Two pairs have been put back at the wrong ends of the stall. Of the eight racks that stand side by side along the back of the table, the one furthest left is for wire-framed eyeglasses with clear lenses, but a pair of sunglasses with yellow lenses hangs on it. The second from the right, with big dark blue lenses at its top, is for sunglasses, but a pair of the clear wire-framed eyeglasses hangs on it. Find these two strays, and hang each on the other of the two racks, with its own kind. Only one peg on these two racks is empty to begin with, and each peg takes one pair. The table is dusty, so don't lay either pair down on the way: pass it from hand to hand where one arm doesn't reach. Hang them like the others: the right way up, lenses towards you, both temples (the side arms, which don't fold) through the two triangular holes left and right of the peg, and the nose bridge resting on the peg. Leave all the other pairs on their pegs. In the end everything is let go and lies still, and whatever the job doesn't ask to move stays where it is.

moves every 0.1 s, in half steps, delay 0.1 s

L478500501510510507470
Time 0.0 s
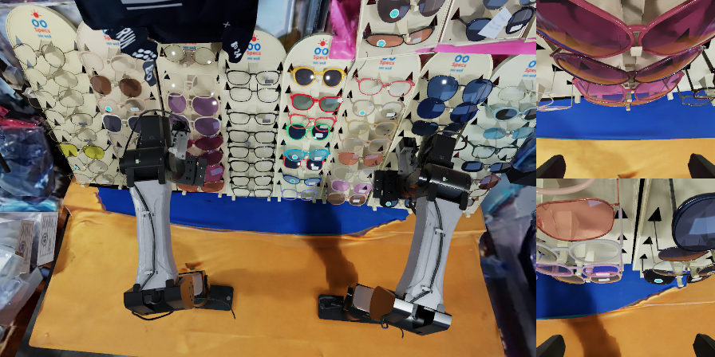C561 R587676340504590544600500492092 L451677348505589546599500490092

L457502501520522515470
L440500501530532521485
L441486503539542527500
L447476508544548530500
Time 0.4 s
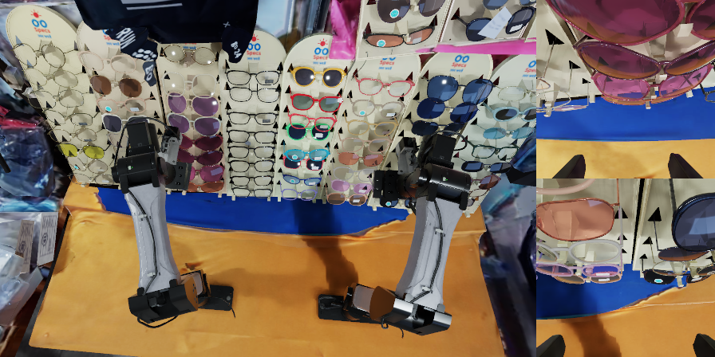C561 R587676340504590544600500492092 L443681347502587549599506486063

L452476515543550533500
L452478519543550536500
L452478522542550539500
L452478522543548543500
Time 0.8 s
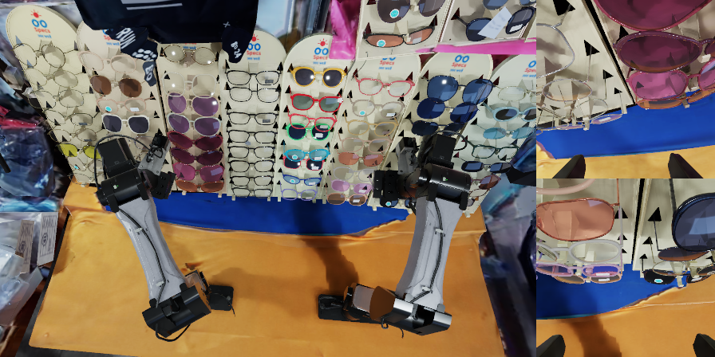C561 R587676340504590544600500492092 L432682347499579561593522472063

L452474522544548545500
L452472522544546547500
L451470525543544550500
L451470525542542551500
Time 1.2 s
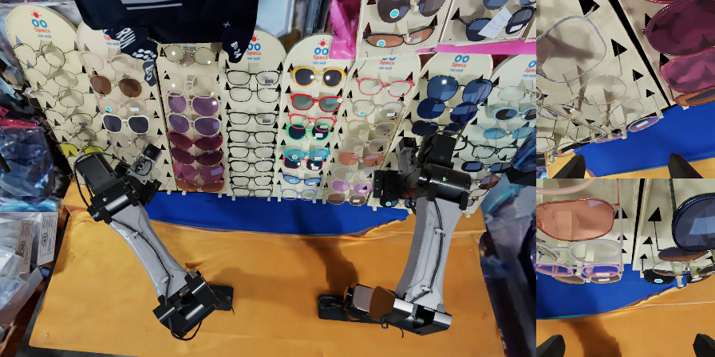C561 R587676340504590544600500492092 L420684349497569572582543463063

L451470525541540554500
L449468522539538555500
L449472522538536557500
L446472521536532558500
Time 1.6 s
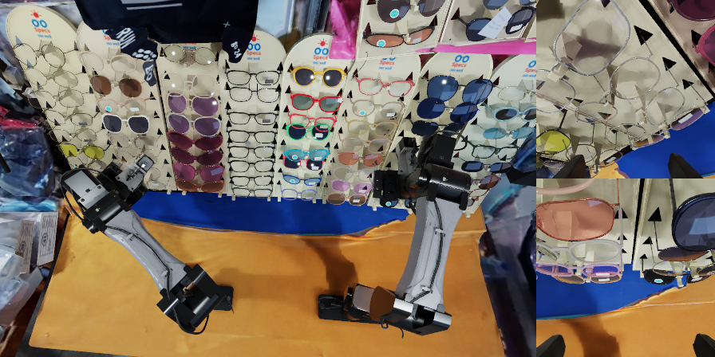C561 R587676340504590544600500492092 L410684351493557582565565461063

L445478522535530556500
L445480522533528557500
L443478521532526558500
L444476518530524560500
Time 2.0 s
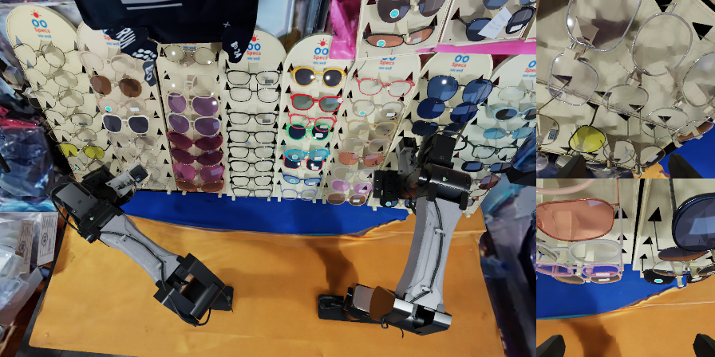C561 R587676340504590544600500492092 L400685352489544589543583465063

L443474516530522562500
L443478516530520562500
L444478515528518564500
L446476514526516560500
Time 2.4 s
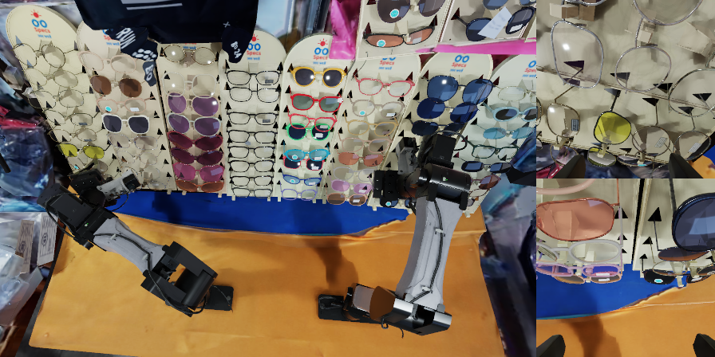C561 R587676340504590544600500492092 L389685354485531594519594472063

L453474514522512558500
L470472509517510544500
L488478514509510530500
L496482518501508519500
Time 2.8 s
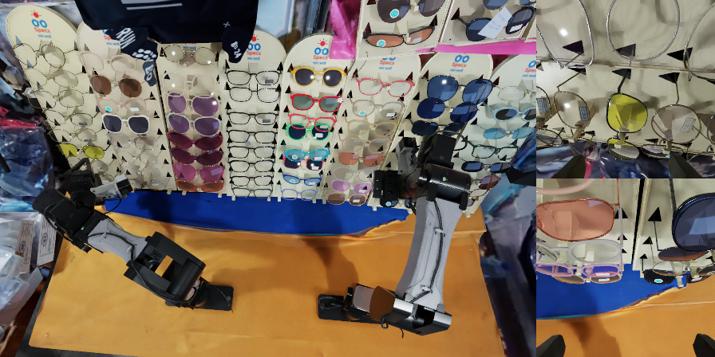C561 R587676340504590544600500492092 L382684356482520596497598480063

L500488514500508510500
L498488518497506507500
L501486522496506505500
L500488524495504503500
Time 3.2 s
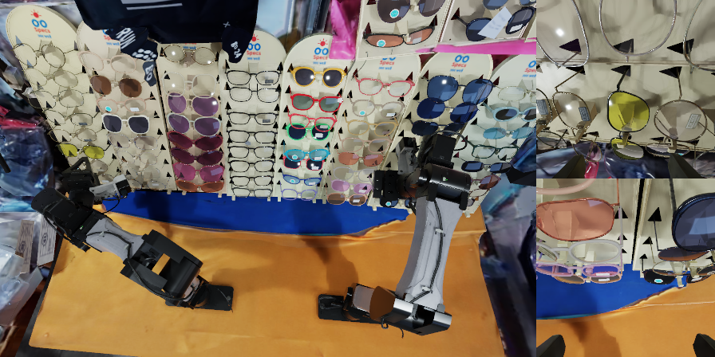C561 R587676340504590544600500492092 L381684357483519597492597479063

L500494524494504502500
L497498524493502500500
L496498522491502501500
L497496517493500500500
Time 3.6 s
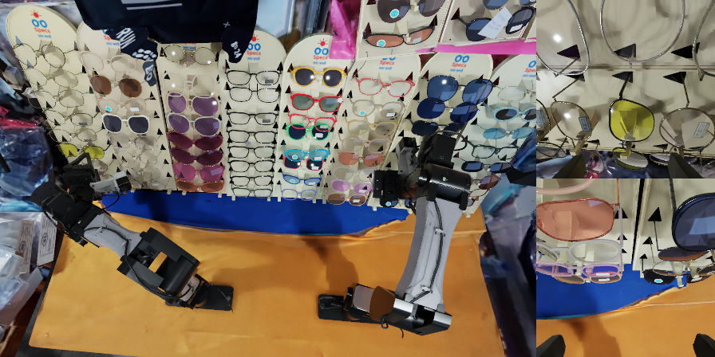C561 R587676340504590544600500492092 L381684360484521596491597477063

L498494511
L499494508
L500492507
L501490509
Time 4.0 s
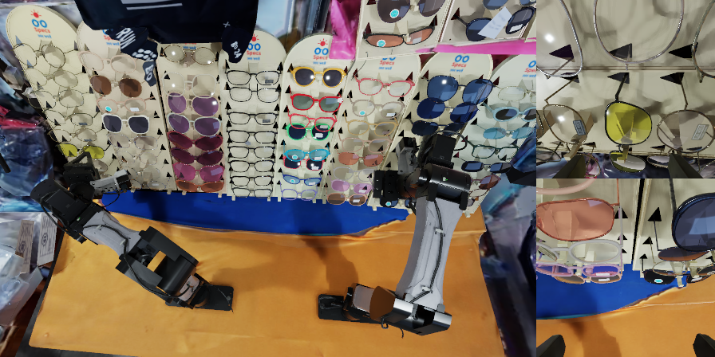C561 R587676340504590544600500492092 L380685361484524596492596475063

L501488509
L501488509
L501488509
L501488509
L501488509
L500490507
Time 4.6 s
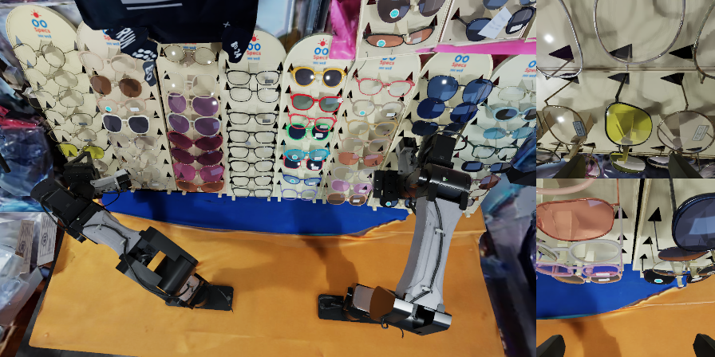C561 R587676340504590544600500492092 L380685362484524596492596475063

L500496503
hold
hold
hold
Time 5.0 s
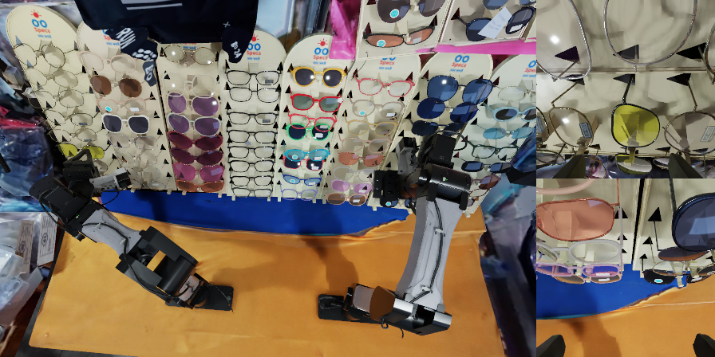C561 R587676340504590544600500492092 L380684362484524596491596475063

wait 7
L499504508498502501500
L498508514
L497510517497502502500
L499508513
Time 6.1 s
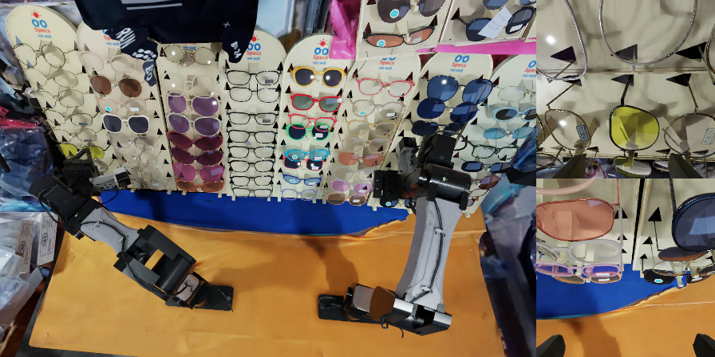C561 R587676340504590544600500492092 L380685363485525596491596474063

L498504511
L498506511497500502500
L498508514
L498508514495500503500
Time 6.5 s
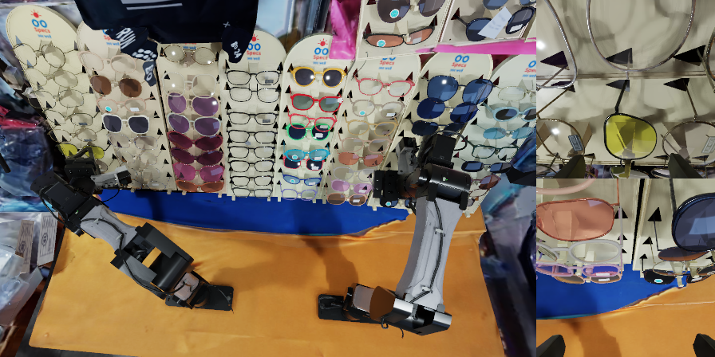C561 R587676340504590544600500492092 L380686365485526595490596472063

L499506508
L498504504
hold
hold
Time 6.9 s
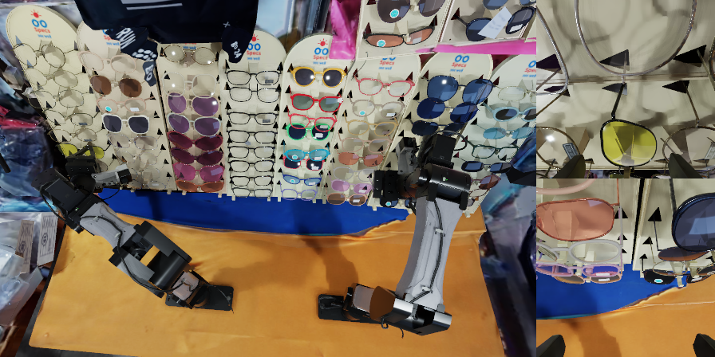C561 R587676340504590544600500492092 L379686367485527595489595471063

hold
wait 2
L499504508499500498500
L499506516496502498500
L498508521
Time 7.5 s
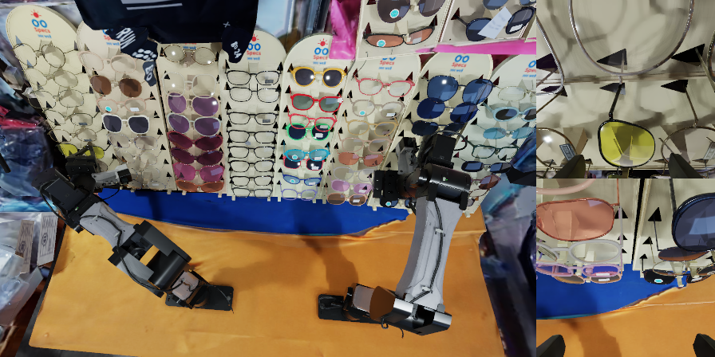C561 R587676340504590544600500492092 L379687367485528595489595470063

L497508520495500496500
L497508517495500496500
L499508516495500496500
L498506511
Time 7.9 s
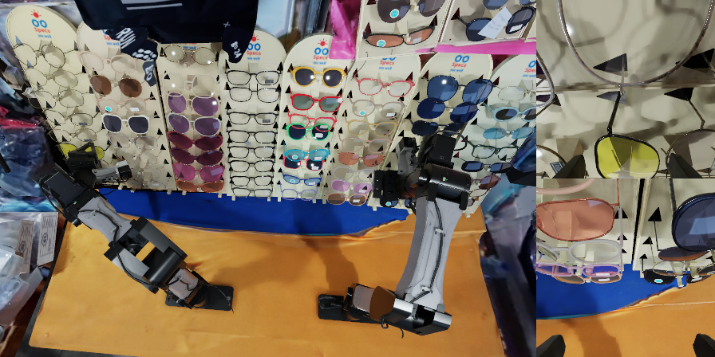C561 R587676340504590544600500492092 L379688370487530594490594468063

L500506510
L500506510
L500506510
L500506510500500503468
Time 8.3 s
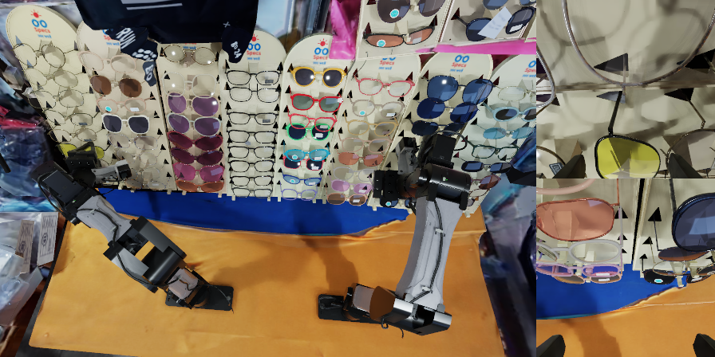C561 R587676340504590544600500492092 L379688371487532594491594467063

L500506510500500503468
L501502509501502502484
L503504508501502502486
L503504508501502502486
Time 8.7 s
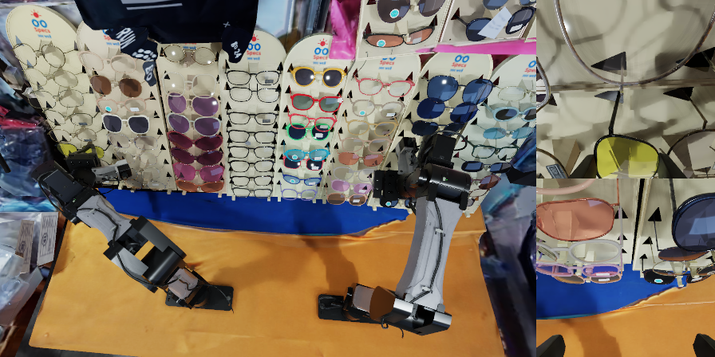C561 R587676340504590544600500492092 L378688371486532594491594467046

L503504508501502502486
L501498502503504500490
L499494496504506499490
L499490491506508498490
L497486490506508498490
L500482490505510497490
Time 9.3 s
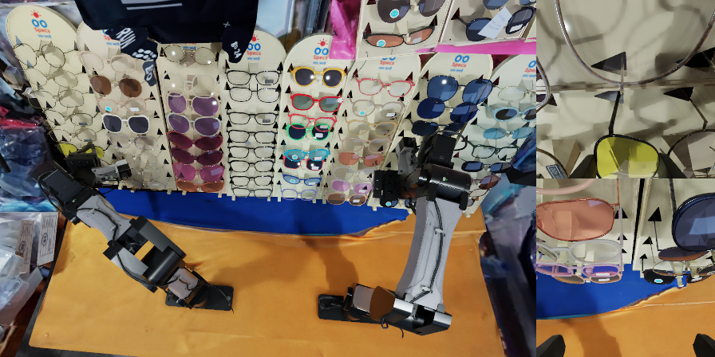C561 R587676340504590544600500492092 L378688371486532594491594467046

L500478490505508497490
L501478487505508497490
L502484482507508495490
L499490481504506495490
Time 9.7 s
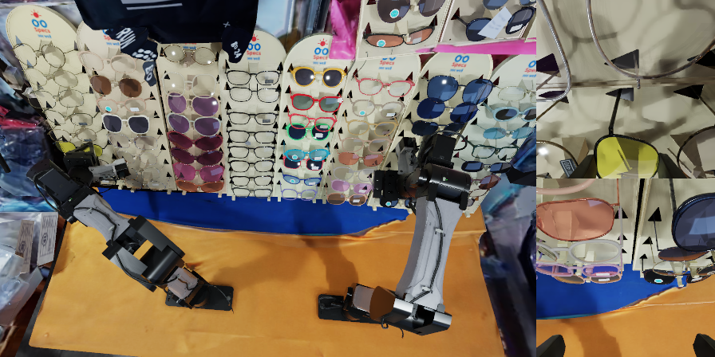C561 R587676340504590544600500492092 L378686371489531595491594468046

L500492483504506495490
L502494489503504498490
L502494489
L500494490
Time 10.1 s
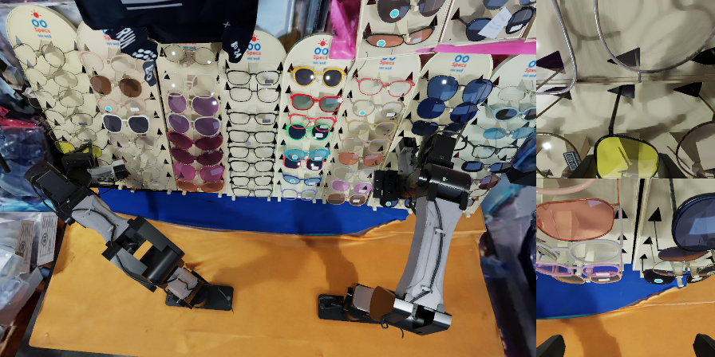C561 R587676340504590544600500492092 L378686370490530595491595469046

L500494490
L499494488
L499494488
L500494490
L500494490
L500494490
L500494490
L499494488
L500494490
L500494493
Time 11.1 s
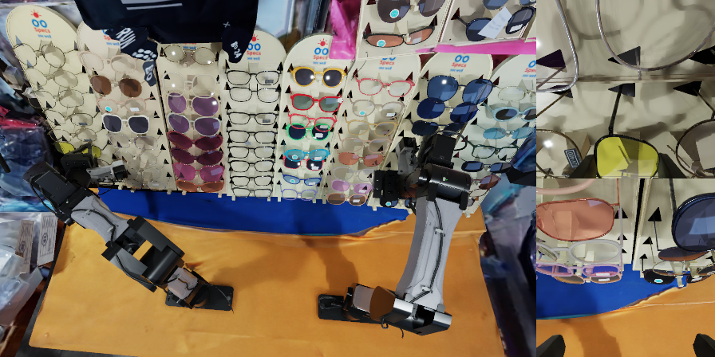C561 R587676340504590544600500492092 L378685369491530595492595470046

L504496495
L502496496
L502496496
L501496494
L501496494
L501496494
L502496496
L501496494
L502496496
L502496496
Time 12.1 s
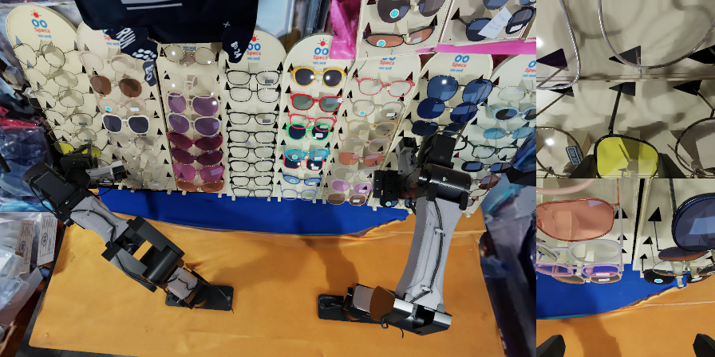C561 R587676340504590544600500492092 L378685369492529595492595470046

L501494492499502498490
L500490486
L500488486
L498486484498500497490
L500486483
L496484481497500495490
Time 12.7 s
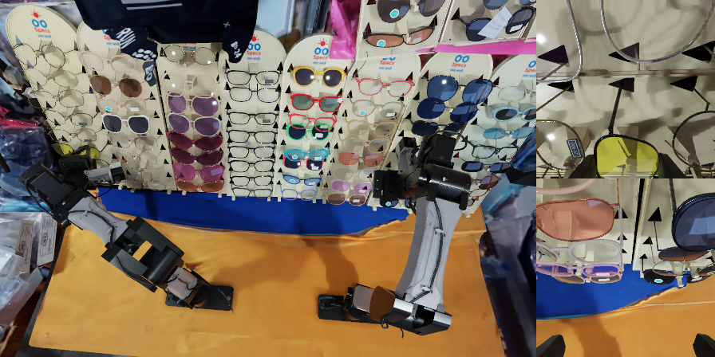C561 R587676340504590544600500492092 L378685368492530595493595469046

L495486479497500495490
L497484478499498498490
L502488479502498503490
L510488480505498507490
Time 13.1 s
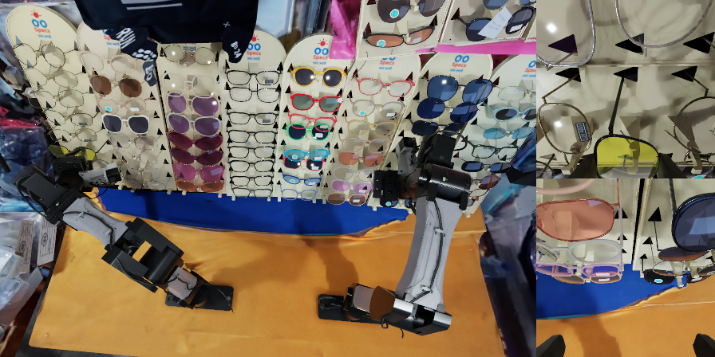C561 R587676340504590544600500492092 L377683365493531595494595468046

L512486479505498511490
L513484476506496513490
L513480476509496513490
L509482479509496513490
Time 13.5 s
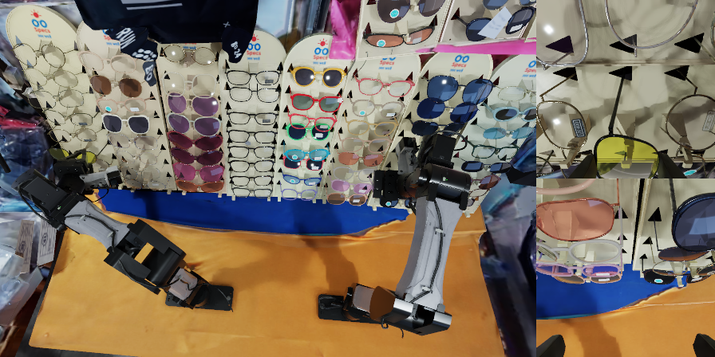C561 R587676340504590544600500492092 L377684363491531595493595469046

L508482477508498511490
L507482478507498510490
L510482480509498509490
L512480479509500509490
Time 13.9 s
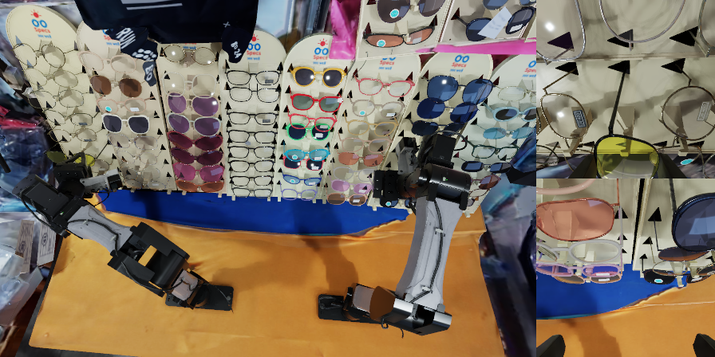C561 R587676340504590544600500492092 L377684361488529595491595470046

L514478478507500507490
L510478480507500507490
L513478481507500507490
L515480480507500507490
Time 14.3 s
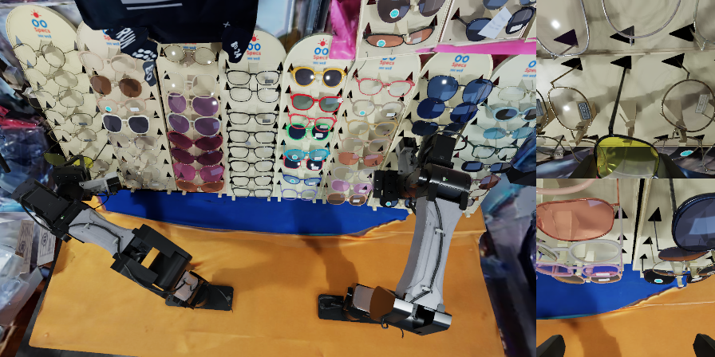C561 R587676340504590544600500492092 L377683359488527596490595472046

L513482481506500505490
L514480478506500505490
L514480478507500507490
L513482481506500505490
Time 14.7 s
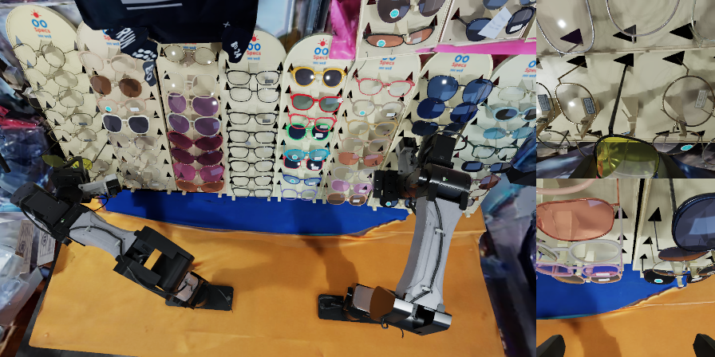C561 R587676340504590544600500492092 L377682357487525596489596473046

L513482481509500506490
L512482479511502505490
L512484479510500503490
L511482477511502502490
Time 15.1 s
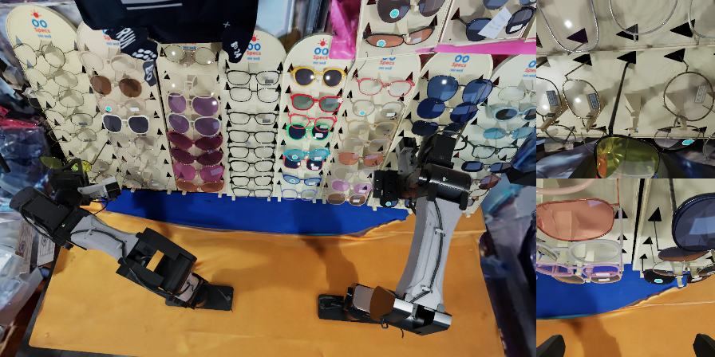C561 R587676340504590544600500492092 L377681355487522597487596476046

L511484477514500502490
L512484479512502504490
L512482479511500502490
L511482477513500501490
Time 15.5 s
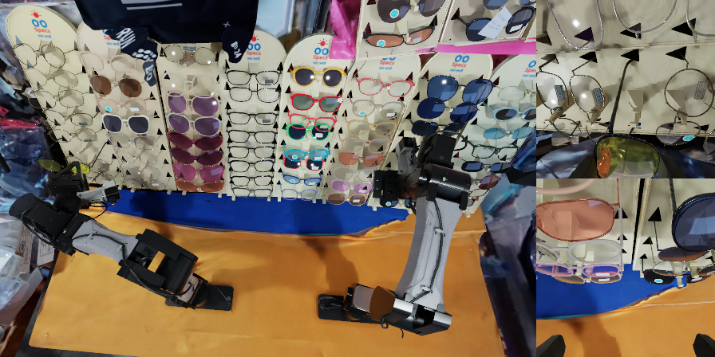C561 R587676340504590544600500492092 L377680352488518598486597481046

L510482480510500500490
L509482479510500500490
L511480477508500501490
L510484480507500500490
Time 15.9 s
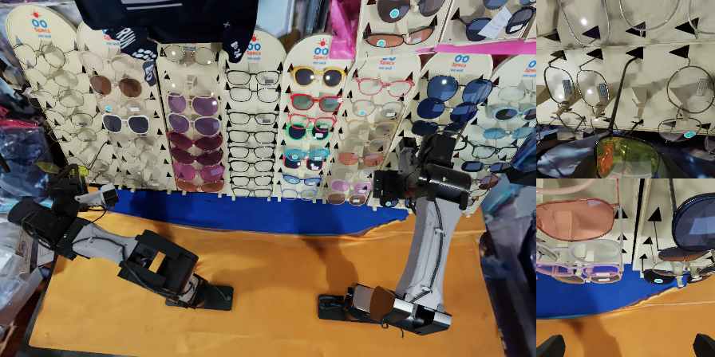C561 R587676340504590544600500492092 L377679350489515598487598484046

L511486477507498500490
L511488477507498500490
L509490479506498501490
L511488485
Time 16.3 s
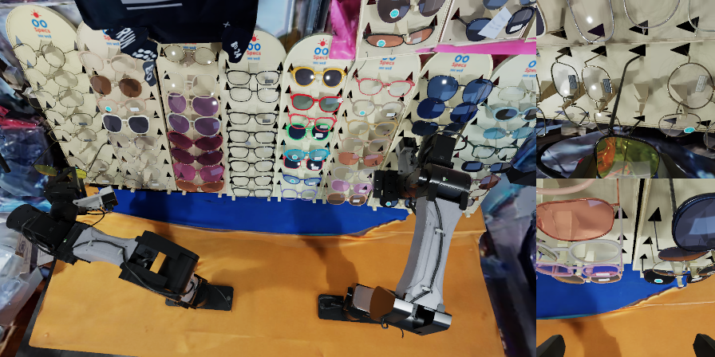C561 R587676340504590544600500492092 L377679348489513599487598486046

L513488491
L514490492
L513492494
L513492494
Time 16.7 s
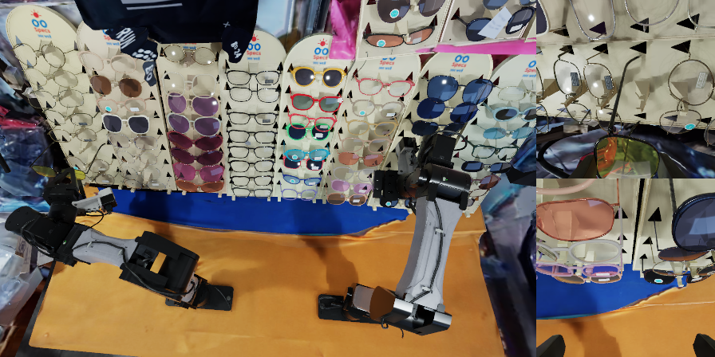C561 R587676340504590544600500492092 L377678347489512599486598487046

L513492494
L513492494
L513492494
L513492494
L511494495
L507496495
hold
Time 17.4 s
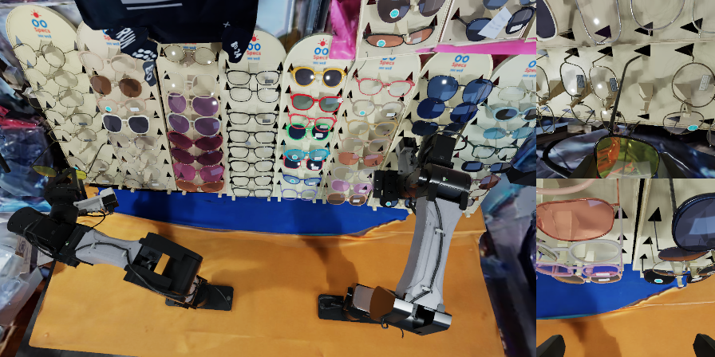C561 R587676340504590544600500492092 L378677346488511599486598488046

hold
hold
hold
hold
hold
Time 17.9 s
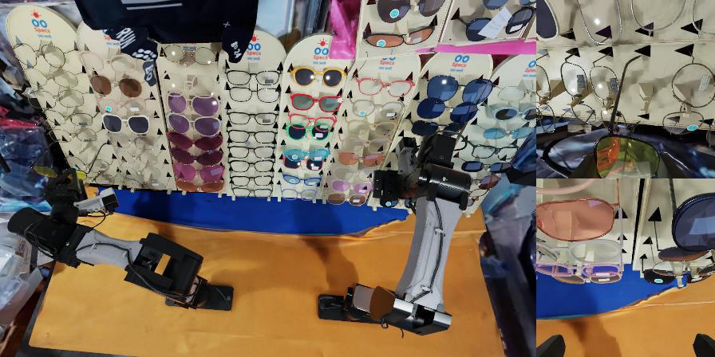C561 R587676340504590544600500492092 L378677346488511599486598488046

hold
hold
R500500500500500500473 L496500471506500498490
R500500500500500500473 L493502441511502495490
R500500500500500500485 L494500440511502495490
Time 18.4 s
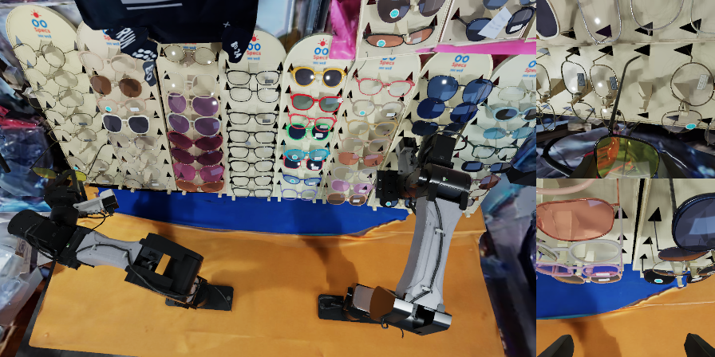C561 R587676340504590544600500492066 L377678342487509599488599489046

L501492440513506498490
L508488438517510500490
R489496498508506504500 L535482446518504487490
R475490496516514506500 L562476463520500476490
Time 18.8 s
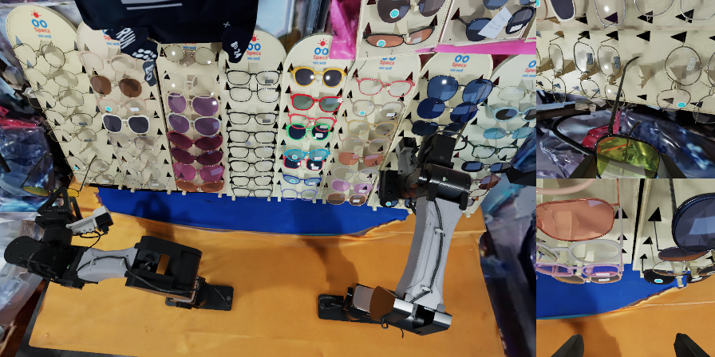C561 R587676340504590543600500492065 L377678332486502599491600496046

R467484494524520510500 L586466483521500463490
R462472495531524510500 L590452485521498461490
R478472501527522507500 L556460489517496468490
R482474506529522509500 L547466486517494461490
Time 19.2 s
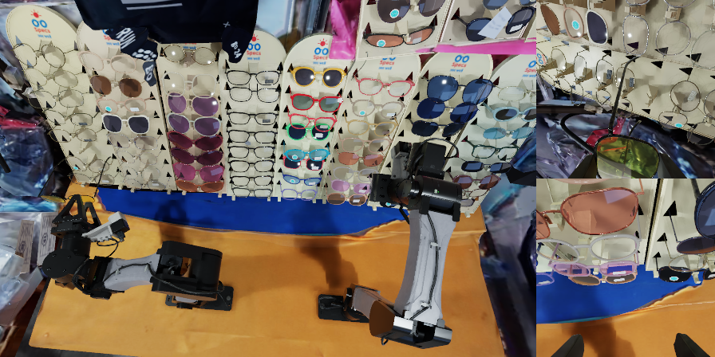C561 R580676338501587550599506487065 L391675328487495599505600505046

R483478507529526509500 L546472485518492450490
R476476505533526511500 L553470482520492442490
R475468503535528512500 L553460482521492441490
R478464503539530514500 L540456484522494435490
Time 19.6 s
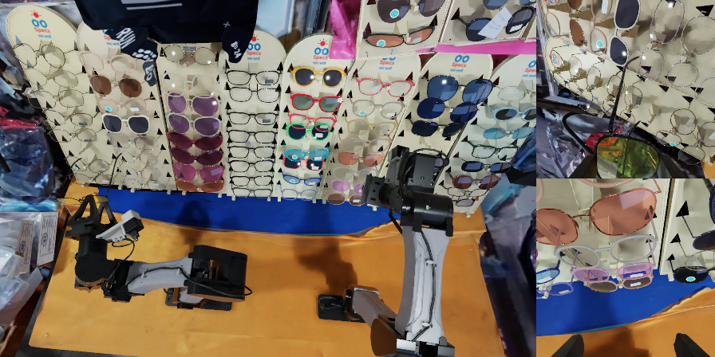C561 R575675337500582558597513481065 L403669325485492599522597512046

R480466507538532515500 L531460485522494431490
R480466507539532517500 L523460488522496428490
R484464509540532518500 L519460489521498426490
R484462509540530518500 L511460492520502422490
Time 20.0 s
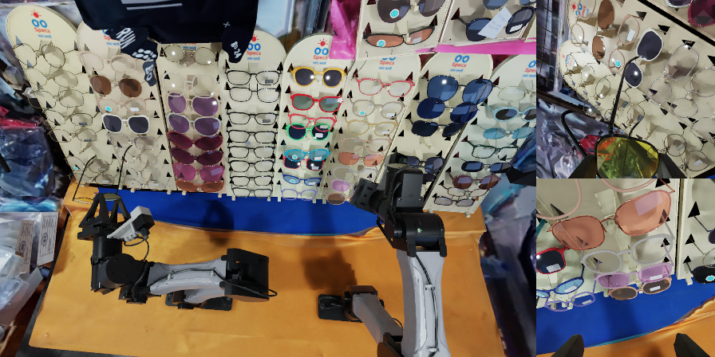C561 R568673335500572569594525474065 L415661324484488598544588518046

R486460508541530520500 L510454493520504422490
R484458509541530523500 L509448496519508423490
R486460508541530523500 L513442498517508427490
R489458508542530524500 L517440500516512430490
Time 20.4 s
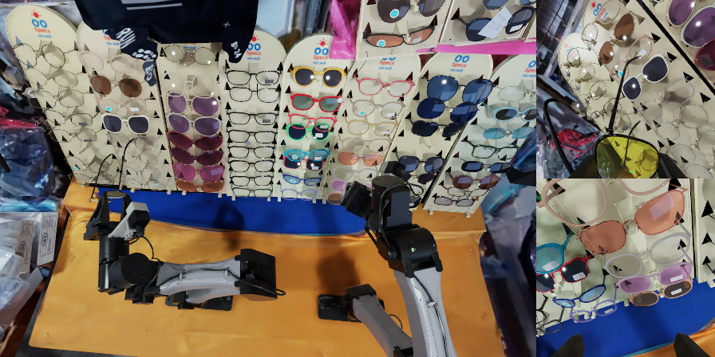C561 R563671334499563577590535472065 L419657323484488598568571520046

R490458507542528524500 L520440503517514434490
R492456506541528527500 L518446504514516434490
R492454506543528529500 L520448508514518436490
R492452506544526530500 L521450509513520439490
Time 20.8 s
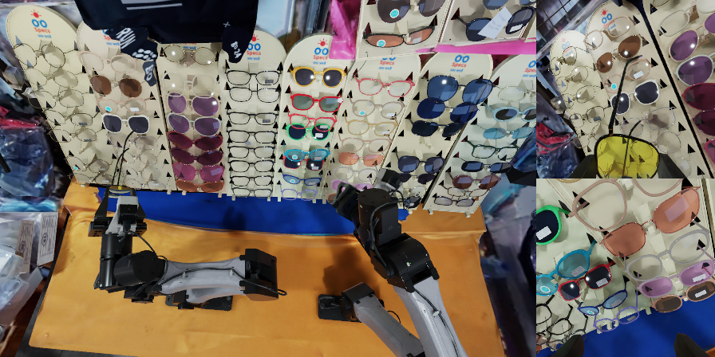C561 R557669333498552585584547473065 L425651324488488599586548517046

R491454504542526531500 L524452513513522439490
R492452503542524531500 L525456514513526439490
R491452501542524534500 L528456515511526440490
R496452501542522534500 L529460516511528440490
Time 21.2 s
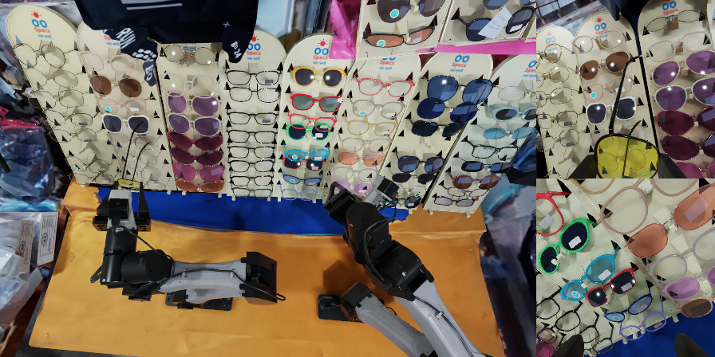C561 R552667332496539592577560478065 L431647325496488599597524507046

R496452498540522535500 L532462517510528441490
R495452496539520538500 L537466518510530441490
R494452495539518538500 L540468518509528444490
R497452492538516539500 L543470519508528443490
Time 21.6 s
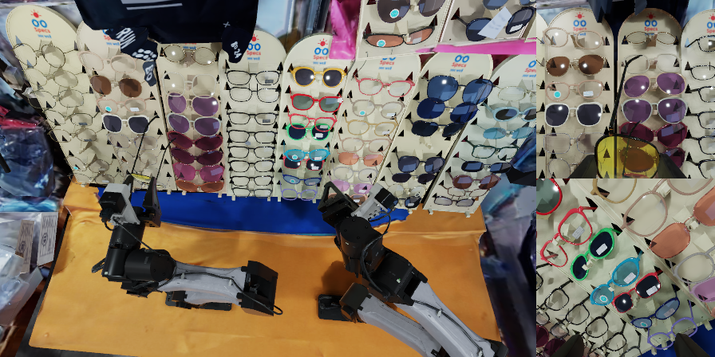C561 R547664331493524597568572487065 L439645328510488599600501490046

R496454491536514540500 L537474521509526440490
R495452489535512542500 L529478524506524437490
R495452486533512543500 L526482526505522435490
R495454486530510542500 L527488527502518437490
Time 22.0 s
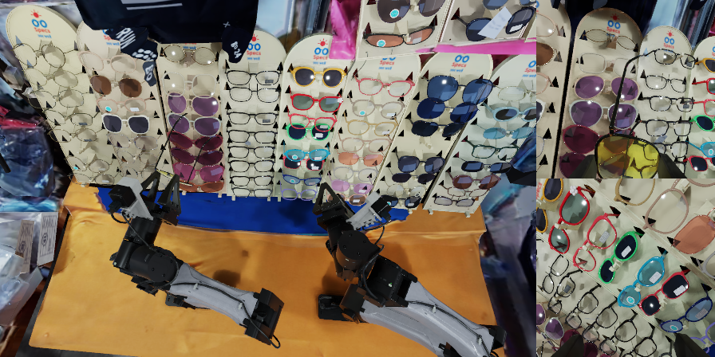C561 R543661329491509599556583498065 L453645329529484595593479469046

R498456484529510541500 L526494530500516441490
R501458484527508537500 L528502532495512445490
R502460482526508536500 L528508536492510447490
R503460483523506533500 L531512537488506449490
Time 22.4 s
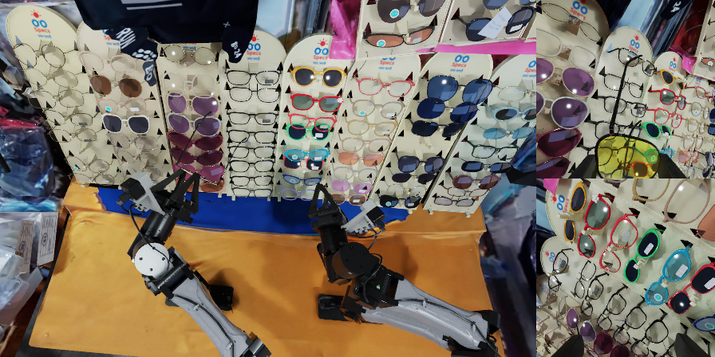C561 R538658327490495599542590508065 L465645331545477586574455450046

R503464483522504531500 L532516538486502453490
R501468484518504529500 L533524540483498456490
R496474483516502526500 L531530544480494458490
R493476483515500524500 L532534546477490460490
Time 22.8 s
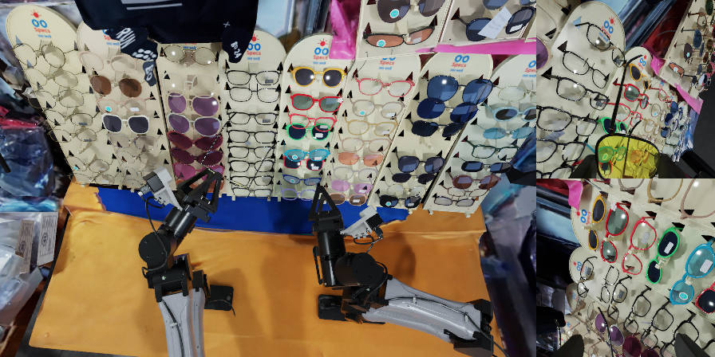C561 R537654324491484598528594518065 L478646332555470578550437441046

R494480485516500523500 L536528543477486460490
R496480483516500523500 L540522543474482460490
R496480483516498523500 L544520545471480456490
R502480486510500517500 L517508544480474468490
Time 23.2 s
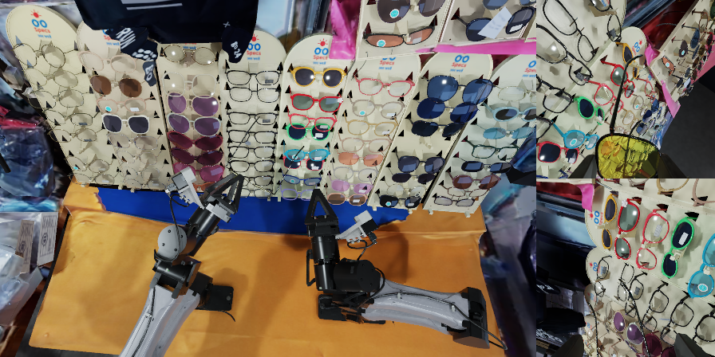C561 R533653322490476597516595525065 L493652333558471576528420447046

R506482491508500514500 L514496537480470465490
R507486495508500511500 L517482524479468461490
R502492499506500505500 L519478513486478466490
R495498503 L515476514483474466490
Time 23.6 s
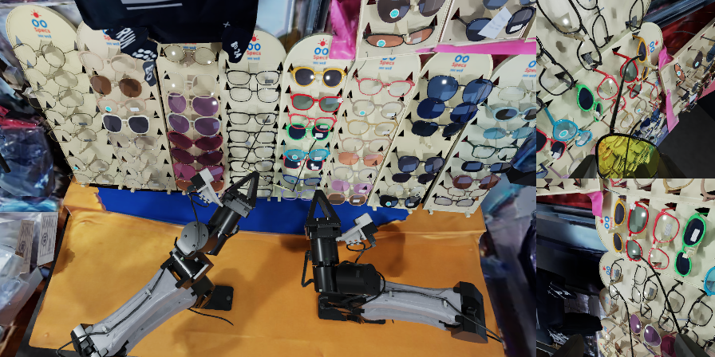C561 R533650321492472596508596528065 L500654335553474581521412458046

R492498506502500496500 L502464516485468462490
R492498506 L512456504487474460490
R490496510 L510454503486474463490
R490494510 L498454504488474467490
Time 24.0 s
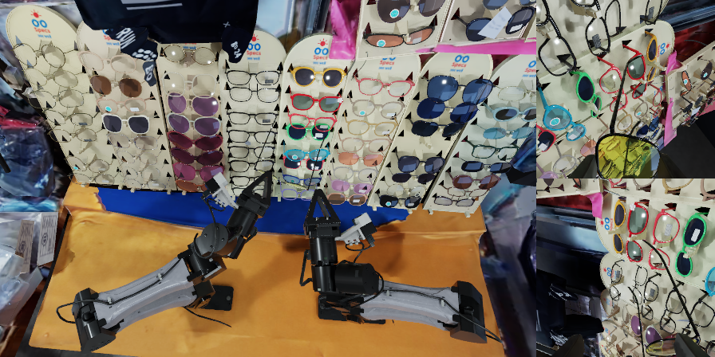C561 R533650322494472596507596528065 L507655336543477587511406469046

R487492509502498496500 L497454502490476468490
R481490511504498495500 L498462501490478473490
R479488512504498495500 L503468500491482477490
R483486510504496495500 L500474500494484482490
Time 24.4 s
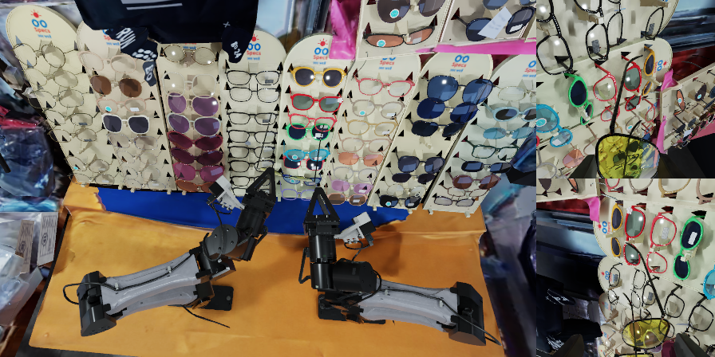C561 R533651323496473596508596528065 L508651336533477592502403475046

R484482509503496498500 L502474499494486482490
R484482509503496498500 L506474498493488483490
R484482509503496498500 L509474496494490485490
R485486506503494498500 L506478498496492491490
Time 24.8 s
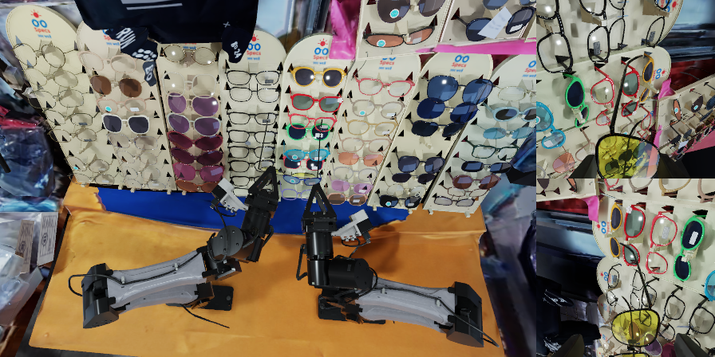C561 R532650325497473596507596528065 L509649336527477594496403478046

R485488503504494495500 L503484498498492494490
R487488502504494495500 L504486499498494497490
R487488502504494495500 L503484498
R488488504504496495500 L506486498
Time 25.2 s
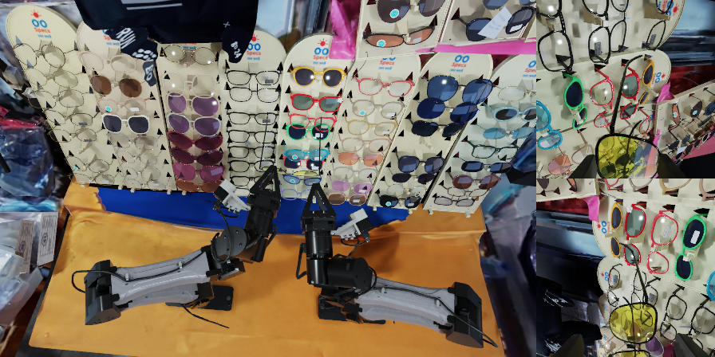C561 R532651325496472596507596528065 L509650336525478594495402478046

R488488504504496495500 L508486497
R490488503504496495500 L508486497
R488488501504496495500 L508486497
R488486501504496495500 L509486499
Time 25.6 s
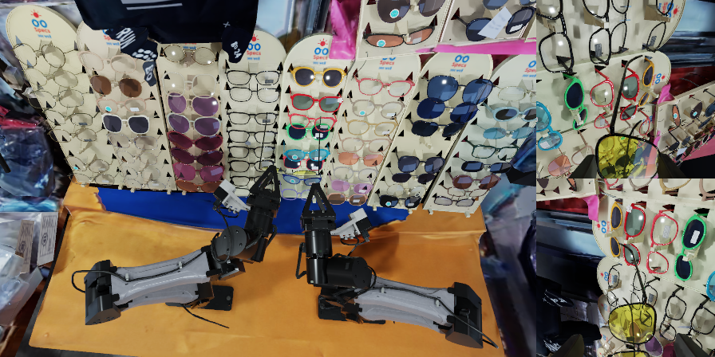C561 R532651325496473596508596528065 L509650336524478594495402479046

R488486501504496495500 L509486499
R490486500504496495500 L509486499
R491486501503496498500 L508486497
R493486500503496498500 L509486499
R491486501502496496500 L508490497
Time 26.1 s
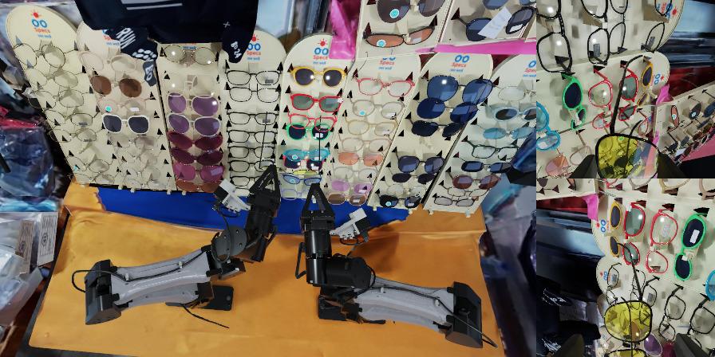C561 R532651325496473596508596528065 L509649336524478594494403479046

R491486501504496495500 L506494498
R490486500504496495500 L506496498
R488488501504496495500 L506496498
R490488500504496495500 L506496498
R490486500504496495500 L506496498
R491486501504496495500 L506496498
R490488500504496495500 L506494498
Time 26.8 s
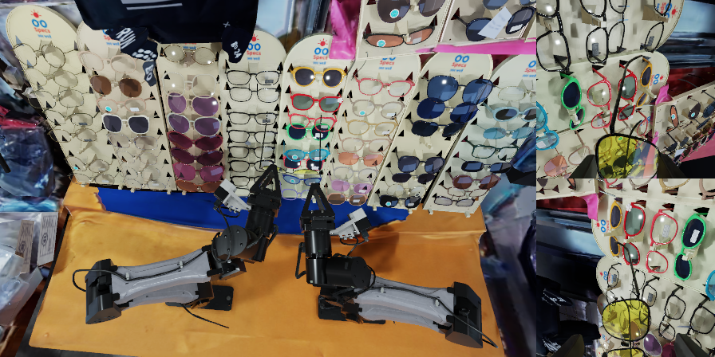C561 R531651325496473596508596528065 L509649336524478595494402479046

R490486500502496496500 L504496499
R490486500504496495500
R491486501504496495500
R490488500504496495500
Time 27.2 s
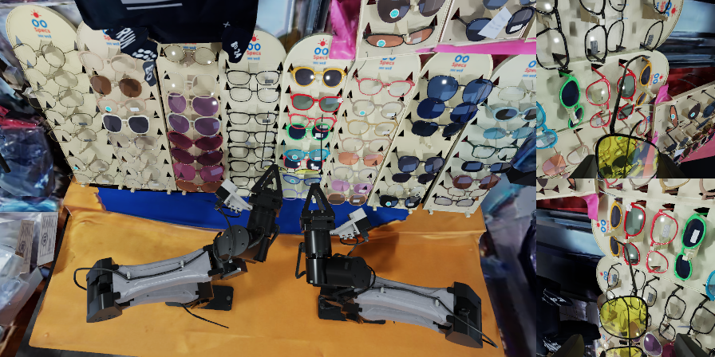C561 R531651325496473596508596528065 L510648336524478595494402479046

R490488500504496495500
R491486509502496496500
R492486513501496494500
R491486519499496496500
R488486518499494496500
R488486518499492496500
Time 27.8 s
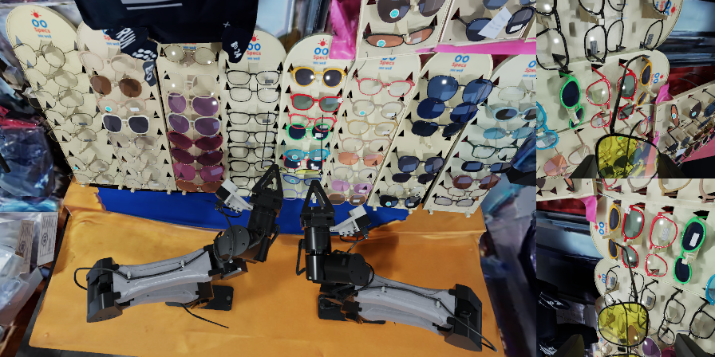C561 R532651327498474596509596527065 L510648336524478595495402479046

R490488517499492496500
R491488511499492496500
R491488504500492497500
R491486501500492497500
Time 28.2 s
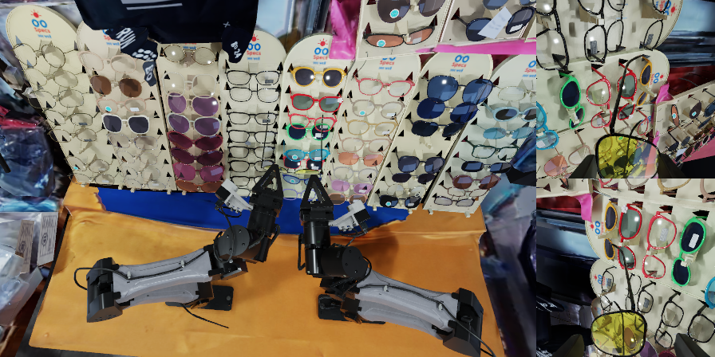C561 R531651330497475597510596525065 L510648336524478595495402479046

R494484499502494499500
R497482500
R499482498
R499482498
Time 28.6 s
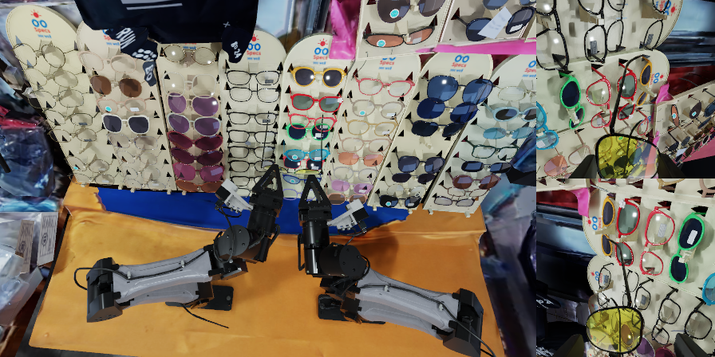C561 R530651330495476597511596524065 L510648336524478595495402479046

R499482498
R499482498
R499482498
R499484498
R500490500
R500496500
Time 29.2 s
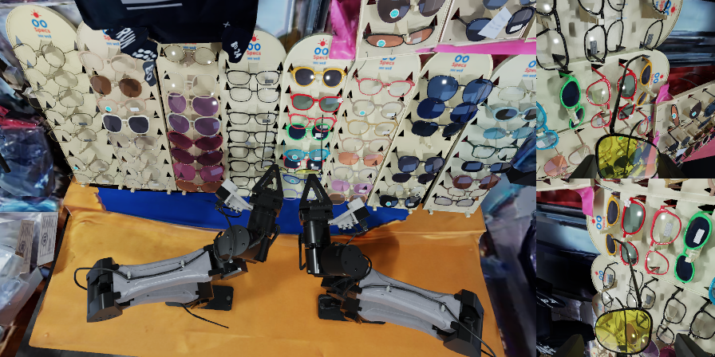C561 R530649330494475597510596525065 L510648336524478595495402479046

hold
hold
hold
R496498508
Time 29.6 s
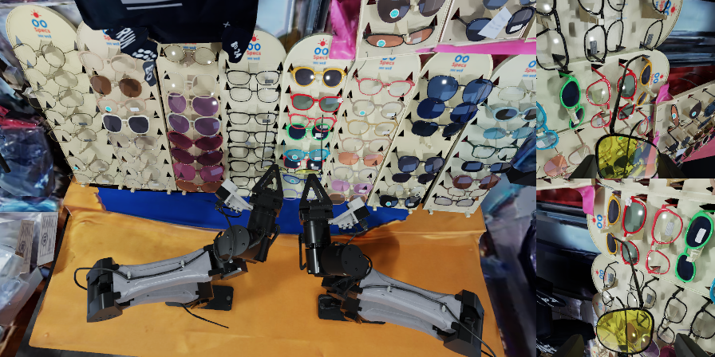C561 R530649330494475597511596525065 L510648336524478595495402479046

R492496516
R487496519
R483502517
R483504517500498500500
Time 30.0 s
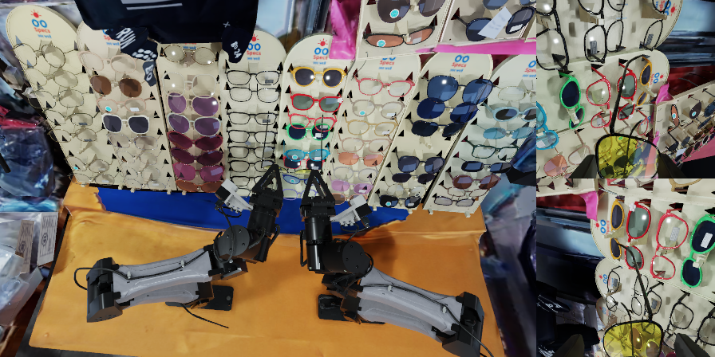C561 R531647331495474596509596526065 L510648336524478595495402479046

R486506518
R487504516
R494498509
R497496502501498502500
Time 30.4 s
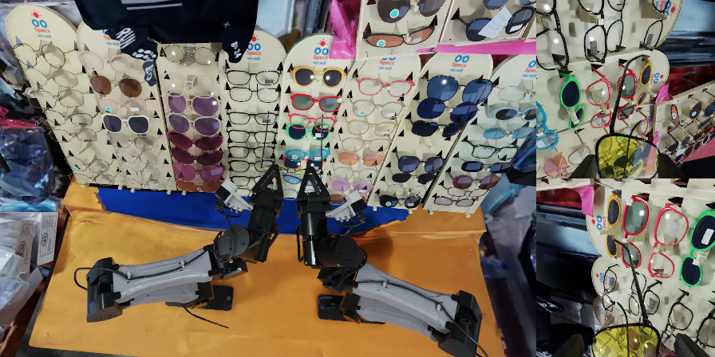C561 R529648334495474596509596526065 L510648336524478595495402479046

R496500501501498502466
R496502501500498500466
R498502501500500500482
R498502501500500500486
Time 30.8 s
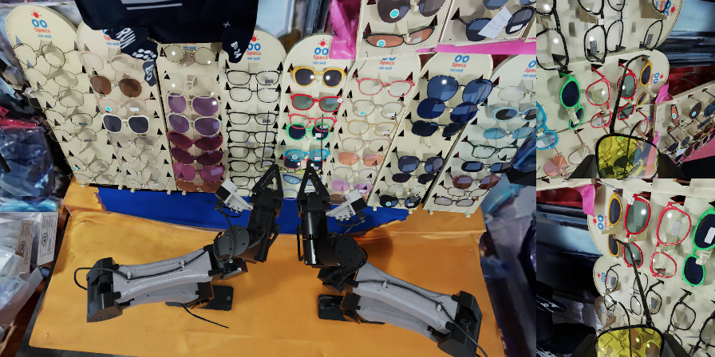C561 R529648334494474596509596527045 L510648336524478595495402479046

R498502501500500500486
R498502501500500500486
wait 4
L500500500500500500522
L500500500500500500522
L500500500500500500516
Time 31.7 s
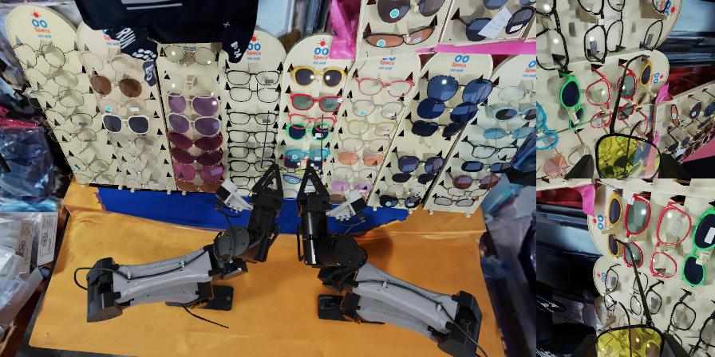C561 R529648334494474596509596527045 L510648336524478595495402479058

hold
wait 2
L487512485501500504500
L474522470500500507500
R513496491504504485490 L461526456500498507500
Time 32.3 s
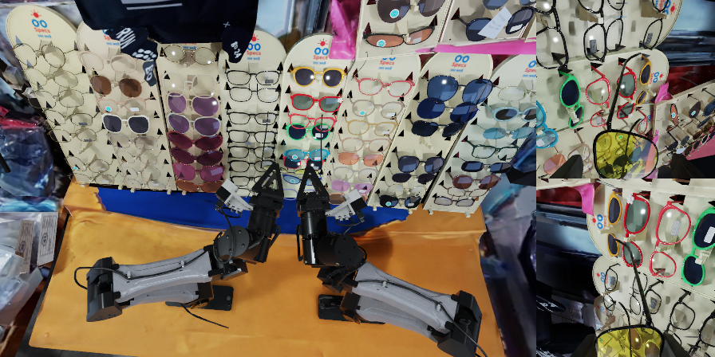C561 R529648334494474596509596526045 L510648334525478594495402479066

R526492481505508469490 L451532456500496507500
R537490473507514455490 L454524459501494504500
R544494469508516445490 L455520461500492503500
R535502470506518437490 L467516477500492503500
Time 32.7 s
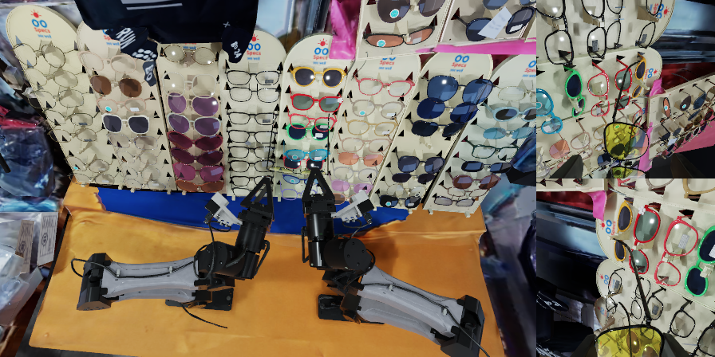C561 R534644331495470595521593530045 L504649325527477593492403478066

R532508472503520432490 L474516491499492506500
R525510473502520430490 L481516504500492507500
R523514474501522428490 L490518503500494510500
R521516475498524428490 L497522502500496510500
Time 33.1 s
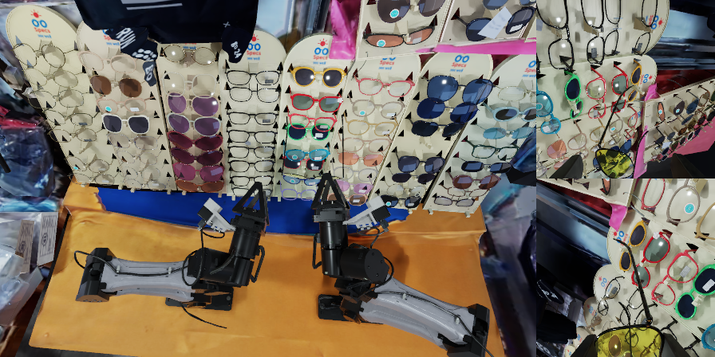C561 R539642327495467594542585532045 L501648324524477594490403479066

R521520478495526427490 L501522502501498512500
R524518478495528430490 L503522500501498512500
R526520481495530430490 L503522500501500512500
R526520484495532430490 L503522500501500512500
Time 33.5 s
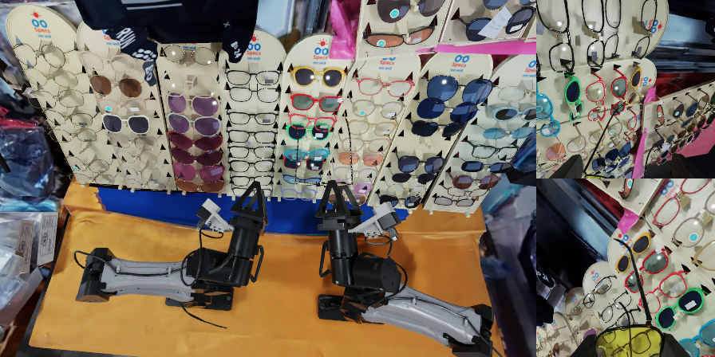C561 R542641323494467594567569529045 L500648324523477595489403479066

R530516484495532435490 L503522500501500512500
R533512484495534437490 L506524501501500512500
R536510484494534440490 L506524501501500512500
R538510488494536440490 L506524501502500513500
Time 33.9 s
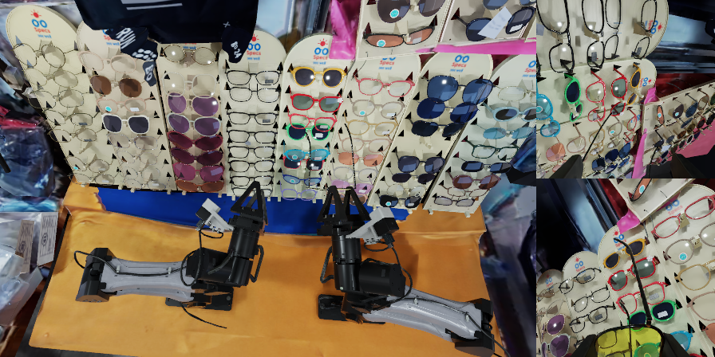C561 R544641320496469595587546519045 L500648324523477595489403479066

R537512491493536441490 L506524501502500513500
R537512493493536441490 L506524501502500513500
R532514497493536441490 L506524501502500513500
R532514500493536441490 L506524501502500513500
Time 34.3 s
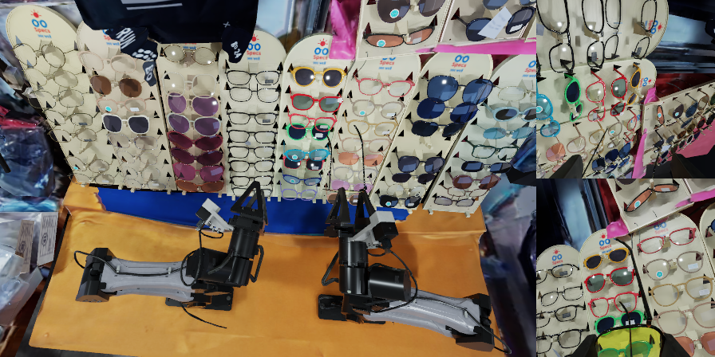C561 R550640318504469595598521503045 L500649324523477595490403479066

R531514502493536441490 L506518501501500512500
R533514506491538443490 L503508500500500507500
R536514509491540443490 L503504500
R535514512491538443490 L503504500
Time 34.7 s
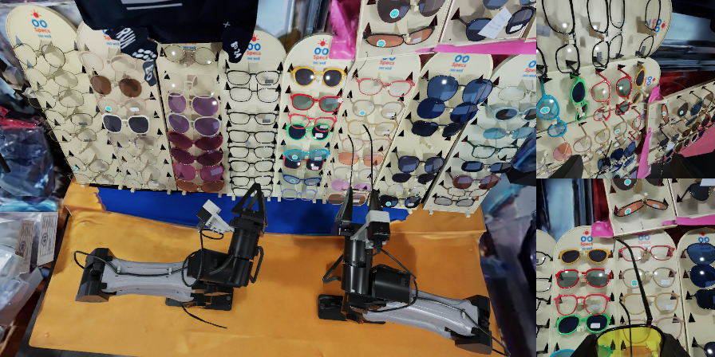C561 R554639318512468594599501488045 L500650324523478595492403479066

R534514513491538443490 L503504500
R533510516491536443490 L503504500
R526510519490534438490 L503504500
R522512521488532438490 L503504500
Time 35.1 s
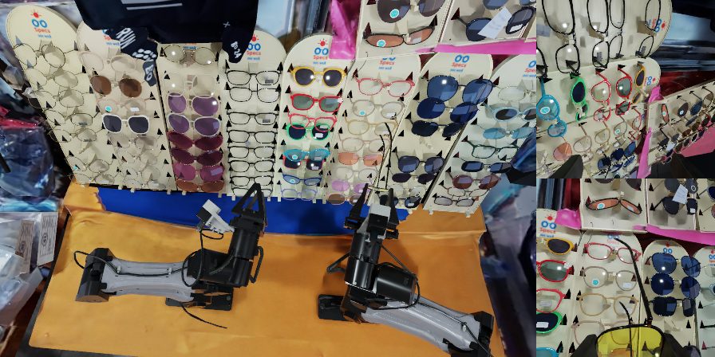C561 R563639320527467590592482466045 L500650324523478595492403479066

R520512525485530437490 L503504500
R520514528483528438490
R524514530481528440490
R526514530479526443490
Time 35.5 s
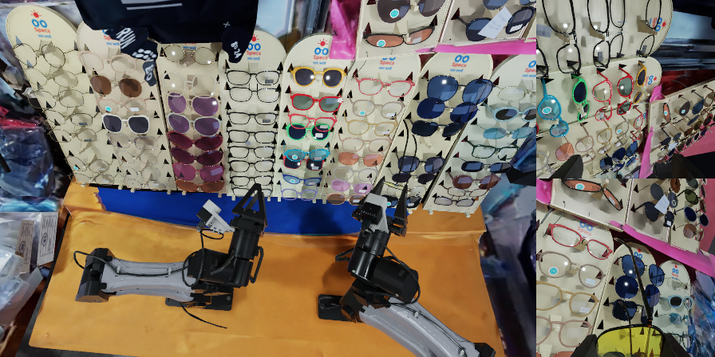C561 R572639323539462584573457447045 L501650324523478595493402479066

R529514531479522446490
R533516528475518451490
R535514524475516454490
R536516519471510456490
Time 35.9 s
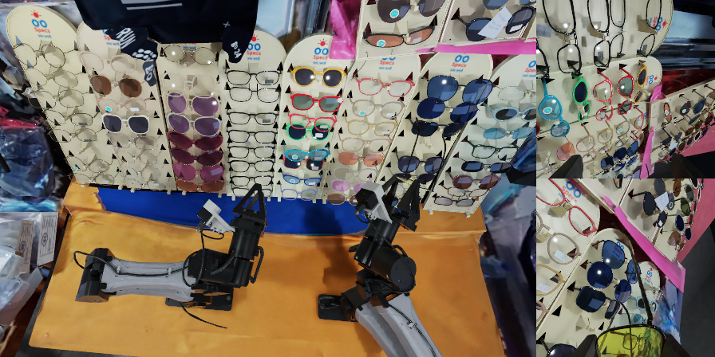C561 R580642327545461581550436442045 L501651324523478595494402479066

R536516516468506459490
R533520508465500461490
R526524506462494463490
R517528503460486465490
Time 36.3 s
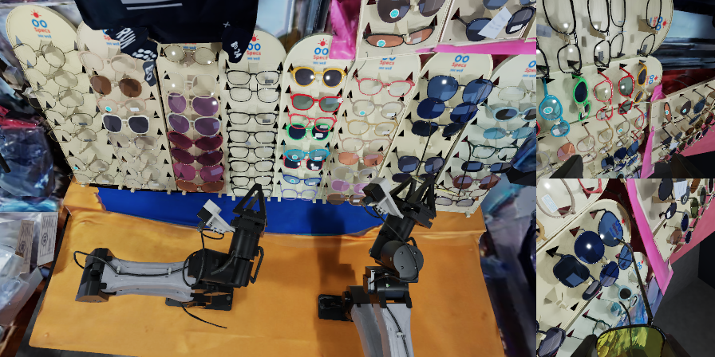C561 R590645328547465581527418449045 L501651324524478595494402479066

R510530500458480469490
R499530498458474469490
R490528497460470467490
R483528497461466466490
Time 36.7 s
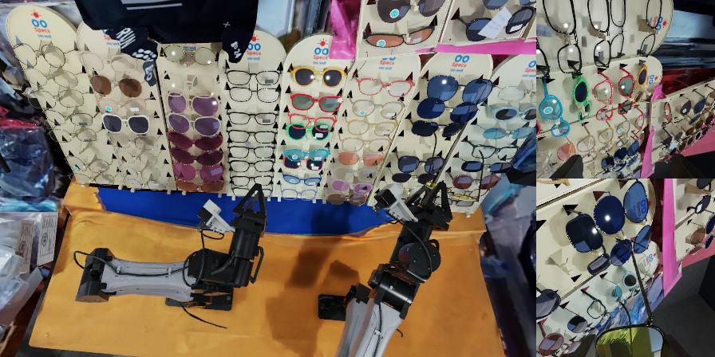C561 R599651327544477587515406468045 L501651324524478595494402479066

R480526497460464465490
R479520505464466467490
R477518512466468470490
R471510525473476480490
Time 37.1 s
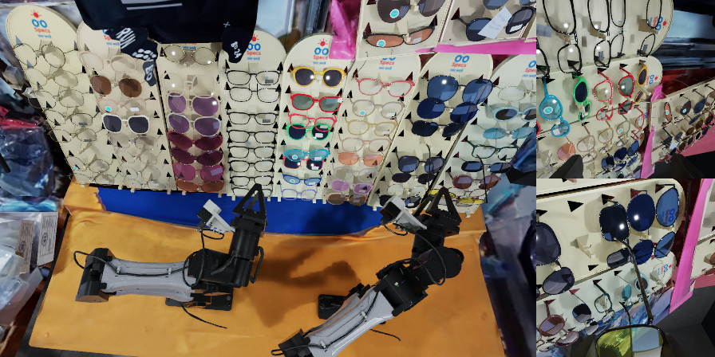C561 R601655325534490594504401487045 L501651324524478595494402479066

R475502530478488483490
R485498520486498488490
R499500516489508491490
R515502511490518493490
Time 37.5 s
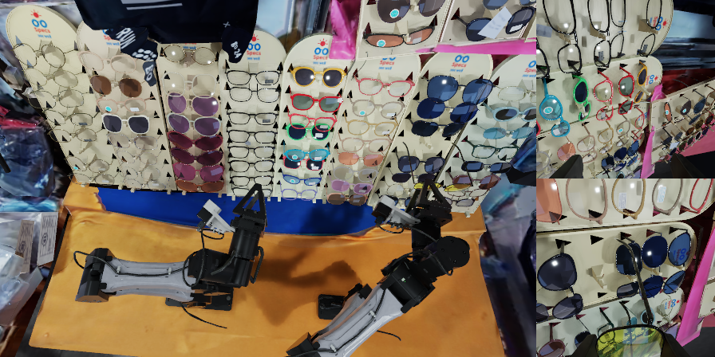C561 R595656330519497598499400497045 L501651324524478595494402479066

R518498514491518494490
R520496508493518493490
R522494504493520493490
R519492506493520493490
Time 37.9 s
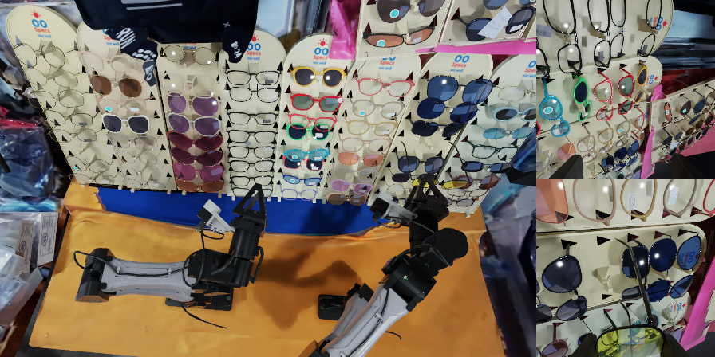C561 R595657332521501598499400502045 L501651324524478595494402479066

R514490510493516493490
R517490507494518492490
R520492500497518492490
R519490496498516494490
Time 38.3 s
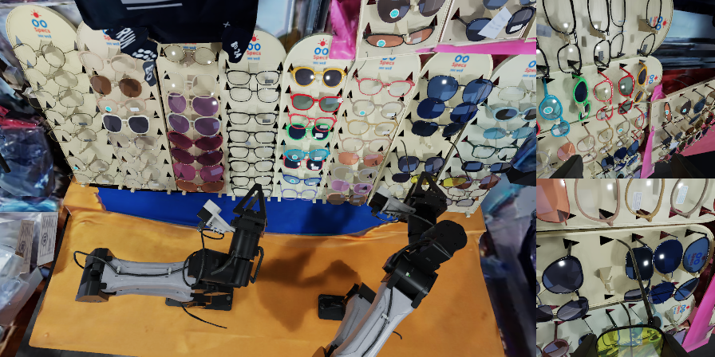C561 R595657335523505597498400505045 L501651324524478595494402479066

R517488493500514493490
R515486494501512494490
R513486494503510493490
R511486495503510493490
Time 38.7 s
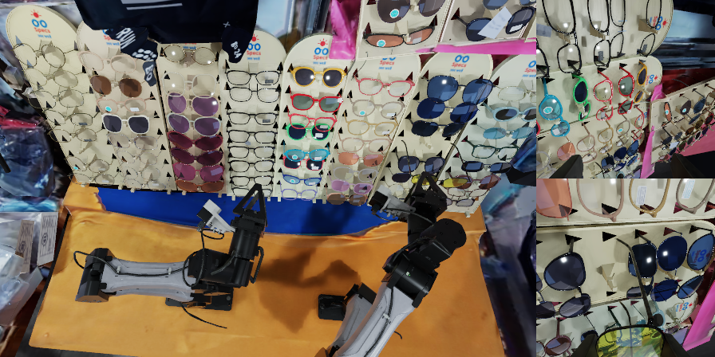C561 R596658335525506597498400507045 L501651324524478595494402479066

R511486495503510493490
R511486495503510493490
R511486495503510493490
R511486495503508493490
R508486494503508493490
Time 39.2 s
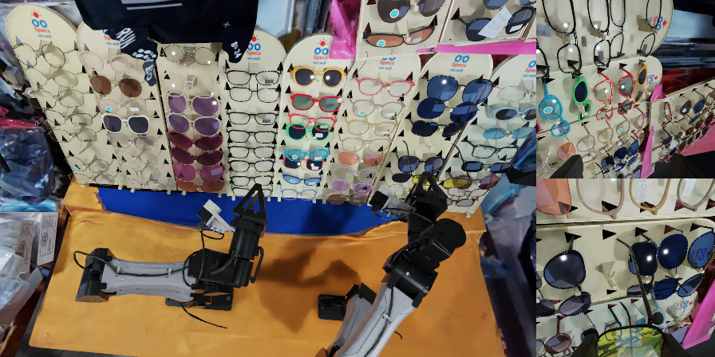C561 R596658335526506596498400507045 L501651324524478595494402479066

R507486495503506493490
R507486495503506493490
R507486495503506493490
R507486495503506493490
R507486495503506493490
R507486495501506494490
R507486495501506494490
R505486497502506496490
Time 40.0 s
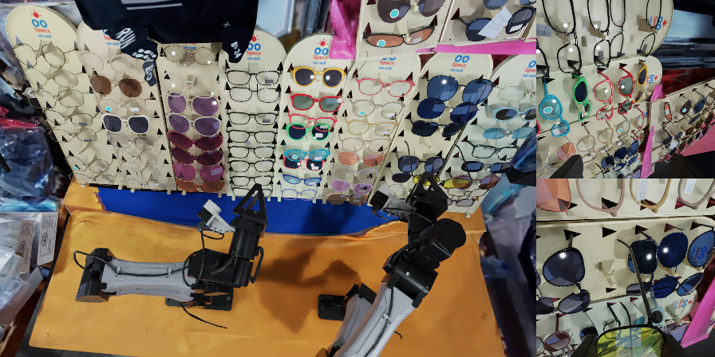C561 R597657335527506596497400507045 L501651324524478595494402479066

R505492497
R503494498
R503494498
R503494498
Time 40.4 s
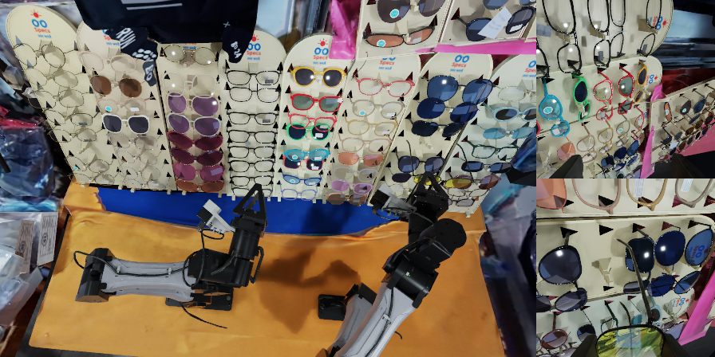C561 R597657335528505596497400506045 L501651324524478595494402479066

R503494498
R503494498
R501494509496504498490
R501494519493506497490
R501496526489506498490
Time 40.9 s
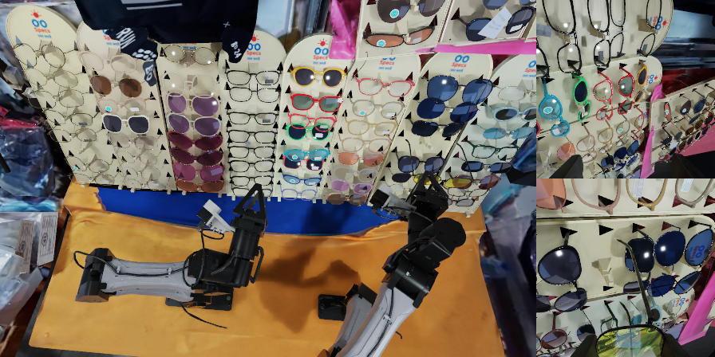C561 R596656335528506596496400507045 L501651324524478595494402479066

R507502524489510498490
R513504518489512498490
R513502508493512497490
R512500506493510497490
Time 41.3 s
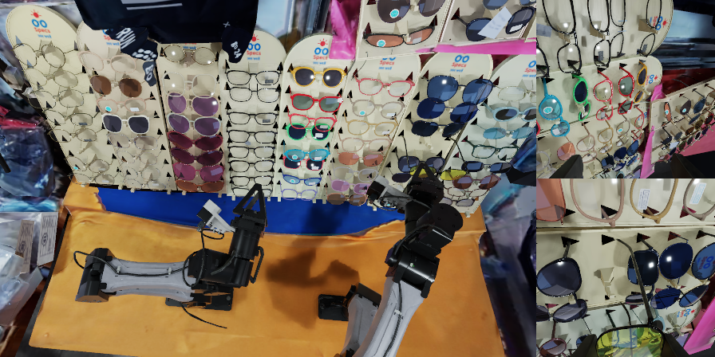C561 R595657340528511595497401513045 L501651324524478595494402479066

R507496507495508496490
R504496512493508497490
R505496514493508497490
R506498508496506498490
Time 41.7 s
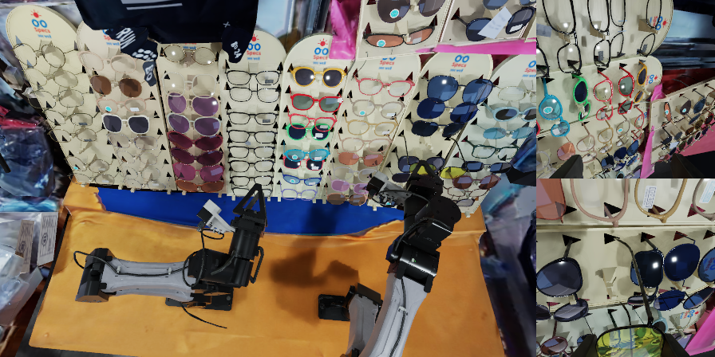C561 R595657342530514594497401516045 L501651324524478595494402479066

R510498500499506498490
R507496495
R505496497
R503496498
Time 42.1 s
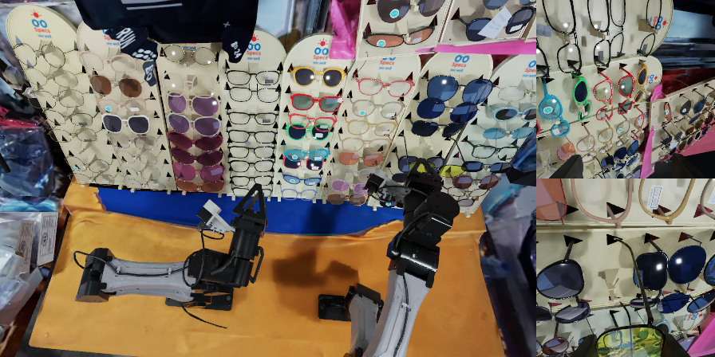C561 R596657343532516594497402518045 L501651324524478595494402479066

R505496497
R505496497
R503496498
R503496498
R503496498
R503496498
R502496496
R502494496
R503496498
R503496498
R503496498
R503494498
R503496498
R502494496
R502494496
R503494498
R503496498
R503494498
R502494496
R503494498
R506496501499502498490
R507496507494502499490
R507494510494502499490
R509496513492502499490
R508500511492502499490
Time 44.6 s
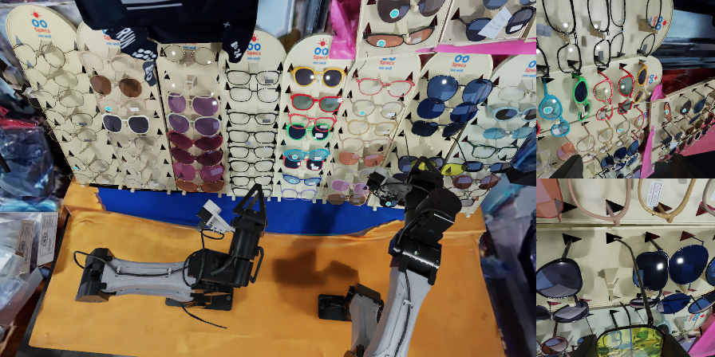C561 R597657345532519593498402520045 L501651324524478595494402479066

R508500511492502499490
R510500510493504497490
R513502508493504497490
R511496502496504498490
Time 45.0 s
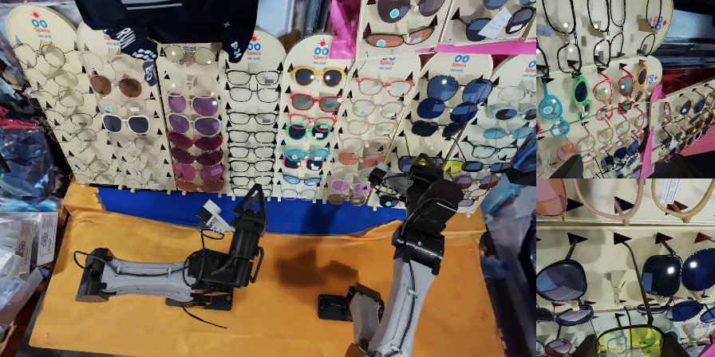C561 R599659347532524592498403525045 L501651324524478595494402479066

R508496504493502497490
R504498509493502497490
R503498508493502497490
R501502509494500502490
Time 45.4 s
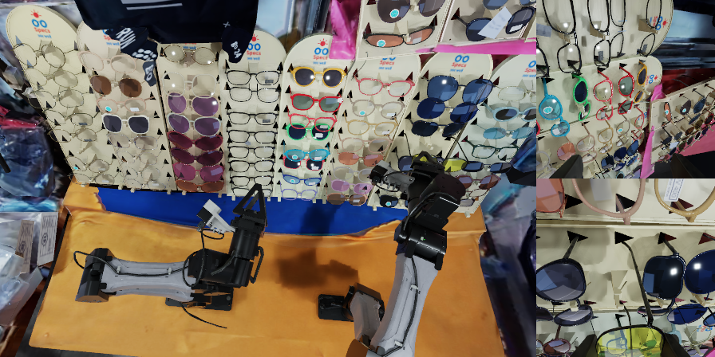C561 R599659349533526591498404528045 L501651324524478595494402479066

R500502510493498507490
R500500510495498506490
R501502512494496509490
R503504510494496512490
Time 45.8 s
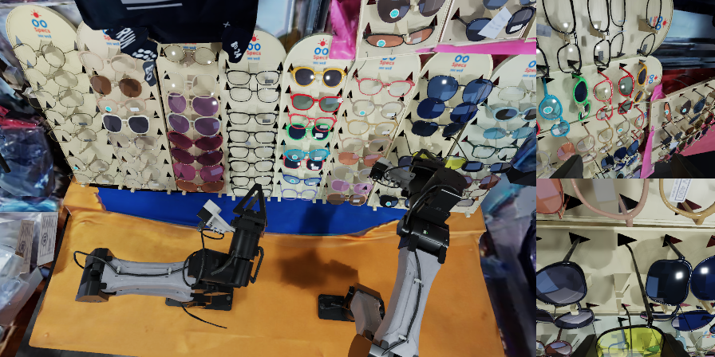C561 R600659351532531590500405532045 L501651324524478595494402479066

R501502509494496512490
R503502510493494510490
R503504510493492510490
R503504510494490509490
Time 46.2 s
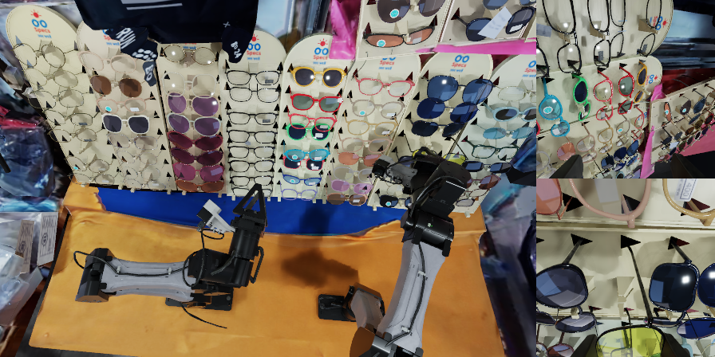C561 R601659352530535589502407536045 L501651324524478595494402479066

R503506510494488509490
R503506510493486507490
R503504510493488507490
R501506512495486506490
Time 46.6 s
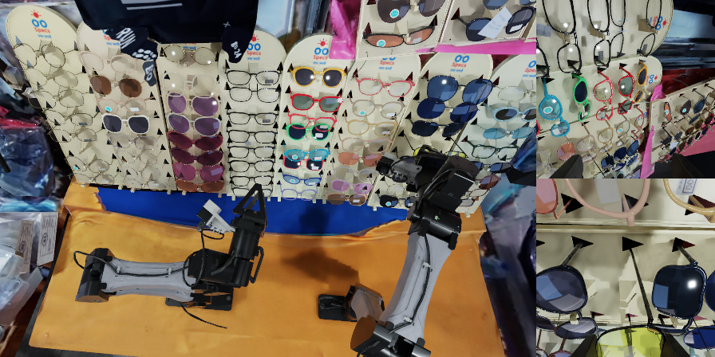C561 R602660354526539588505408539045 L501651324524478595494402479066

R501508512495486506490
R500506510495488503490
R499506513495488503490
R498506514497488502490
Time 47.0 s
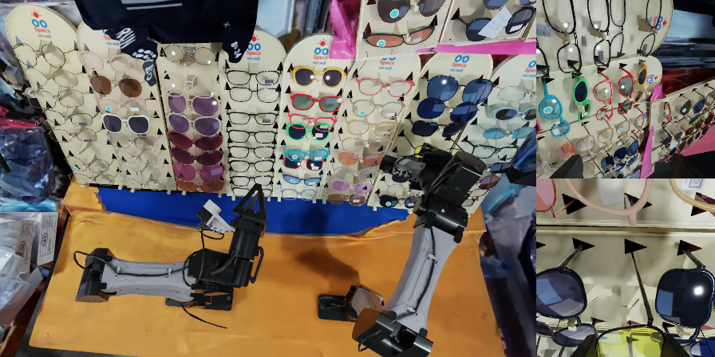C561 R604661356521542588505409542045 L501651324524478595494402479066

R498504514498490504490
R496506515497490502490
R492502516497490502490
R490502517497490502490
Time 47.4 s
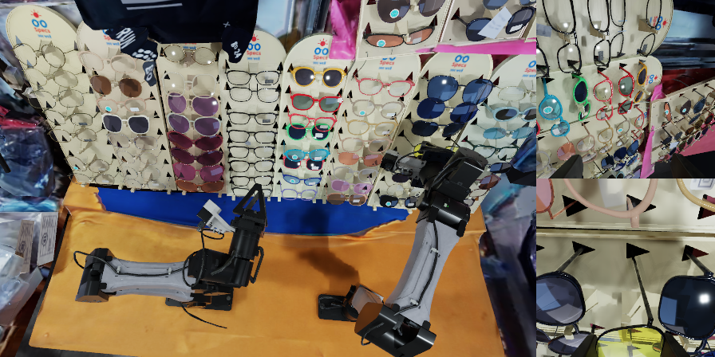C561 R604662358519544588505410544045 L501651324524478595494402479066

R489502513498492501490
R496504508
R500504503499498498490
R500502503
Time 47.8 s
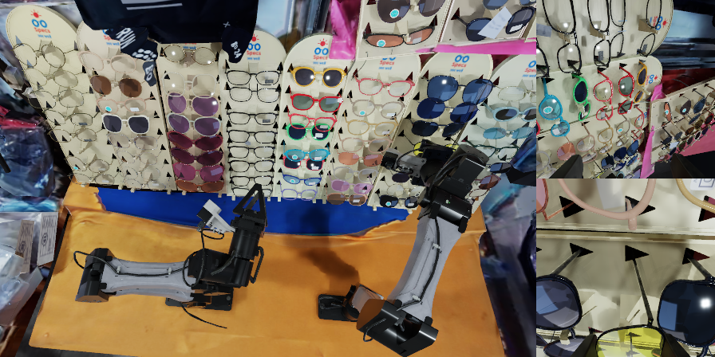C561 R604662359517545588504411545045 L501651324524478595494402479066

R500502503
R500502503
R500502503
R500502503
R500502503
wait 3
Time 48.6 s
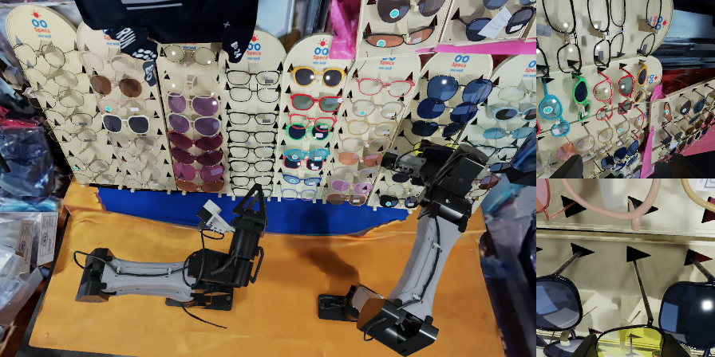C561 R604662360517545588504411545045 L501651324524478595494402479066

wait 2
R496498505498502497490
R495498511497504495490
R495498511497504495490
R501504509495506493490
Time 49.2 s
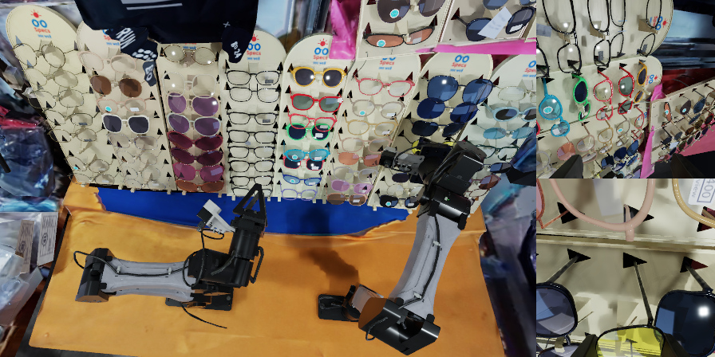C561 R603662362516545588502411545045 L501651324524478595494402479066

R504506509494508495490
R505504507495508496490
R506506508495506496490
R507508507496504498490
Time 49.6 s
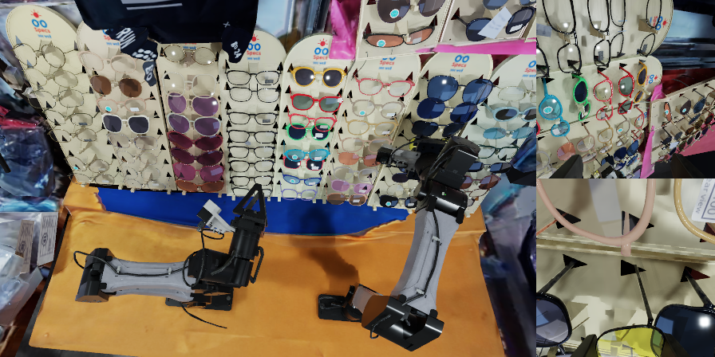C561 R602662363518546587501412547045 L501651324524478595494402479066

R506508505
R505510507496502501490
R503510508
R502508506
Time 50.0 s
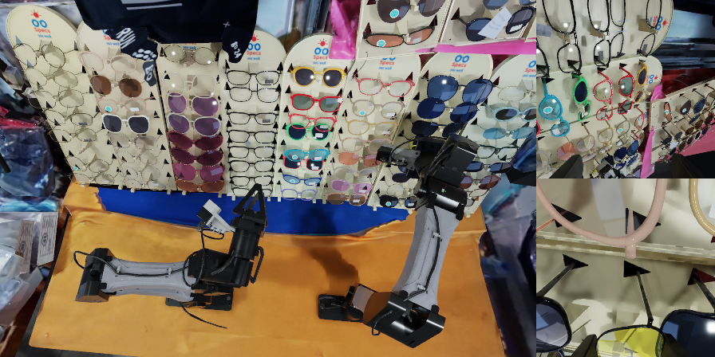C561 R603664365519548586501412548045 L501651324524478595494402479066

R501508502496504501490
R500508497
R501508494495504503490
R500512493495504503490
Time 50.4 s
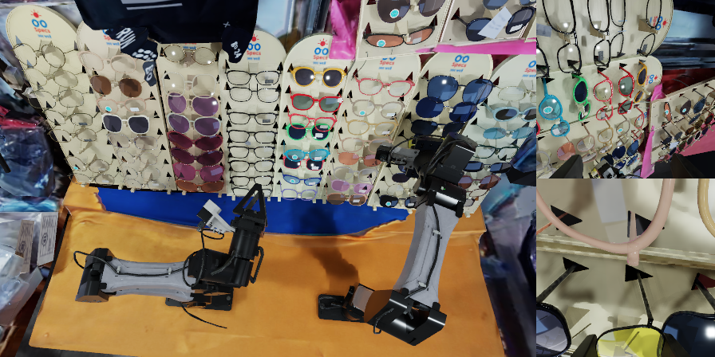C561 R603664365519549585501413549045 L501651324524478595494402479066

R500510493495504503490
R501508494497504502490
R502506496497504502490
R502506496
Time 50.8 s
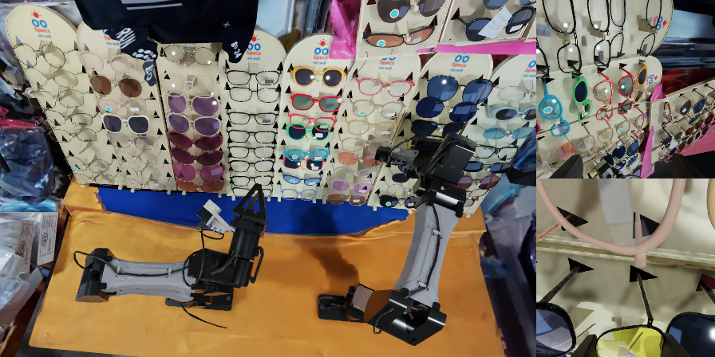C561 R603665365519550585502414550045 L501651324524478595494402479066

R502504496
R502504496
R502504496
R502504496
R502504496
R502504496
R502504496
R502504496
R500504497
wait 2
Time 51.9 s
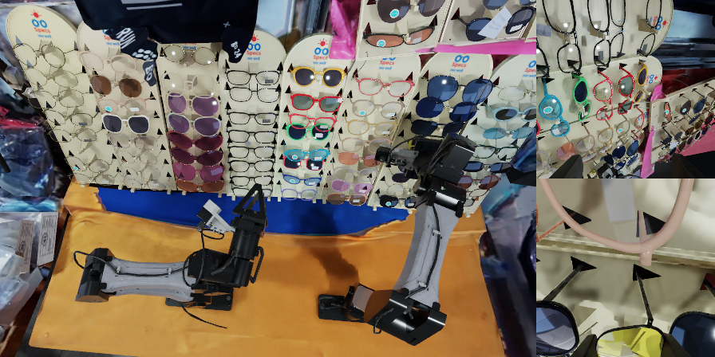C561 R603665365519551584502414551045 L501651324524478595494402479066

hold
hold
R500504497500504503514
R499508496497504502510
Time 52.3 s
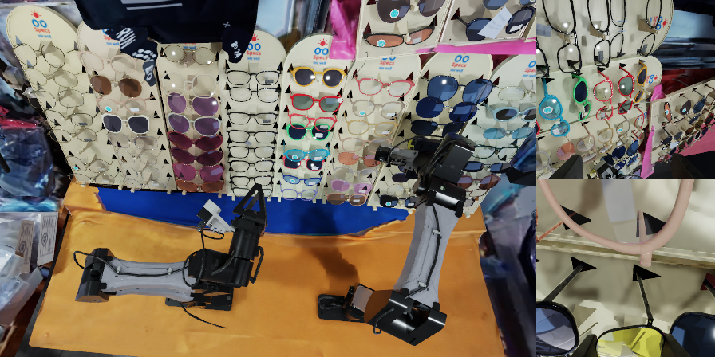C561 R603665365520551584502414551046 L501651324524478595494402479066

R501510494496504501507
R501510494
R500506490497498502500
R498500487496492505500
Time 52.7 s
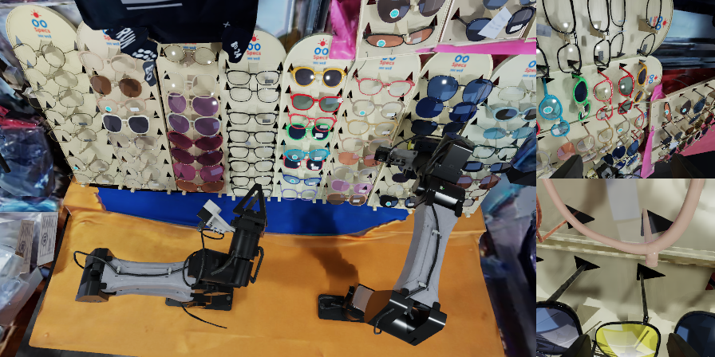C561 R603666364521552583503415552055 L501651324524478595494402479066

R496496481493492505500
R494488477495492503500
R486474463498490501500
R483468448500490500500
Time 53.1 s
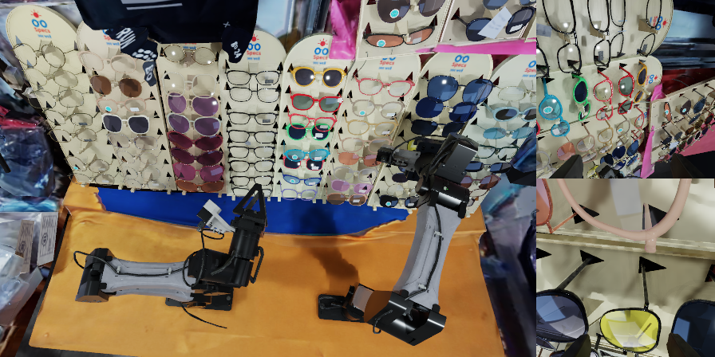C561 R603665362520554582505416554055 L501651324524478595494402479066

R480490433504492499507
R474510423508494497507
R472540419508494497505
R481540450504492499500
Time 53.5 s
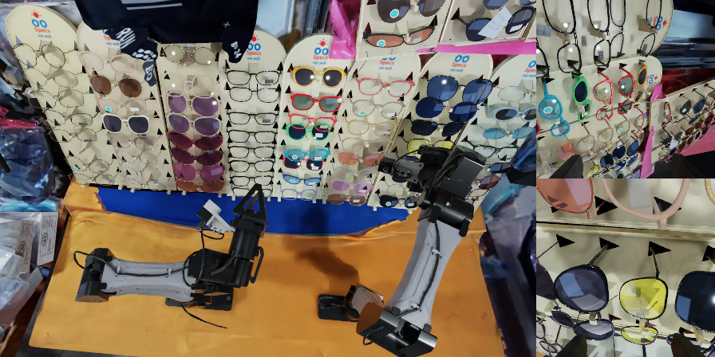C561 R602665352521554582506416554061 L501651324524478595494402479066

R489546471506492498500
R491556484508492497500
R489576478508494497500
R491544487511492495500
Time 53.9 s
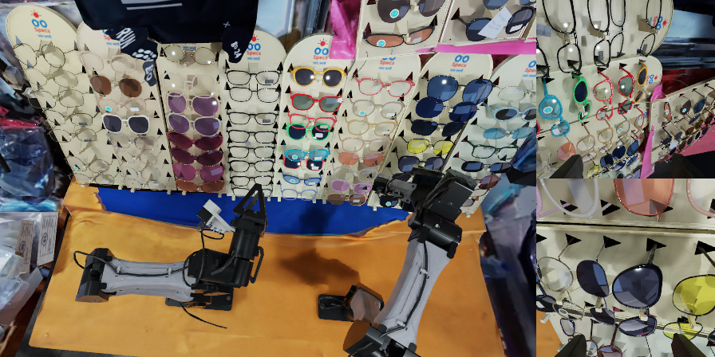C561 R600676344521556580509417556062 L501651324524478595494402479066

R493534490514494492500
R495540493516494491500
R492564486513494494500
R494544492511494495500
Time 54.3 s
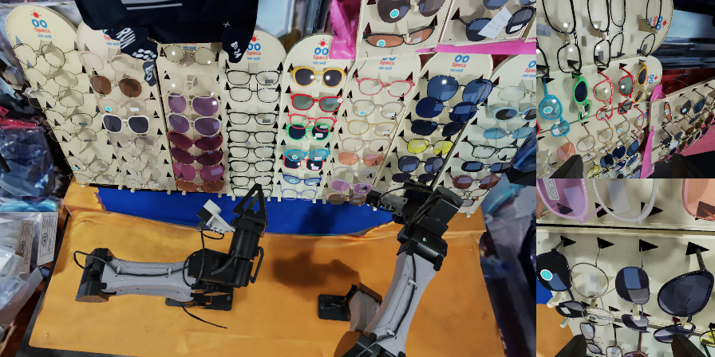C561 R599687340521556580510417555062 L501651324524478595494402479066

R497534495513494494500
R496530498514494492500
R495540493513494494500
R495532496513494494500
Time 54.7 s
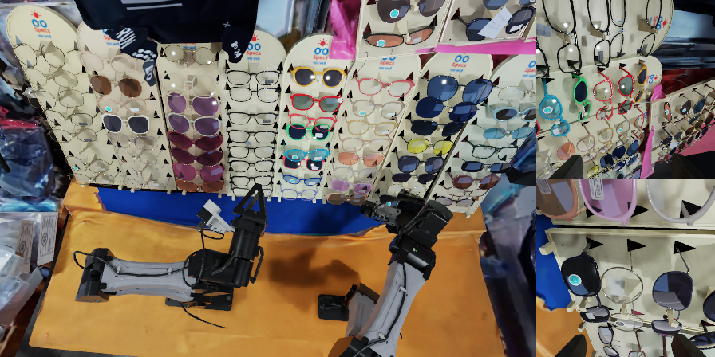C561 R599696337522555580511417554062 L501651324524478595494402479066

R498516511511494492500
R501504522513494491500
R502498523511494492500
R503502522510494493500
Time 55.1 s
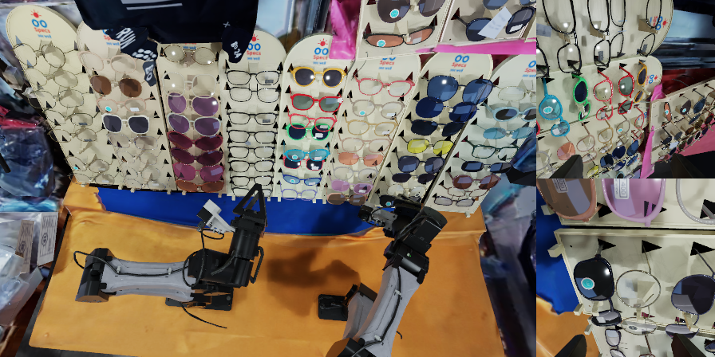C561 R599699337523553582510415552062 L501651324524478595494402479066

R505506521508496494500
R505510521507496495500
R503512522507498495500
R505508524508498497500
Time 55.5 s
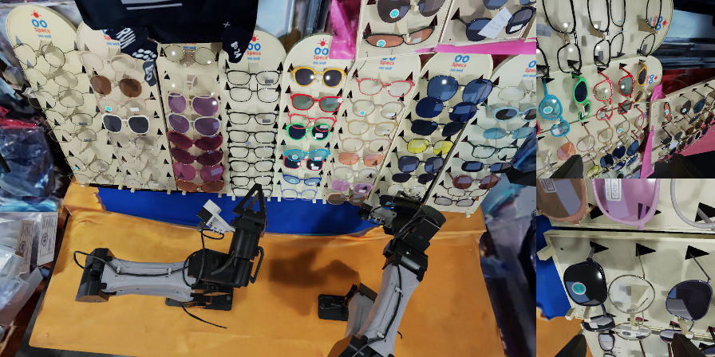C561 R599700339523551583508414551062 L501651324524478595494402479066

R505510521508500497500
R506504515508500497500
R505502511508500497500
R503502508506500498500
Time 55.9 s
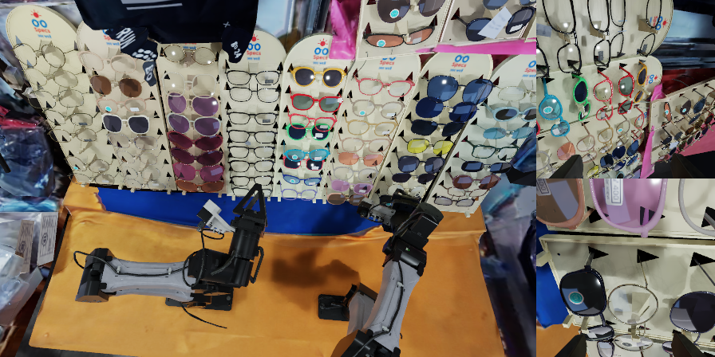C561 R599701342522551583508414550062 L501651324524478595494402479066

R502504506
R503506505
R502506503
R502506503
R502506503
R501506504
R501506504
R502506503
R502506503
R501506504
R501506504
R502506503
R502506503
R501506504
R501506504
R502506503
R502506503
R501506504
R502506503
R502506503
R501506504
R501506504
R504510512
R506512518505500497500
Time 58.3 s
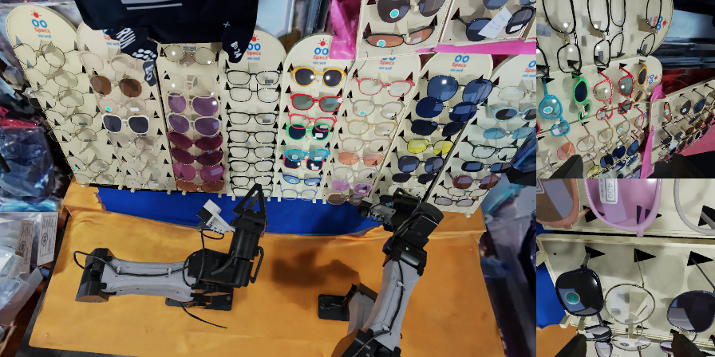C561 R599701342522550584508414550062 L501651324524478595494402479066

R508516521507500495500
R507512517508500497500
R509506516509502496500
R508504519509500496500
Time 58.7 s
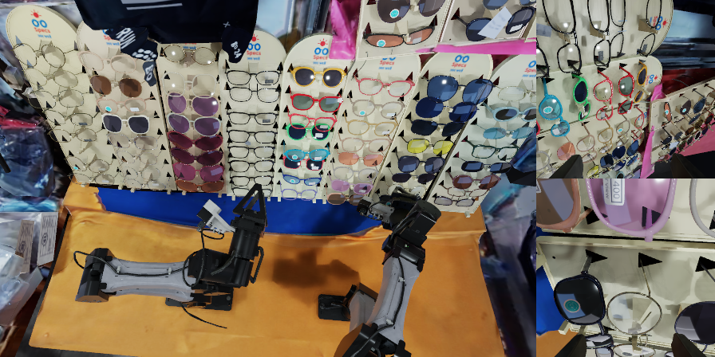C561 R600703344522550584508414550062 L501651324524478595494402479066

R507506520509500496500
R507510520508500497500
R506506515508500497500
R505502511508500497500
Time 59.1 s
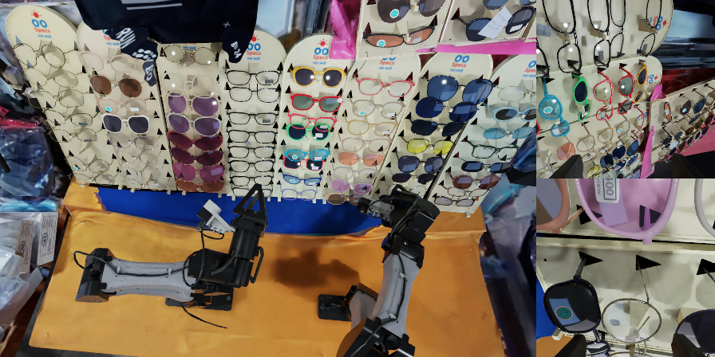C561 R601704347523549584507413548062 L501651324524478595494402479066

R503502505508500497500
R502504503
R501506502
R501502502
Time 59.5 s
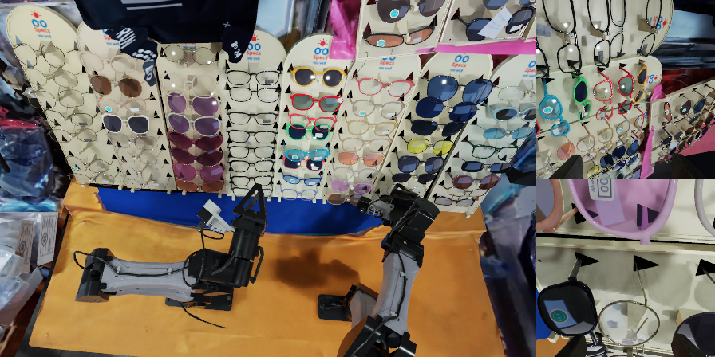C561 R601704347523548585506412547062 L501651324524478595494402479066

hold
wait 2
R501504502
hold
hold
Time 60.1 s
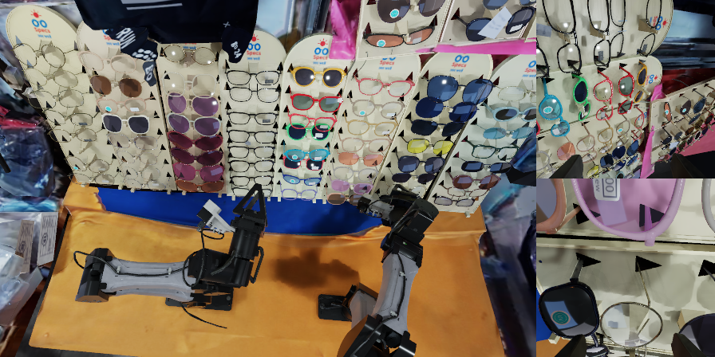C561 R601705347523547585506412547062 L501651324524478595494402479066

R501494502
hold
hold
hold
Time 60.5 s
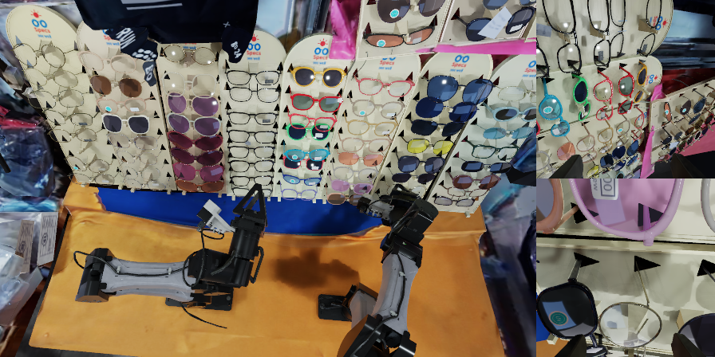C561 R601704347523546586506411546062 L501651324524478595494402479066

hold
R502504506
R505508514
R506510518
R507512520501502502500
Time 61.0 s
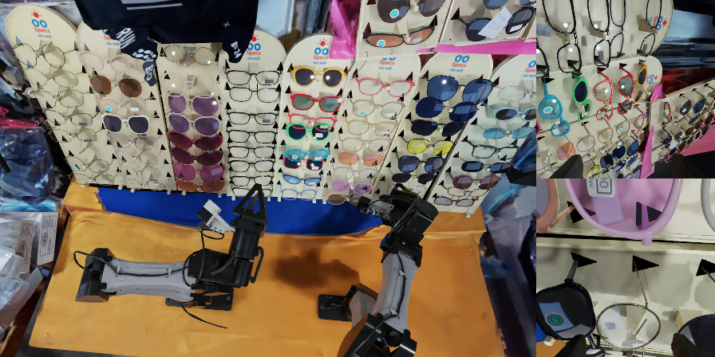C561 R602705348524545586506411545062 L501651324524478595494402479066

R504510519
R504508519
R506506513
R506504508
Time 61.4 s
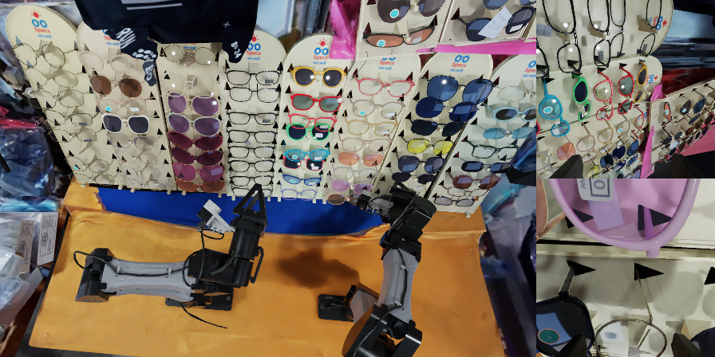C561 R602706351523545586506411545062 L501651324524478595494402479066

R503502505
R502502503
R502504503500502500472
R502506503500502500472
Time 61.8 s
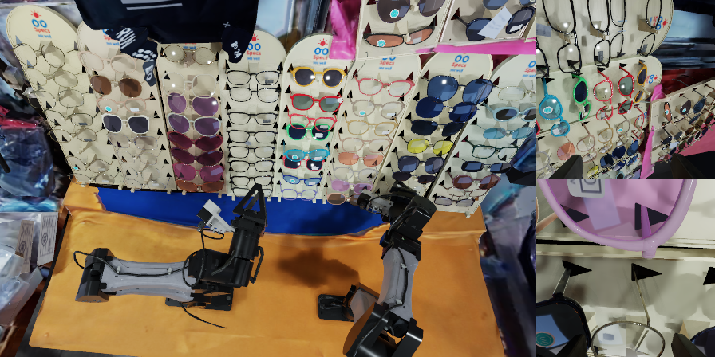C561 R602706351523544587506410544055 L501651324524478595494402479066

R502506503500500500485
R501506502499500498486
R501506502497500500486
R501506502497500500486
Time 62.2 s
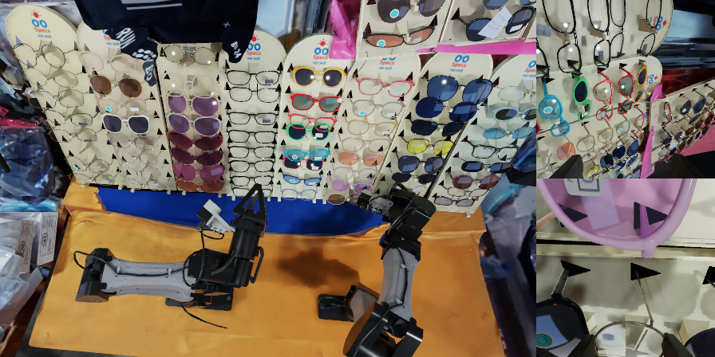C561 R602706352524544587506410544048 L501651324524478595494402479066

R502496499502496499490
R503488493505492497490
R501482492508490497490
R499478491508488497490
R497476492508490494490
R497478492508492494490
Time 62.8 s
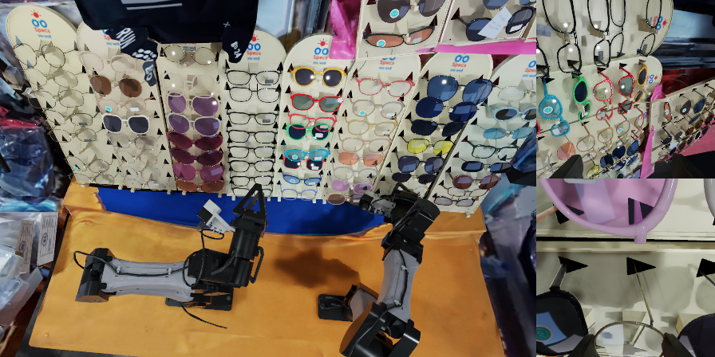C561 R603704350521541589507409541048 L501651324524478595494402479066

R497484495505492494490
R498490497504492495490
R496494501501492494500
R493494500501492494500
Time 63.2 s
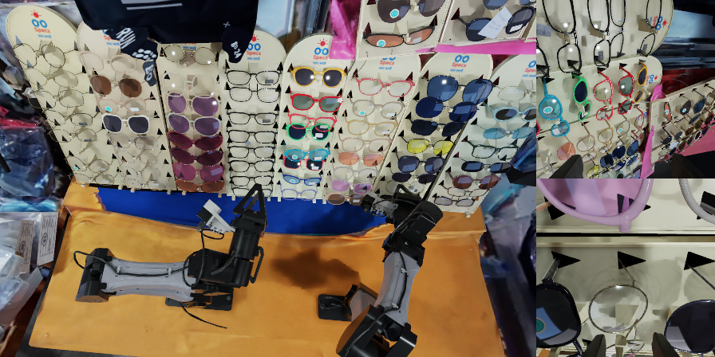C561 R604703350521539589506408539034 L501651324524478595494402479066

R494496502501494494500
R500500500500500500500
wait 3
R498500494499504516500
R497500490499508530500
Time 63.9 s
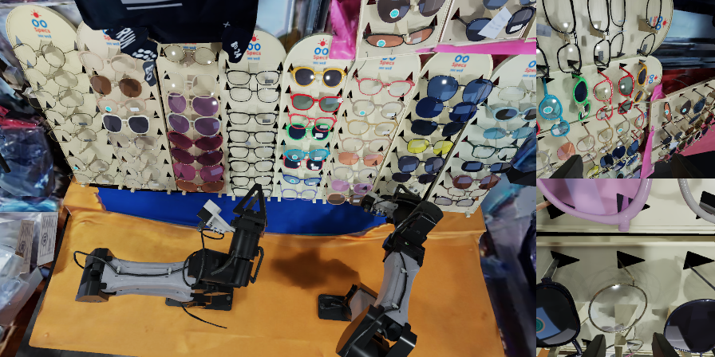C561 R604703350521539590507408539034 L501651324524478595494402479066

R494500485500512544504
R492498481498512553500
R487492485499510557511
R486486490500510559509
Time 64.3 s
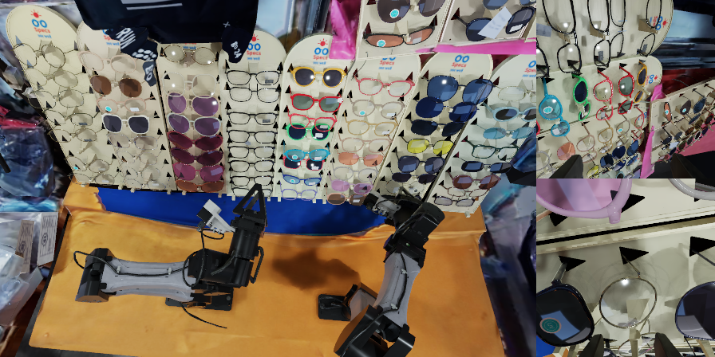C561 R604704348520543588525411538039 L501651324524478595494402479066

R484488494499510560511
R482492496497510561507
R485496496495510562510
R485502496496510564506
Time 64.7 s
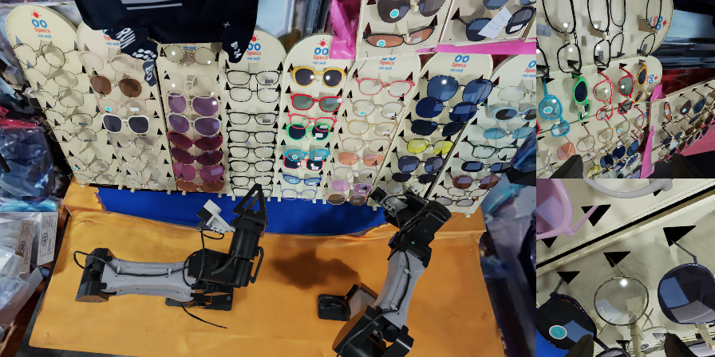C561 R603702347516546587549420533053 L501651324524478595494402479066

R486506500498508556500
R485506506498506546500
R487504512499502530500
R490502517500500520500
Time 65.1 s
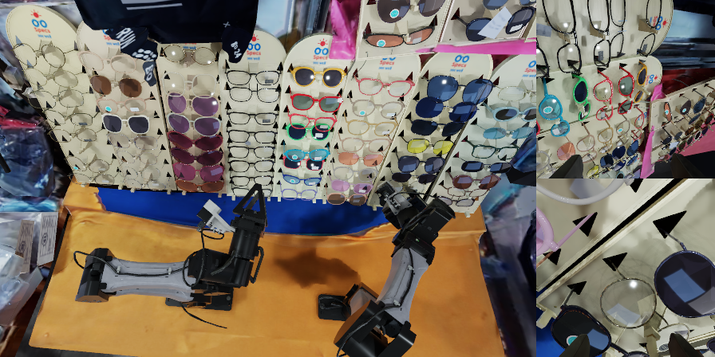C561 R603703347511549586568433530057 L501651324524478595494402479066

R493498517501498512500
R495494521505498507500
R496492522507498503500
R499492523507498500500
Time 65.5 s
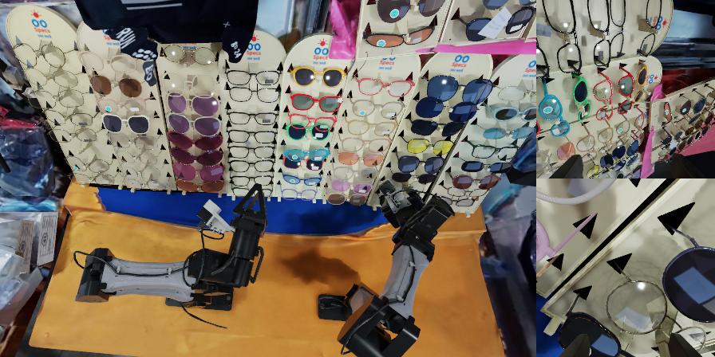C561 R603705349509550586573438529057 L501651324524478595494402479066

R500498517
R501502512
R500504507
R498506504
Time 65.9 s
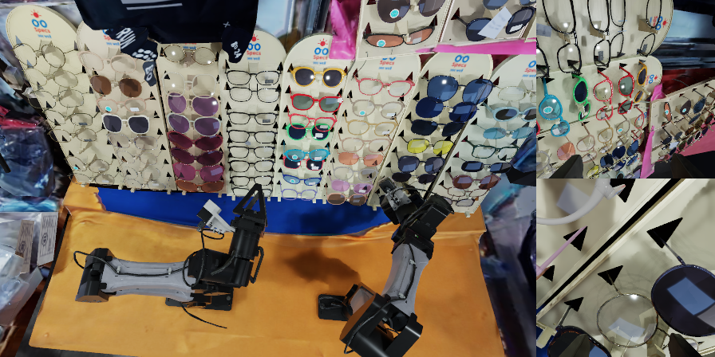C561 R603704351509547588572437527057 L501651324524478595494402479066

R498506504
R500506503
R500506503
R500508503
R500508503
R500506503
R500508503
R500508503
R500506503
R500508503
R500508503
R500508503
R500508503
R500508503
R498506501
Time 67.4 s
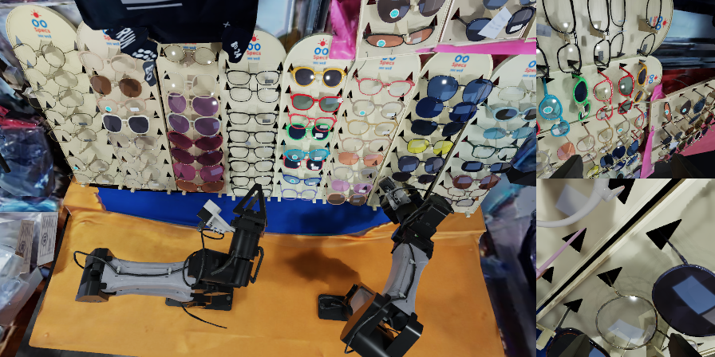C561 R603704351508547588572437527057 L501651324524478595494402479066

hold
hold
hold
R499502506
R501506512502500499500
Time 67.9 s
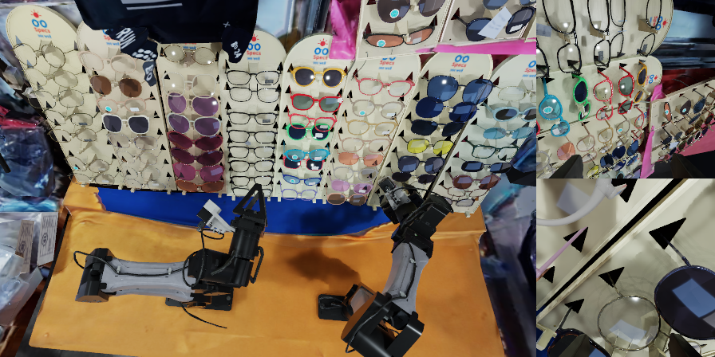C561 R602704352508548587572437528057 L501651324524478595494402479066

R502506516
R503506518
R503502518503502498500
R505500514
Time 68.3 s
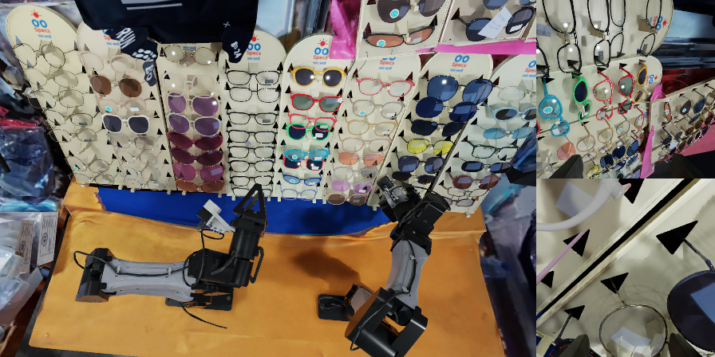C561 R602706354508548587572437528057 L501651324524478595494402479066

R505502514
R506502515506502498500
R505502514
R504498509
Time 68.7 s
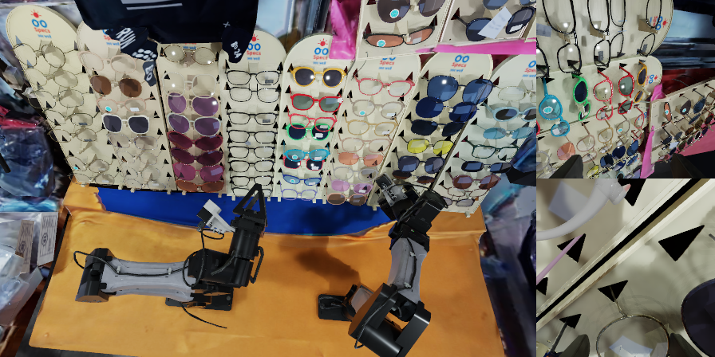C561 R602707356508547588572436527057 L501651324524478595494402479066

R505496507
R503496505
R503496505
R503496505
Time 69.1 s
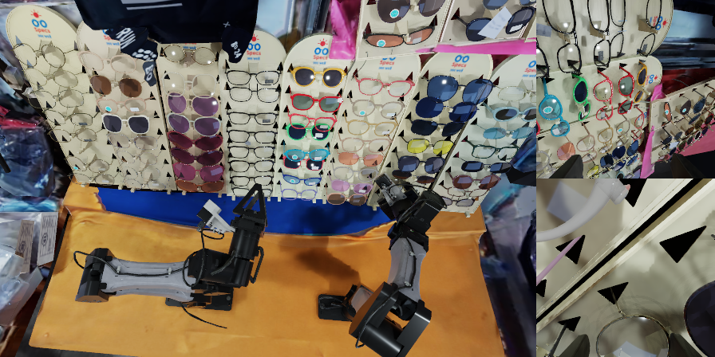C561 R602707356508546588572436527057 L501651324524478595494402479066

R503496505
R503496505
R503496505
R501492492
R500488480
R497482461502504506500
R491478443501506512500
R486482446501514526500
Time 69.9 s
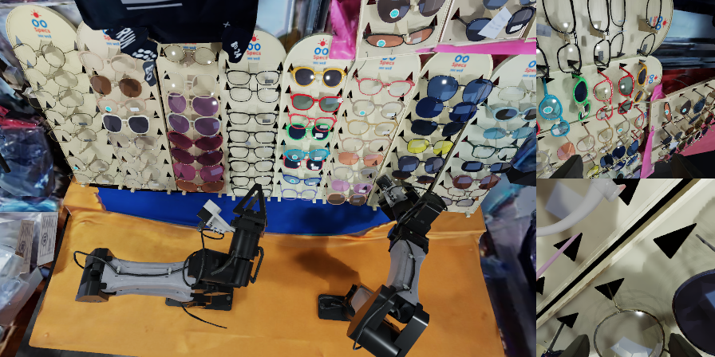C561 R603705354510544589572435524057 L501651324524478595494402479066

R479496456501520539500
R477512467500524549500
R481516470500528552500
R486512473502532550500
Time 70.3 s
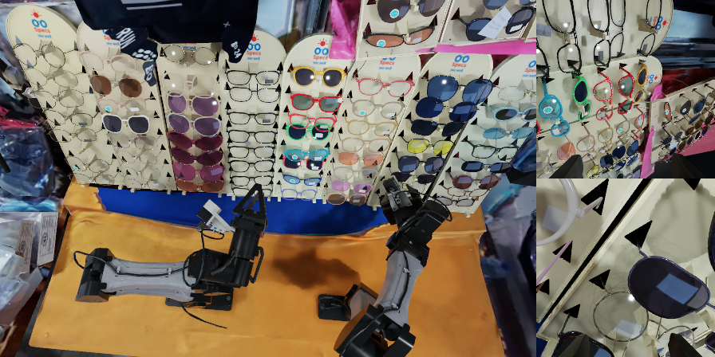C561 R602701349514541590582444513057 L501651324524478595494402479066

R488508477502536550500
R492508479502538550500
R495510479502540550500
R498512477502540550500
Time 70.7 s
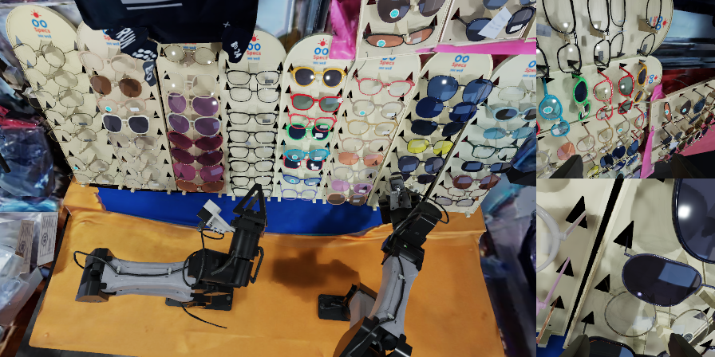C561 R600700348518541590593463498057 L501651324524478595494402479066

R498514477502542550500
R499514478500542549500
R500512480502542548500
R503510480502542548500
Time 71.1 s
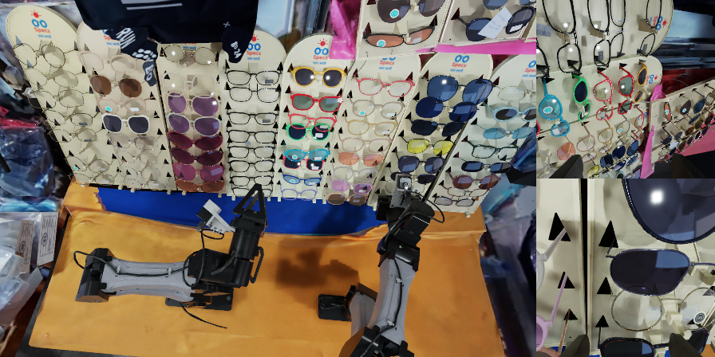C561 R599700348524543587597489479057 L501651324524478595494402479066

R504504482504544547500
R504500482505542545500
R505492487506542543500
R509486489506544543500
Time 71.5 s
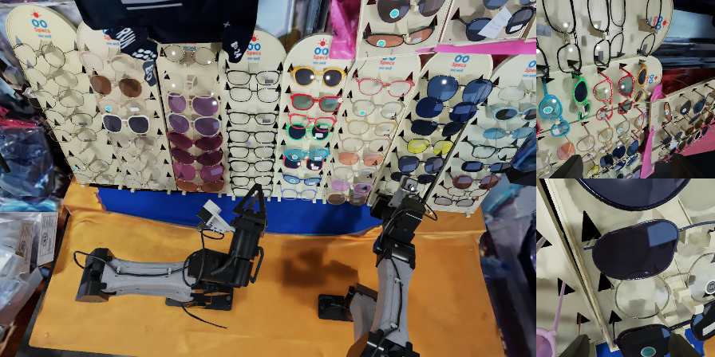C561 R598703347528547584593508464057 L501651324524478595494402479066

R507482493507544541500
R508488494506544543500
R508494494506544543500
R513498498504536534500
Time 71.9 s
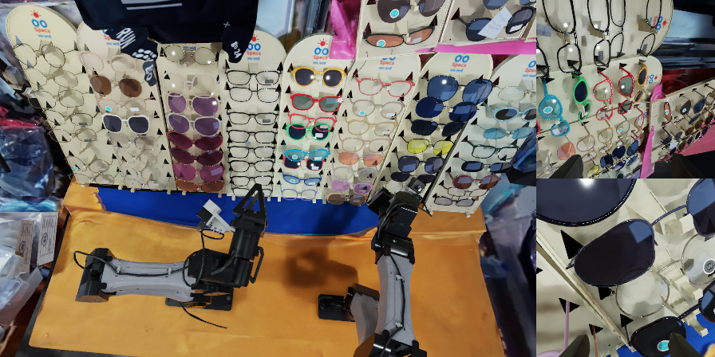C561 R597702348533550580581528449057 L501651324524478595494402479066

R516498501505528524500
R517498503505518514500
R515492507505510507500
R514486510506506501500
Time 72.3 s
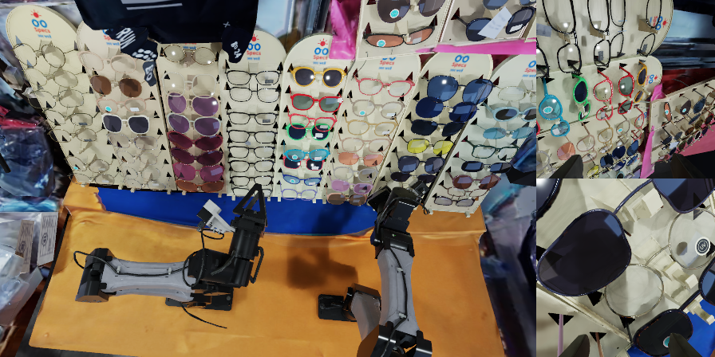C561 R598705349535554577570539441057 L501651324524478595494402479066

R516486513508502497500
R515486514509500496500
R515488514509500496500
R510492510505498497500
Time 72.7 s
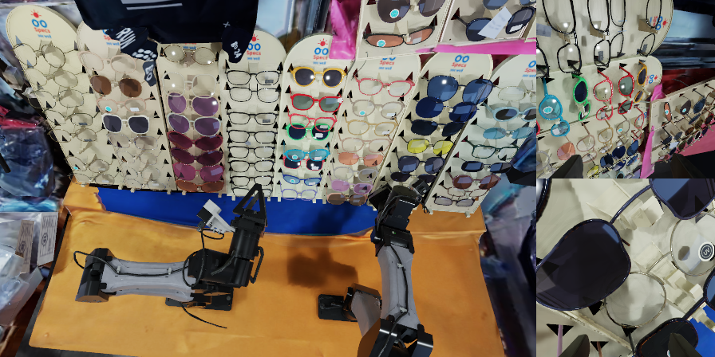C561 R600704351536552578569541441057 L501651324524478595494402479066

R505496504
R503494500
R503494498
R503494498
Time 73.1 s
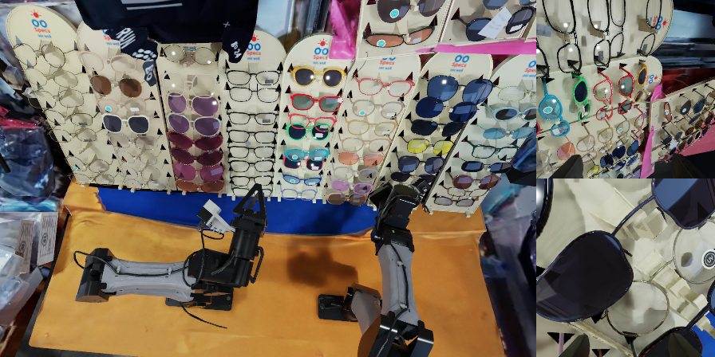C561 R600704352536551578569542441057 L501651324524478595494402479066

R503494498
R502496499
R502494499
R503494498
R503496498
R503496498
R502496499
R502496499
R503496498
R503496498
R502496499
R503496498
R502496499
R502496499
R502496499
R503496498
R503496498
R502496499
R502496499
R502496499
R506498501505498497505
R508500504508500494505
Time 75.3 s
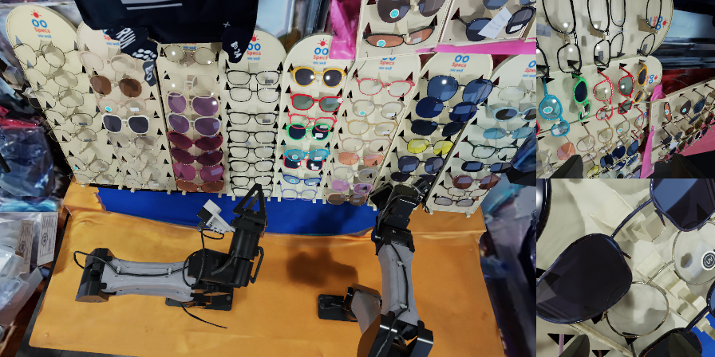C561 R601704352536551578569542441058 L501651324524478595494402479066

R512502506510500493500
R514500510513500494500
R515496511514502492500
R515494511514500492500
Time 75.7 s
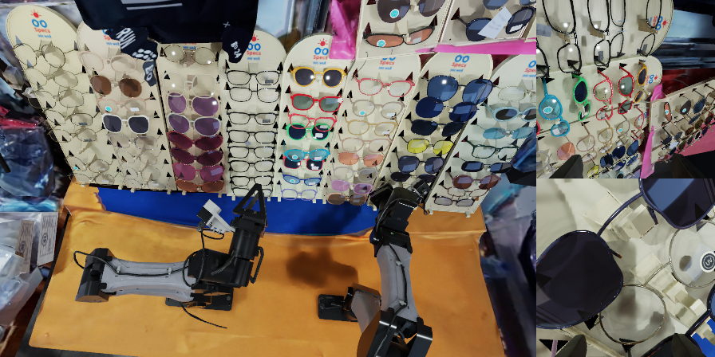C561 R602706353537547580569544442061 L501651324524478595494402479066

R510490510511500492500
R509488506508500494500
R505488504505498494500
R504492502
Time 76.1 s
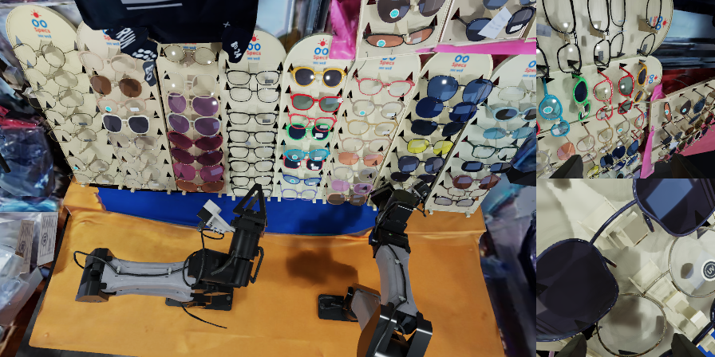C561 R603706354538543582569546444061 L501651324524478595494402479066

R504496499
R503498498
hold
hold
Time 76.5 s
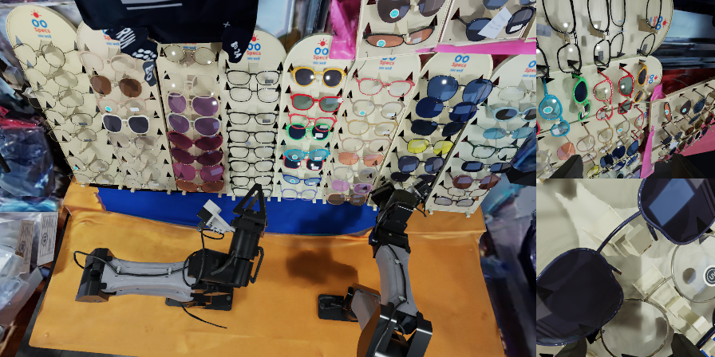C561 R603705354539541582569546444061 L501651324524478595494402479066

hold
hold
hold
hold
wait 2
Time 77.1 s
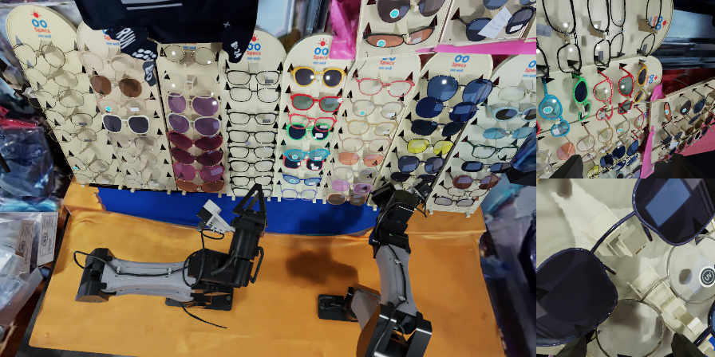C561 R604706354539541582570545444061 L501651324524478595494402479066

hold
R502500503
R506502508
R508504511503502500500
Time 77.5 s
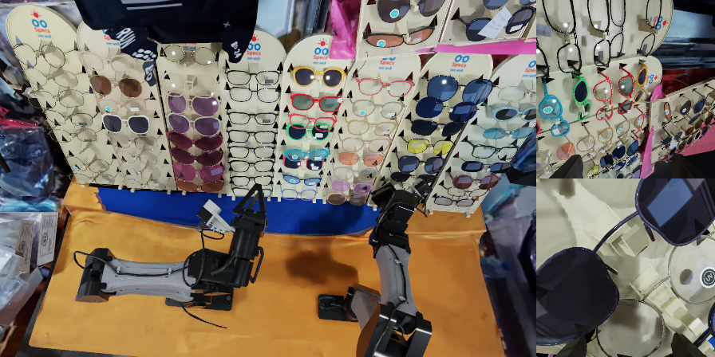C561 R604705354539541582571544444061 L501651324524478595494402479066

R509508516
R506506513
R503504508
R502500503
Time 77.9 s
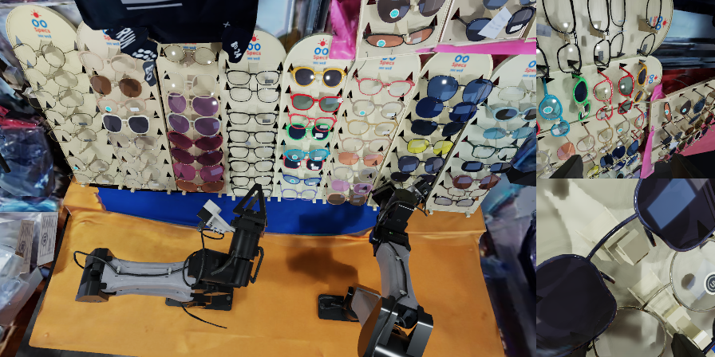C561 R605706355539541582570544444061 L501651324524478595494402479066

R502500503
hold
R501502502
R501502502
R502502503
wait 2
R500502503
R500502503
R500502503
R500502503
R500502503
hold
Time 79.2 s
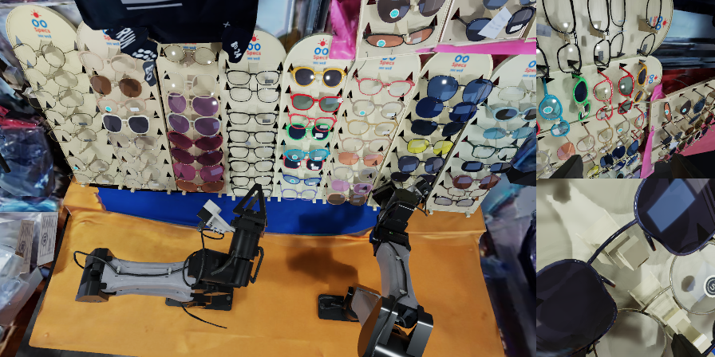C561 R605706356540540582570544445061 L501651324524478595494402479066

hold
hold
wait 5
R499500506502498499500
R497500507
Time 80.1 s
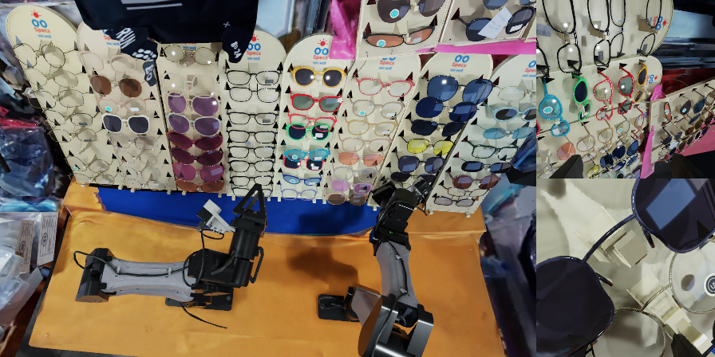C561 R605707356540541582570544444061 L501651324524478595494402479066

R497500507
R498500504
hold
hold
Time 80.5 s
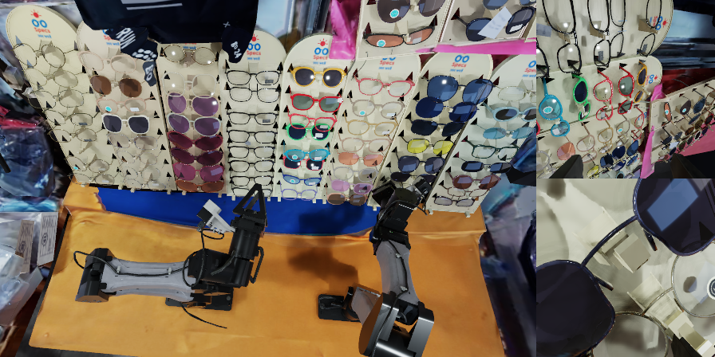C561 R605707356540540582570544445061 L501651324524478595494402479066

R498500501500498500490
R497500500500498500490
R497500500500498500494
hold
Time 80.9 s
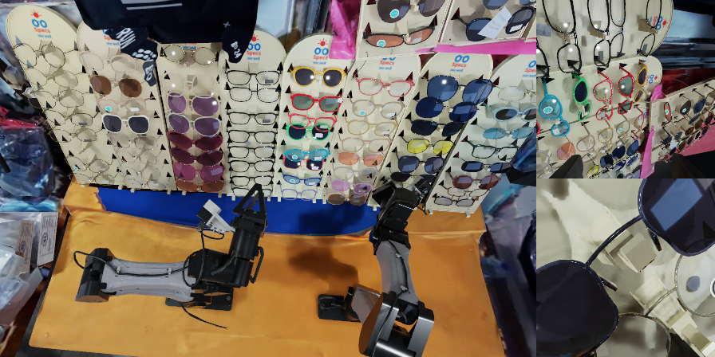C561 R605707357539540583571545445055 L501651324524478595494402479066

hold
hold
R502500499500500500484
R502500499500500500484
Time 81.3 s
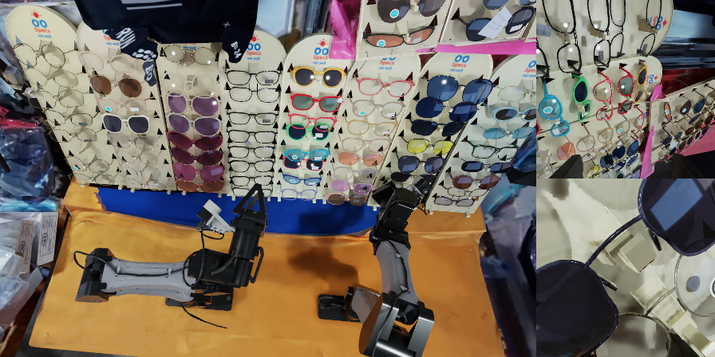C561 R605707357539540583571545445054 L501651324524478595494402479066

R500500500500500500485
R499500498500500500485
R499500498500500500485
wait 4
R500494497504500502490
R499488496508500504490
R498484494509500506490
R499482488511500505490
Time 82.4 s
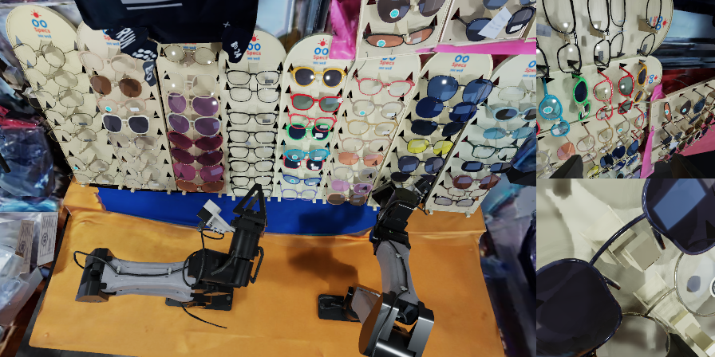C561 R604706357538540584571546446054 L501651324524478595494402479066

R498484484511498505490
R500492486507498503490
R498492484507498503490
R498492484507498503490
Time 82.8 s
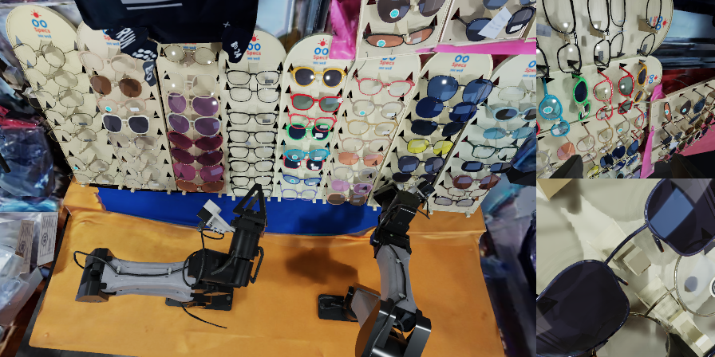C561 R604704355537537586571549449054 L501651324524478595494402479066

R500494483507498503490
R498494484507498503490
R497496482507498503490
R498496484507498503490
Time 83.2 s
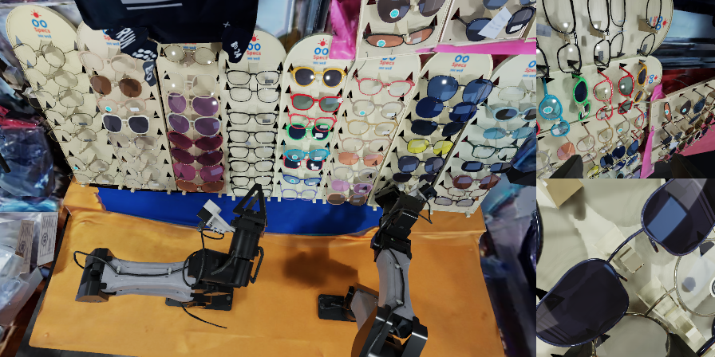C561 R604702353535534587571551451054 L501651324524478595494402479066

R500494483507498503490
R500492483507498503490
R500494486507498503490
R497496490
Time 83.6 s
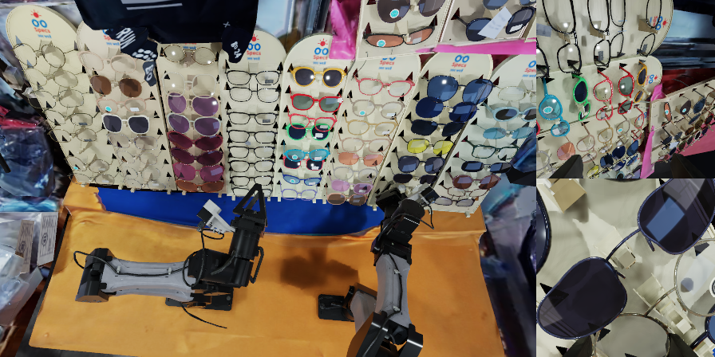C561 R604701351534532588571553454054 L501651324524478595494402479066

R498502494
R499502496
R501502494
R501502494
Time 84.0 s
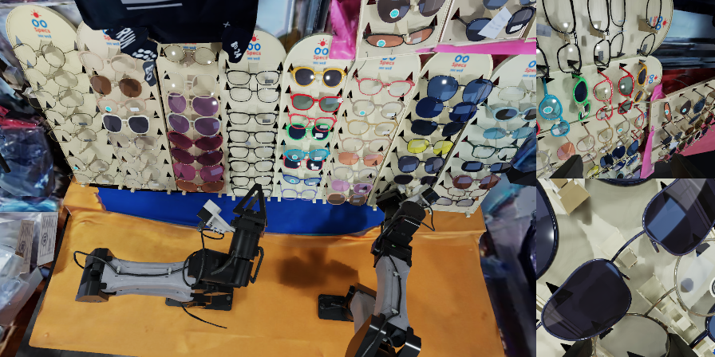C561 R604701351533531589571553455054 L501651324524478595494402479066

R501502494
R501502494
R501502494
R501502494
R501502494
R502502496
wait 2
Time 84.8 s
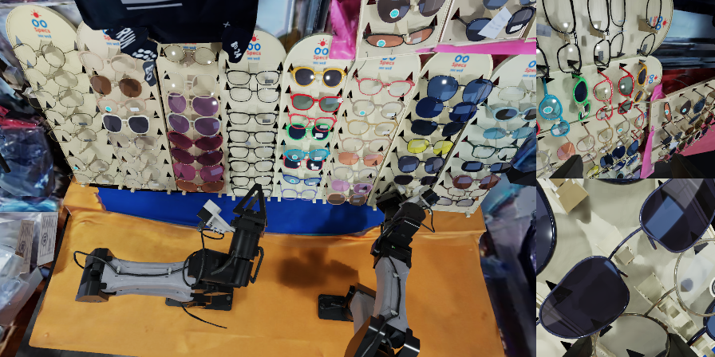C561 R604701350533531589571554455054 L501651324524478595494402479066

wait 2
R503500493
R504500488502498499490
R502500486
R500500486504496499490
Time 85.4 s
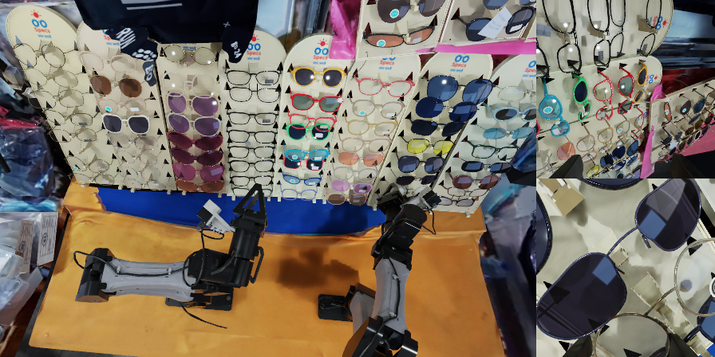C561 R605701349534530589571555455054 L501651324524478595494402479066

R494500487507496500490
R495500489507496500490
R495494489508496497490
R497494490506496498490
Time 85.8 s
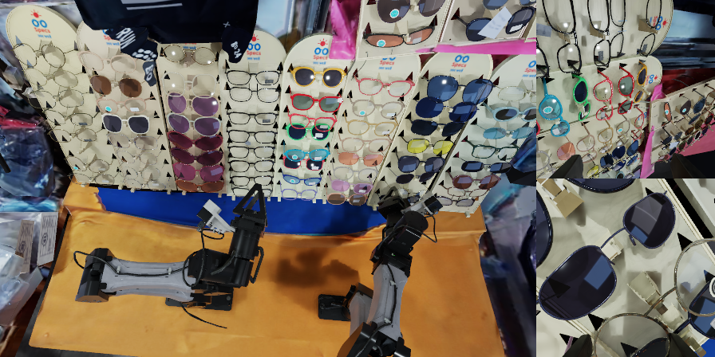C561 R605701346534527590571556457054 L501651324524478595494402479066

R497494490506496498490
R496494488506496498490
R495494489506496498490
R495494489506496498490
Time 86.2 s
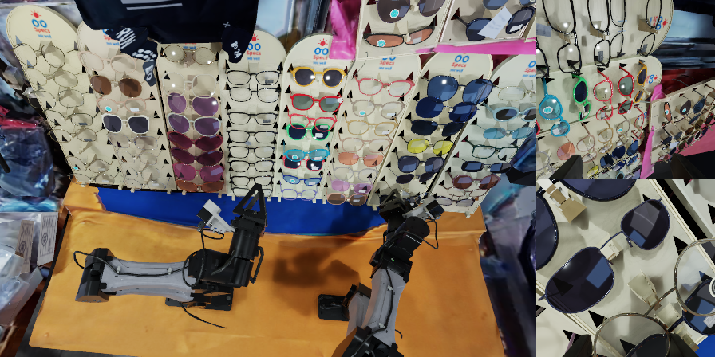C561 R605700344533523591571557459054 L501651324524478595494402479066

R495494489507496500490
R496494488507494500490
R496494488506494501490
R496494488506496501490
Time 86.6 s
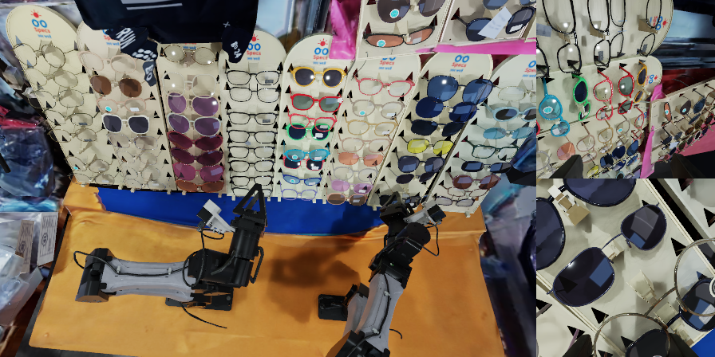C561 R605699341533520592572558462054 L501651324524478595494402479066

R494498487506496501490
R495502489504496502490
R496502488504496502490
R496500488504496502490
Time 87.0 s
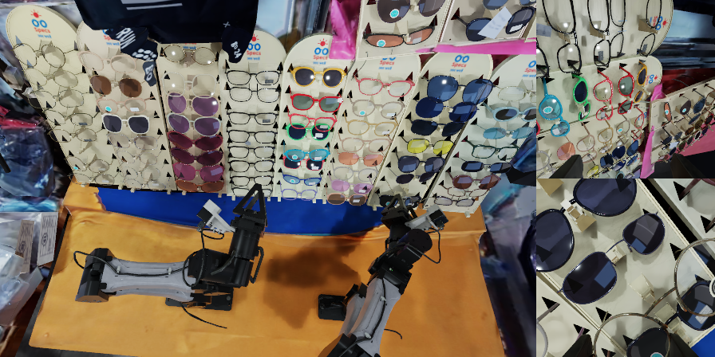C561 R605698339532516593572560465054 L501651324524478595494402479066

R495502489504496502490
R495502486504496502490
R495502486505496504490
R496502488503496505490
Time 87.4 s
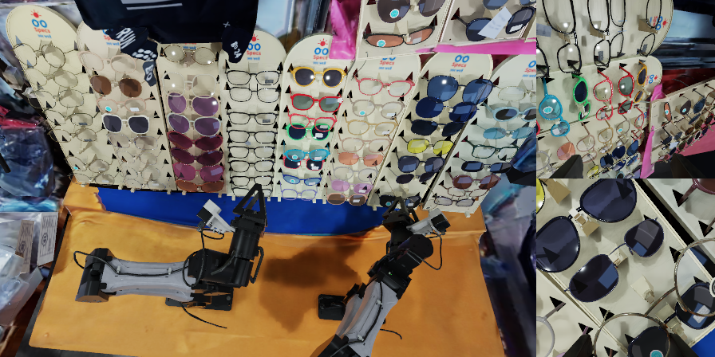C561 R605696336532512594573561468054 L501651324524478595494402479066

R495502489503496505490
R495502489503496505490
R495504489503496505490
R496502488503496505490
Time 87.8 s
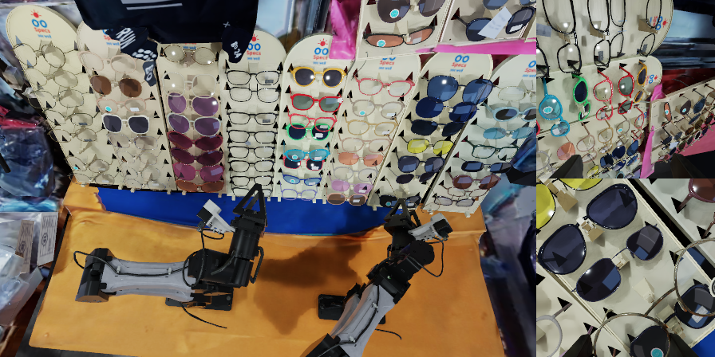C561 R605695334532508595573562471054 L501651324524478595494402479066

R497502490503496508490
R496502491503496508490
R495502489503494505490
R496506488504494502490
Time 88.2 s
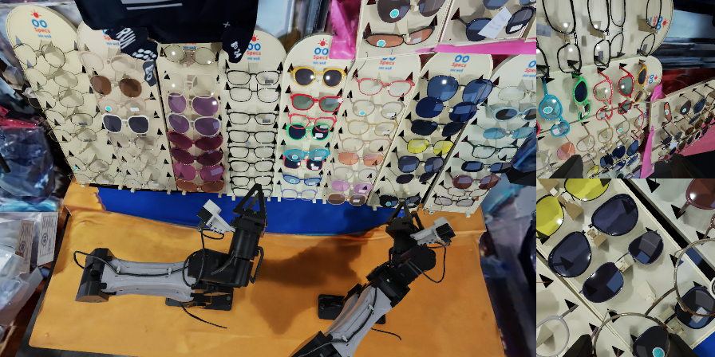C561 R605693332531505595572564473054 L501651324524478595494402479066

R495506489503494500490
R495502489503492498490
R492496489505492497490
R492494489507492495490
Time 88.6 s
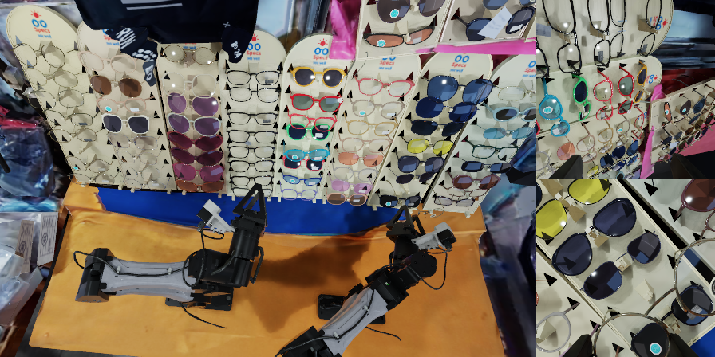C561 R606694329531502595573564475054 L501651324524478595494402479066

R489494495505492497490
R491496501503492498490
R492496503
R495500503
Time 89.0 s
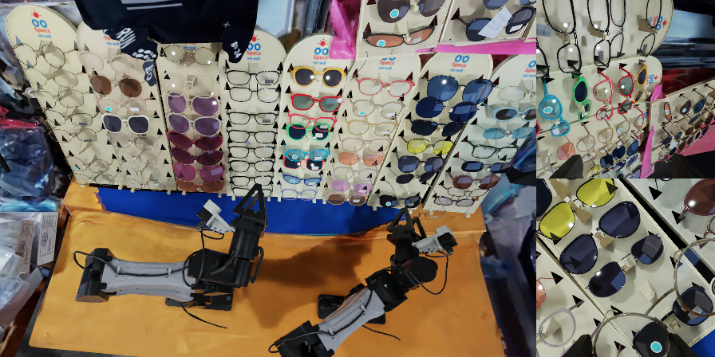C561 R605693327529499596574563478054 L501651324524478595494402479066

hold
hold
hold
R498490494487500502490
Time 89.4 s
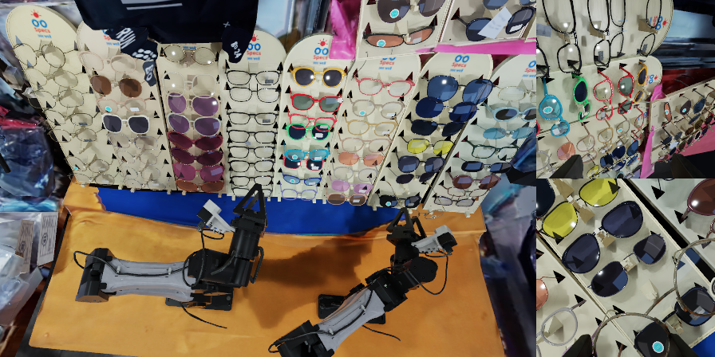C561 R605693327528499596575563479054 L501651324524478595494402479066

R498478484474500501490
R497464475462502502490
R492462471457500501490
R488474469450496506490
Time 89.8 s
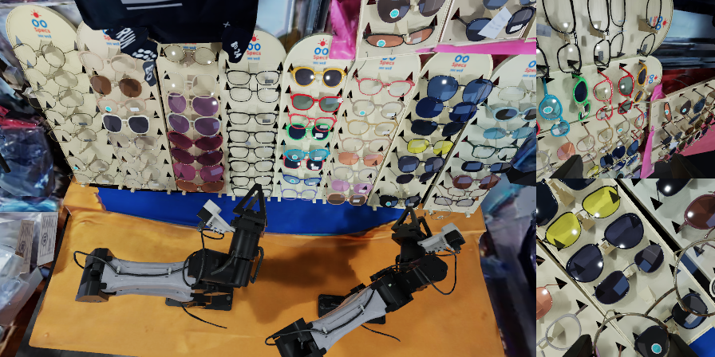C561 R606685325531505595575560472054 L501651324524478595494402479066

R490488468444496515490
R483488476444496511490
R468484486445494502490
R459486497446498487490
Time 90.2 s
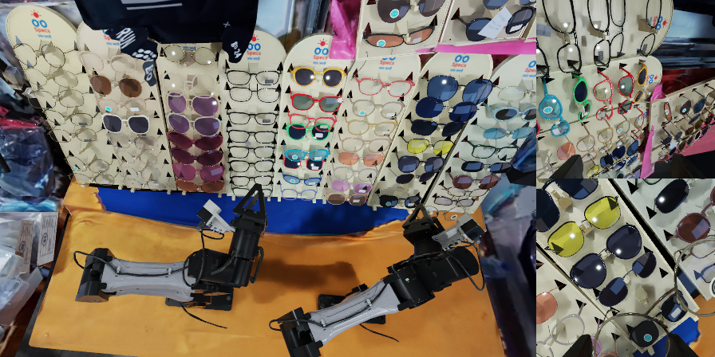C561 R606675322531524592575552460054 L501651324524478595494402479066

R462486505445502478490
R471484504445508471490
R488478496446514465490
R497476492447518459490
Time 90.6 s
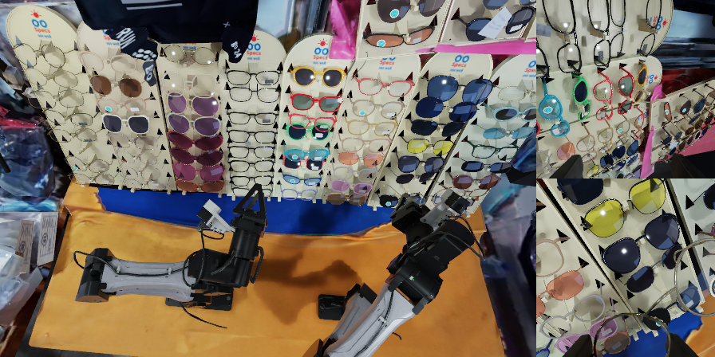C561 R594667328525540588586533461054 L501651324524478595494402479066

R501476487450516454490
R497476482452514450490
R495474479457510447490
R490474475462504443490
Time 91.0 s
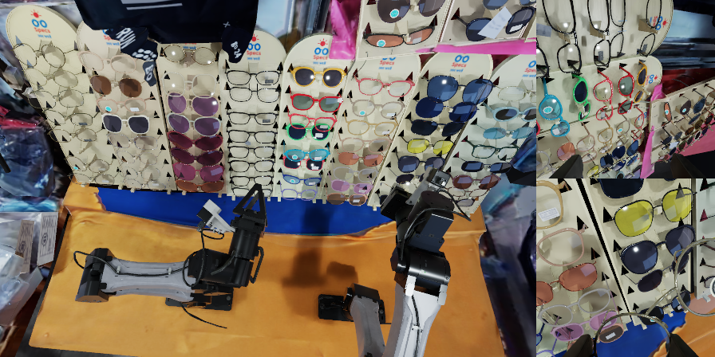C561 R586660331529549582592509462054 L501651324524478595494402479066

R491474474465502441490
R490476473470498440490
R489476474474494440490
R489478471478492437490
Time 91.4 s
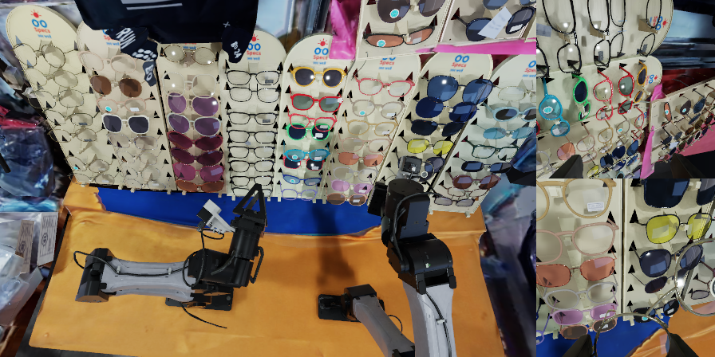C561 R577656331531549581595485473054 L501651324524478595494402479066

R489478471480490438490
R490476473485488437490 L503498500497502502500
R491476474486486436490 L506494501492504503500
R491476474488484435490 L506490501488506504500
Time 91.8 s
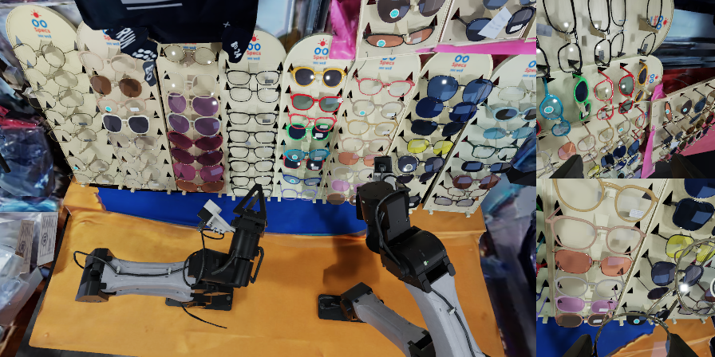C561 R570654330530547583593465486054 L501651324524479595495402479066

R490476475491482435490 L504486499485506503500
R493476476494482436490 L504494499485506506500
R494476477495480435490 L506502498484506509500
R492474479497480434490 L506504498484506509500
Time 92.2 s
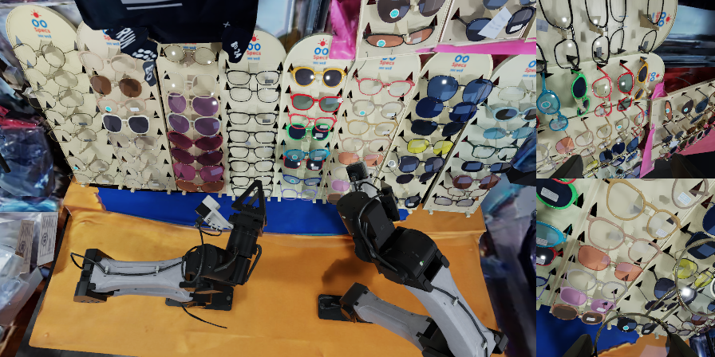C561 R562652328526542587584446501054 L501647324527484595494401485066

R492474481498478435490 L505504497483506507500
R490476483500478434490 L508504497481506508500
R491476484500476434490 L510504497481504508500
R491476484501476433490 L519504499481504511500
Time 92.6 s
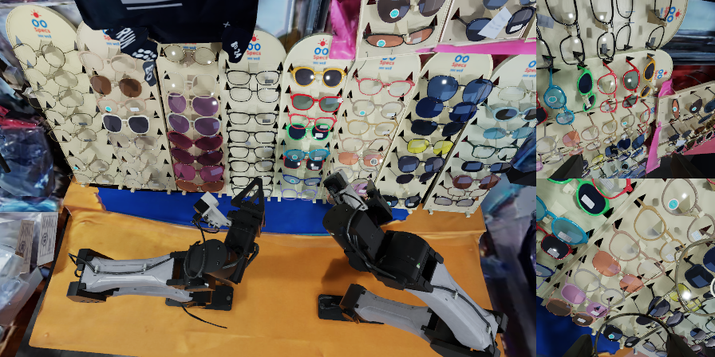C561 R554651325517537591567428516054 L501645324531492595496400493066

R491478487501476433490 L529510499480504514500
R487478489503474432490 L532512500479504515500
R486480490504474433490 L528510502479504515500
R483480493505474435490 L509508499478508513500
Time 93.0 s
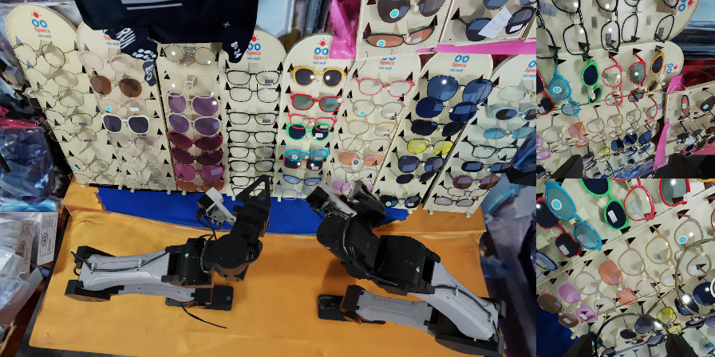C561 R549650323510534593547416526054 L505644324534501594501400501066

R478482496506474437490 L493506497479510512500
R474484501508474438490 L463504492479516512500
R471486504508472438490 L445502488481520511500
R466490504508472438490 L430504484484526512500
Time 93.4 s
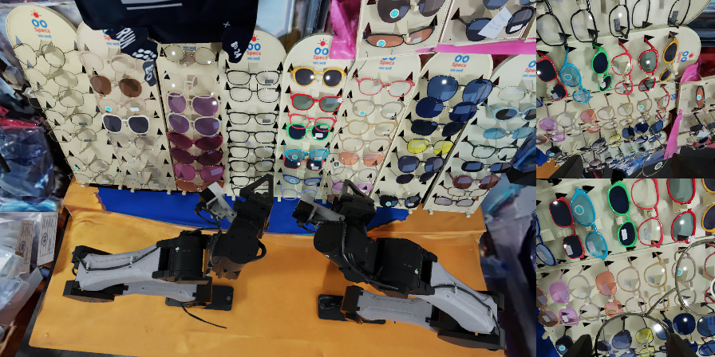C561 R544649322503532595520407531054 L505644322541513590508401510066

R463490504506470439490 L417500480485528510500
R459492505505468442490 L445500488490520507500
R455494505505468442490 L479502495497512507500
R450498509505468442490 L514510502500506510500
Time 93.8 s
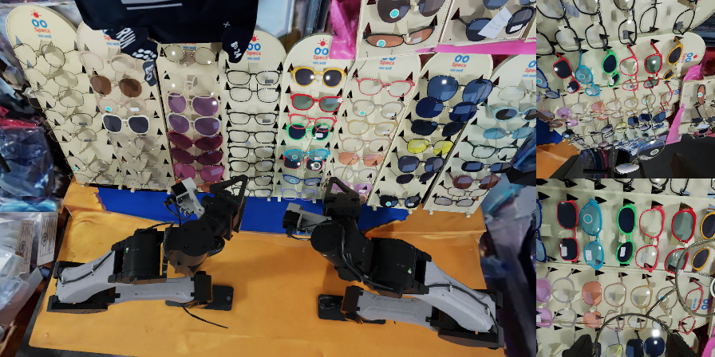C561 R538648323496530595492405529054 L493642320551519584509402516066

R448500510505468442490 L520508508503502508500
R443504513507468441490 L519506513503498505500
R446506514507470444490 L520506515503496505500
R458504513506478454490 L519498513
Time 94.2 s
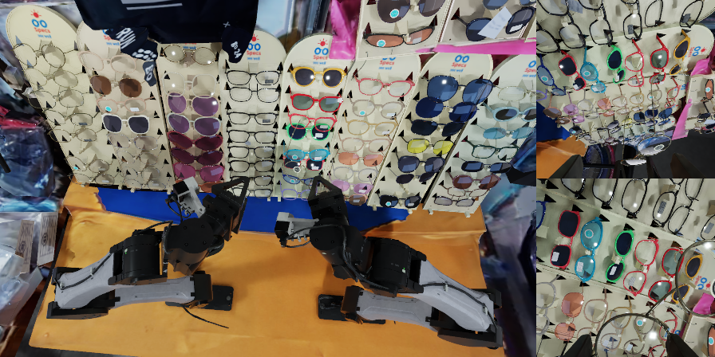C561 R531648324487529595466409523054 L494644320552521583513402517066

R463504514505482459490 L522496514504496499500
R469504512504484465490 L520494515506494498500
R475504510504488470490 L518494514505494497500
R480504510503490473490 L519492516505494497500
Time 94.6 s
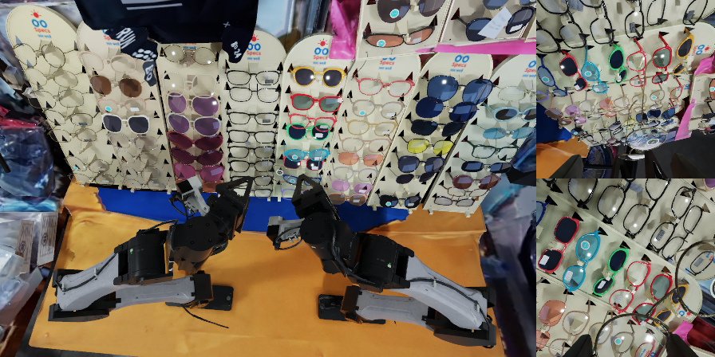C561 R525649326483529594449415517054 L496645321552521583514402517066

R478506511503490473490 L520492518505494497500
R484504509502492479490 L519492516506494498500
R486504508502492479490 L519494516506494498500
R483504507502492479490 L520492518506494498500
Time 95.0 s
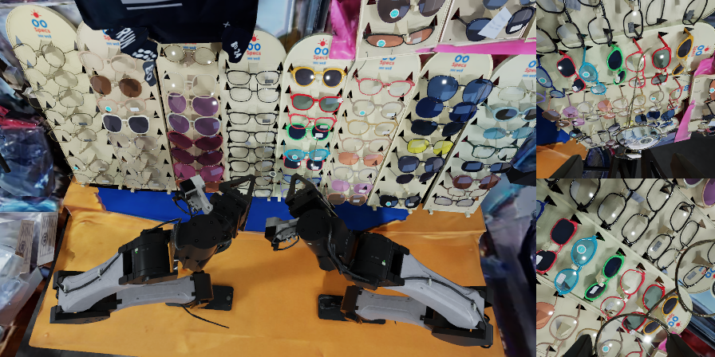C561 R522649326480530593442420514054 L497645322552521583514402516066

R486504508503494480490 L517492517505494497500
R490504507501498484490 L515492514505494497500
R496502505502500489490 L513494511505496497500
R498502504501500492490 L510494510505496497500
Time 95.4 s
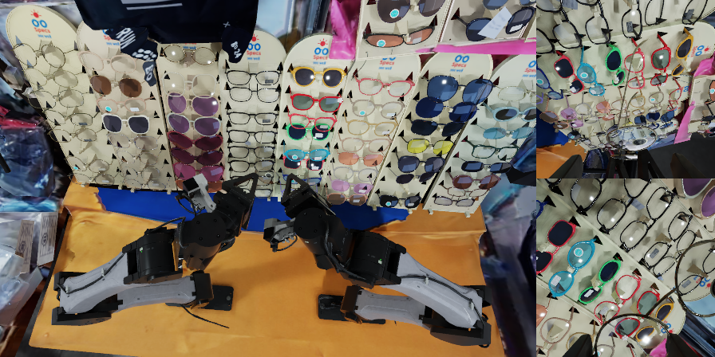C561 R521650327479530593437423511054 L498645323551520584513402516066

R501500504501500492490 L509492509503496498500
R501500504501500492490 L507490510503496498500
R502502503501502492490 L507490510505494497500
R502502503501502492490 L504490509505494497500
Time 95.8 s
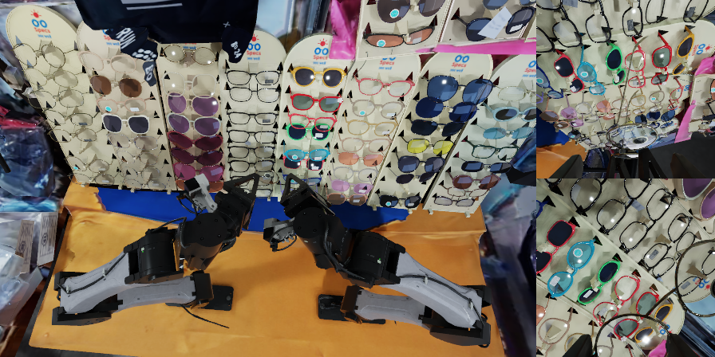C561 R520650327479530593437423511054 L499645323551521583514402516066

R502502503501502492490 L504490509505494497500
R502502503501502492490 L504490509505494497500
R502502503501502492490 L504490509505494497500
R502502503500502493490 L504490509505494497500
R502502503501502494490 L504492509504494499500
R502502503501502494490 L503496508503494500500
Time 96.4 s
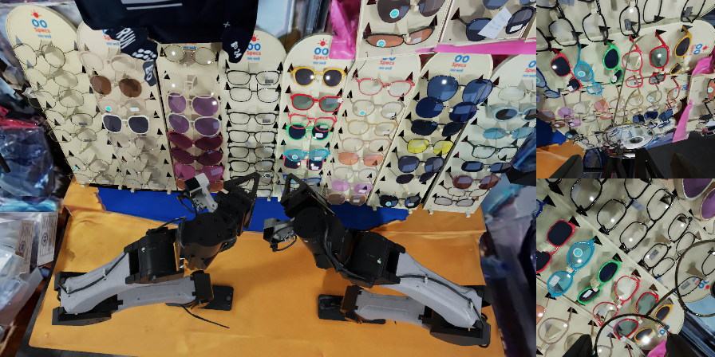C561 R520650327479530593436424511054 L499644323551519584512402515066

R502500503501502494490 L500498507
R502500503501502494490 L498498504
R502500503501502494490 L495498503
R502500503501502494490 L495498503
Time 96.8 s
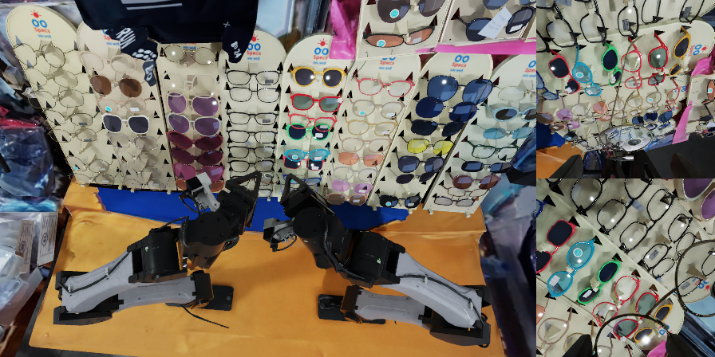C561 R520650327479530593436424511054 L500644324551519584513402515066

R502500503501502494490 L495498503
L497498502
L497498502
R506498501 L497498502
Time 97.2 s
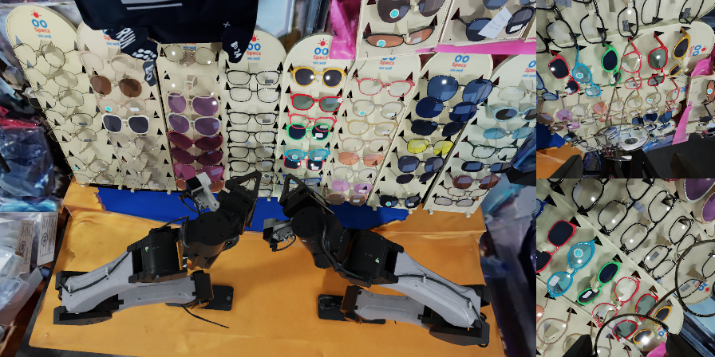C561 R520650327479531593435425510054 L500644324550519584512402514066

R506496501 L497498502
R506496501
R504496499
R504496499
R504496499 L509504509
R504496499 L517508517500498497500
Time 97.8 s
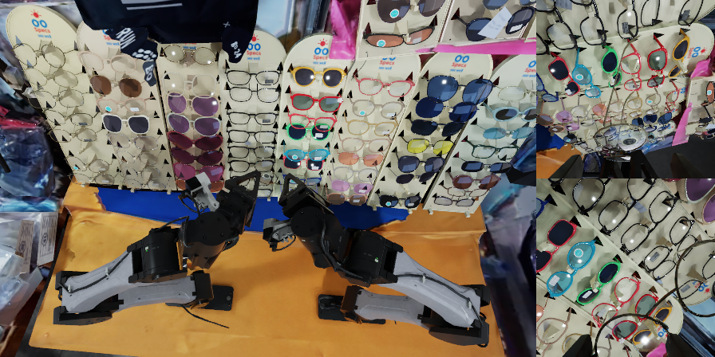C561 R520650327479531593434425510054 L499644324550519585512402514066

R504496499 L519510516
R504496499 L523512515
R504496499 L525508511499506496500
R504498499 L521506509499506496500
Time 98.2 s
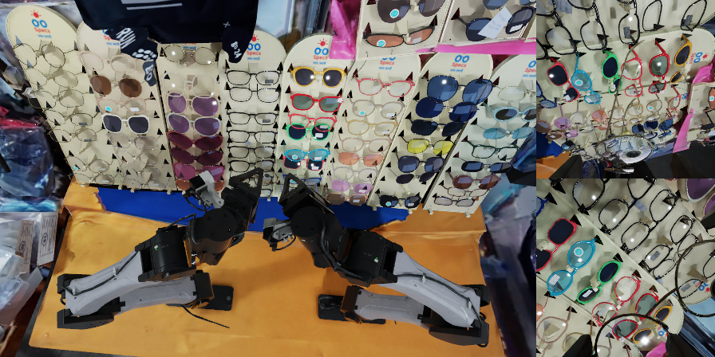C561 R520650328480531593435425511054 L501645328546518587511402514066

L523504508499508496500
L523504508499508496500
L520504508499508496500
L520504508499508496500
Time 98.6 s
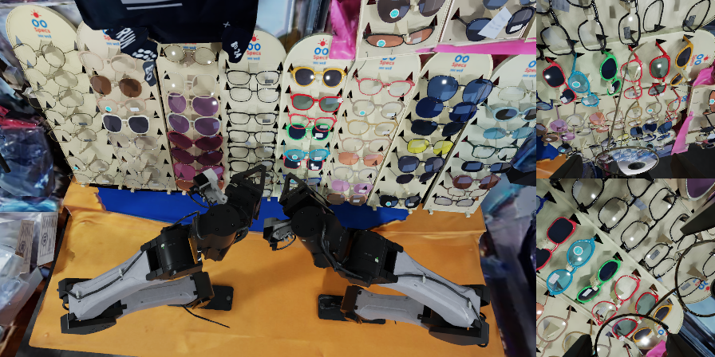C561 R520650328480530593435425511054 L502646330546517587510402514066

L520504508499508496500
L519504506499508498500
L518502502499508498500
L513502498499508498500
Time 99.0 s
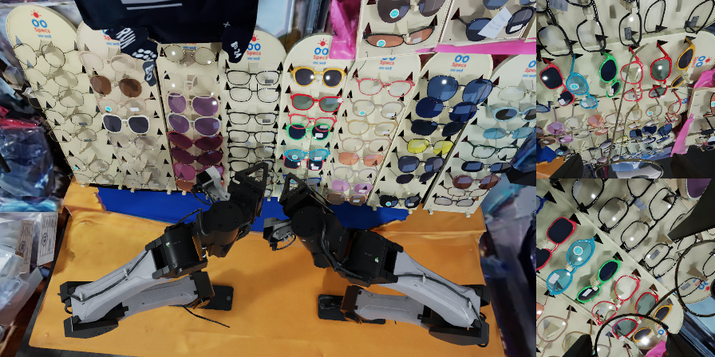C561 R520650328480530593435425511054 L504647331546517587509401514066

L510500497499506498468
L508500497499506498468
L508500497499506498483
L507500495499506498487
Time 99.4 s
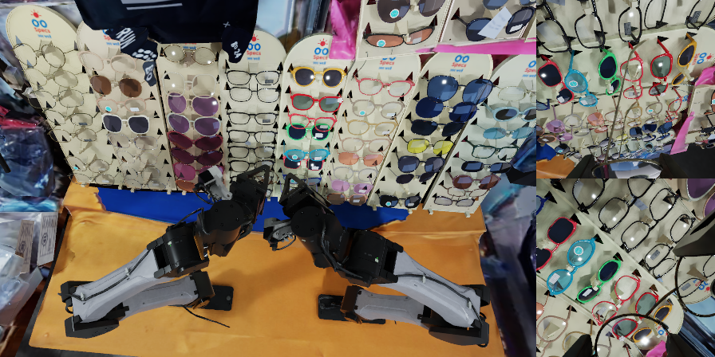C561 R520650328480531593434425511054 L505647331547517587509401514048

L507502495499506498487
L508502497499506498487
L508502497
L507502495
L507500495
L505502497
L507502495
L507500495
L505502497
L505502497
L507502495
R500500500500500500517 L505502497
R500500500500500500517 L505502497
R500500500500500500513 L505502497
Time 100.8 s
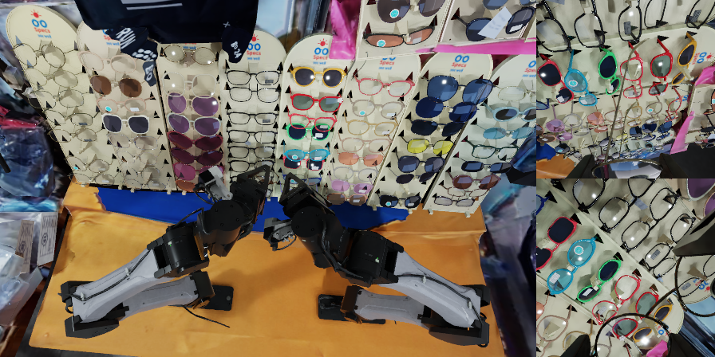C561 R520650327480530593435425511062 L505647331548517586509401514048

L505502497
R496502501 L505502497
R496502501 L505500497
R506494484 L503498498
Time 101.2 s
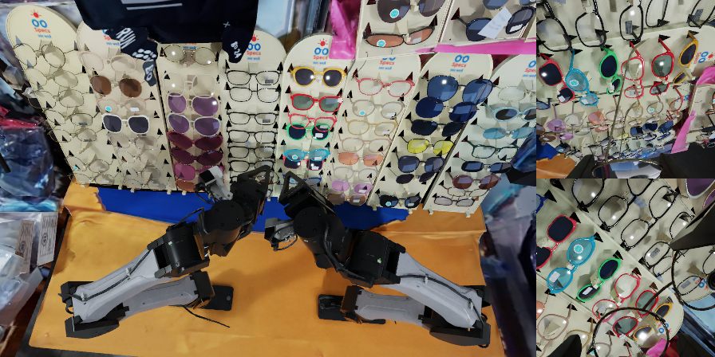C561 R521650327480530593435425510069 L505647331548517586510401514048

R516484467500502497500
R520476456 L492492503507510510490
R524474454 L486488505513520522490
R520486459 L479484505520528532490
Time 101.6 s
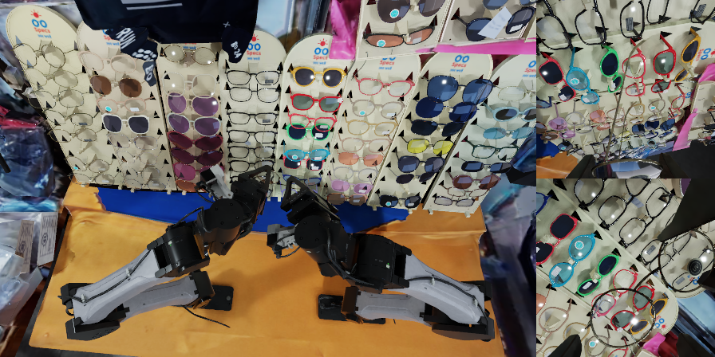C561 R522646321479530593435425509069 L504648333549518585514402513048

R514498461499506498500 L485482496523536540490
R505506477498506497500 L484476487526542540490
R503512490498506494500 L485468479529546541490
R504510499499506496500 L483464476532546541490
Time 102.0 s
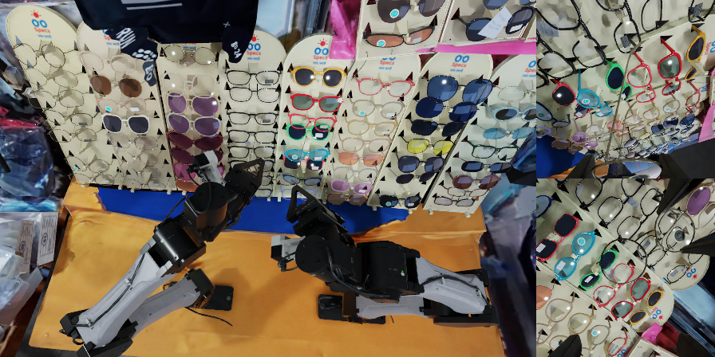C561 R524644316478530593436424509069 L500648337552521582532405504048

R500506500 L484464470535548542490
L478464469536546543490
R497502502 L476466470536544543490
R496502501 L470464465539540544490
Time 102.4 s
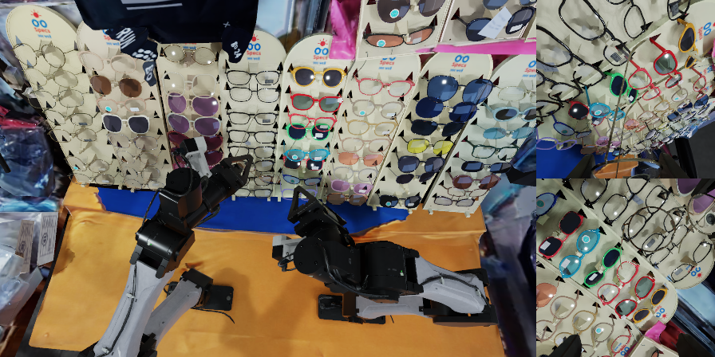C561 R525645316480530593435424510069 L492645339558522579550415486048

R496502501 L466466463541536544490
R494502499 L457474467537526545490
R496502501 L450476467537520545490
R496502501 L475480469526520533490
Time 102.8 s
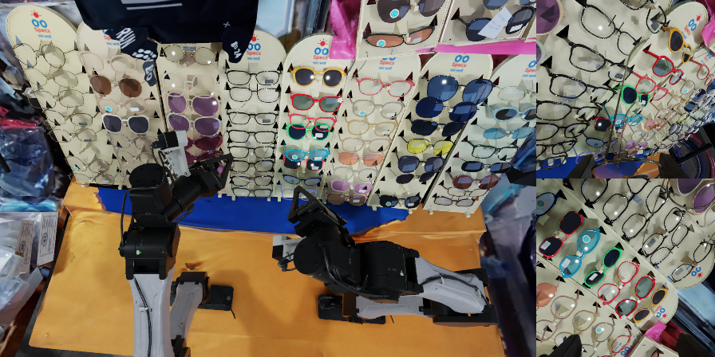C561 R525645316480530593435424511069 L480641338556520580567432470048

R496502501 L476482466524514530490
R494502502 L471484466522508531490
R494502502 L467484474519502523490
R494502502 L464484474517498524490
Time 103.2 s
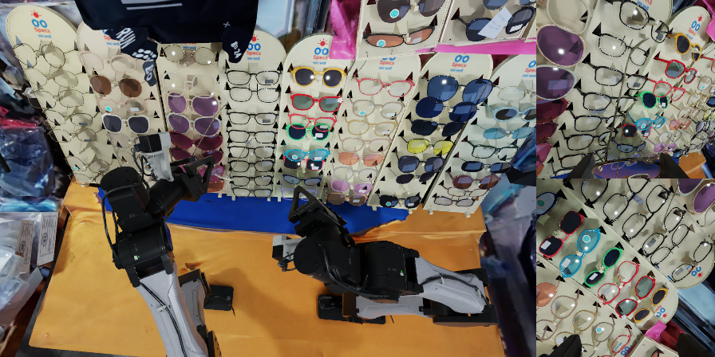C561 R525645316480530593435424511069 L470639336549519585579449466048

R493502500 L459486473517496527490
R493502500 L467488477514496520490
R493502500 L465490476513494522490
R496502501 L464492474513492522490
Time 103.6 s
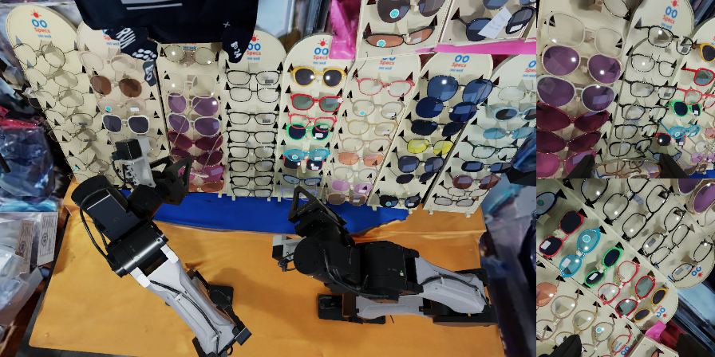C561 R525645316480530593435424511069 L459638334537518591589464471048

R496502501 L474490477510492517490
R496502501 L473492480511492519490
R494502502 L470494479511490522490
R494502502 L448492476513478528490
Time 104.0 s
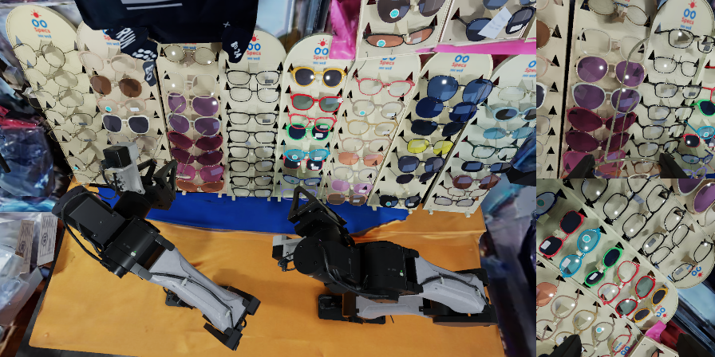C561 R525645316480530593435425511069 L449638332523518596596479481048

R496502501 L447492477510478532490
R496500501 L453496479509482533490
R496500501 L456496480508482536490
L458500483506484540490
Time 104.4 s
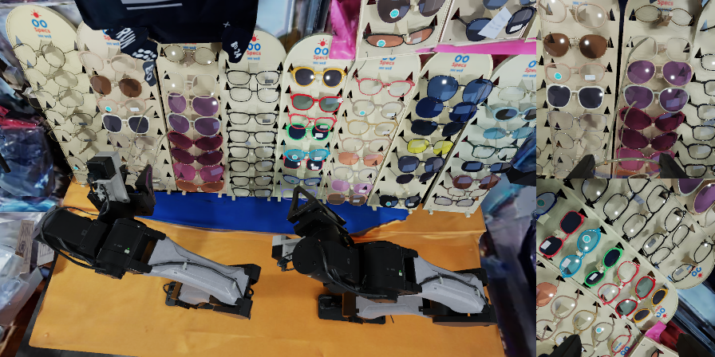C561 R525645316480530593435425511069 L436638329502517598600498498048

R496500501 L457504484504484544490
R496500501 L461508486503488549490
L459510487499490554490
L461514491496492557490
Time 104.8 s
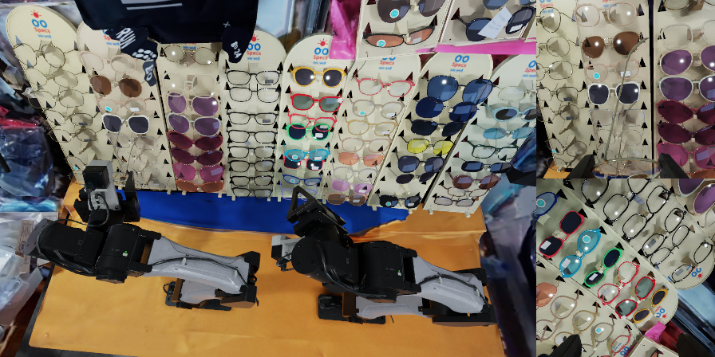C561 R524645316480530593435425511069 L426641326488515598598518509048

L464516494493494559490
L463524497493496559490
L462526498491496560490
L460530499492496562490
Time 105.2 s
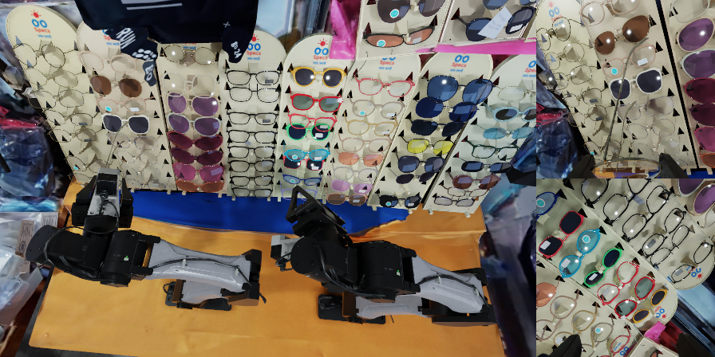C561 R524645316481530593435425511069 L420645325482514597589545510048

L460530499491496563490
L458532503491496563490
L456530504492496565490
L454532508492494565490
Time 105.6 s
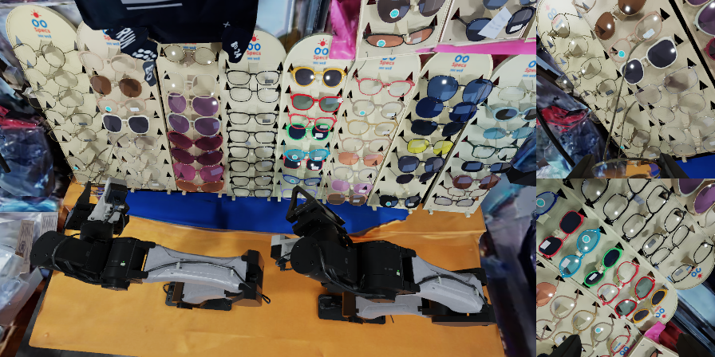C561 R524645316481530593435425511069 L412653325476512596573567509048

L455532513492494565490
L452530515493492566490
L447530516493490566490
L442528515493486566490
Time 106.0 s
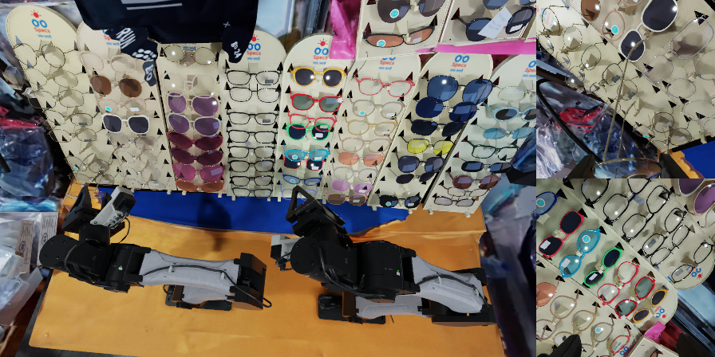C561 R524645316481530593435425511069 L404662326471509595552585507048

L438526517494486568490
L434526518493482566490
L427532518494480563490
L428528517492478562490
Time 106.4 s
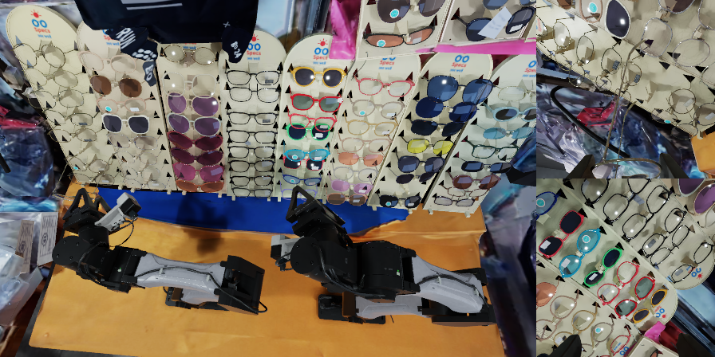C561 R524645316481530593435425511069 L396670329465504594524597505048

L434520515495478558490
L447508511496480550490
L464492516496486540490
L476486522495492531490
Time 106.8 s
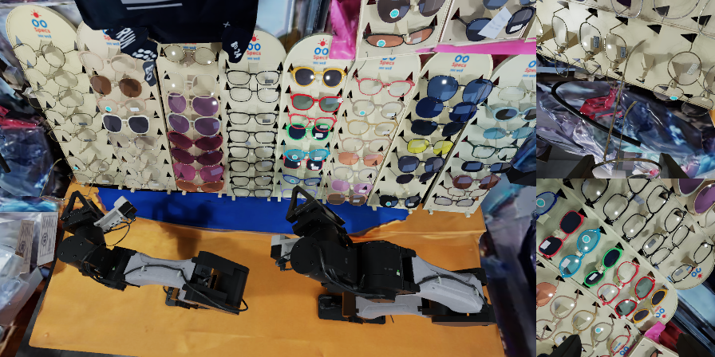C561 R524645316481530593435425511069 L386678331457500591502600501048

L485486520496496518490
L489490523495498511490
L492488523496498505490
L494484526495500503490
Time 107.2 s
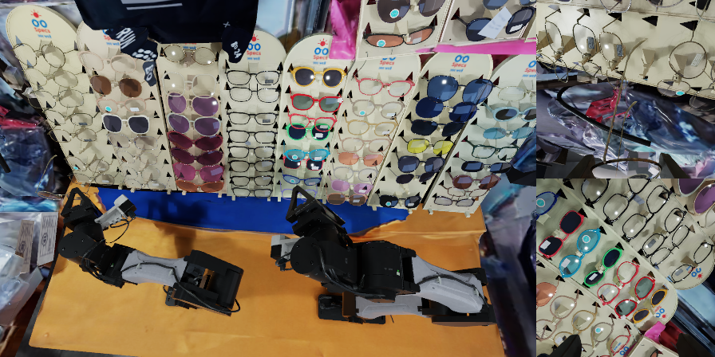C561 R524645316481530593435425511069 L384679333457499590493600498048

L491482519
L490484517
L490490520495500496490
L491492526494500495490
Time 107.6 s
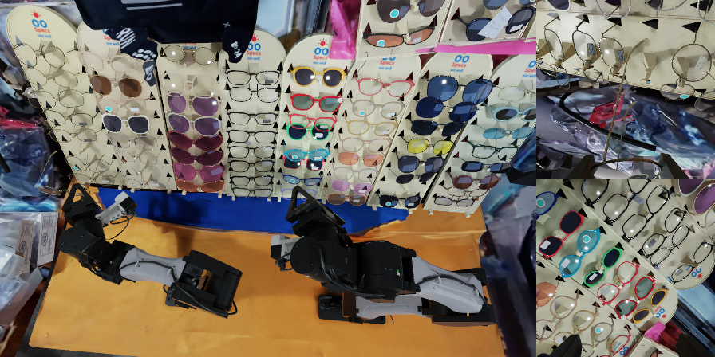C561 R524645316481530593435425511069 L384678336458499591489599496048

L492490523494500495490
L493492517497500495490
L493494510498498494490
L493494507499498496490
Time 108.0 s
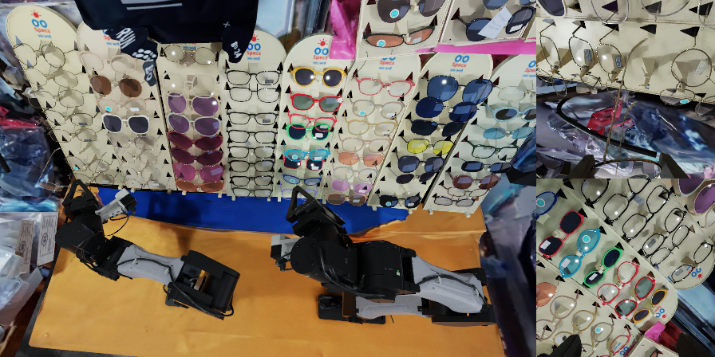C561 R524645316481530593435425511069 L384678338459502591489599493048

L493490507
L494490509
L496490508
L496490508
L496488508
L496488508
L496490508
L496488508
L496490508
L496490508
L496490508
L496488508
L496488508
L495490506
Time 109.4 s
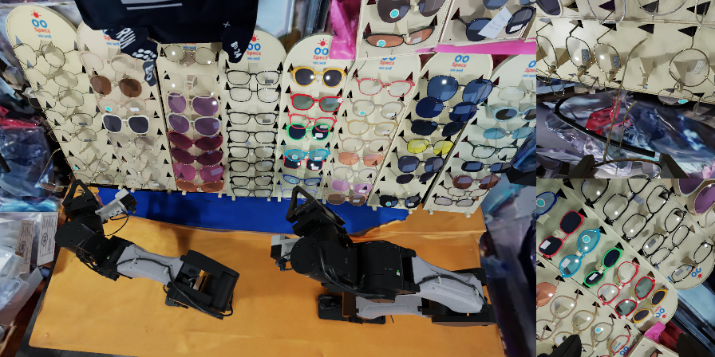C561 R524645316481530593435425511069 L384678338459502591489599493048

L495492506
L496492505
L496492505
L496490505
L496490505
L496490505
L496490505
L496490505
L496492505
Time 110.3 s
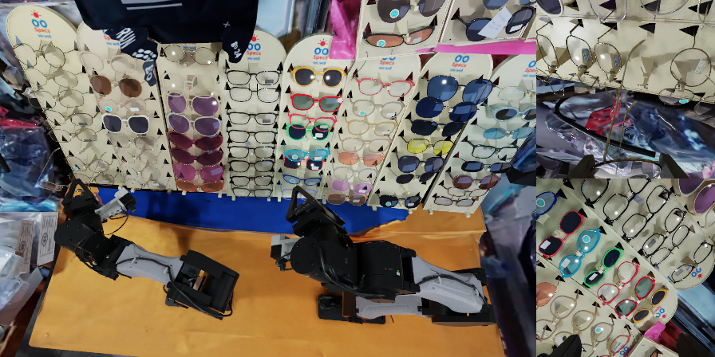C561 R524645316481530593435425511069 L383677339459502591489599493048

hold
hold
hold
hold
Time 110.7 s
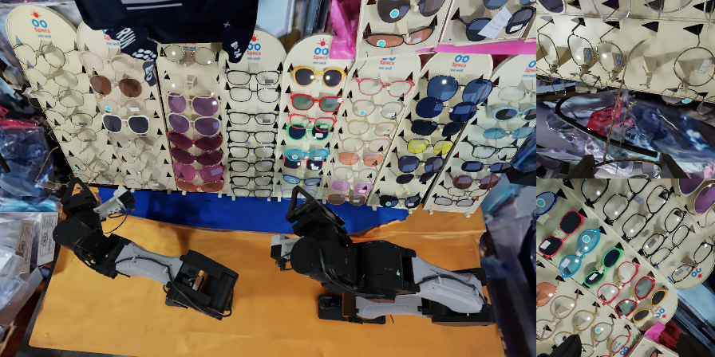C561 R524645316481530593435425511069 L383677339459503591490599493048

hold
hold
L500500510499500498490
L500500520496500498490
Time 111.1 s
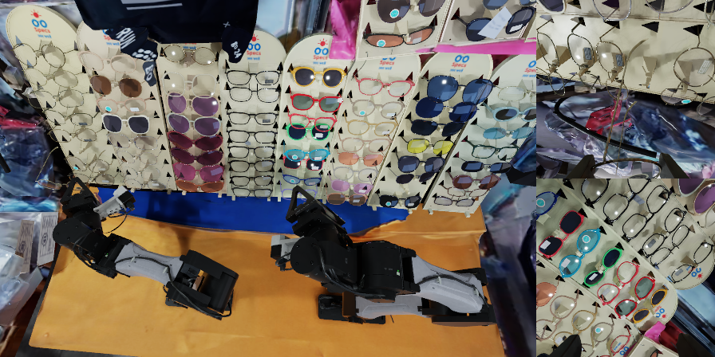C561 R524645316481530593435425511069 L383677339459503591491599493048

L499500526
L495502521494498499490
L494506516496496501490
L493506515494496502490
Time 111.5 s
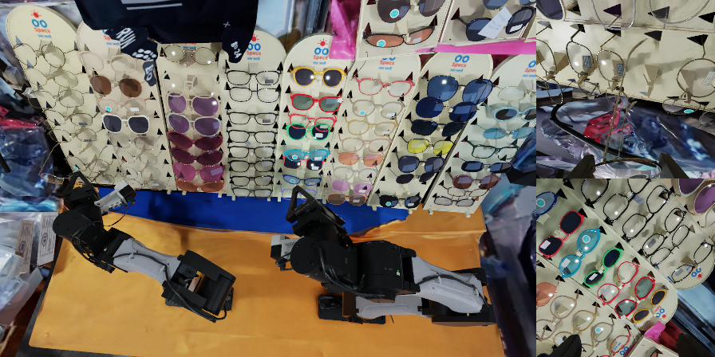C561 R524645316481530593435425511069 L383676343460505591493599492048

L493504515493496505490
L493500515493496505490
L495500511495498506490
L496502505496498505490
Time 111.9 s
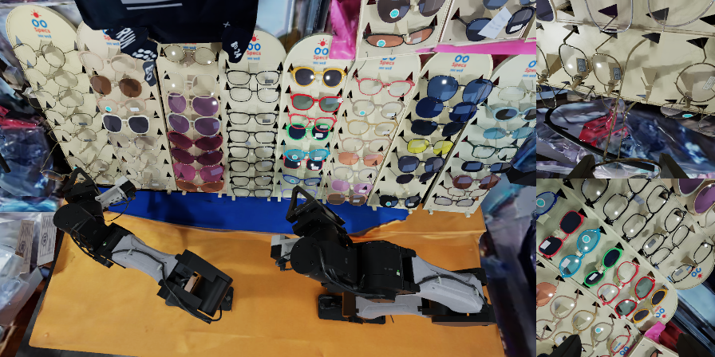C561 R524645316481530593435425511069 L383677346459507591494599490048

L496502501496498505490
L497500500497498507490
L500498500497500507490
L500498500497500507490
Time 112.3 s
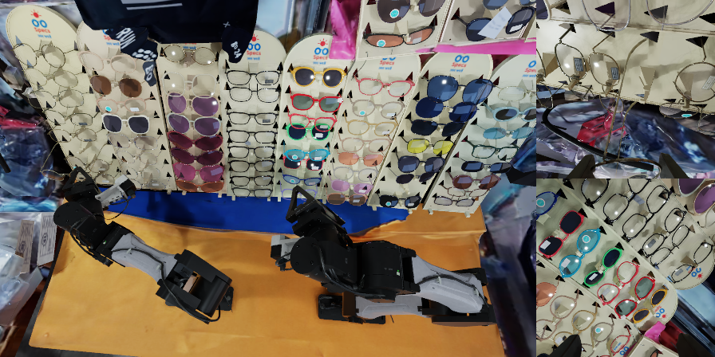C561 R524645316481530593435425511069 L382677347458508590494599489048

L500498500497500507490
L500498500497500507490
L500498500497502507490
L502496499497502507490
L502498506497502507490
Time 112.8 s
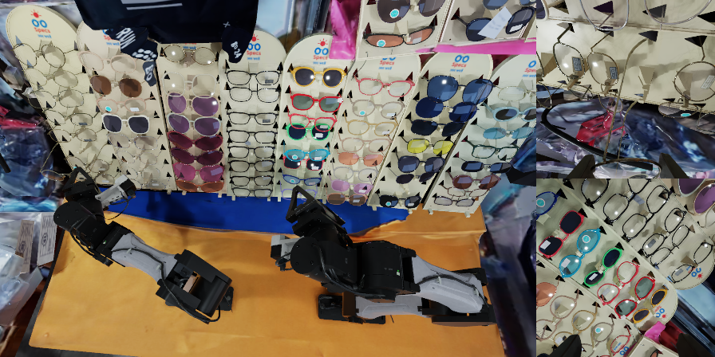C561 R524645316481530593435425511069 L382678347457508590494599488048

L501500512496502508490
L502502513496500508490
L498502514496500508490
L496504512496500508490
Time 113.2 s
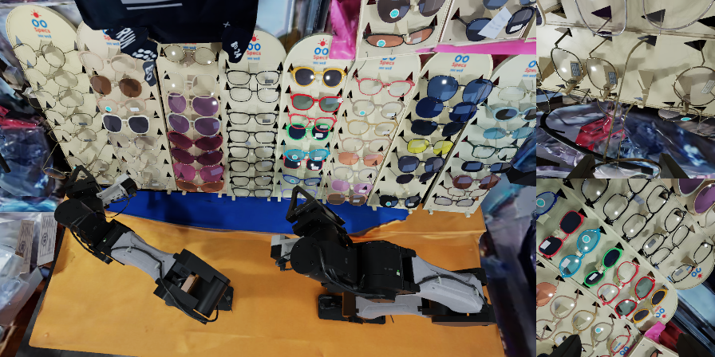C561 R524645316481530593435425511069 L383678348458509590494599488048

L492504513493500510490
L490502514490498510490
L491498509493500510490
L493500507491500509490
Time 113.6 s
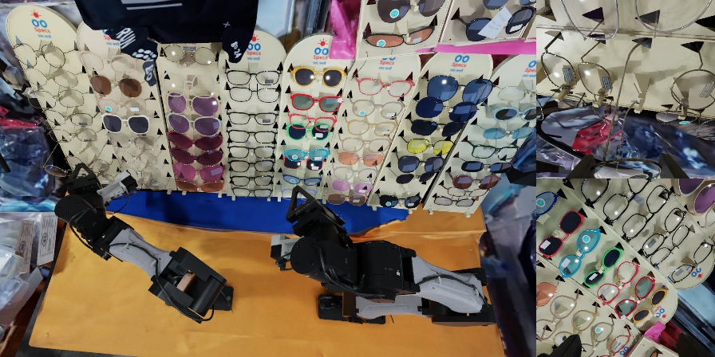C561 R524645316481530593435425511069 L382679351458511590493599485048

L493506507489500508490
L494506512487500506490
L496506515487500506490
L496508515485500503490
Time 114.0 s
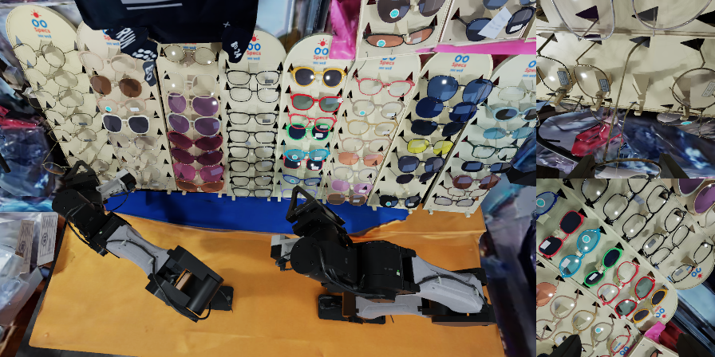C561 R524645316481530593435425511069 L381679352458514590492598481048

L496510515486500500490
L497508510486500500490
L497510510487502499490
L496512512486502498490
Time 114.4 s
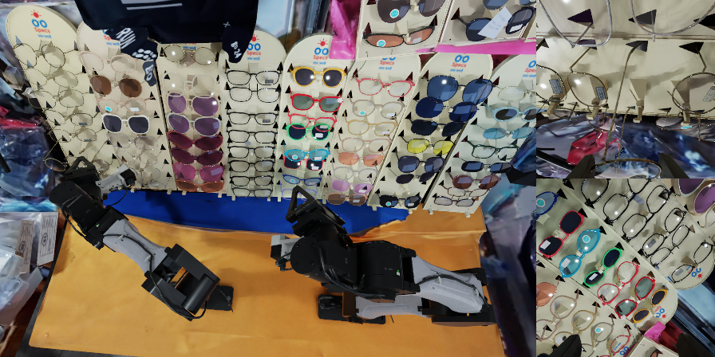C561 R524645316481530593435425511069 L380679355458519589494597476048

L496512512486504498490
L496512512487504499490
L498512511487504499490
L498512511490504500490
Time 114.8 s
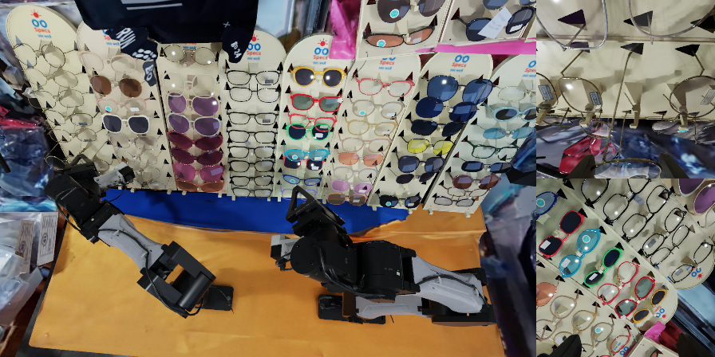C561 R524645316481530593435425511069 L379680357459525588497596471048

L499510513488506501490
L498510514488506501490
L499508513491506501490
L499510513491506501490
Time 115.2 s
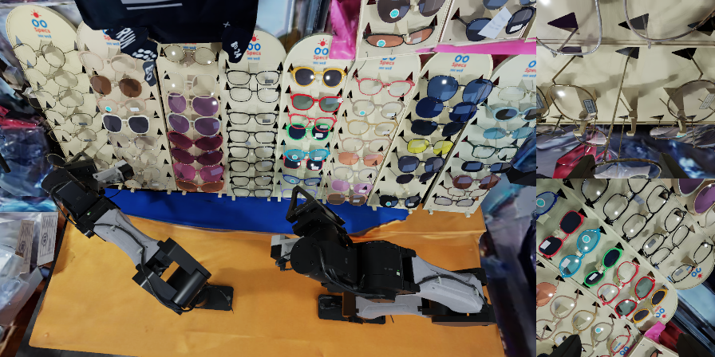C561 R524645316481530593435425511069 L379681359461530587498594467048

L500512514491506501490
L499508513491506501490
L500508514491508501490
L498508514491508501490
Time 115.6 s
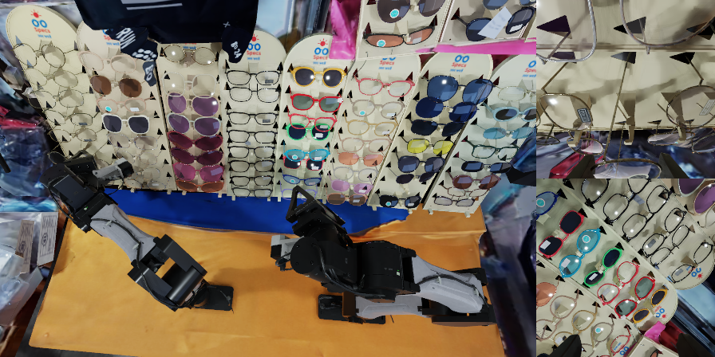C561 R524645316481530593435425511069 L378682361462534586499593463048

L499508513492508503490
L500510514492508503490
L500508514492508503490
L500506514492506503490
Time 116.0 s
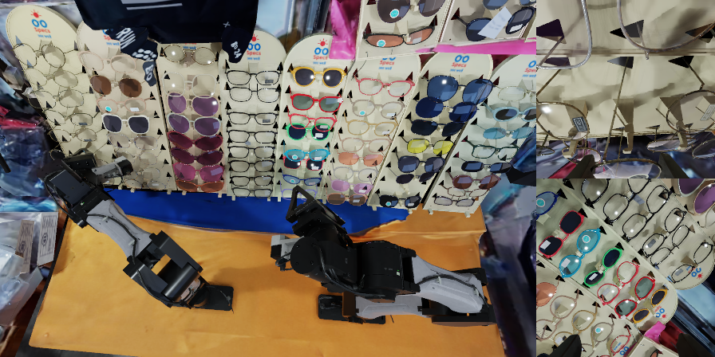C561 R524645316481530593435425511069 L378683363464537586500592460048

L501506509495506503490
L501506504495504503490
L500506500498504504490
L501504502498504504490
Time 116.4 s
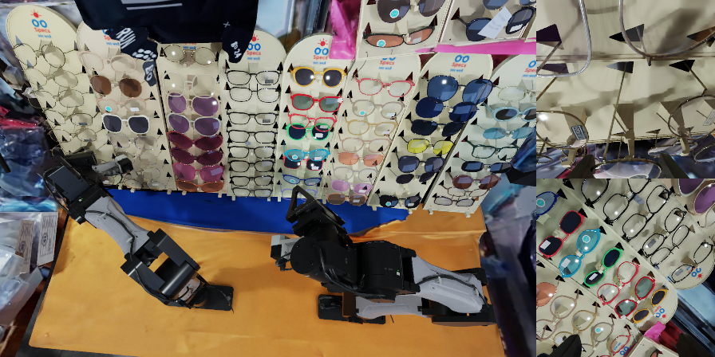C561 R524645316481530593435425511069 L378683364465539585500591459048

L501502502498504504490
L501502502498504504490
L503502508496508505490
L505500514494510509490
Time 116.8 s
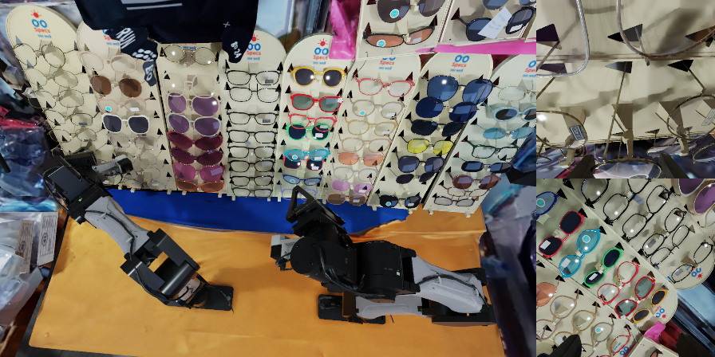C561 R524645316481530593435425511069 L378683364466539585500591458048

L506502518493512507490
L506506518493512505490
L503510518492512503490
L504512517493510500490
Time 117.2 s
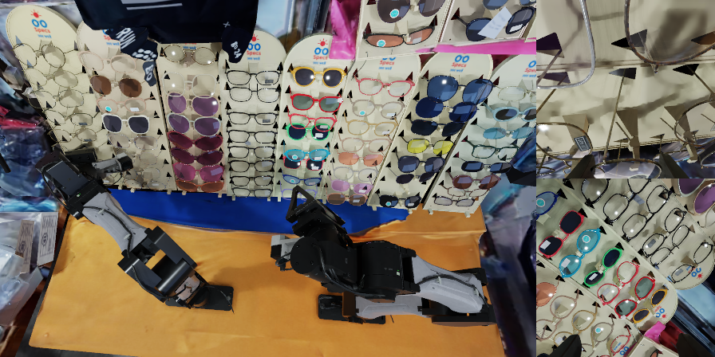C561 R524645316481530593435425511069 L378683367468541585497590456048

L506514515493510500490
L508514514493510500490
L507518510493510500490
L506524508493510500490
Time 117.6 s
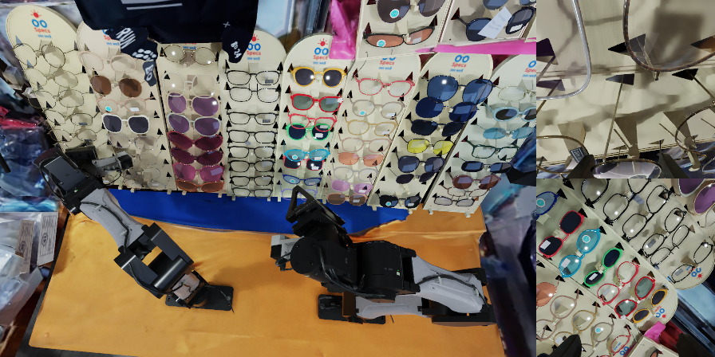C561 R524645316481530593435425511069 L378684368469544585498589454048

L506522508494510502490
L506522508494510502490
L506522508496508501490
L506522508496508501490
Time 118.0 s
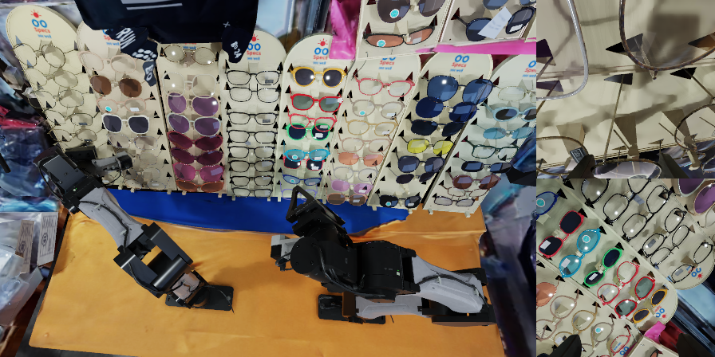C561 R524645316481530593435425511069 L378684368470545584497588452048

L507522510497508500490
L507522510497508500490
L506522508497508500490
L506522508497508500490
L507516507497508500490
L511510505497508500490
L512506504498508501490
L514500502498510501490
L516498501498510501490
L514498502498510501490
L512498504501508502490
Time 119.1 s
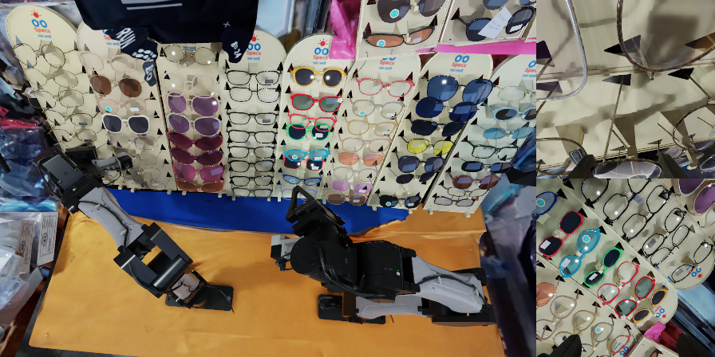C561 R524645316481530593435425511069 L378684368470546584497587451048

L510500507501510502490
L510504510500510500490
L509506513498510501490
L508510514498512501490
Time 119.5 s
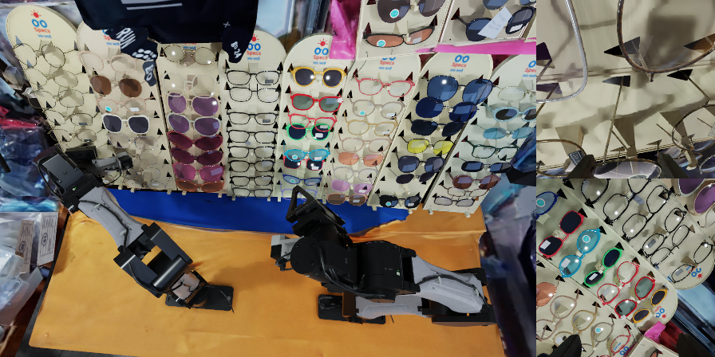C561 R524645316481530593435425511069 L378684368471546584497587451048

L510514510498510501490
L509516506497510500490
L509512506498510501490
L509510506498510501490
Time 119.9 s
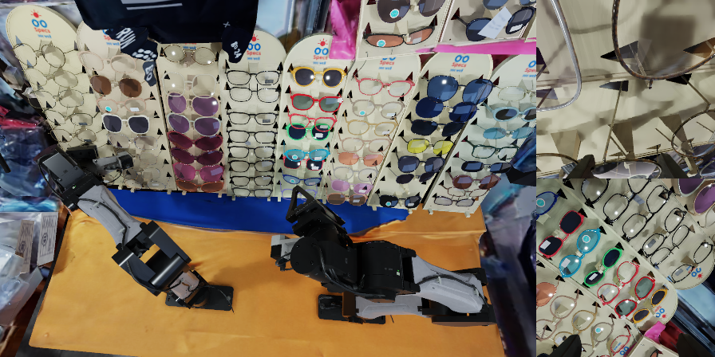C561 R524645316481530593435425511069 L378685369472547584497587450048

L509508506498510501490
L511506505498510501490
L509506506500510500490
L509506506501510502490
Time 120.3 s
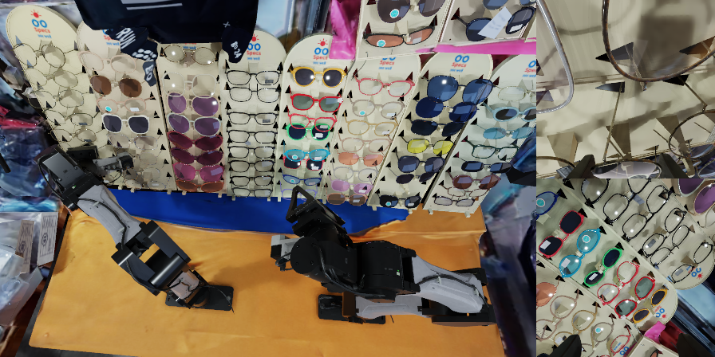C561 R524645316481530593435425511069 L378686369472548583497586450048

L509506506501510502490
L509506506501510502490
L509506506501510502490
L509506506501510502490
L509506506501508502490
L508506504500508500490
L507504503
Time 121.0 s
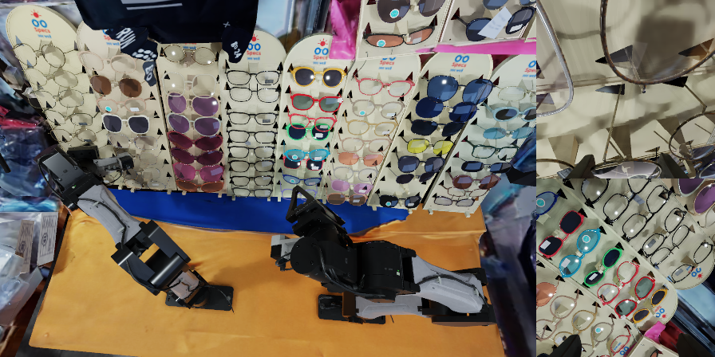C561 R524645316481530593435425511069 L378686369473548584496586450048

L507504503
L507504503
L507504503
L507504503
L507504503
L507504503
L507504503
L506504501
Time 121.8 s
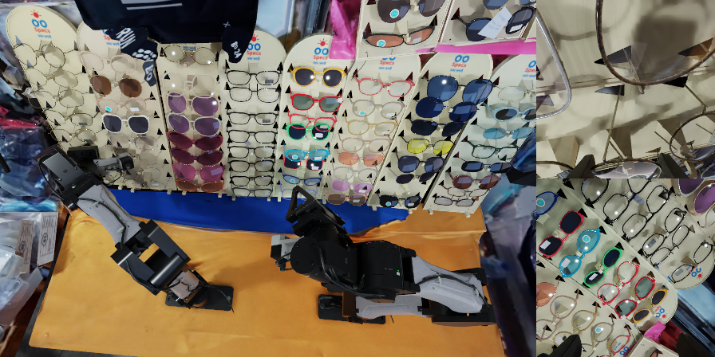C561 R524645316481530593435425511069 L378686370473547584495586450048

L506504501
L506502501
L506502501
L506502501
L504504499500502497514
L504506499499502496513
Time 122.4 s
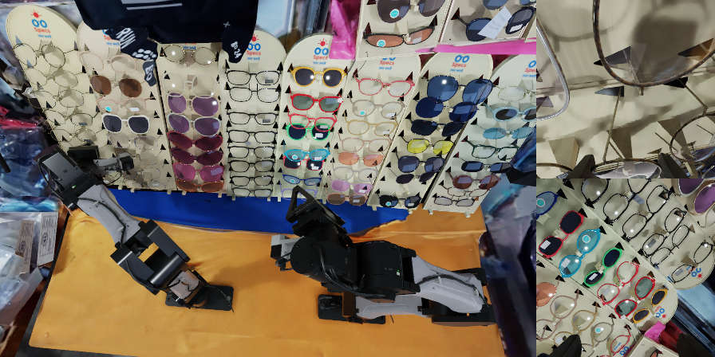C561 R524645316481530593435425511069 L379686370474547584494586450049

L502508496499500496510
L494508492
L491506484497494495500
L489504478497494492500
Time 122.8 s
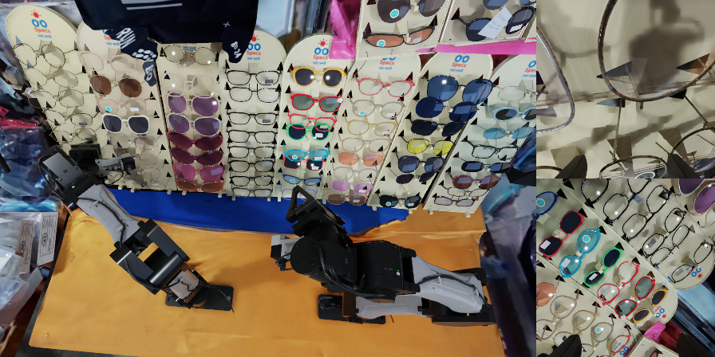C561 R524645316481530593435425511069 L381686371479547586494587451060

L489500471496494488500
L484494464496492488500
L482484451498488494500
L487480440500484500500
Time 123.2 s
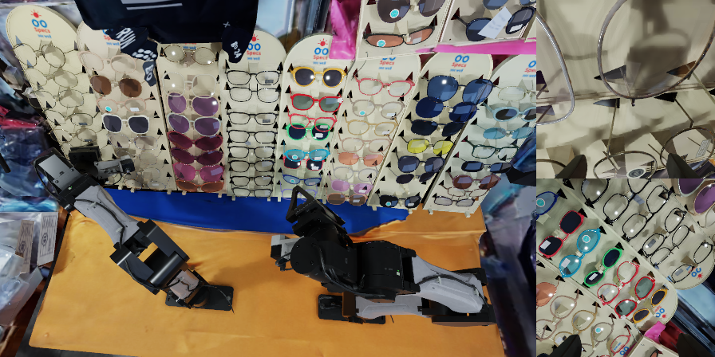C561 R524645316481530593435425511069 L381687368483549585499587450060

L492478434501482502500
L500470431502482503500
L504472436503484500500
L503482449502486499500
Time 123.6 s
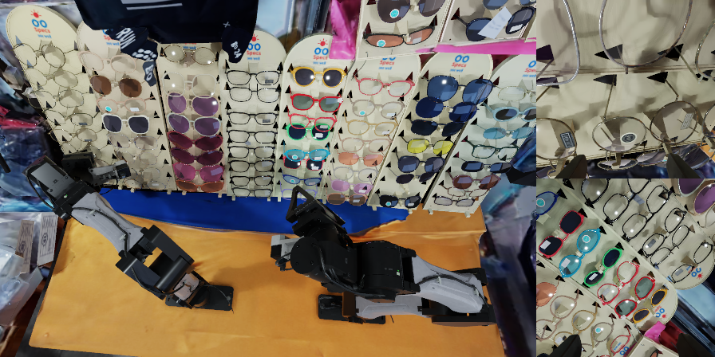C561 R524645316481530593435425511069 L381684362480548585501587451060

L502494454499488498500
L503498459498488497500
L503496459499488498500
L503492459500488500500
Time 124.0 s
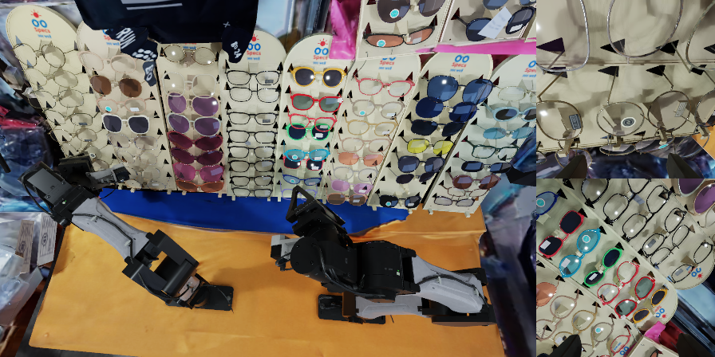C561 R524645316481530593435425511069 L381682358479547586503588452060

L503490459500488500500
L501490460499488498500
L499494464499488498500
L501496470499488498500
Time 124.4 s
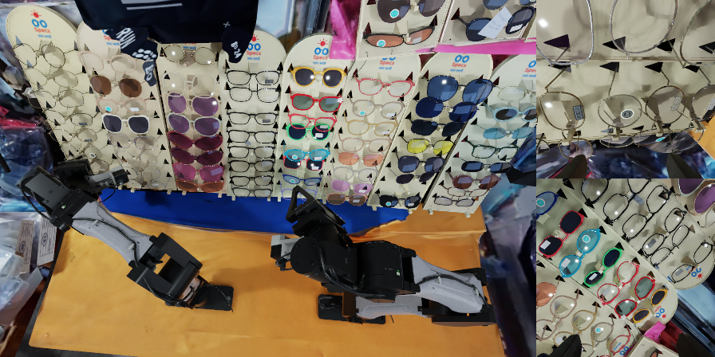C561 R524645316481530593435425511069 L382681355479547586505588453060

L499496474498490501500
L500496476498490501500
L498498477498490501500
L498496477498490501500
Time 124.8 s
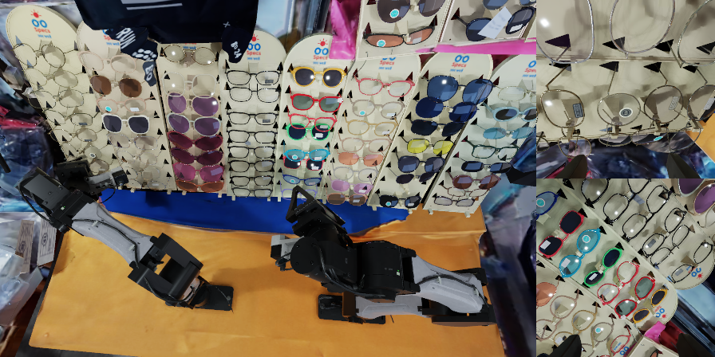C561 R524645316481530593435425511069 L382681354479547586506588453060

L498496477500488503500
L495496476498488504500
L495496476498488504500
L494496477498488504500
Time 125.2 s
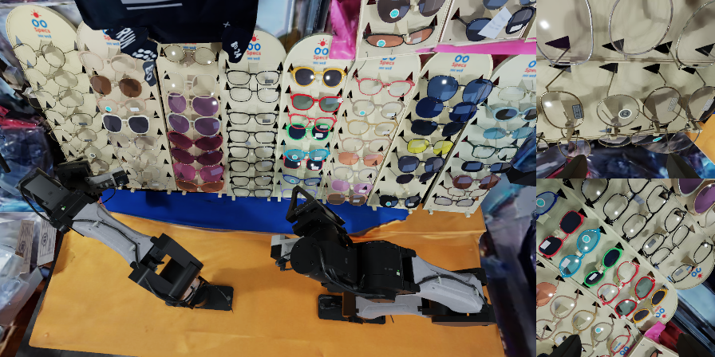C561 R524645316481530593435425511069 L382681354479547586506588453060

L494496477498488504500
L494496477498488504500
L494496477498488504500
L494496477498488504500
L493496480498490504500
L492498486498490501500
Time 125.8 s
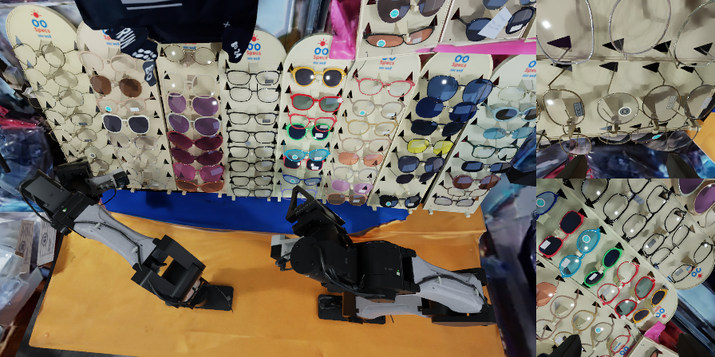C561 R524645316481530593435425511069 L383681353478546586505588454060

L491504491497492500500
L492506496497494500500
L492506496497494500500
L494506495
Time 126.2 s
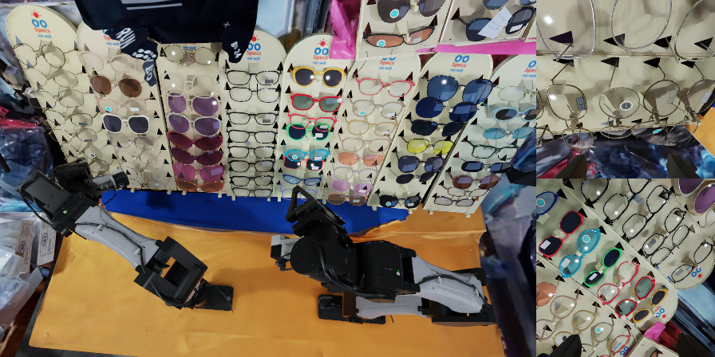C561 R524645316481530593435425511069 L382680352476546585505588454060

L494506495
L495506496
L495506496
L495504496
L495504496
L495504496
L495504496
L495504496
L495504496
L495504496
L495504496
L496500498
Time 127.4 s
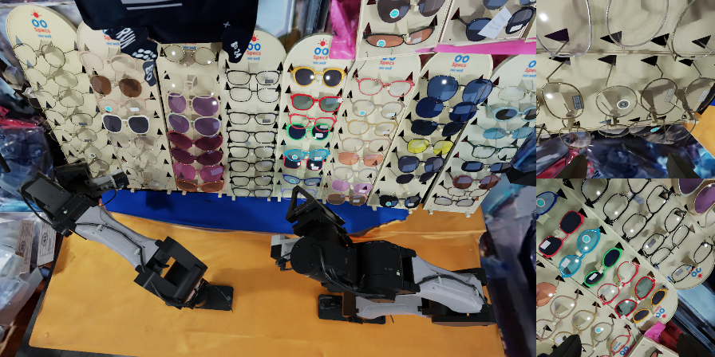C561 R524645316481530593435425511069 L382681352475547585505588453060

hold
hold
hold
hold
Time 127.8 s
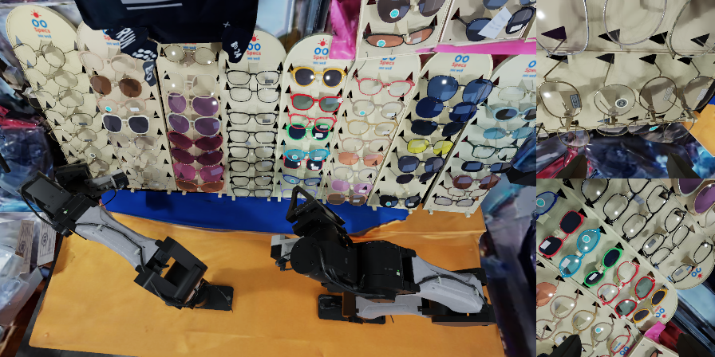C561 R524645316481530593435425511069 L382681351475547584506588452060

hold
hold
hold
hold
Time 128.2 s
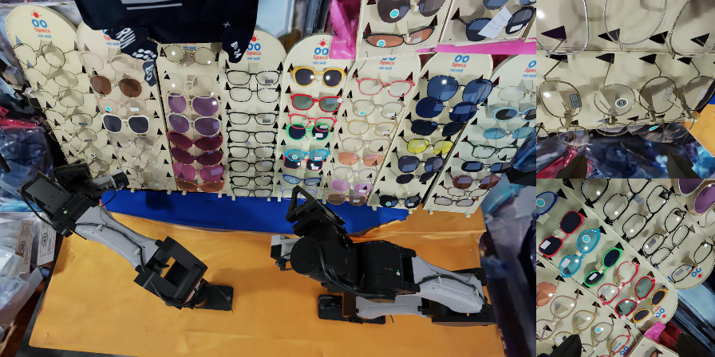C561 R524645316481530593435425511069 L382681351474547584506588452060

done
